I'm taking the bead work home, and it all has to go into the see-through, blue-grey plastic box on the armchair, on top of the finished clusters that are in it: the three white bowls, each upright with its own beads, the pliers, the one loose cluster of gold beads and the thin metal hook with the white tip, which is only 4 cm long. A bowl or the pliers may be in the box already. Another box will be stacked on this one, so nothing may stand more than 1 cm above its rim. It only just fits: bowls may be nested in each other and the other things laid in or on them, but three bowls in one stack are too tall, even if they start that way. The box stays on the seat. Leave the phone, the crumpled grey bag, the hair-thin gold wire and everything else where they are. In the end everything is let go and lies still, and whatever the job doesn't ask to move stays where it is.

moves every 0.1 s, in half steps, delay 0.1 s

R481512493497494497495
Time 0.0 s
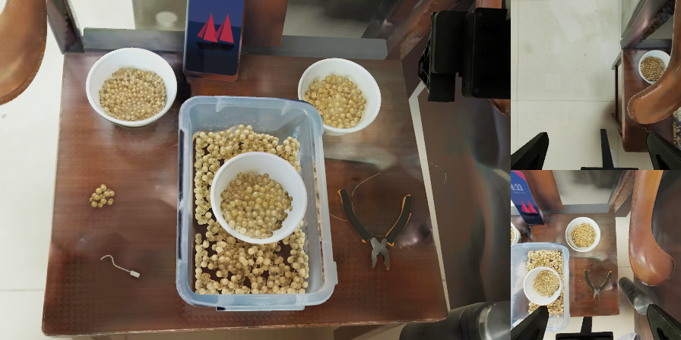C566 R564603322499589545600499503092 L435603318496589546600501506092

R464526486493488492495
R445540477490482488489
R441540471492482486491
R443536469494484485500
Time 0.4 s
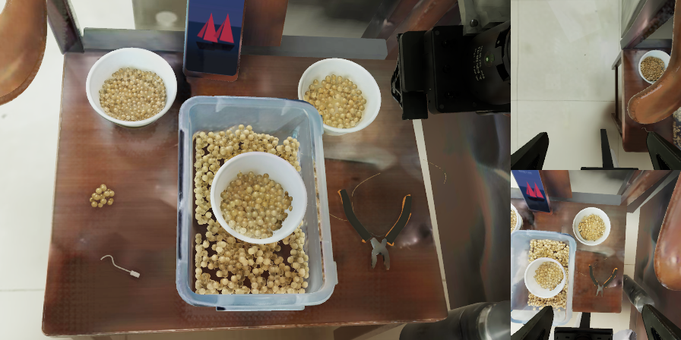C566 R557609320498592539599497514081 L435603318496589546600501506092

R445536470495486483491
R446540472495486483491
R448540472493486483500
R448542472492486481490
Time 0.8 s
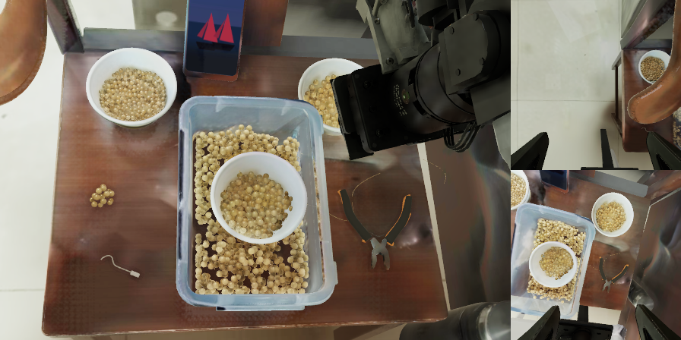C566 R545617315500594533595490529071 L435603318496589546600501506092

R446540474492486481490
R447542476493486483500
R448548478492488481491
R448554478490486482491
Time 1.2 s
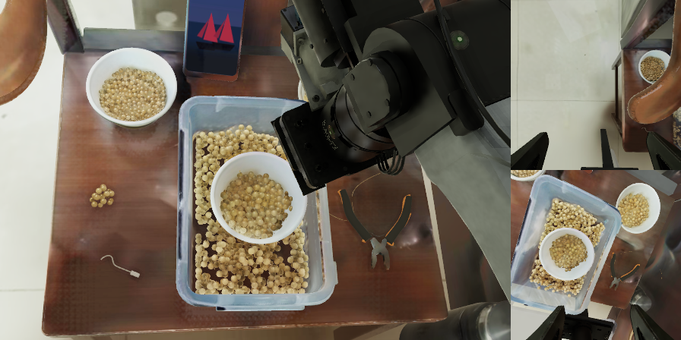C566 R534623310504596528589484542059 L435603318496589546600501506092

R446554479490486482500
R448556480492486481490
R449558482493486483490
R451560481490484482500
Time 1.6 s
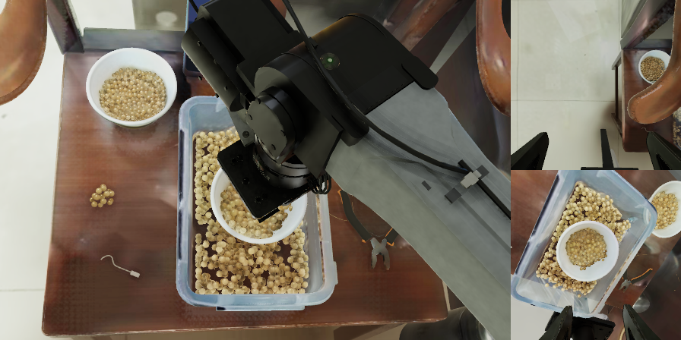C566 R523632305509597522581480555046 L435603318496589546600501506092

R458560483491486484492
R465558487494488485492
R474550491497490488500
R481542493497492490500
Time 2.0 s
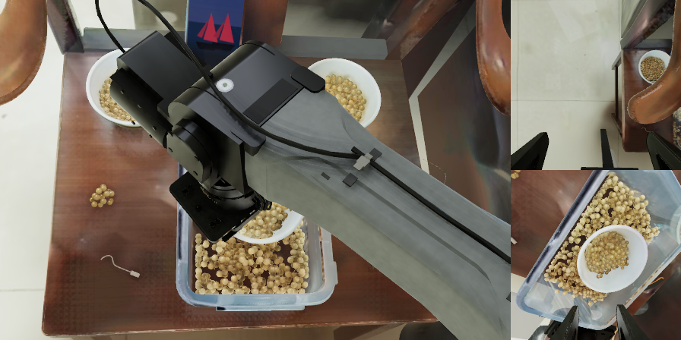C566 R515642303515597517574478564036 L435603318496589546600501506092

R488530495498494492500
R498526499500498494500
R502526501
R507526502
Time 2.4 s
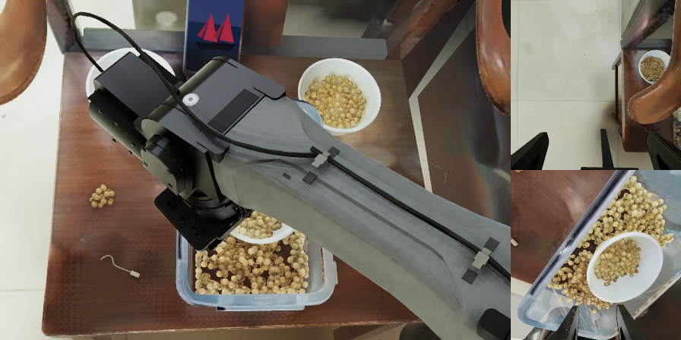C566 R513647302516597516571477566036 L435603318496589546600501506092

R507524502
R507522502
R507522504
R507522504
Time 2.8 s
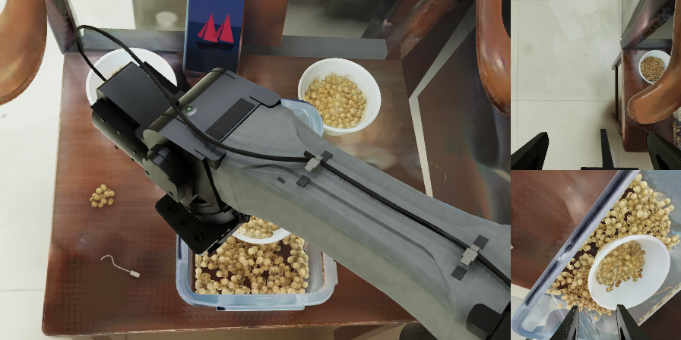C566 R513650302516597517571477566036 L435603318496589546600501506092

R507516504
R507510502
R507506502
R507506502
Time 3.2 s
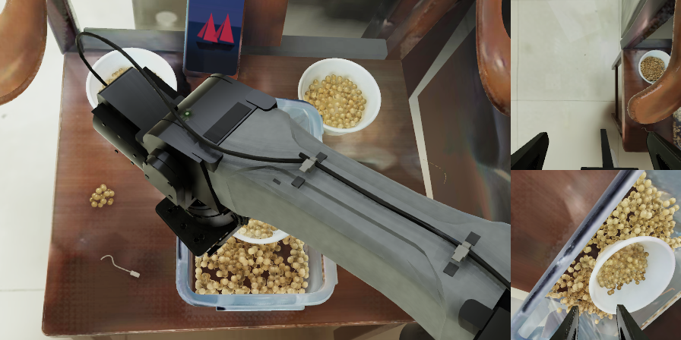C566 R513652302516597517571477566036 L435603318496589546600501506092

R507506502
R507506502
R505506503
R505504503
R503502503
hold
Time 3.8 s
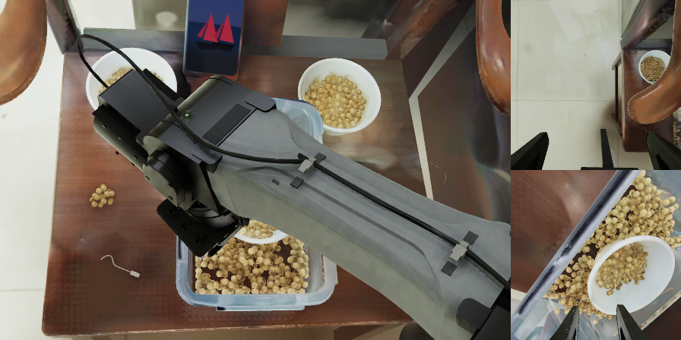C566 R513652302517597517571476566036 L435603318496589546600501506092

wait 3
R501520502
R499538502
R502544501
R506540500
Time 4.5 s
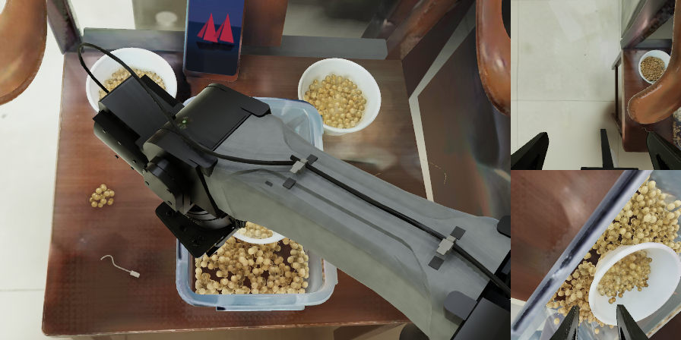C566 R513656303517597518571475566036 L435603318496589546600501506092

R507536504
R510534505
R509522502
R506510500
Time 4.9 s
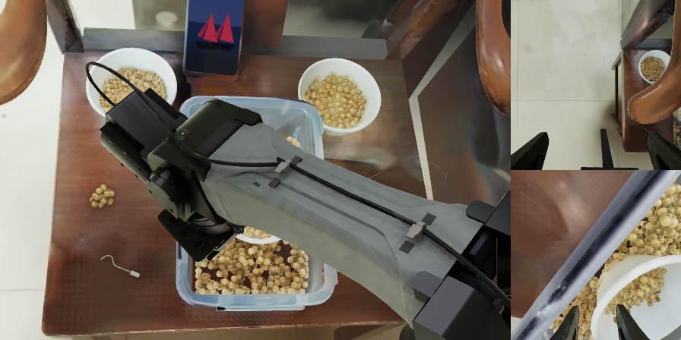C566 R514662304517597518571475566036 L435603318496589546600501506092

R502502499499498498464
R502500501500500500464
R502500499500500500489
hold
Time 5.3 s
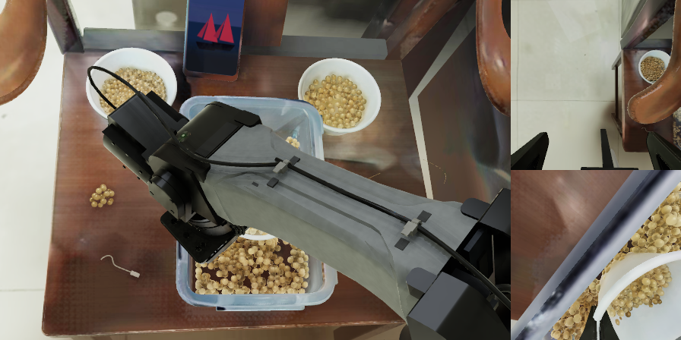C566 R514663304518597517570475567004 L435603318496589546600501506092

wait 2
R497490505502500501497
R493480511506500505497
R493456512509502508497
R493432512510502512497
R488392516516504518497
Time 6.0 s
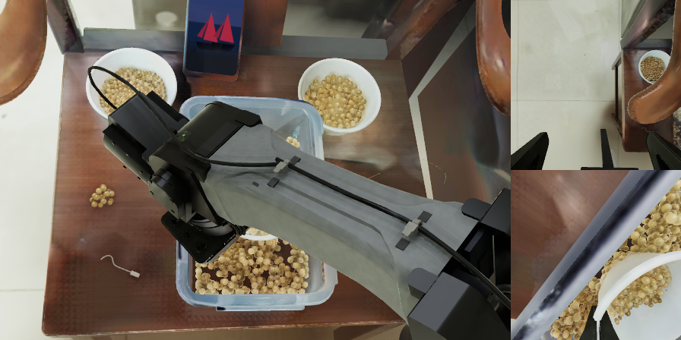C566 R515662303519597517570475567004 L435603318496589546600501506092

R480364518522506525497
R470376498525508528497
R466400477526510530497
R475462493512506513497
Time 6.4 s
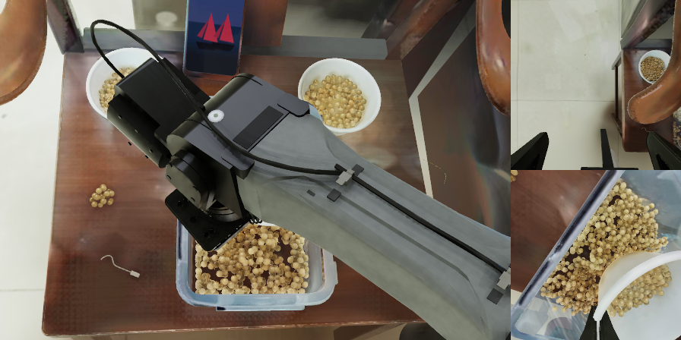C566 R514647303511597523573476564004 L435603318496589546600501506092

R484508524500504500497
R489522534494502493497
R493526548494498493497
R493516554497496497497
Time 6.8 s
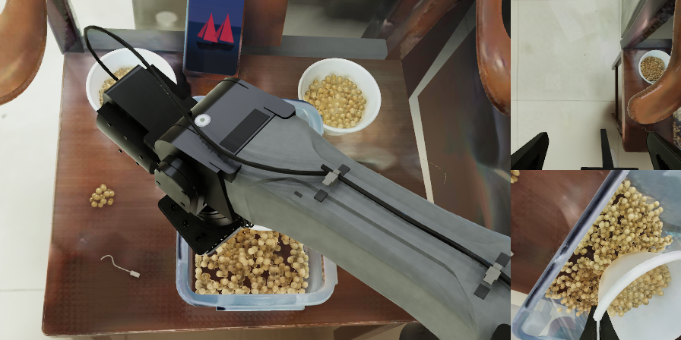C566 R513650303514597521574475563004 L435603318496589546600501506092

R492514559498494499497
R492510550498494499497
R489500539501494502497
R487498533501494504497
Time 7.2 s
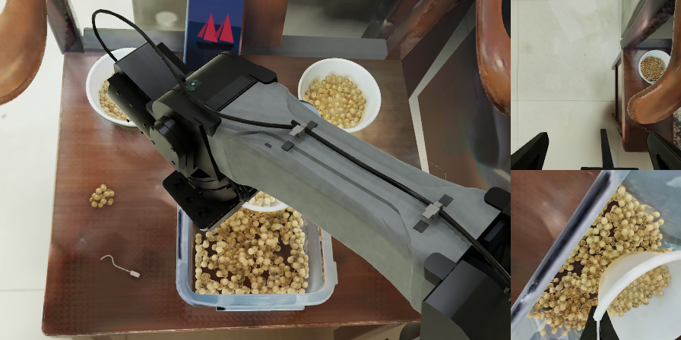C566 R515655310519597517572475564004 L435603318496589546600501506092

R486498529501494504497
R488500529
R487498525
R487496525
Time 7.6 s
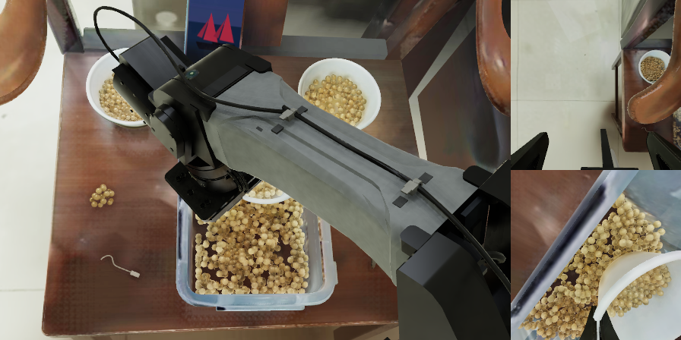C566 R515658313519597516571475566004 L435603318496589546600501506092

R486498523501498504497
R488500522
R486498523
R485490521504498505497
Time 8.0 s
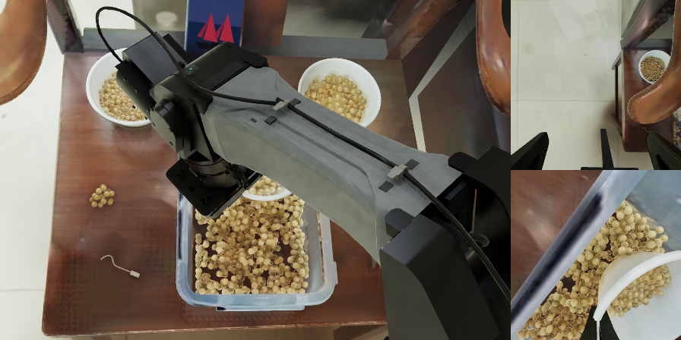C566 R515660315520597515570475567004 L435603318496589546600501506092

R484486517504498505497
R484484515504500505497
R484484515504500507497
R486484515504500507497
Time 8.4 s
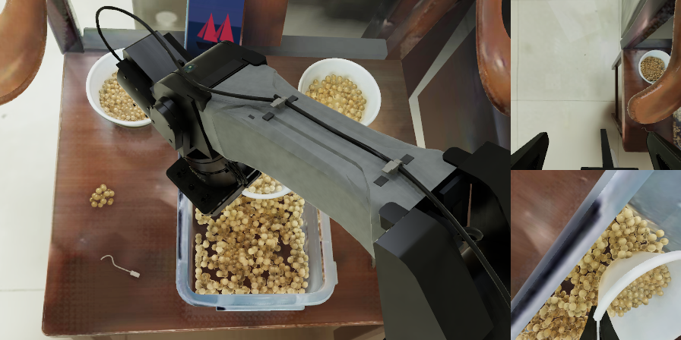C566 R515660315520597515570475567004 L435603318496589546600501506092

R486484515504500505497
R486484515504500505497
R485484513504500507497
R485484513504500505497
R485484513504500505497
R485484513504500505497
R485484513504500505497
R485484513504500505497
R488488510
R495494504
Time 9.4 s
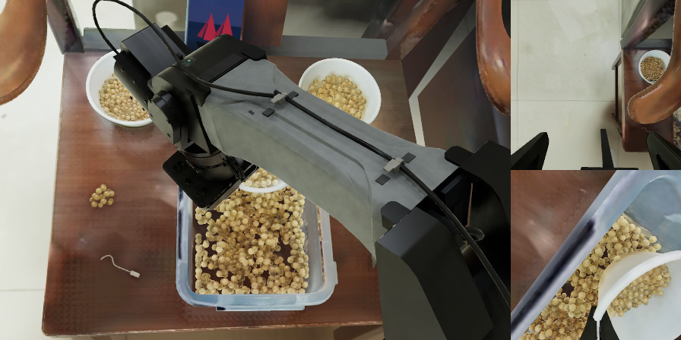C566 R514659317519597517570475567004 L435603318496589546600501506092

hold
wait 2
R500510494501500504497
R502520491
R505526488
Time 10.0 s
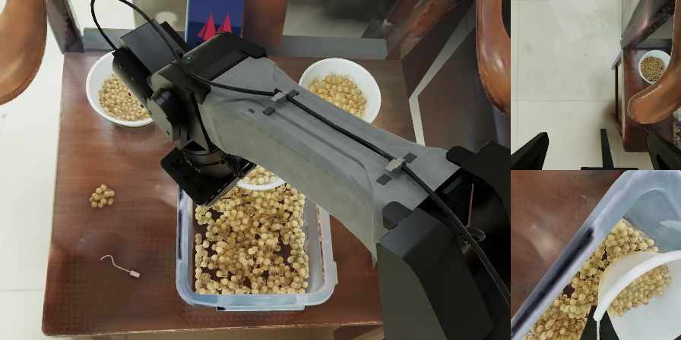C566 R513659318517597518570475567004 L435603318496589546600501506092

R509528483
R508518485
R507514488
R507510488498500501521
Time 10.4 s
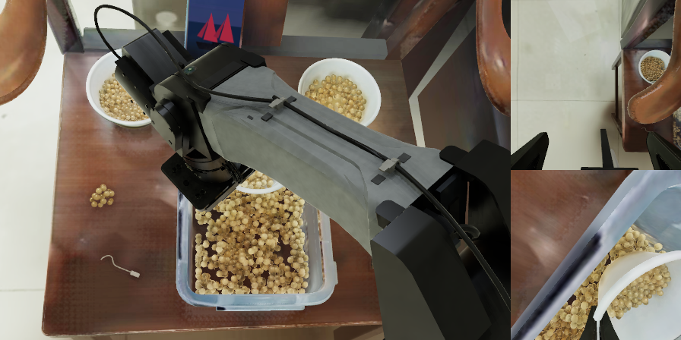C566 R513662317517597518571475567004 L435603318496589546600501506092

R507510488498500501521
R507510488498500499514
R507508488
R507508488
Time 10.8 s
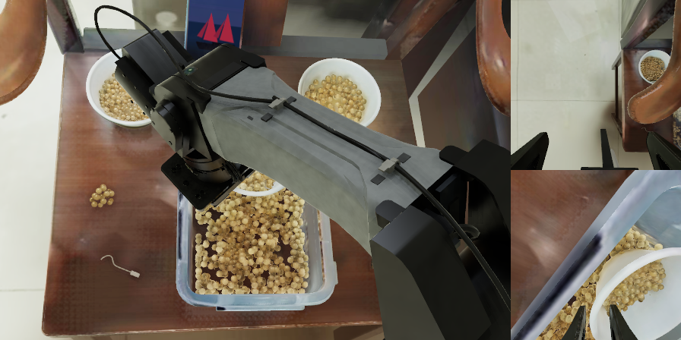C566 R513662317517597518571475566024 L435603318496589546600501506092

R507508488
R502498493501500502500
R498488501504500505500
R495466497
R490442495
R481410514504504520500
R470390538506510536500
R468408562505510544505
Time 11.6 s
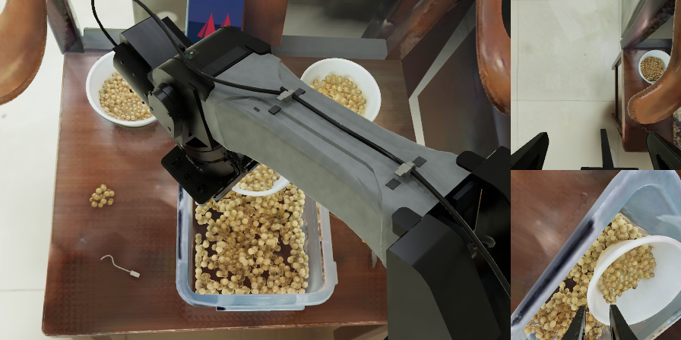C566 R513654318515598516572478566024 L435603318496589546600501506092

R474436573500510544505
R477462563496506537500
R473490564493502533500
R470508567493500531500
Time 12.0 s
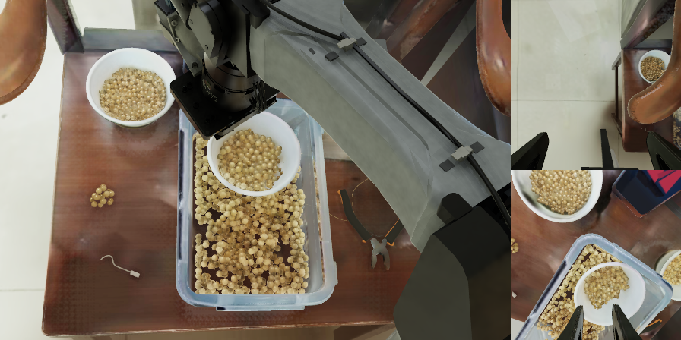C566 R511643330497598519580491559028 L435603318496589546600501506092

R470514576493500531500
R464518575495502533506
R460524575496502537506
R456528569496502537500
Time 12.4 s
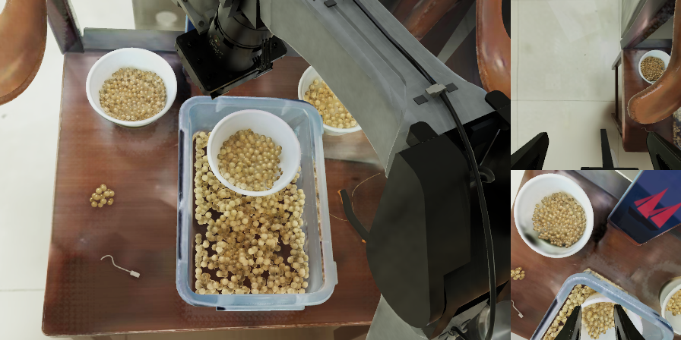C566 R508647343483597517582504556032 L435603318496589546600501506092

R454534555495502533500
R454534543494502529500
R457530531495502525500
R464524527496504522500
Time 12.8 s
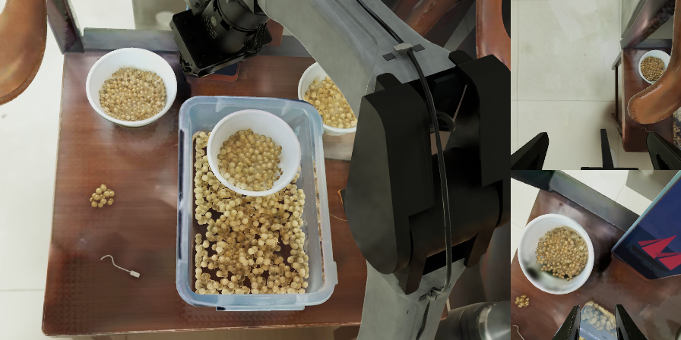C566 R502654352470594516582517555034 L435603318496589546600501506092

R473516521497504518500
R479514515496504514500
R482516510497504509500
R484516509498504507500
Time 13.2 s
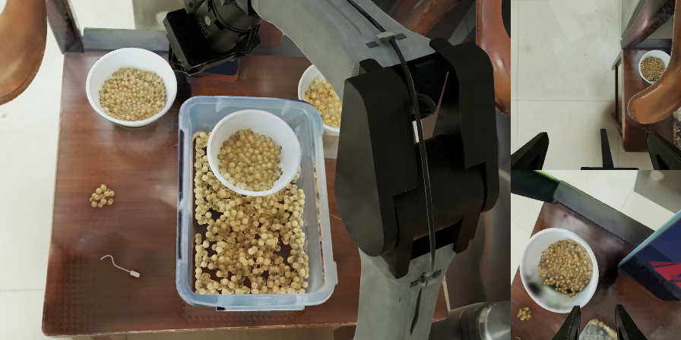C566 R499657355464592516581522555034 L435603318496589546600501506092

R485516506498504507500
R485520505497502505500
R484524501495502504500
R485526498495502504500
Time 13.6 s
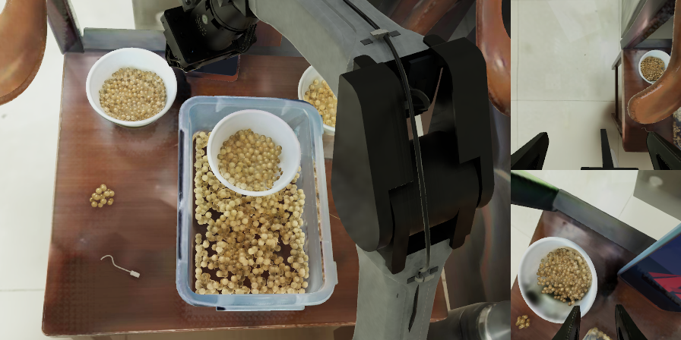C566 R498659357463591517581523554034 L435603318496589546600501506092

R489520497495502504500
R491512497
R491512492495500504500
R491512492495500504500
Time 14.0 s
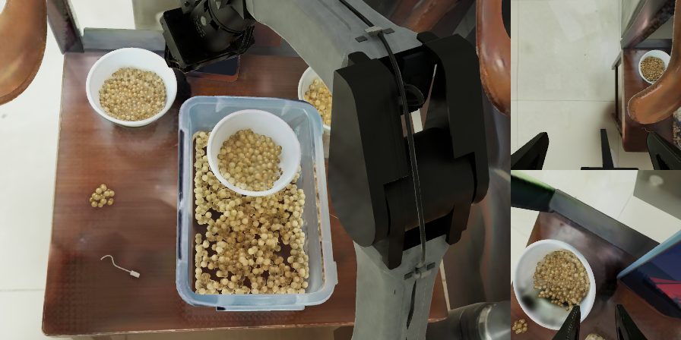C566 R498660358463591517581523554034 L435603318496589546600501506092

R492512494495500504500
R492512494
R491512492
R491512492
R492512494
R492512494
R491512492
R491512492
R492512494
R492512494
R492512494
R492512494
R491512492
R492512494
R492512494
R492512494
R491512492
R491512492
R494512493
R494510493
R494512493
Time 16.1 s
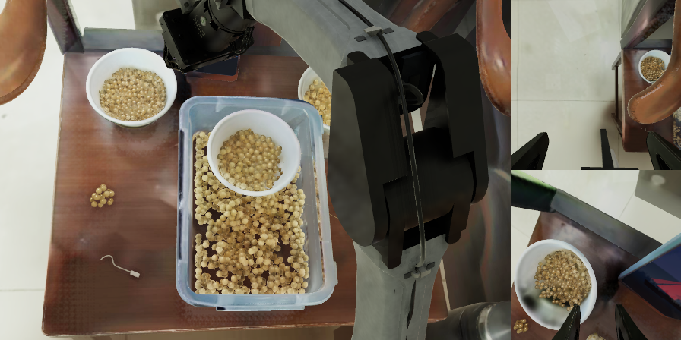C566 R497660358462591517581524554034 L435603318496589546600501506092

R484526494
R475540495
R472550490494502500500
R475554485491502498500
R480552487491502498500
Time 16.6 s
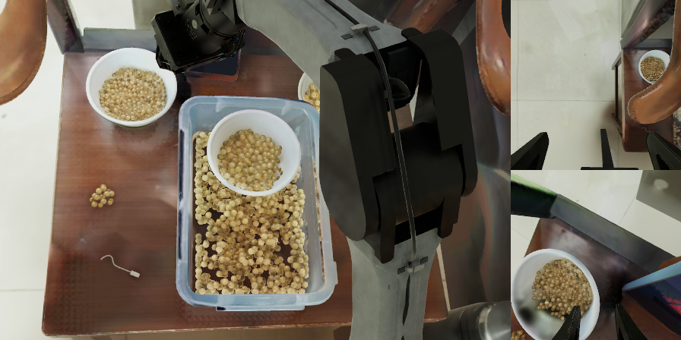C566 R494664359461590518581524554034 L435603318496589546600501506092

R485552490493502498500
R491540490495502497500
R496528487495502497500
R499520488495502497466
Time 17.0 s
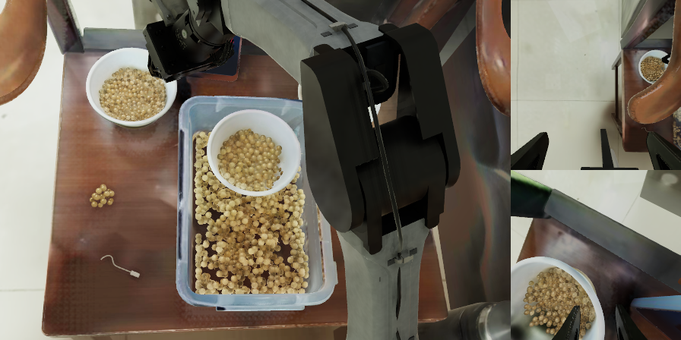C566 R492669359461590517581525554034 L435603318496589546600501506092

R499516488495502497466
R499516488495500497490
R501518489
R501518489
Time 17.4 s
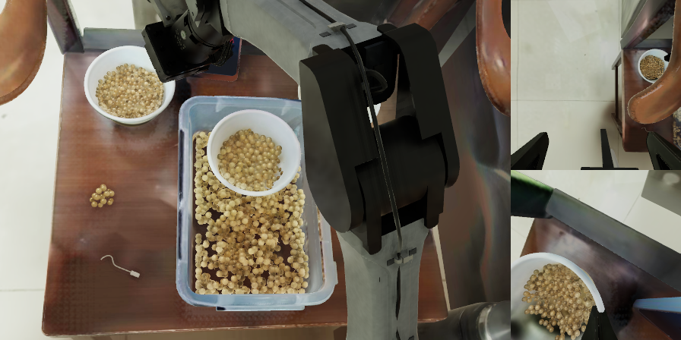C566 R491669359460590517581525553002 L435603318496589546600501506092

R501518489
R497506497499502498499
R494498502502502501499
R493472498
R491448492500500500499
R484408474494498500499
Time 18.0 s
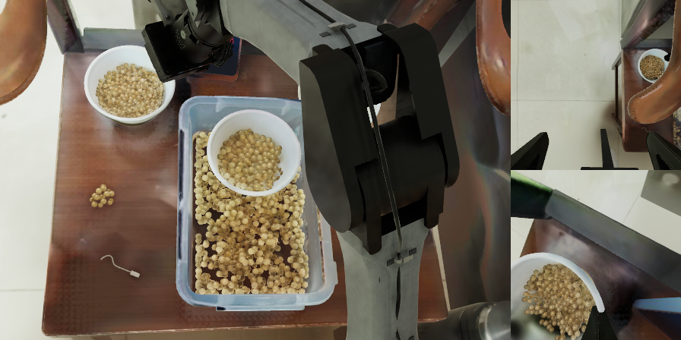C566 R492669358461591516581525553002 L435603318496589546600501506092

R473370466495496504499
R473344460498494507499
R485334448499494511499
R500352444502496514499
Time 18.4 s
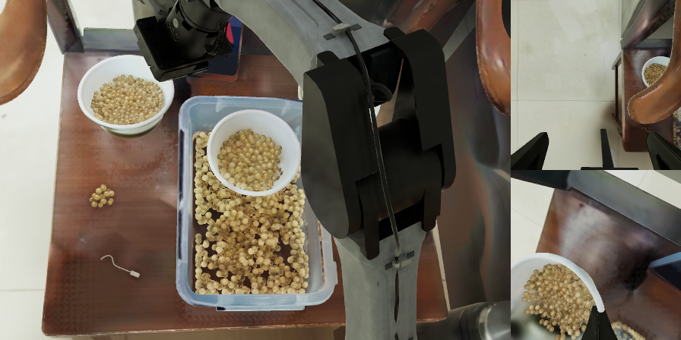C566 R492658349467594502581528551002 L435603318496589546600501506092

R511378445505496515499
R522404439501496512499
R517436451499496511499
R526454446500494508499
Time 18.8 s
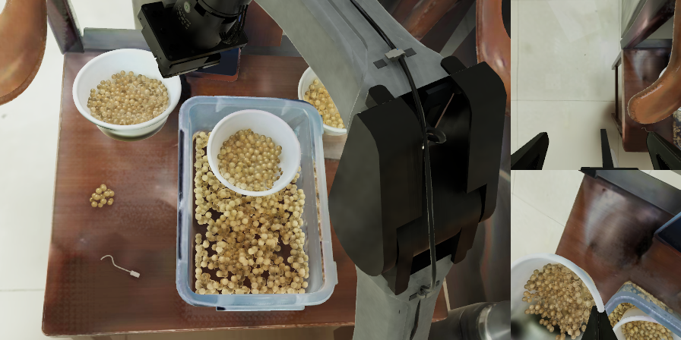C566 R494642340465593500580531551002 L435603318496589546600501506092

R539464441500492506499
R554460430502492506499
R538458451506492507499
R539462449509490508499
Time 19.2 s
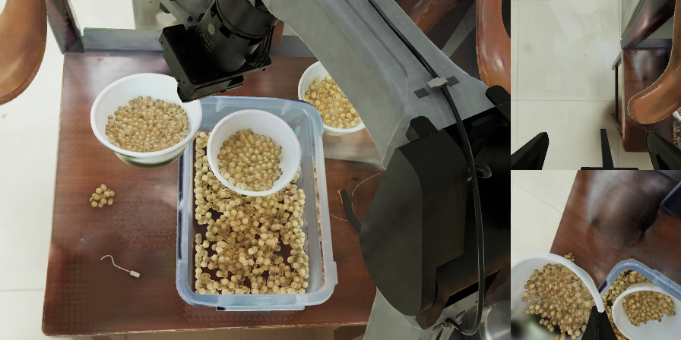C566 R501640332465594496579532552002 L435603318496589546600501506092

R546474443510488505499
R557478433509488503499
R541474455512490505499
R544480458512490505499
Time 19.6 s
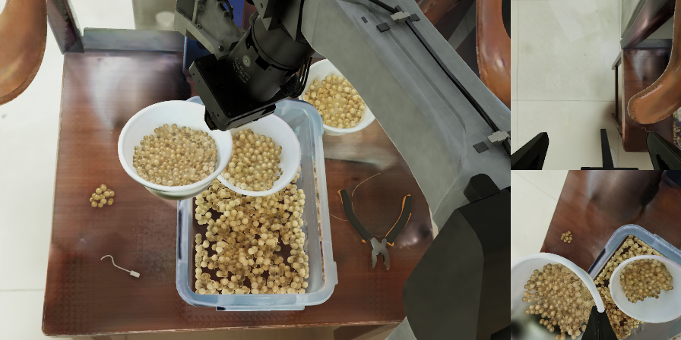C566 R508638323465594496577531556002 L435603318496589546600501506092

R554492451511490503499
R564496441511488501499
R544490458511488503499
R543496462513488502499
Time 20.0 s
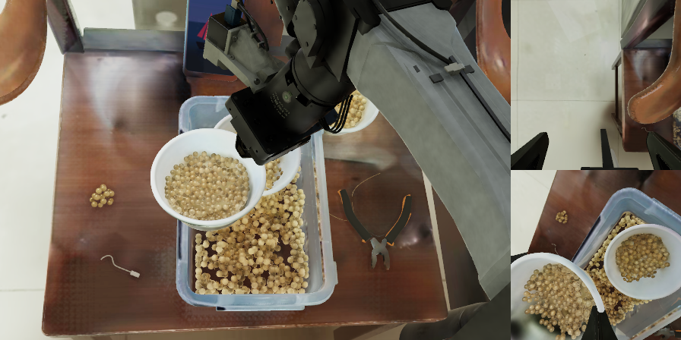C566 R517638315466594497575529559002 L435603318496589546600501506092

R546506459509488502499
R549508460509490502499
R540504467511490501499
R529502472509490502499
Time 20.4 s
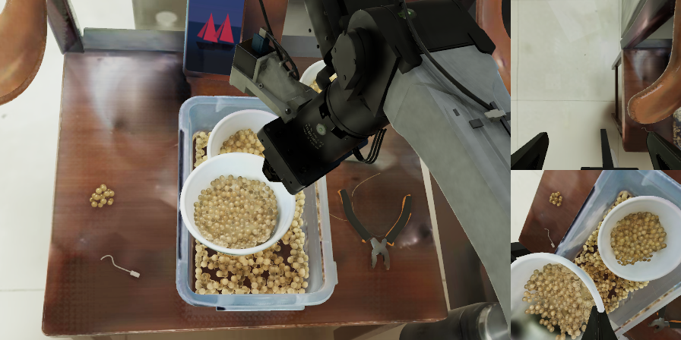C566 R524640309466594498573528562002 L435603318496589546600501506092

R519508480509492502499
R511512486507494502499
R507514489504496501499
R507512494504496501499
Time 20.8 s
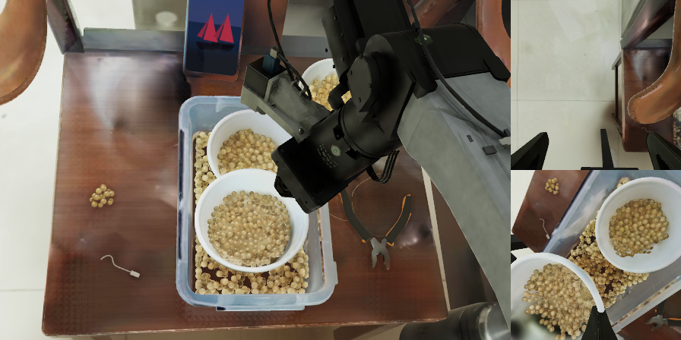C566 R527642307466594499572527565002 L435603318496589546600501506092

R507510494507498502499
R508510493507498502499
R508510491
R505504494
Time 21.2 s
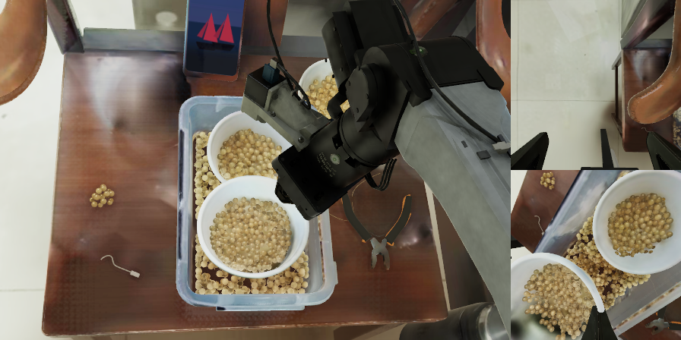C566 R528645306466594499571526565002 L435603318496589546600501506092

R503500495
R503494497
R503494497
R503494497
R503494497
R503494497
R503494497
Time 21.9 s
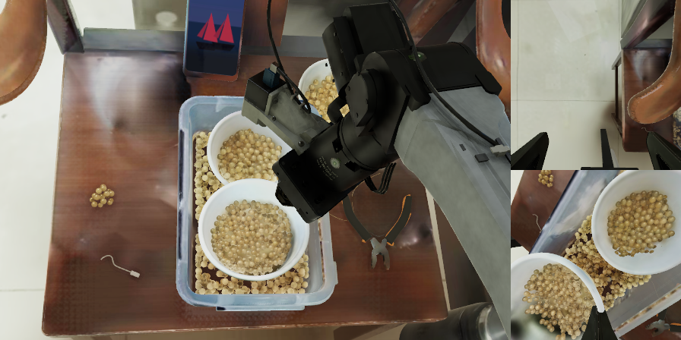C566 R528646306466594499571526566002 L435603318496589546600501506092

R501494498
hold
hold
hold
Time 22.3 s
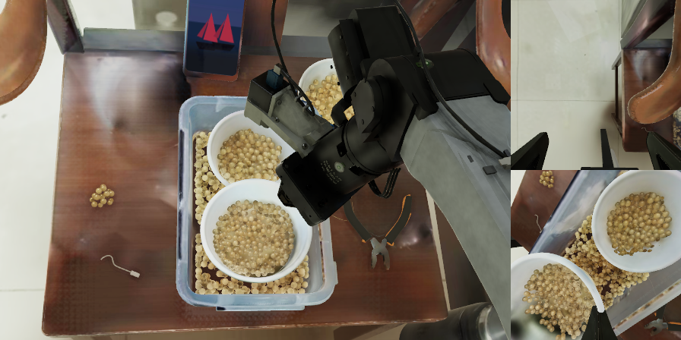C566 R529646305466594501571525566002 L435603318496589546600501506092

hold
R497516503506500505499
R493534506512500511499
R494548500508500512499
R494554495503498512499
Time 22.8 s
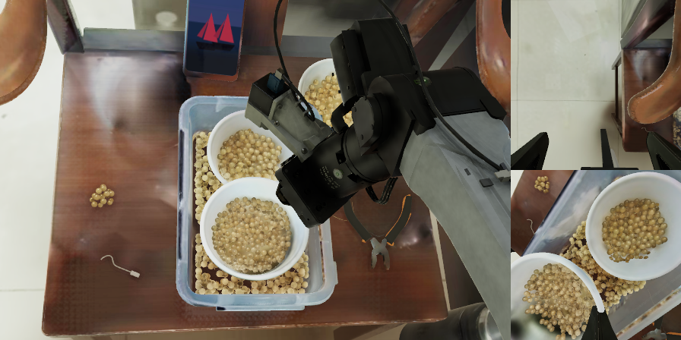C566 R529650307464593507570523567002 L435603318496589546600501506092

R494550493500498506499
R494546493
R494536493
R494532493
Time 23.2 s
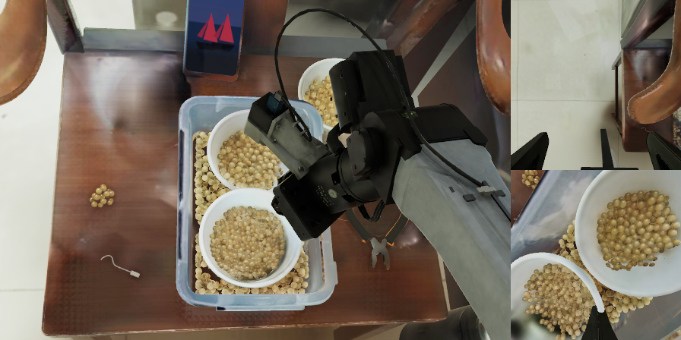C566 R529658307461592510570522568002 L435603318496589546600501506092

R494522493494498502499
R494516493494498502499
R494510495494498502523
R494508495494498502523
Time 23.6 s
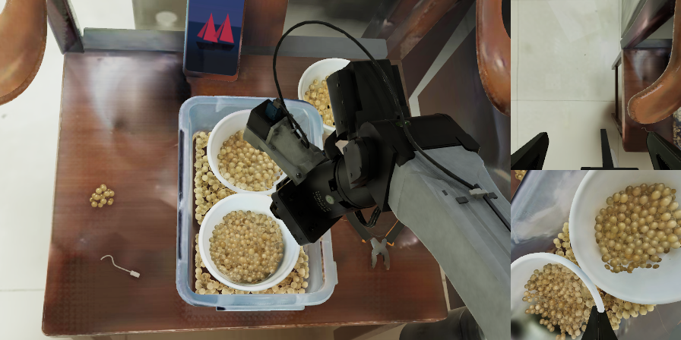C566 R529660307461592510569522568006 L435603318496589546600501506092

R494508495494500502514
R494508495
R494508495
R496508495
R492498502499500502500
R490488509502500506500
R493464511503498503500
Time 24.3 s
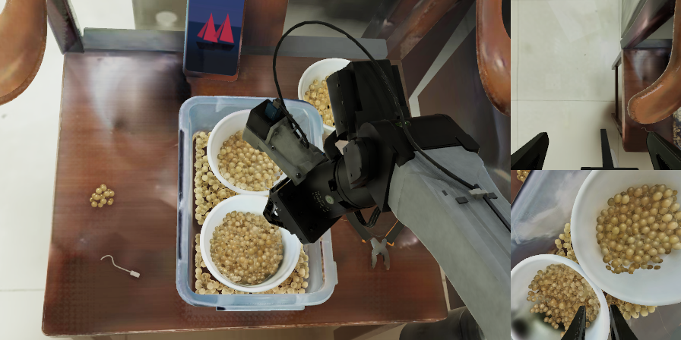C566 R528660307460591510569523569024 L435603318496589546600501506092

R497440511502496501500
R504418513513484494500
R509410516523472487500
R528422531529464479505
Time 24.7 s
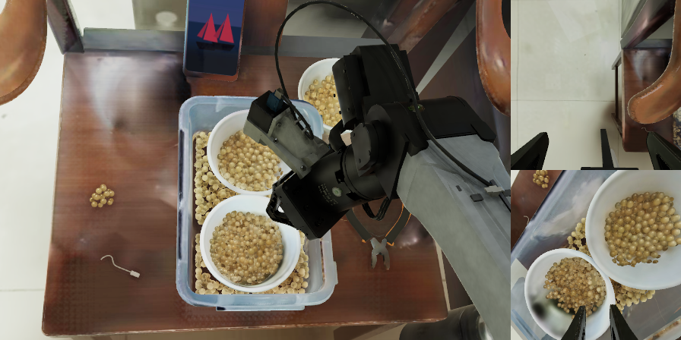C566 R529653306461592507567523571024 L435603318496589546600501506092

R545436547530460474505
R561460563527458473500
R567480570525458472500
R556494556518464476500
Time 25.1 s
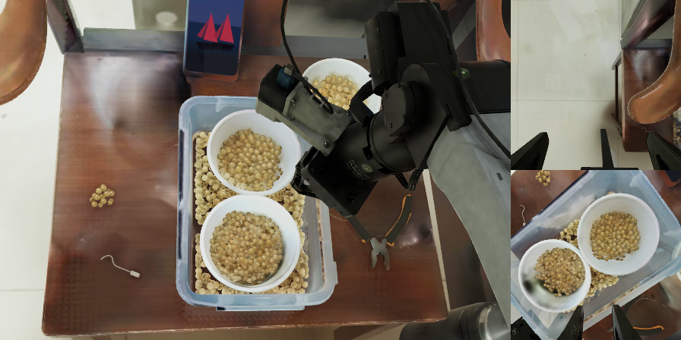C566 R535643312467593515555506583028 L435603318496589546600501506092

R553502557516464476500
R553508568518462476500
R543508560515468479500
R540516559515468479506
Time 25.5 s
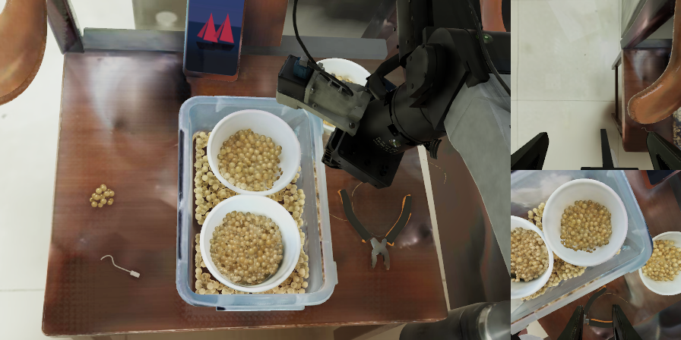C566 R543644321474595518541494591028 L435603318496589546600501506092

R543522567517466478506
R540524563515470479500
R535532556511472480500
R528532552511474482500
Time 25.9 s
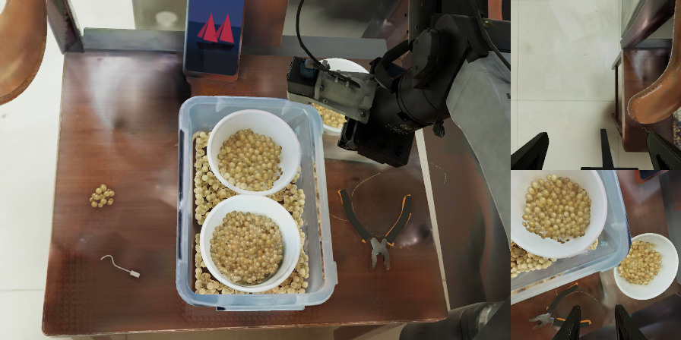C566 R549649330479595523526483595034 L435603318496589546600501506092

R524534545508478483500
R520534534504482484500
R517526522501488489500
R510528514498494492500
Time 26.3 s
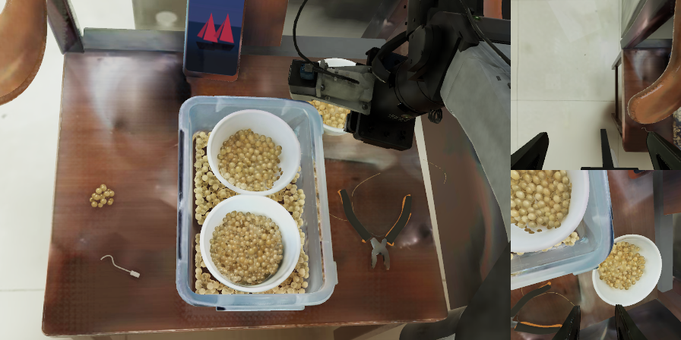C566 R552653337483595527514475596034 L435603318496589546600501506092

R507532508494498495500
R504536505493500496500
R502538501493500496500
R502536499493500496500
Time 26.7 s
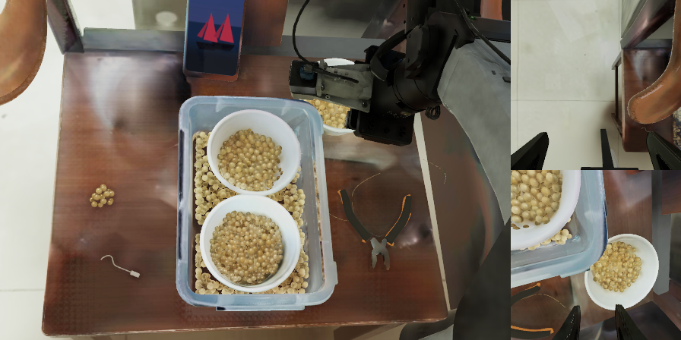C566 R552655339483594529512473596034 L435603318496589546600501506092

R500536500493500496500
R500538500491500497500
R499532498491500497500
R501526496491500497500
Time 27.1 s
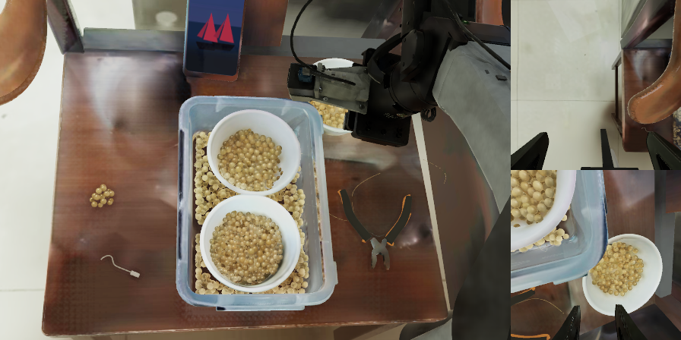C566 R553657340484594529512473596034 L435603318496589546600501506092

R501522496493500498500
R501520496493500498500
R498520494493500498500
R498520494493500498500
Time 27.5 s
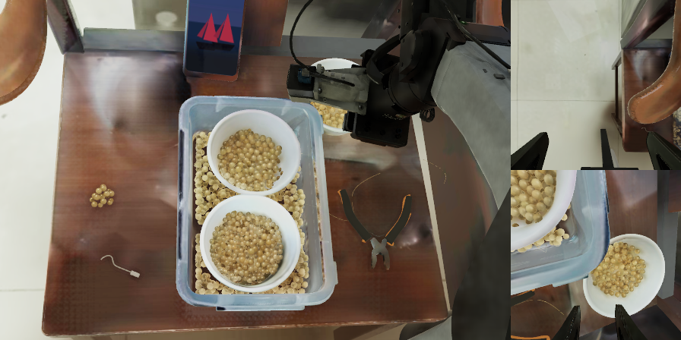C566 R553658340484595528512473596034 L435603318496589546600501506092

R498520494493500498500
R499518496493500498500
R499518496493500498500
R499518496493500498500
R499518496493500498500
R499518496493500498500
R501514498495502497500
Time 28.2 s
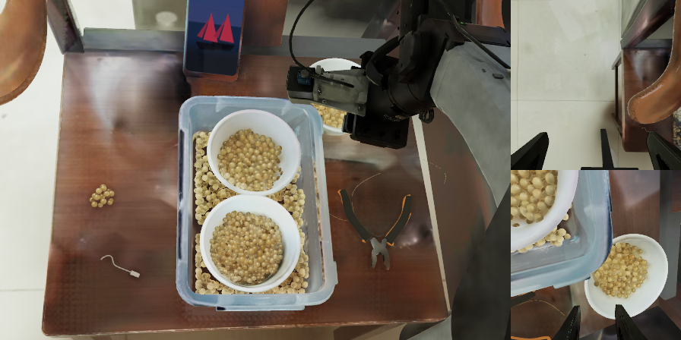C566 R553659340484595527512474596034 L435603318496589546600501506092

R501508498
R499504498
hold
R498504499
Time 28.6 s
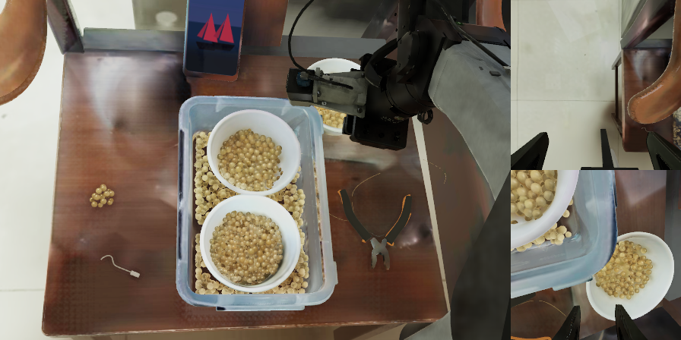C566 R553660339485595526511476596034 L435603318496589546600501506092

R498504499
hold
R498502499
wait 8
R492514500
R484528503
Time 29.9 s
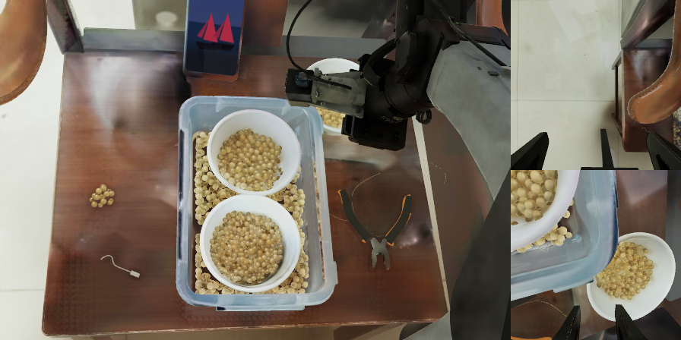C566 R553660340485595526512476596034 L435603318496589546600501506092

R484536503
R490534501
R495530504
R495530506
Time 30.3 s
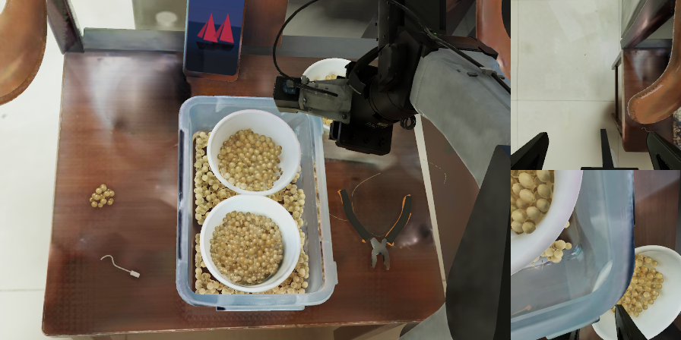C566 R550666340485595526511476596034 L435603318496589546600501506092

R497520503
R500510500
R501500502500500500466
R501498502502500499466
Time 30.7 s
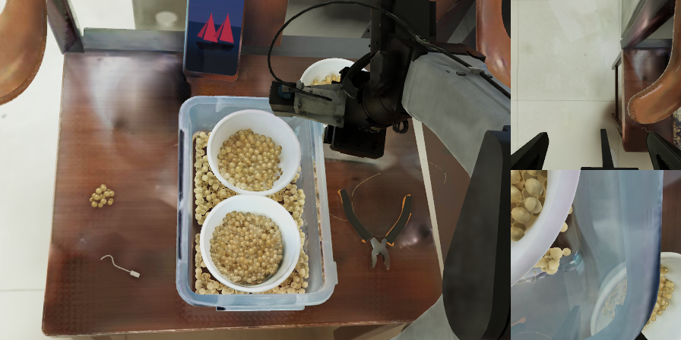C566 R550669341485596525512476596022 L435603318496589546600501506092

R501498502502500499490
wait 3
R500488508504500501499
R501478516508500500499
R506458521508500500499
R514436525510500499499
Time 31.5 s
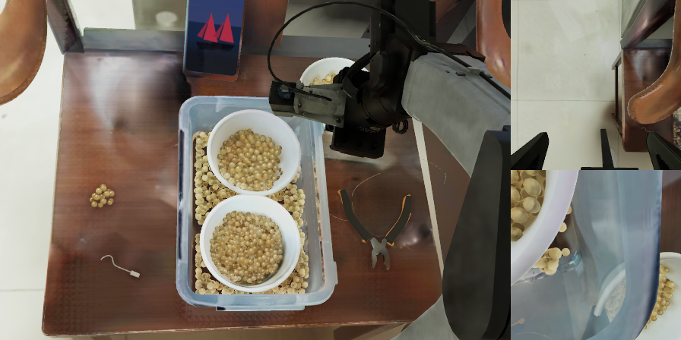C566 R550669341485596525512476596002 L435603318496589546600501506092

R522398537515502495499
R524366551524504491499
R507342544528504490499
R485334527526506490499
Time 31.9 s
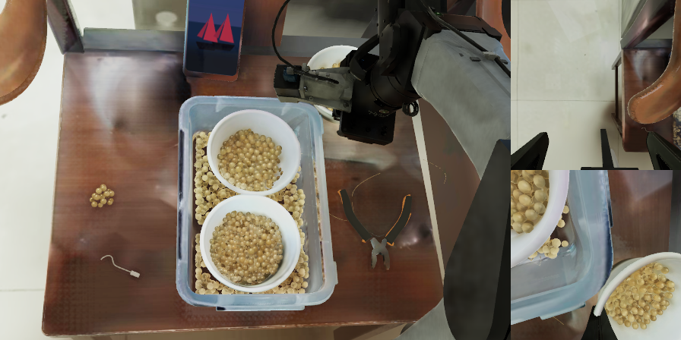C566 R551660342487596524512477597002 L435603318496589546600501506092

R458348498519504494499
R436362480514502498499
R435400465510504499499
R441428461511506501499
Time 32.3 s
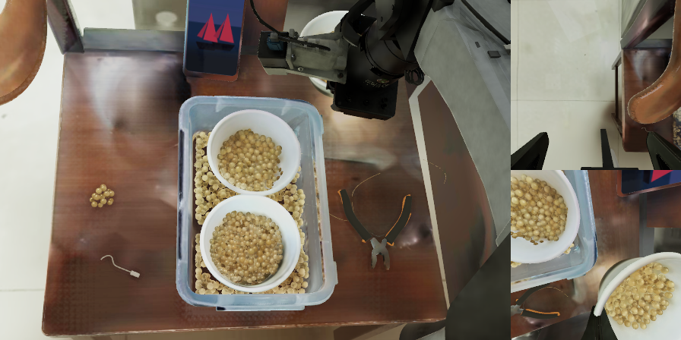C566 R543641338491596526510475596002 L435603318496589546600501506092

R448448457507506502499
R452464450505506503499
R452480443505506503499
R453492435502506501499
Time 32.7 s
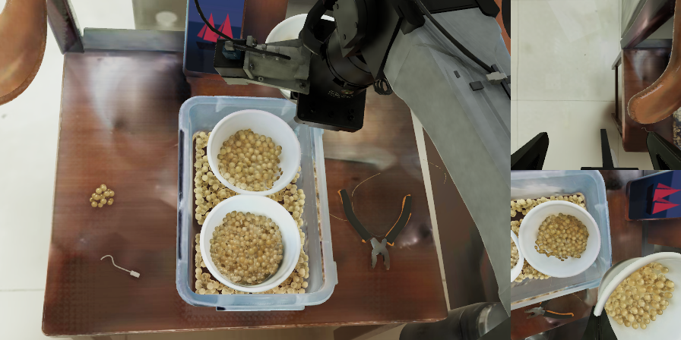C566 R532636330491596526509474596002 L435603318496589546600501506092

R458500435501508502499
R465500446501508502499
R472498456501508502499
R479496465502508501499
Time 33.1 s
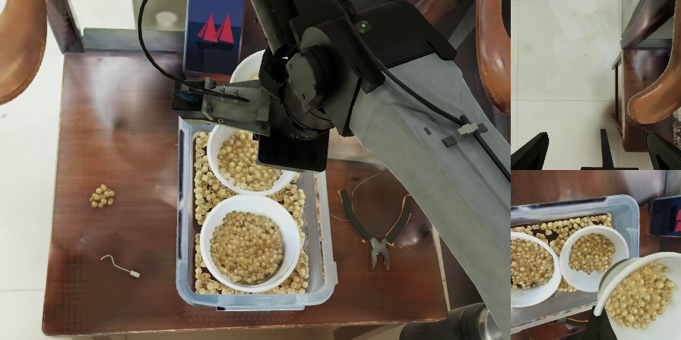C566 R524639320490597524508477597002 L435603318496589546600501506092

R486492473502508501499
R495498483504506501499
R500502492505506503499
R501504496505504503499
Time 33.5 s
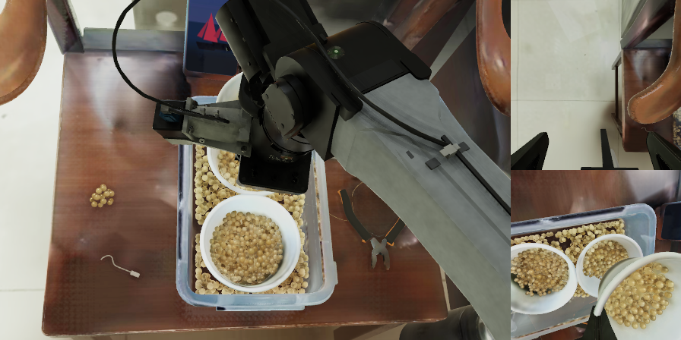C566 R521641315491597522510478597002 L435603318496589546600501506092

R499500498507502502499
R499498498507500502499
R500498500507500502499
R500498500507500502499
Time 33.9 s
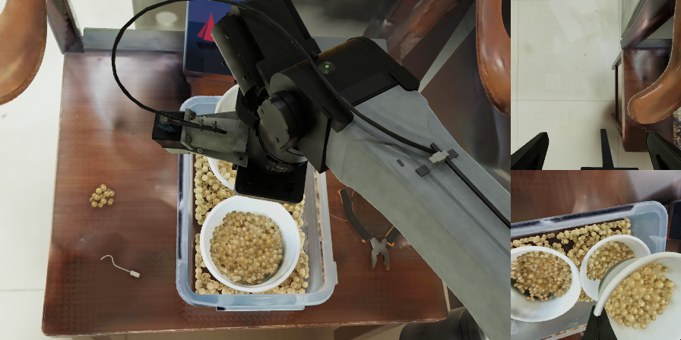C566 R520644314491597522511479597002 L435603318496589546600501506092

R498492501507500502499
R501486502507500502499
R499482504507502504499
R501482504507502504499
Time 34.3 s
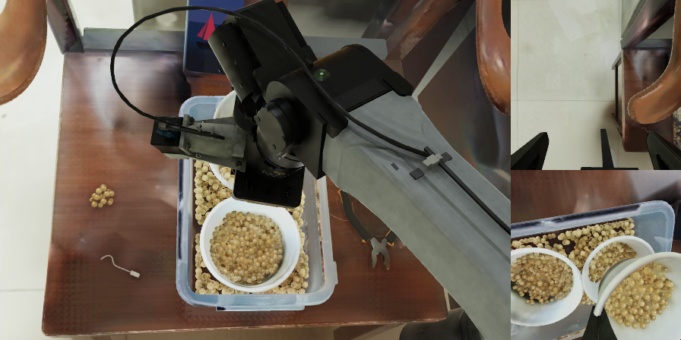C566 R520646314492597522511479597002 L435603318496589546600501506092

R501482504507500504499
R501484504507500502499
R501484504507500502499
R501484504507500502499
R501484504507500502499
R501484504507500502499
R501484504507500502499
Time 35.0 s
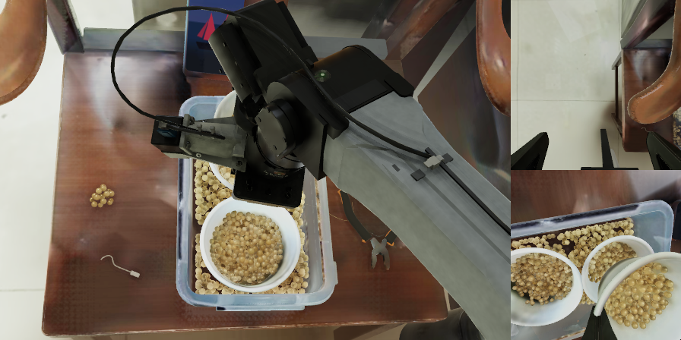C566 R520645314492597523511478597002 L435603318496589546600501506092

R499486504505500503499
R499490502
R499494502
R499494502
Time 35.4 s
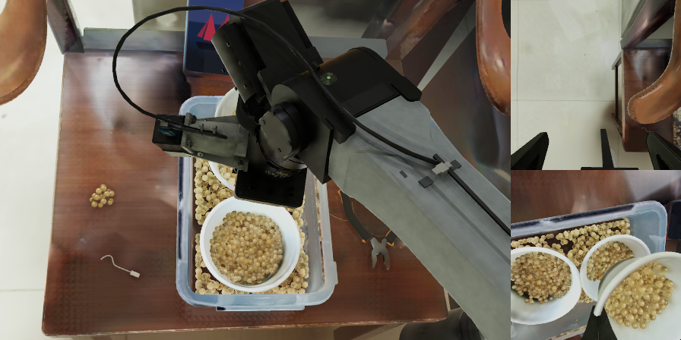C566 R520644314491597524511477597002 L435603318496589546600501506092

R499494502
R499494502
R499494502
R499494502
R499496502
R499496502
R499496502
R499496502
R499496502
R499496502
R494516502501500504499
R490536503502500508499
R494558495
R503576482491500498499
R503568482489500499499
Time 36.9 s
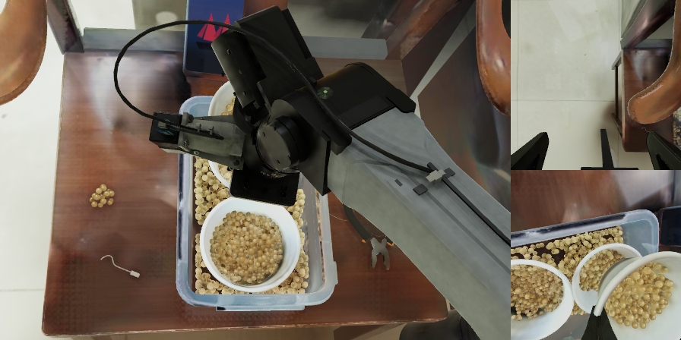C566 R519648317488595530512472595002 L435603318496589546600501506092

R503560482489500499499
R501546483489500497499
R503538482489500497499
R502530485489500497523
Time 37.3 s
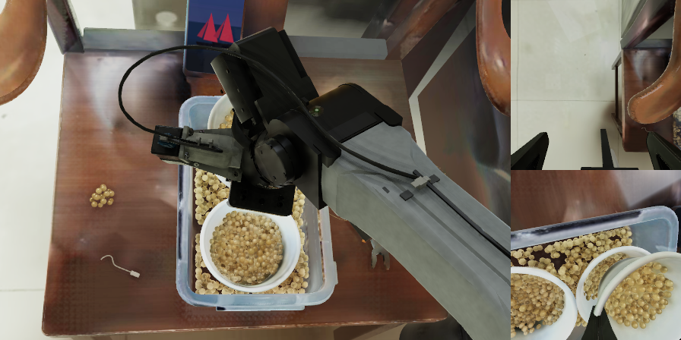C566 R519653316487595530512472595002 L435603318496589546600501506092

R502528485489500497523
R502528485491500497514
R502528485491500497500
R504528484491500497500
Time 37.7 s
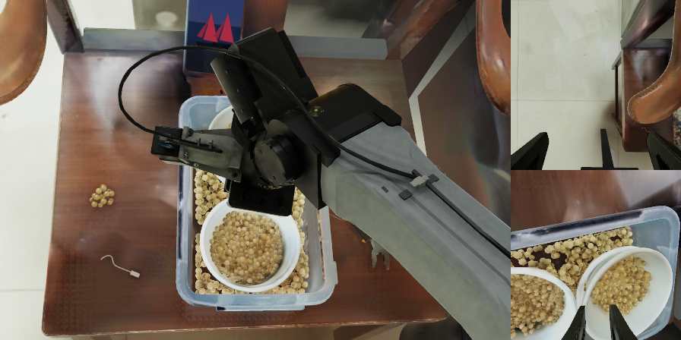C566 R519653316487595529512472595023 L435603318496589546600501506092

R504528486491500497500
R500518492494500500500
R496508499496500501500
R493488492
R492466486
R468452476492500500500
R445448470489500499500
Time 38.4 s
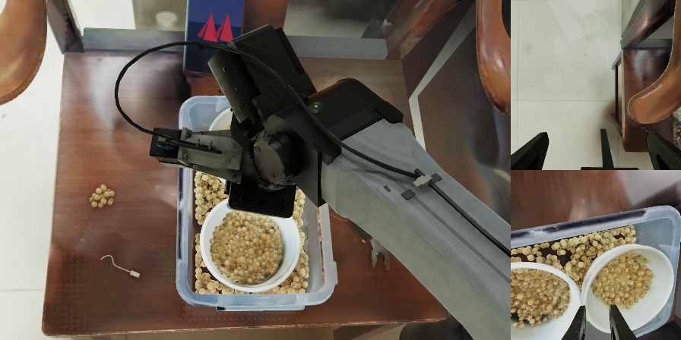C566 R518650314488596527511474596023 L435603318496589546600501506092

R441460471489500497500
R439492470485504492500
R435516465483504491500
R435526463482506489500
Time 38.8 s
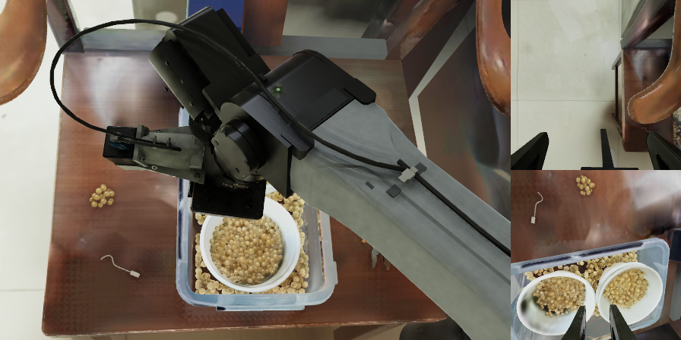C566 R508642309488597522507479598023 L435603318496589546600501506092

R437534462483506491500
R437542464485508490500
R441548463485506490500
R447558462483506491505
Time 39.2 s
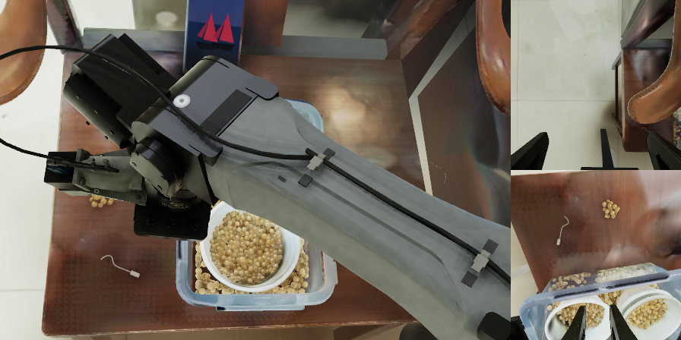C566 R496646302491599514505486599023 L435603318496589546600501506092

R453564460483506491505
R455566461483504491500
R468570464483504491500
R480568468483504492500
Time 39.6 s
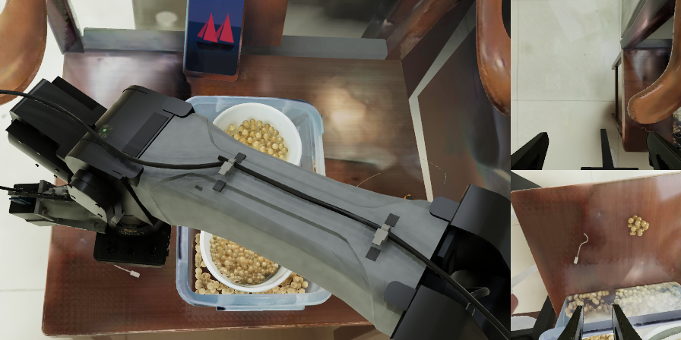C566 R489655297496600508505492600028 L435603318496589546600501506092

R494564473486502494500
R504564470485502490500
R512560469484500488500
R513558473486500489500
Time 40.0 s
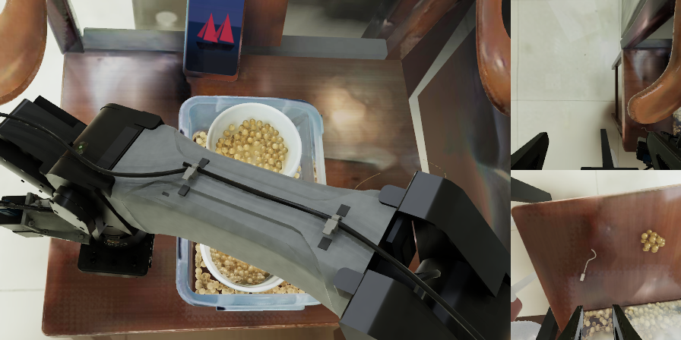C566 R486661295496600505505495600028 L435603318496589546600501506092

R514554477489502491500
R517552478489502491500
R517550478488500489500
R517550478488500489500
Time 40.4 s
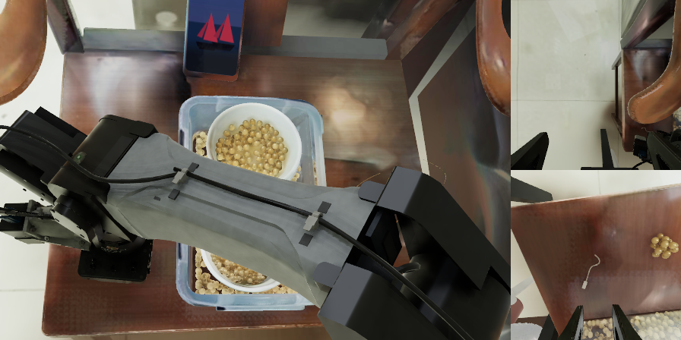C566 R485664294496600504506496600028 L435603318496589546600501506092

R515550481489500491500
R517548480489500491500
R519542480491500490500
R519536480491500490500
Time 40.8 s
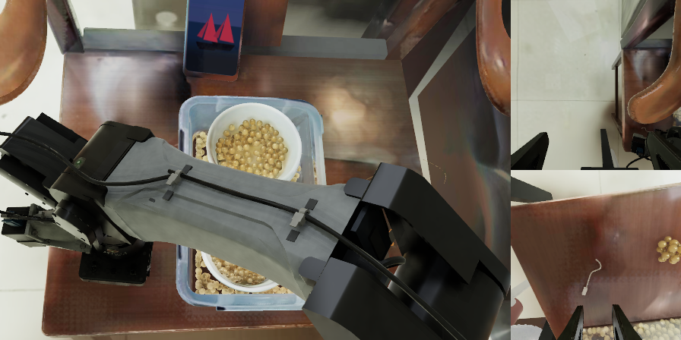C566 R485667294496600504506496600028 L435603318496589546600501506092

R517532480491500490500
R515532481491500490500
R515530481491500490500
R516532483491500490500
R516530483491500490500
R516530483491500490500
R516530483491500490500
R516530483491500490500
R516530483491500490500
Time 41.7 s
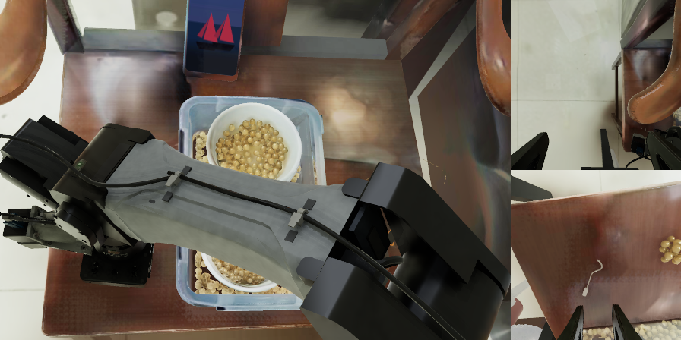C566 R485668294496600504506497600028 L435603318496589546600501506092

R514526483491500492500
R511516486494500495500
R504508493
R503504495
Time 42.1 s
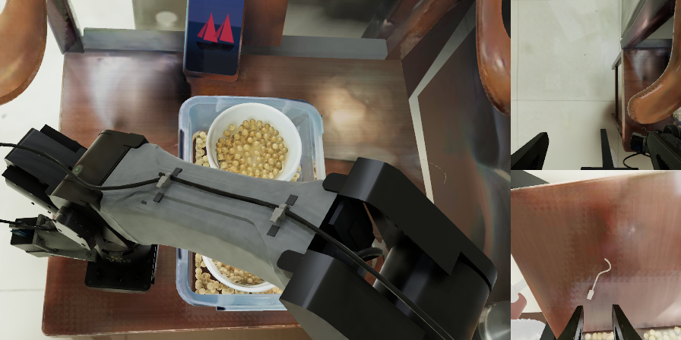C566 R487671292500600500505500600028 L435603318496589546600501506092

R501502498
R501502498
R501502498
R501502498
R501502498
R501502498
R501502498
R501502498
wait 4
R501508498500502500500
R501512496500504500500
R499512496
R495512497500506500500
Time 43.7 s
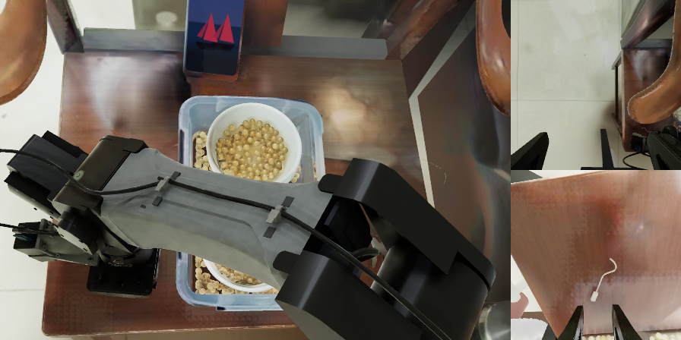C566 R488672291501600500506500600028 L435603318496589546600501506092

R495514497501506502500
R496512499
R498510499
R496510501
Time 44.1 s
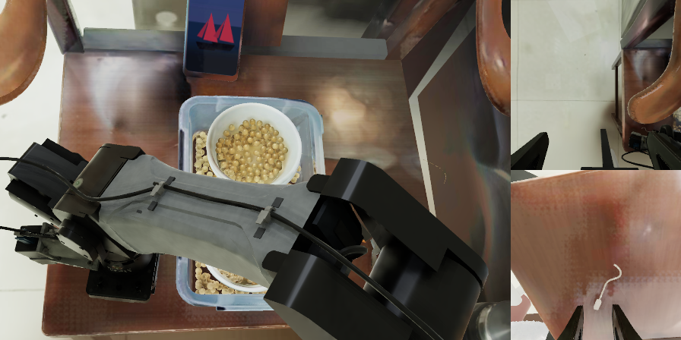C566 R487675291500600499509501600028 L435603318496589546600501506092

R496512501
R498512501
R498510501
R498508501
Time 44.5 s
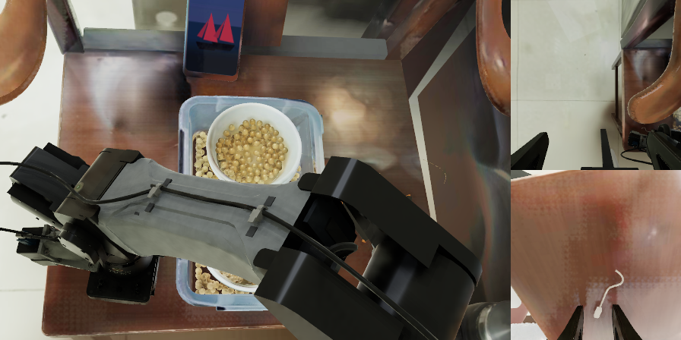C566 R487676291500600499509501600028 L435603318496589546600501506092

R500500500
hold
R500498500
R500496500
R500494500
R500492500
R500490500
R500488500
R498486501
R496486501
R497486503501500502472
R498486501501500502472
R495488504501500504492
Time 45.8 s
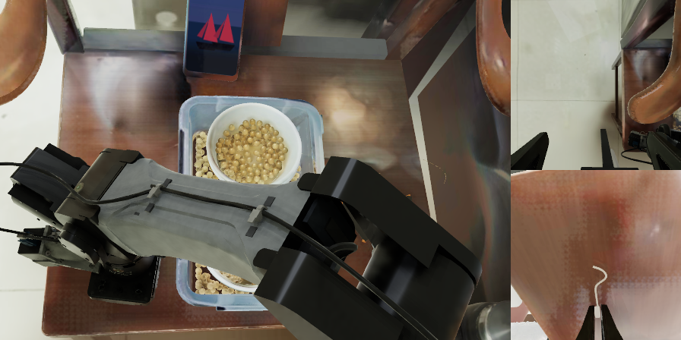C566 R488676290501600499509501600006 L435603318496589546600501506092

R493488504
R493488504
R493488504
R493486506
R493488506
R486478510504500507497
R481466512507500510497
R481444514507502510497
R484420515507504510497
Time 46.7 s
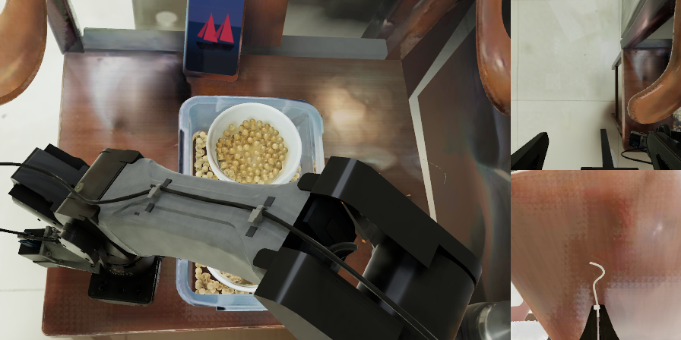C566 R488676290502600498510502600004 L435603318496589546600501506092

R483382526508516512497
R483358534509524516497
R491348540509532516497
R505348544509538516497
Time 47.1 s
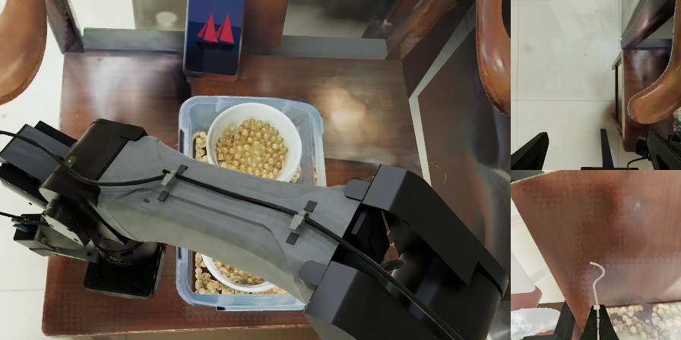C566 R490662290505600496516503599004 L435603318496589546600501506092

R525376543508542514497
R543404539508542514497
R545430531507536510497
R550460527509532510497
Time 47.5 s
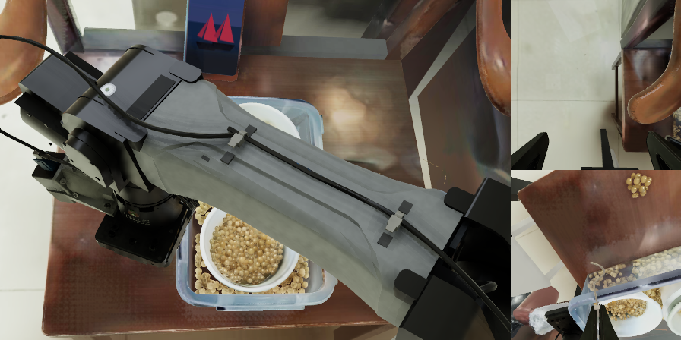C566 R497647294504600495536503593003 L435603318496589546600501506092

R557484523509528510497
R574500518509528508497
R578512517508528506497
R577518515507528504497
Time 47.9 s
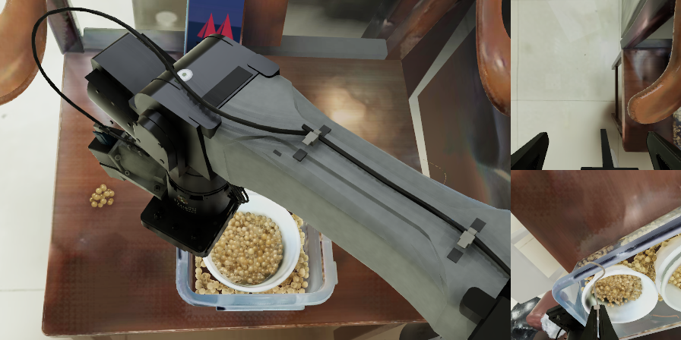C566 R507647297502600496550502587003 L435603318496589546600501506092

R575522513507528504497
R550510512509520503497
R534514511509514503497
R527522513509512503497
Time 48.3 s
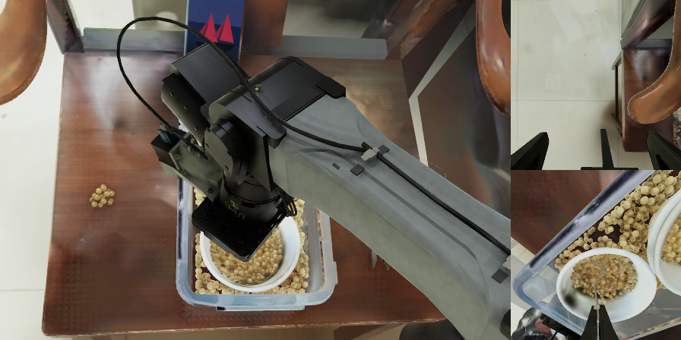C566 R518652297501600497561502579003 L435603318496589546600501506092

R530526510507512502497
R528520510507510502497
R518508511509508502497
R512504511509504502497
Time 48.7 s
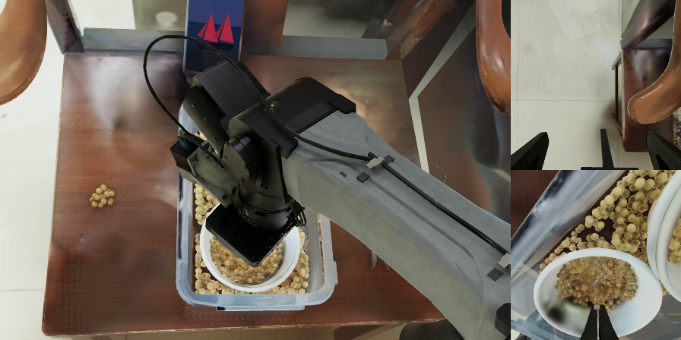C566 R521658297501600497565502576003 L435603318496589546600501506092

R507504510509502502497
R507506510509502502497
R505506511509502502497
R505506511509502502497
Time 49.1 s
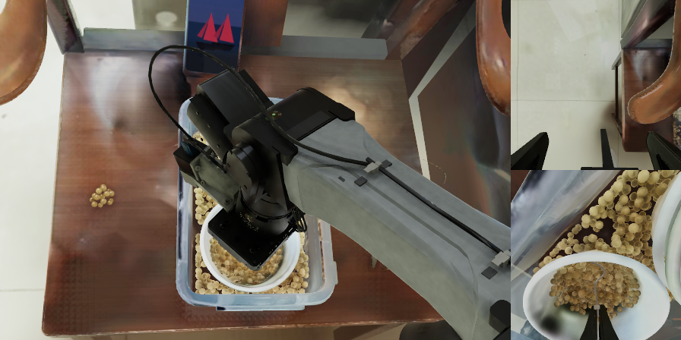C566 R522661297500600497565502576003 L435603318496589546600501506092

R505506511507502502497
R507504510506502500497
R505498511506502500497
R505496511506502500497
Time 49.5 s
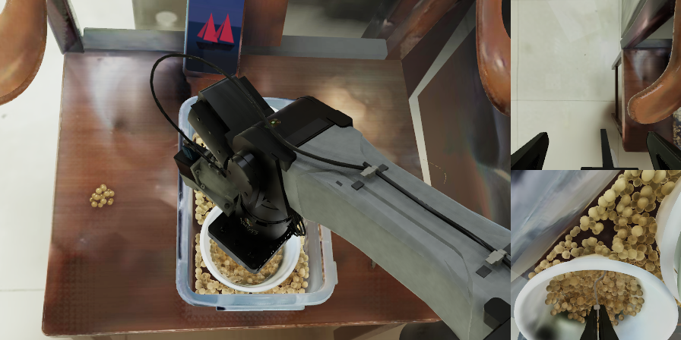C566 R522663297500600498565502576003 L435603318496589546600501506092

R506494513506502500497
R506494513506502500497
R505494511506502500497
R505494511506502500497
R506494513506502500497
R506494513506502500497
R506494513506502500497
R506494513506502500497
R506494513506502500497
R505494509
R504494505
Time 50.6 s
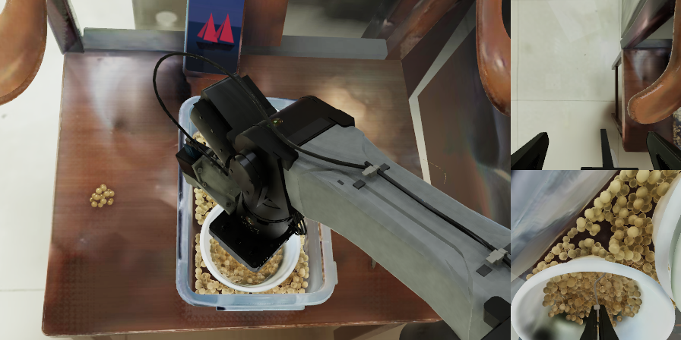C566 R522663298499600498566502575003 L435603318496589546600501506092

R502494506
R501496504
R501496504
R501496502
R501496502
R501496502
R501496502
R501496502
hold
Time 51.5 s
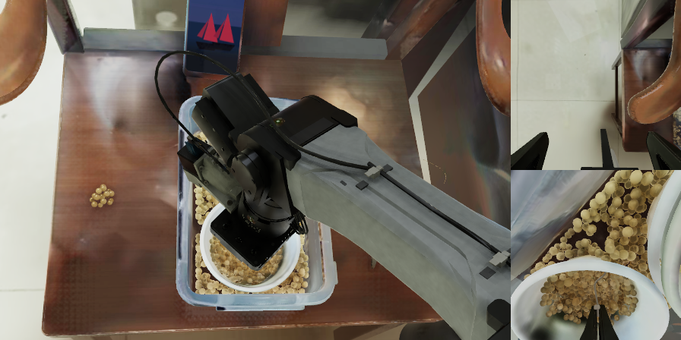C566 R522663298499600500566501575003 L435603318496589546600501506092

hold
hold
hold
hold
R500500500500500500515
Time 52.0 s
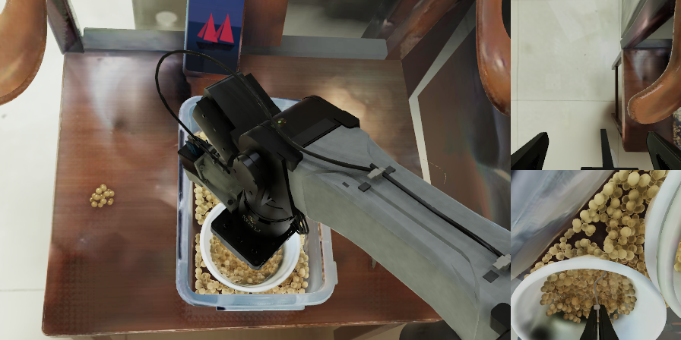C566 R522662299499600500566500575003 L435603318496589546600501506092

R500500500500500500515
R500500500500500500511
hold
hold
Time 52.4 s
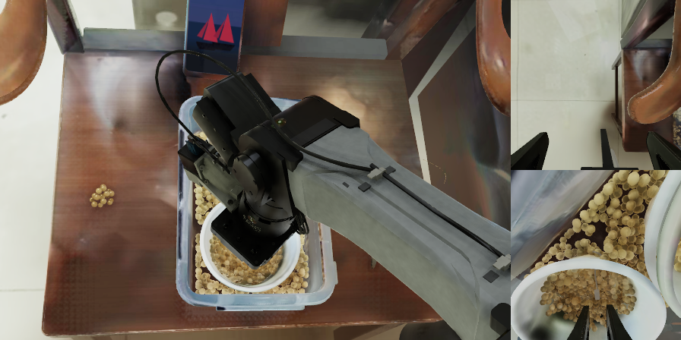C566 R522662299499600500566500575017 L435603318496589546600501506092

hold
R495490506502500501500
R491480511506500505500
R489454512506500505500
R486430510506500505500
R464412513515516508505
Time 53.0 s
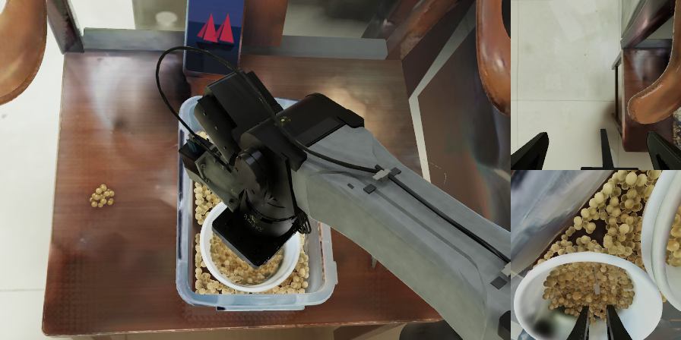C566 R523660298499600500566500575018 L435603318496589546600501506092

R443406513522530510505
R428412509526544511507
R423420508526552511505
R424438510524558510508
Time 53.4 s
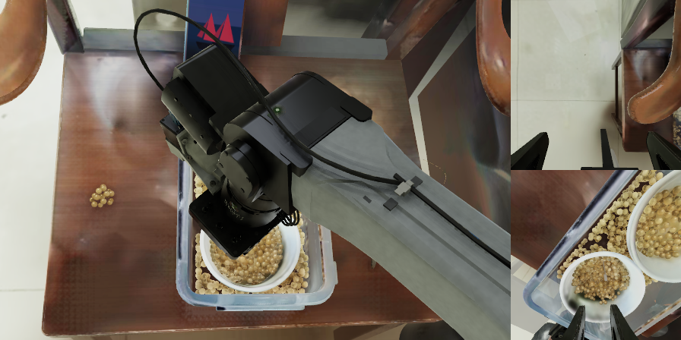C566 R515646299496599510573496568026 L435603318496589546600501506092

R425452514524562510506
R427478520523564508507
R428496524523564508505
R426512530524564510508
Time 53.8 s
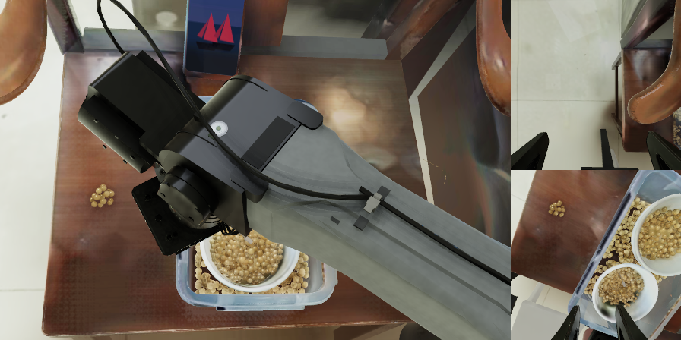C566 R503640299495597523588493547035 L435603318496589546600501506092

R422520533526562509506
R425530535526560509507
R425536537526560509505
R446524529519546509500
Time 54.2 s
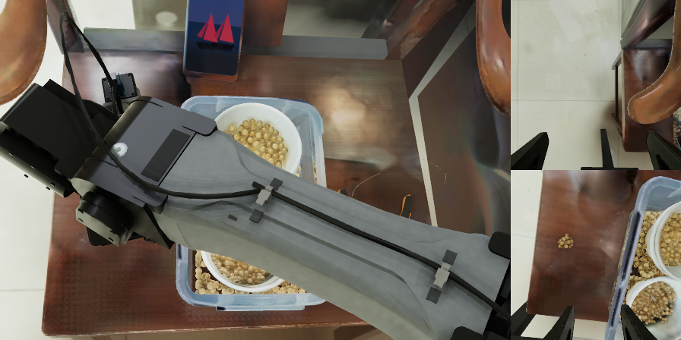C566 R491646303500594535597492522045 L435603318496589546600501506092

R448528530519544509505
R441534532522542510505
R441536528521538508500
R451542525518536505505
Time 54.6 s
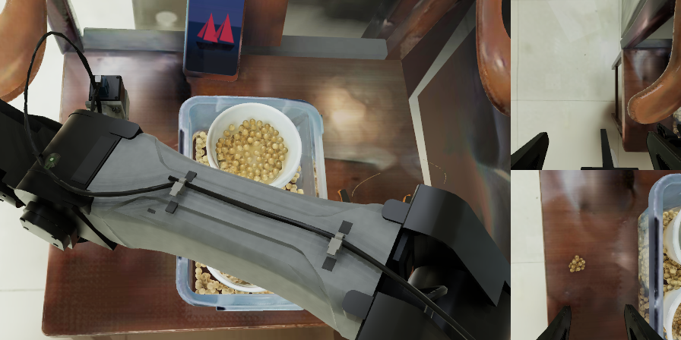C566 R483652307505591542600494501051 L435603318496589546600501506092

R457536525519534507505
R457534525517530508500
R464532519514526504500
R472528517512518505500
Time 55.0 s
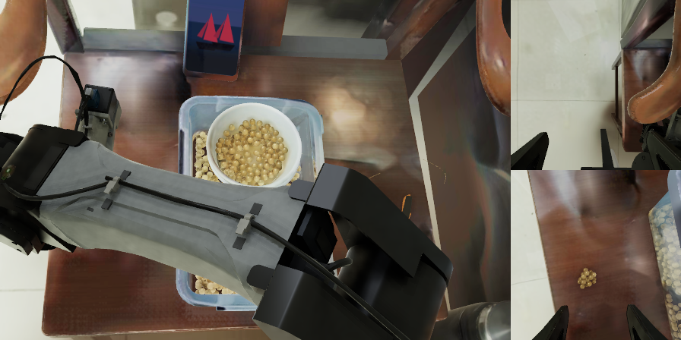C566 R478660310510588546599496485055 L435603318496589546600501506092

R477524515509510503500
R484520511507506502500
R492524509506504498500
R496528507
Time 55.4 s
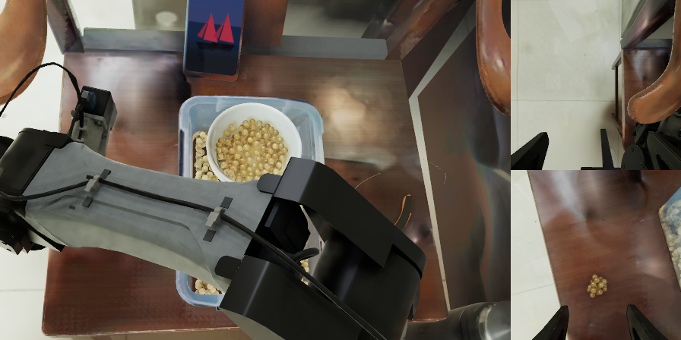C566 R475662312509587549598500481055 L435603318496589546600501506092

R500532506503502495500
R504536505502502493500
R505534503500502492500
R506528500500502492500
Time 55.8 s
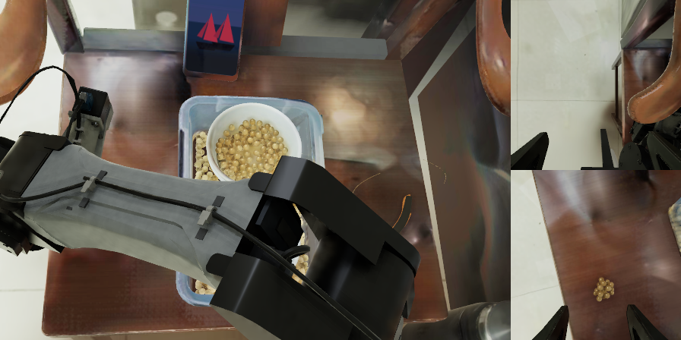C566 R473664313508586550598502481055 L435603318496589546600501506092

R506524500500502492500
R506522500500502494500
R506522500500502494500
R506522500500502494500
R506520500500502492500
R507520502500502494500
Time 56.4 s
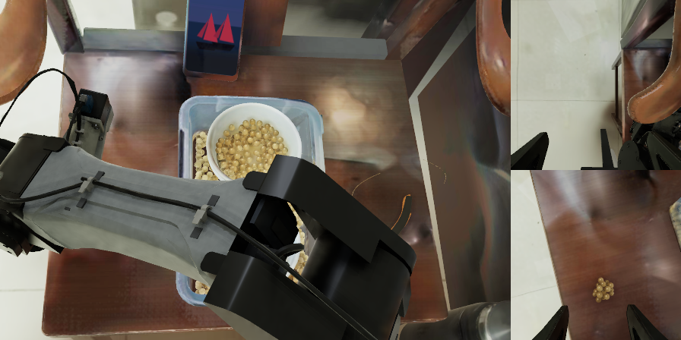C566 R474665313508587549598502481055 L435603318496589546600501506092

R504516501500502494500
R504512501
R504510501
R505510503
R503510503
R505510503
R502510501
R505510503
R505510503
R505510503
R505510503
R504510501
R502508501
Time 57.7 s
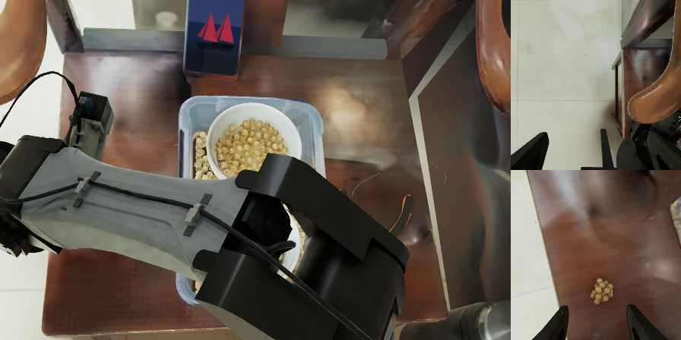C566 R474666313510587549598500481055 L435603318496589546600501506092

R502504501
hold
hold
R506514505
R509528508
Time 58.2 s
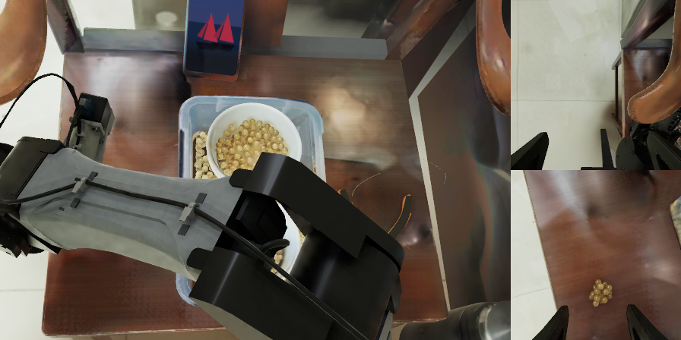C566 R474667313511586549598499481055 L435603318496589546600501506092

R511538509
R513540509
R509536508
R507532508
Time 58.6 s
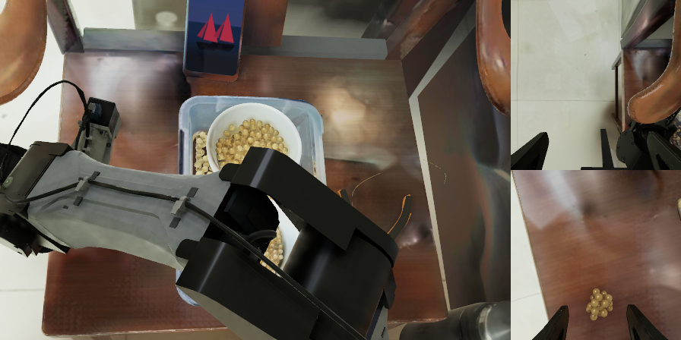C566 R475672314511586549598500479055 L435603318496589546600501506092

R506522505
R504514501
R502508499499496498495
R502506499499496498495
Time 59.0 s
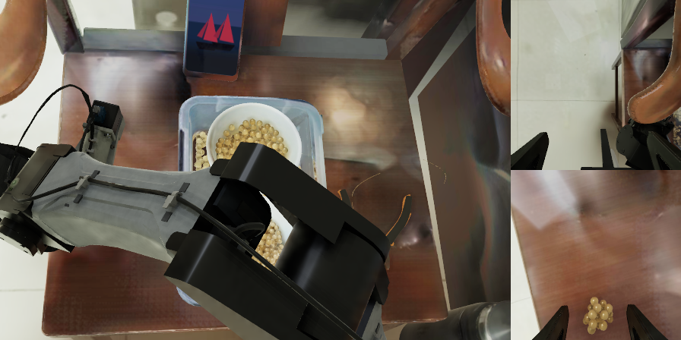C566 R476675315511586549598500478054 L435603318496589546600501506092

R504506499499496498490
R502504499499496498490
R502504499499498498490
R500502500499498498490
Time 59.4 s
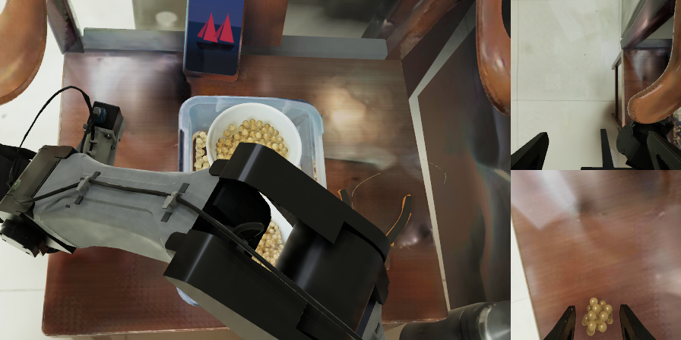C566 R476675315511586549598500479041 L435603318496589546600501506092

R500502500499498498490
R500502500499498498490
R500502500499498498490
R500502500499498498490
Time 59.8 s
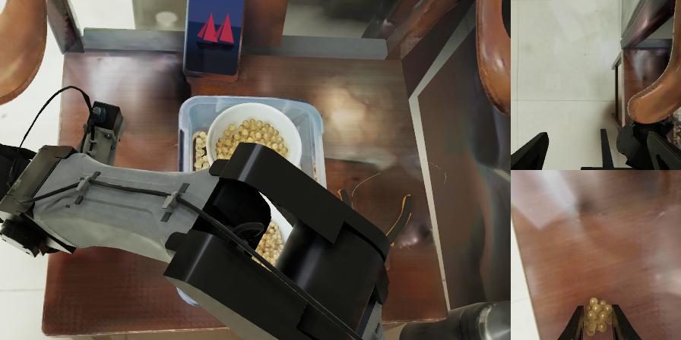C566 R476675315511586549598499479026 L435603318496589546600501506092

R500502500499498498490
R500502500499498498490
R500502500500498500495
R500502500500498500495
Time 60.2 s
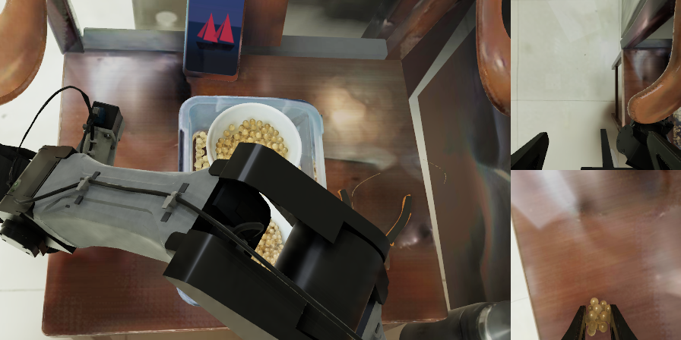C566 R476675315511586549598499479023 L435603318496589546600501506092

R495492504503500503495
R488482508506500507505
R493458504506500507500
R498434499504500507500
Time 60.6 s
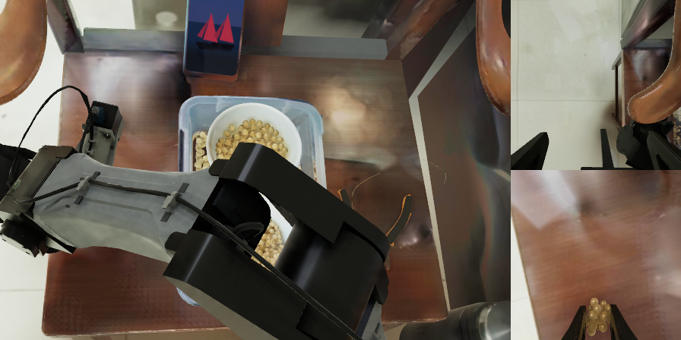C566 R476675315511586550598499480023 L435603318496589546600501506092

R515394487504500507500
R520358484508500512500
R522336481512502519500
R529338479512502519500
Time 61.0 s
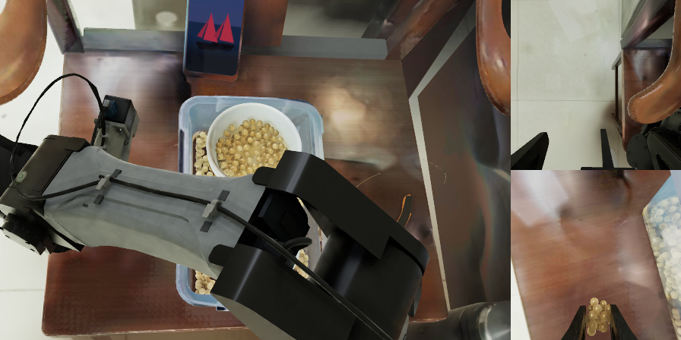C566 R483664312517586548598492480023 L435603318496589546600501506092

R548362471510502518500
R562382463509502516500
R570426462508502514500
R578470460505502509500
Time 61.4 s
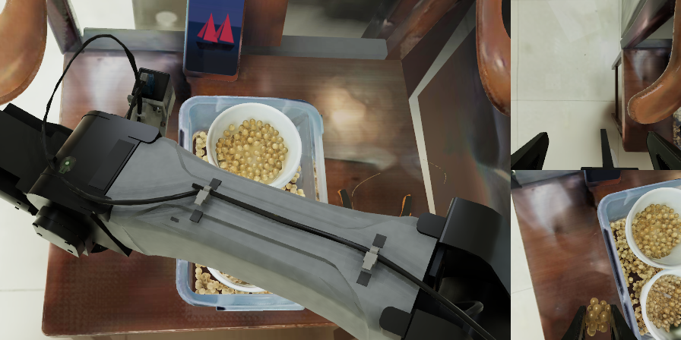C566 R493644308513585550598497480023 L435603318496589546600501506092

R578500462
R553502474
R550508479502500506500
R556518479500500508500
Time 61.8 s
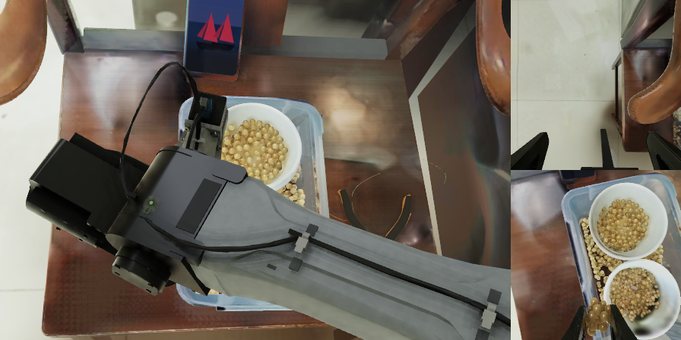C566 R505644302514585550598496480023 L435603318496589546600501506092

R572526476500500506500
R547514484500500508500
R533524486500498506500
R524536489498498507500
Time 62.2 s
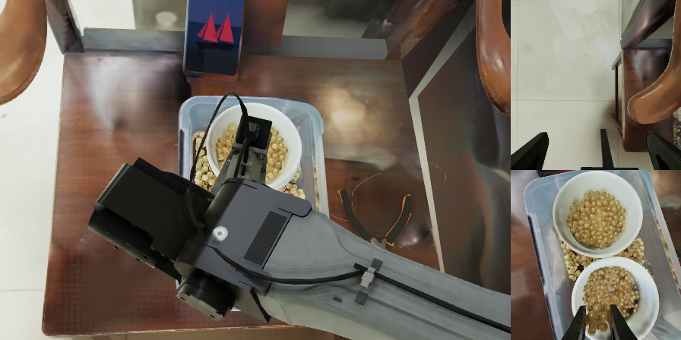C566 R515649299514585551598497479023 L435603318496589546600501506092

R530540487497498505500
R524532489498498507500
R514520492498498507500
R506518492498498507500
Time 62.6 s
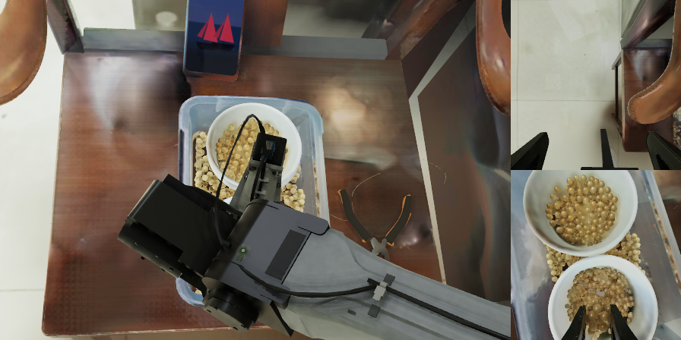C566 R520655298514585550598496479023 L435603318496589546600501506092

R498516494500498506500
R498518494500498506500
R496516495500498506500
R498516494500498506500
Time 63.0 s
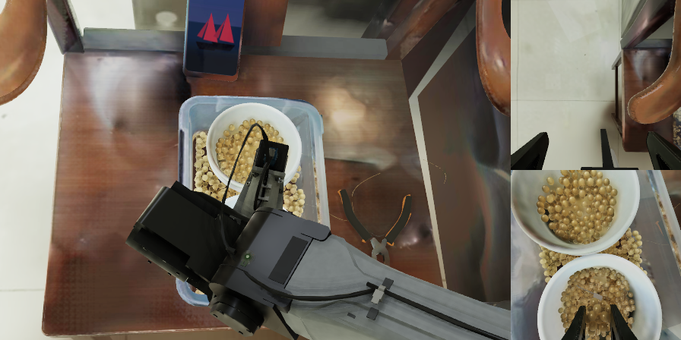C566 R521658298514586550598496479023 L435603318496589546600501506092

R496516495500500506500
R498516494
R496512495
R498508494
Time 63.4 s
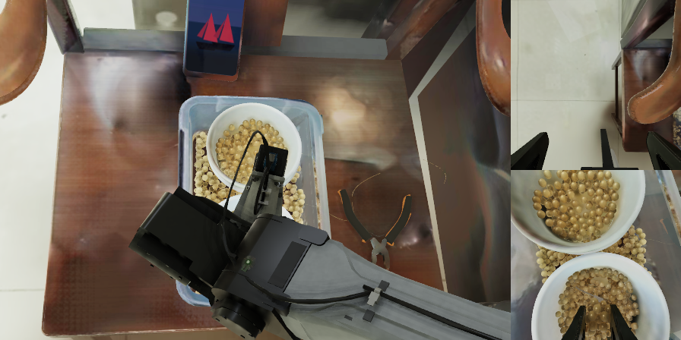C566 R521661298513585550598497480023 L435603318496589546600501506092

R496504495
R496502495
R496502495
R496502495
R496502495
R496502495
R496502495
R495502497
R495500497
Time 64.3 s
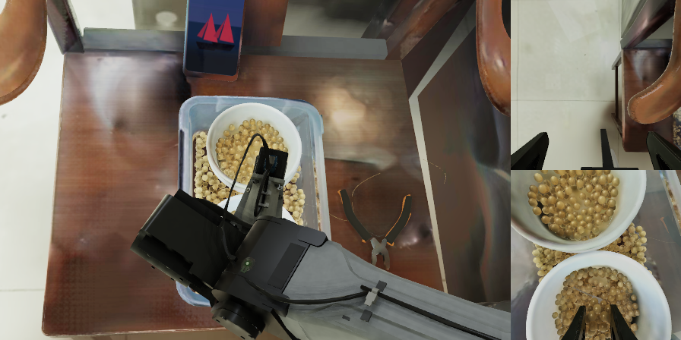C566 R521662298513586550598497480023 L435603318496589546600501506092

R498498499
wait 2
R498496499
R498496499
hold
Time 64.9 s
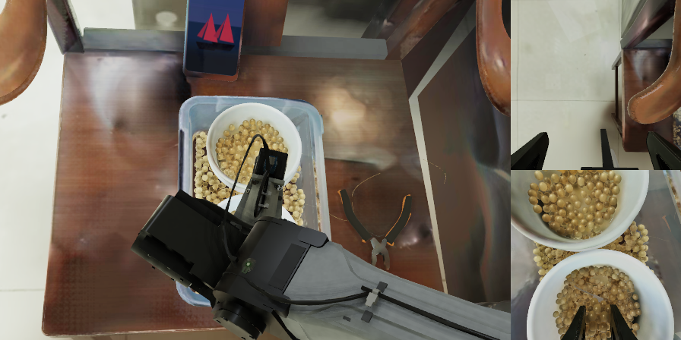C566 R521662298512586550598498480023 L435603318496589546600501506092

hold
hold
hold
hold
hold
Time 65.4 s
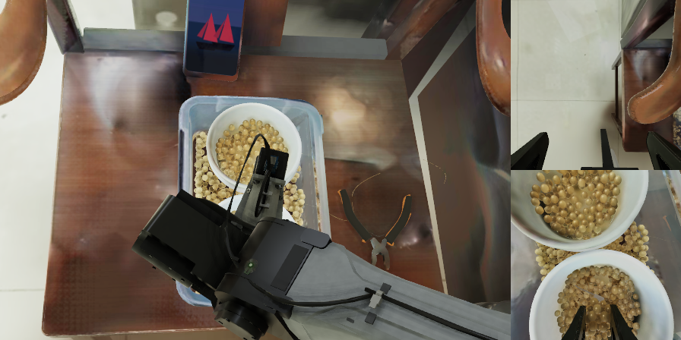C566 R520661298511586550598499480023 L435603318496589546600501506092

hold
R500500500500500500521
R500500500500500500521
R500500500500500500512
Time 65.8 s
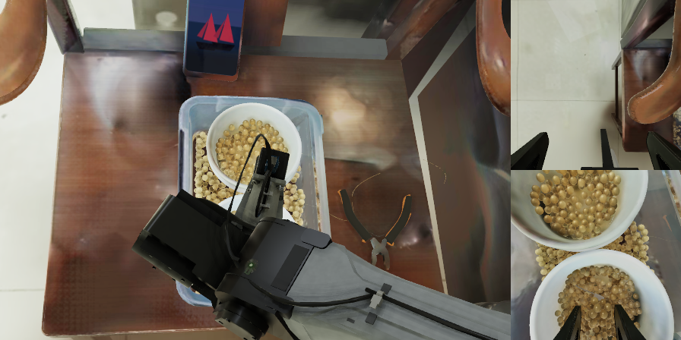C566 R520661298511586550598499479038 L435603318496589546600501506092

hold
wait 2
R495490506502500501500
R491480511506500505500
R493458511506500505500
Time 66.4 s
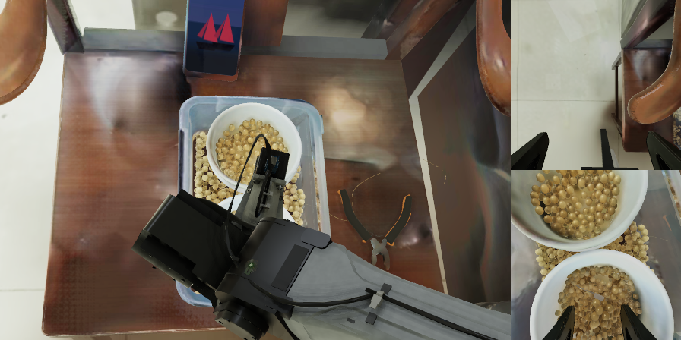C566 R520661298511586550598499479044 L435603318496589546600501506092

R493436511506498505500
R510408512506508505500
R529390514504518507500
R549408517504522507500
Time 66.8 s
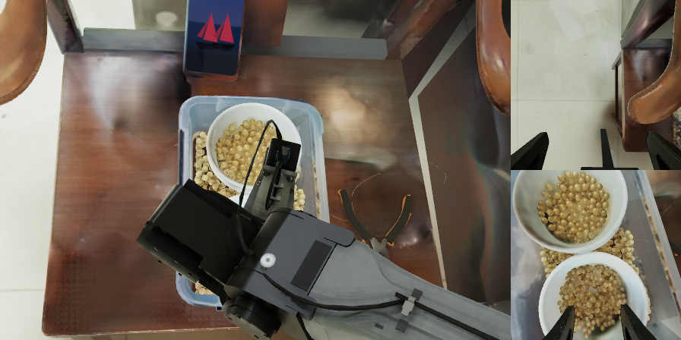C566 R523653297513586549597498477044 L435603318496589546600501506092

R558434520507522508500
R565456514504518505500
R570474512501514502496
R573486514500512500500
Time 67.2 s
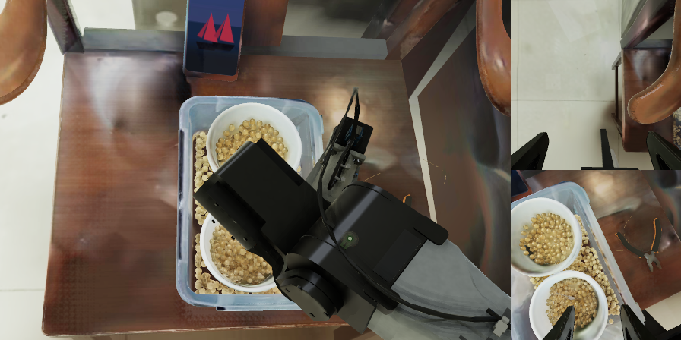C566 R535643299518586549592502462043 L435603318496589546600501506092

R576498511497510497500
R576520509494508493500
R574532509492506494500
R571538508491504492500
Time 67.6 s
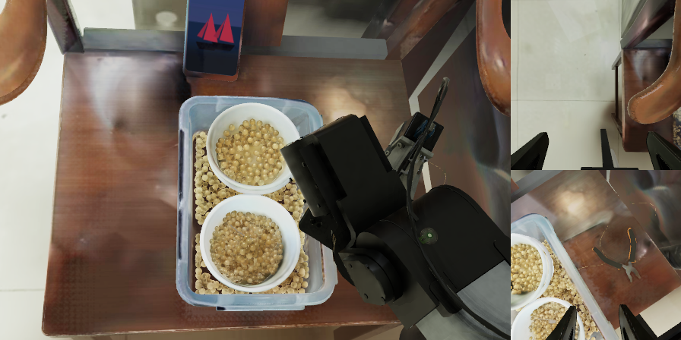C566 R549643302523585547586505449040 L435603318496589546600501506092

R564546506490504495500
R561552507490504495500
R557558508490504495500
R548560507490502495500
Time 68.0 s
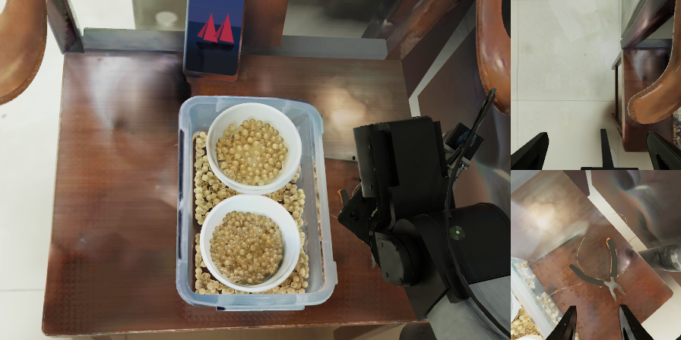C566 R561650304529585544580504440040 L435603318496589546600501506092

R537558506491500497500
R528554502489498497500
R521546502489498499500
R515534502491496498500
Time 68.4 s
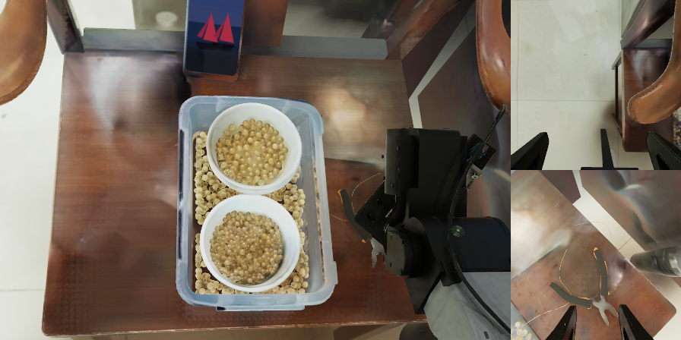C566 R568658306532585542577503436040 L435603318496589546600501506092

R509528502493496498500
R505526503494496500495
R504526501494496500500
R504524501494496500500
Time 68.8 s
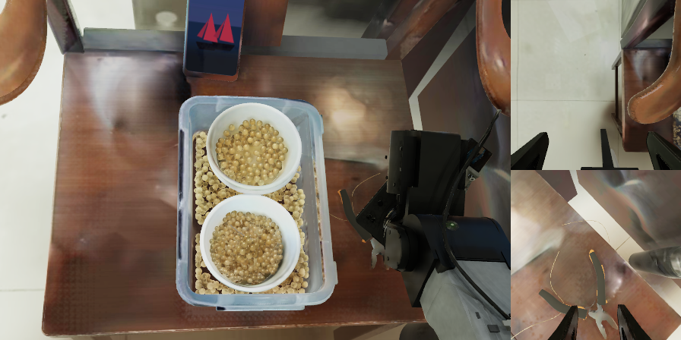C566 R569663307533585541577501436037 L435603318496589546600501506092

R504524501496496499500
R504522501496496499500
R504522499494496500500
R502516499494496500500
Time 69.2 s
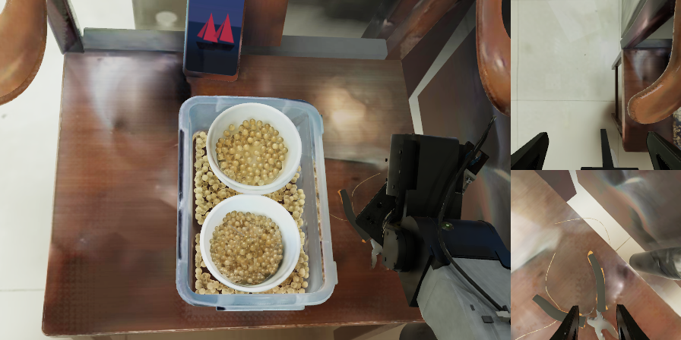C566 R570666307533585541577501436036 L435603318496589546600501506092

R500510500494496500500
R499508498496496499500
R500506500496496499500
R500506500
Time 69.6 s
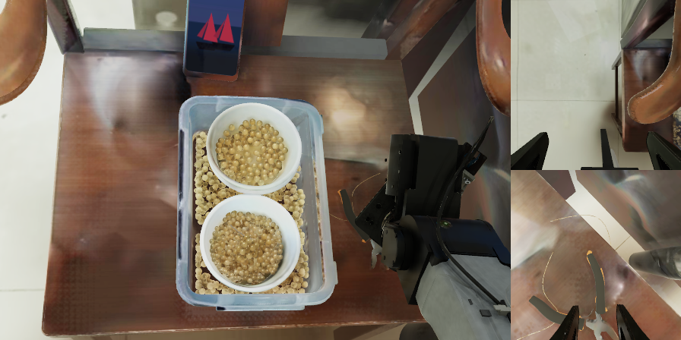C566 R570667307533586540577501436036 L435603318496589546600501506092

R500504500
R500504500
R500504500
R500504500
R500504500
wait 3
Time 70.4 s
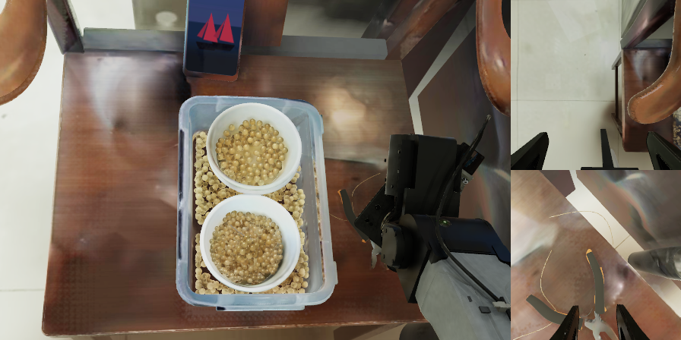C566 R570667307532586539578499437036 L435603318496589546600501506092

hold
hold
R506512507
R512524511
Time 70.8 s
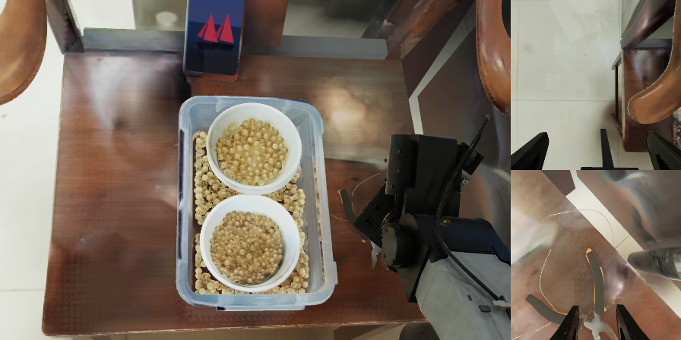C566 R570667307532586539578500437036 L435603318496589546600501506092

R512536505
R508542498494498500500
R506538498
R503536497
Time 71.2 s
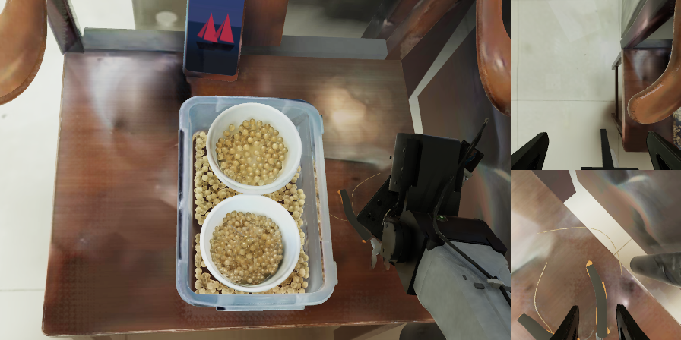C566 R573672310533585540577500437036 L435603318496589546600501506092

R502526493
R500516492
R500508494498500501464
R498506494498500501464
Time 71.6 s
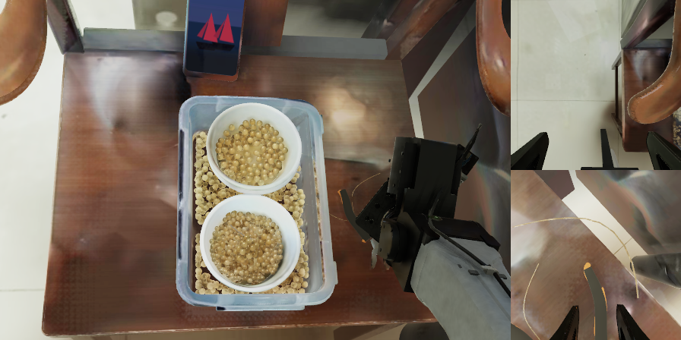C566 R573675310533586540578499437023 L435603318496589546600501506092

R498506494498500501489
R498506492498500501491
R498506492498500501491
R498506492498500501491
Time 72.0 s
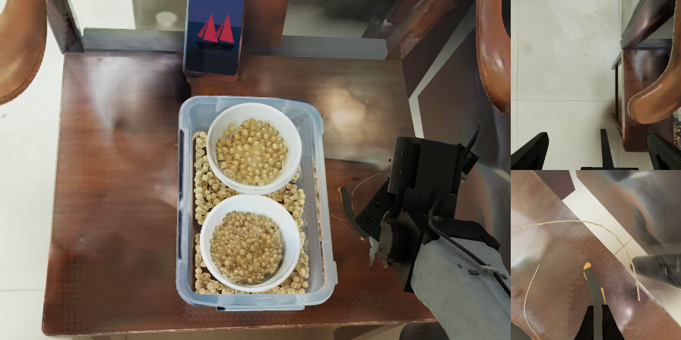C566 R573675311533586540578500437009 L435603318496589546600501506092

R502496499502500499491
R504486507506500498491
R502462501506494498491
R501438496506488498491
R503410495508474500491
R503388503513460500491
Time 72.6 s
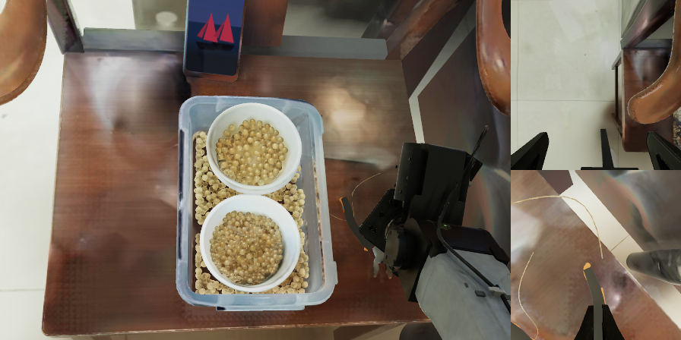C566 R573672306531587538579498439009 L435603318496589546600501506092

R501380504515448500491
R496382501512440499491
R484390503512434499491
R476394503512432499491
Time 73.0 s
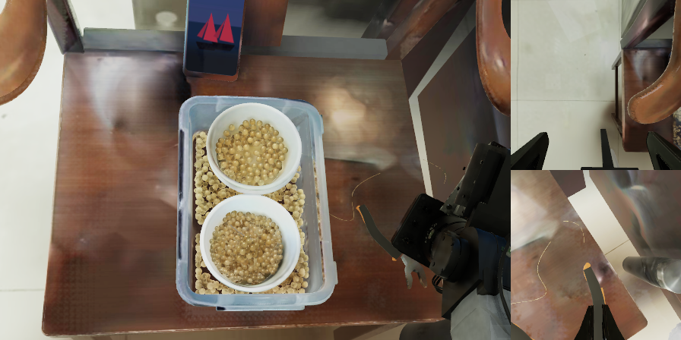C566 R576657302522587543589500455009 L435603318496589546600501506092

R461404508512430499491
R453410512514432498491
R440420516514434498491
R434428516514436498491
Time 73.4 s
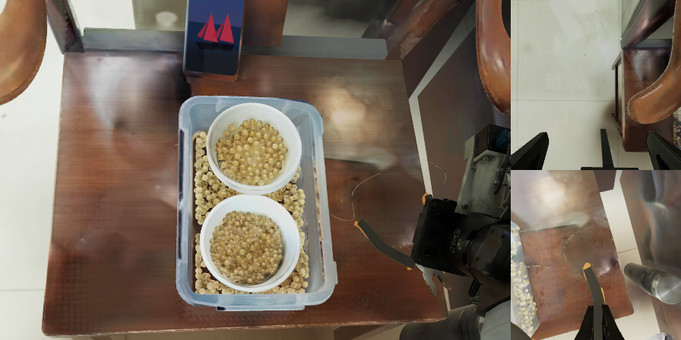C566 R571645299506588547599502483009 L435603318496589546600501506092

R420440518515438500491
R408450521513440500491
R432460516511460501491
R433464514509468502491
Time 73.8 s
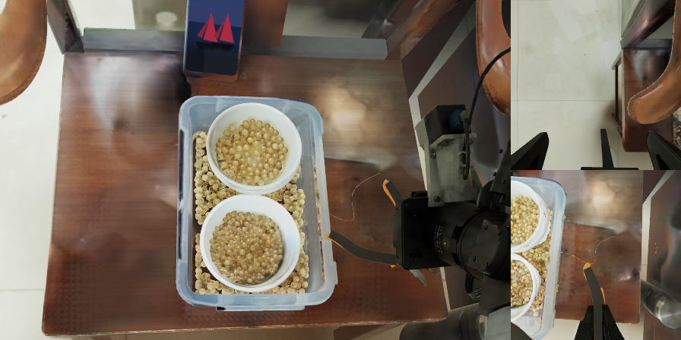C566 R560640301491587549599501515009 L435603318496589546600501506092

R427468513509468502491
R429468513507472502491
R431472514506474500491
R426476518506472500491
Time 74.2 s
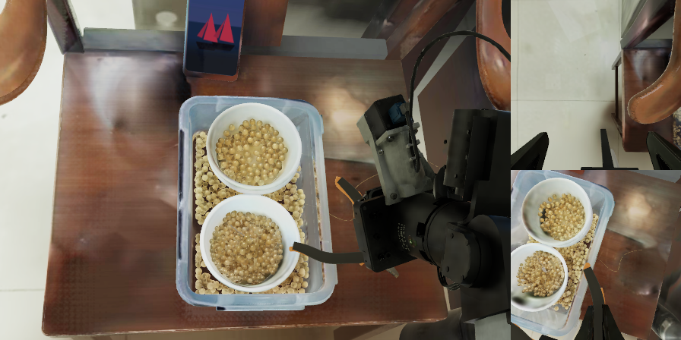C566 R548638302480586547593501537009 L435603318496589546600501506092

R440480516506478500491
R439486514504476501491
R431490514506472500491
R443490511505476503491
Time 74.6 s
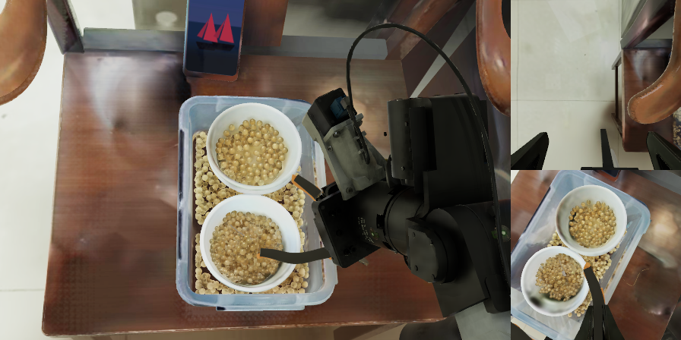C566 R537639303473586543585500553009 L435603318496589546600501506092

R450498507502478501491
R454504505502478501491
R453508504502474501491
R464508498501480502491
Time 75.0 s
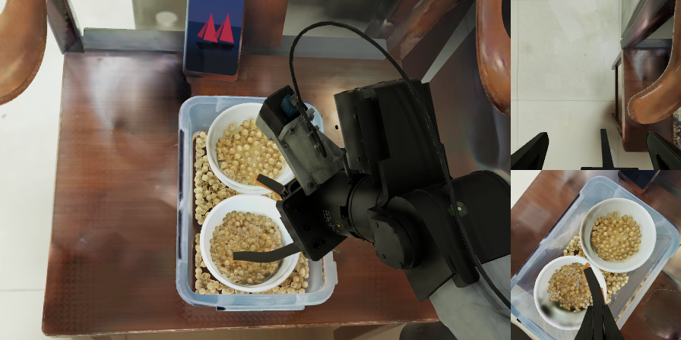C566 R528641305468587539577500564009 L435603318496589546600501506092

R474516495501486502491
R481520493499490502491
R485522492499492502491
R487518491499494502491
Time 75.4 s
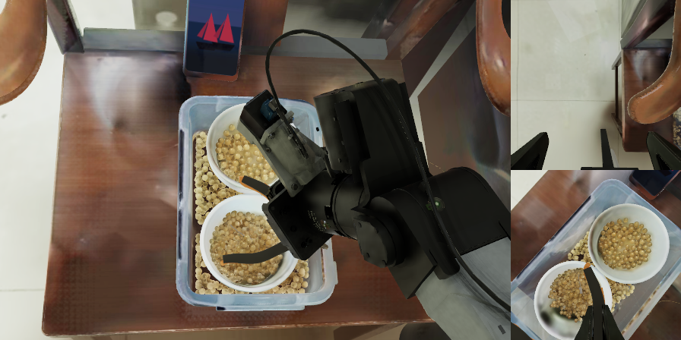C566 R526644305466586537573499568009 L435603318496589546600501506092

R485516492499494502491
R486516494499494502491
R488516495
R490512495
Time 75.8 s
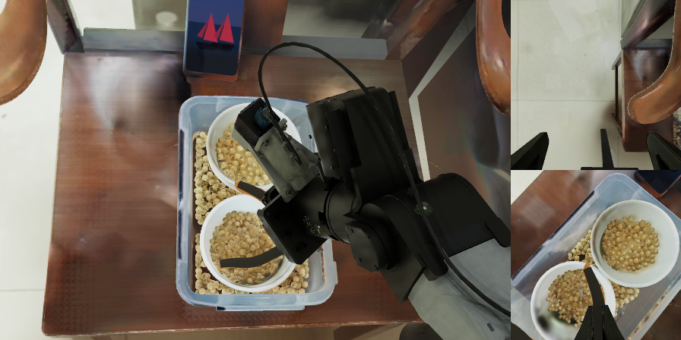C566 R525647305466586537572499569009 L435603318496589546600501506092

R489506493
R490502495
R490500495
R490500495
R491500497
R491500497
R490500495
R492500494
R492500494
R493500496
R491498497
R491498497
R491498497
R491498497
R493498496
R493498496
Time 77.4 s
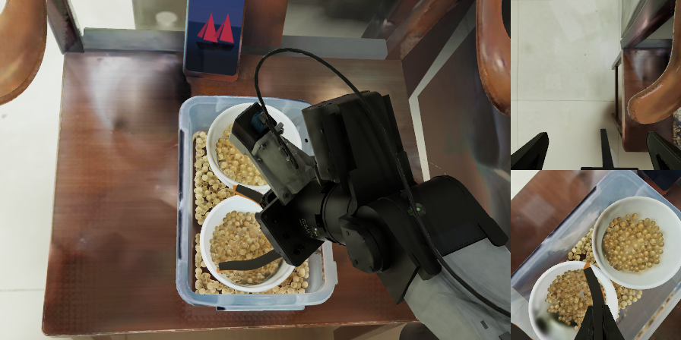C566 R524648305466587536571499570009 L435603318496589546600501506092

R493498498
R495498497
R495498497
R495498497
R495498497
R495498497
R495498497
R496498499
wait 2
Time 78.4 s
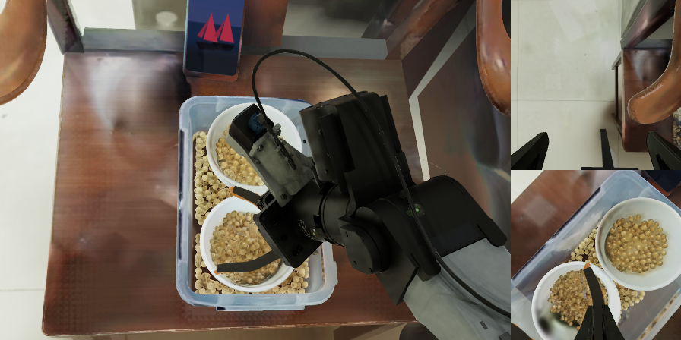C566 R524648304465587536571500571009 L435603318496589546600501506092

hold
R493514504501496502491
R486528508502492501491
R488538501498492499491
R496538495497494497491
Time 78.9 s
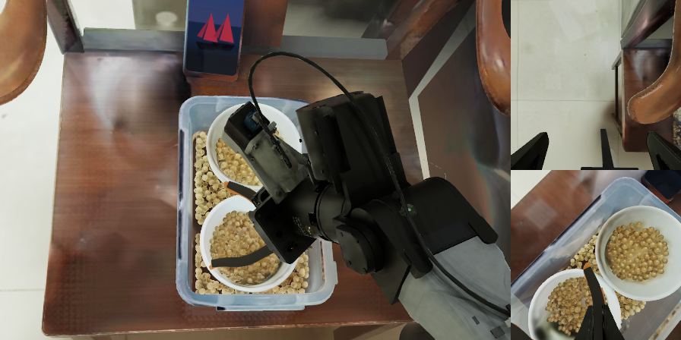C566 R522650306463585537569499572009 L435603318496589546600501506092

R501524496
R501512498
R501504498499498498519
R502504499499498498519
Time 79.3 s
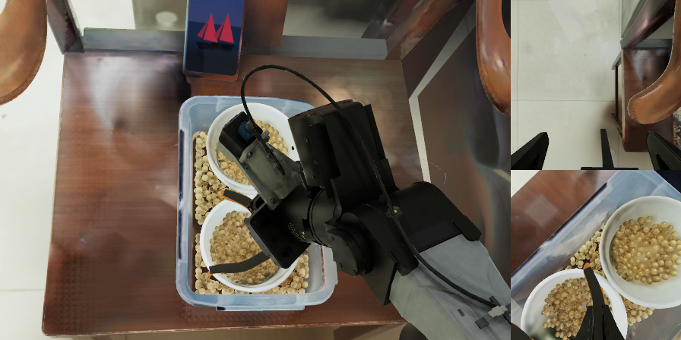C566 R522654306463586535569500573011 L435603318496589546600501506092

R502504499499498498514
hold
R502504499
hold
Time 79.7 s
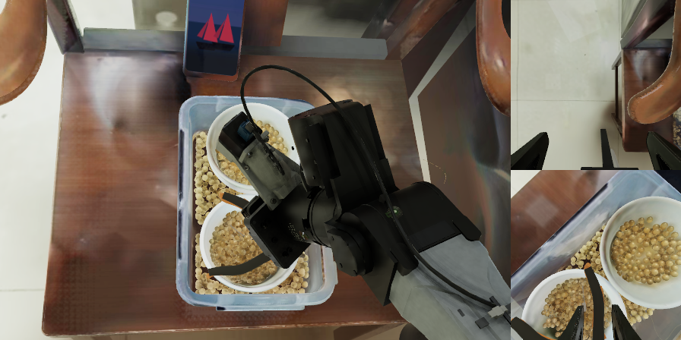C566 R521654305462586535568500573027 L435603318496589546600501506092

R497492505502500501500
R493482512507500502500
R497462505504500501500
R501444498502500499500
R522414489496500495517
R540396486493500490517
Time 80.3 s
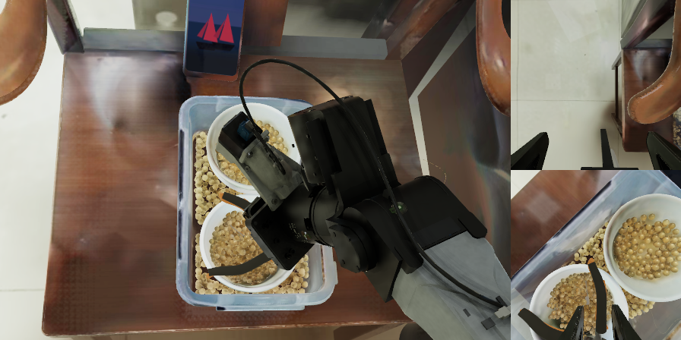C566 R522651303464588531568501574032 L435603318496589546600501506092

R551402489497500488513
R553418497501498489506
R536452502502496493500
R517470508505496496500
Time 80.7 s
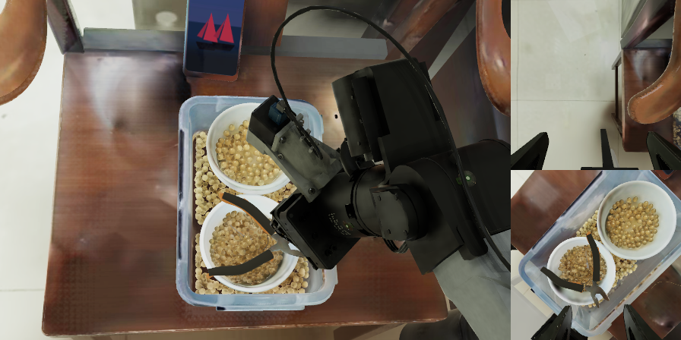C566 R530638299470592525569502572049 L435603318496589546600501506092

R506484507506496498500
R504486505
R504486505
R504486505
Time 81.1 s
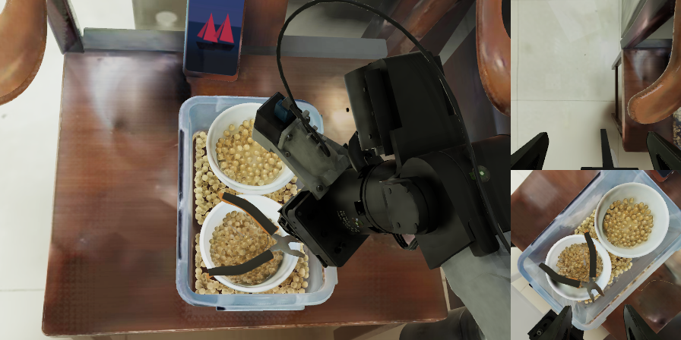C566 R531637300471592526567501574049 L435603318496589546600501506092

R504486505
R504486505
R504486505
R505490503
R504494501
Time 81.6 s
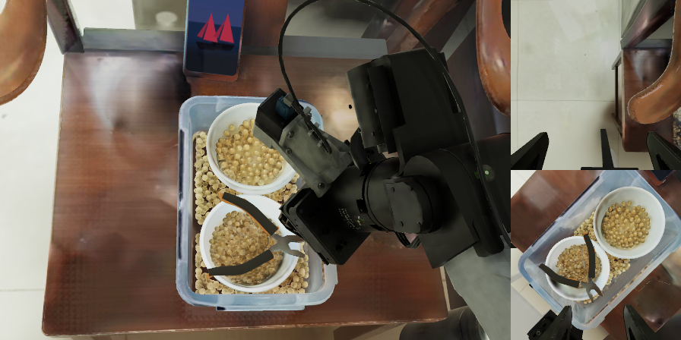C566 R531635300470592527567500574049 L435603318496589546600501506092

R502496501
R502496501
R502496501
R502496501
R502496501
R502496501
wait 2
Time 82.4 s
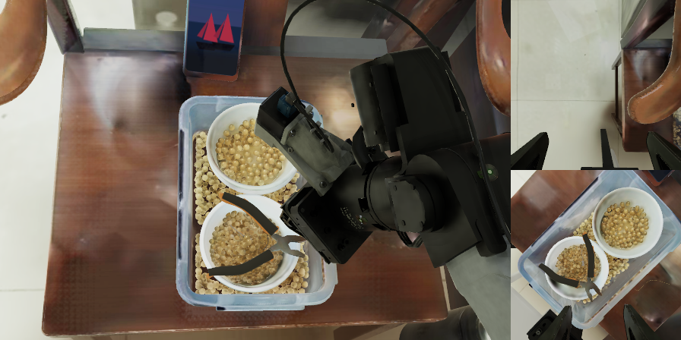C566 R531635300471592527567500574049 L435603318496589546600501506092

hold
hold
hold
hold
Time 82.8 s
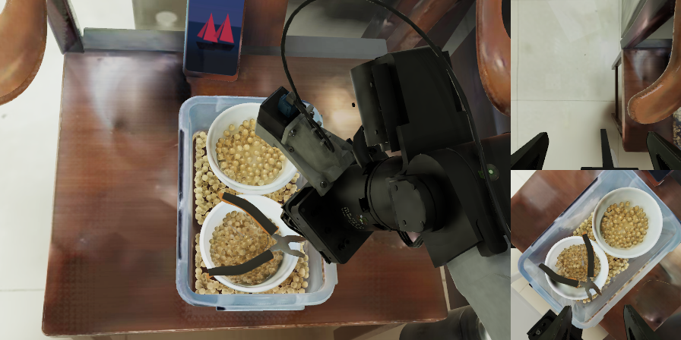C566 R531635300471592527567500574049 L435603318496589546600501506092

hold
hold
hold
hold
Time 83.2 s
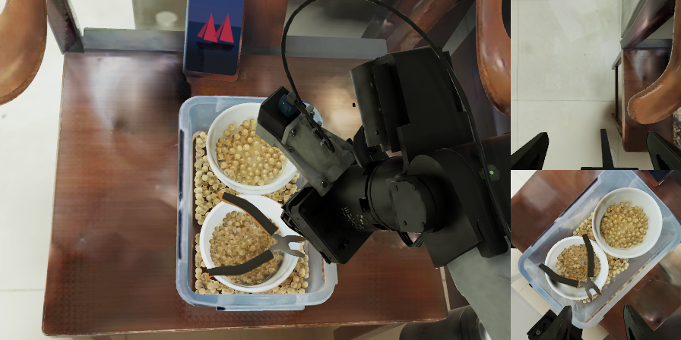C566 R531635300471592527567500574049 L435603318496589546600501506092

hold
hold
hold
hold
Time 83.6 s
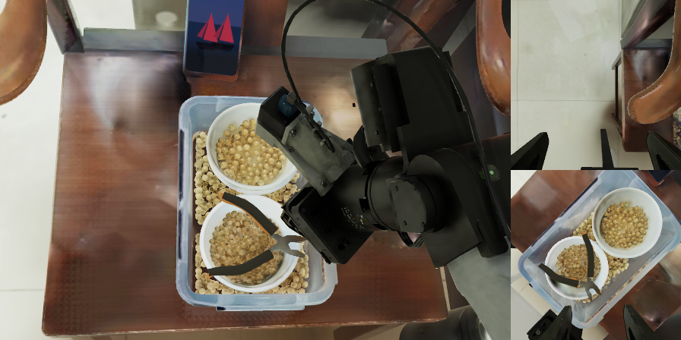C566 R531635300471592527567500574049 L435603318496589546600501506092

done
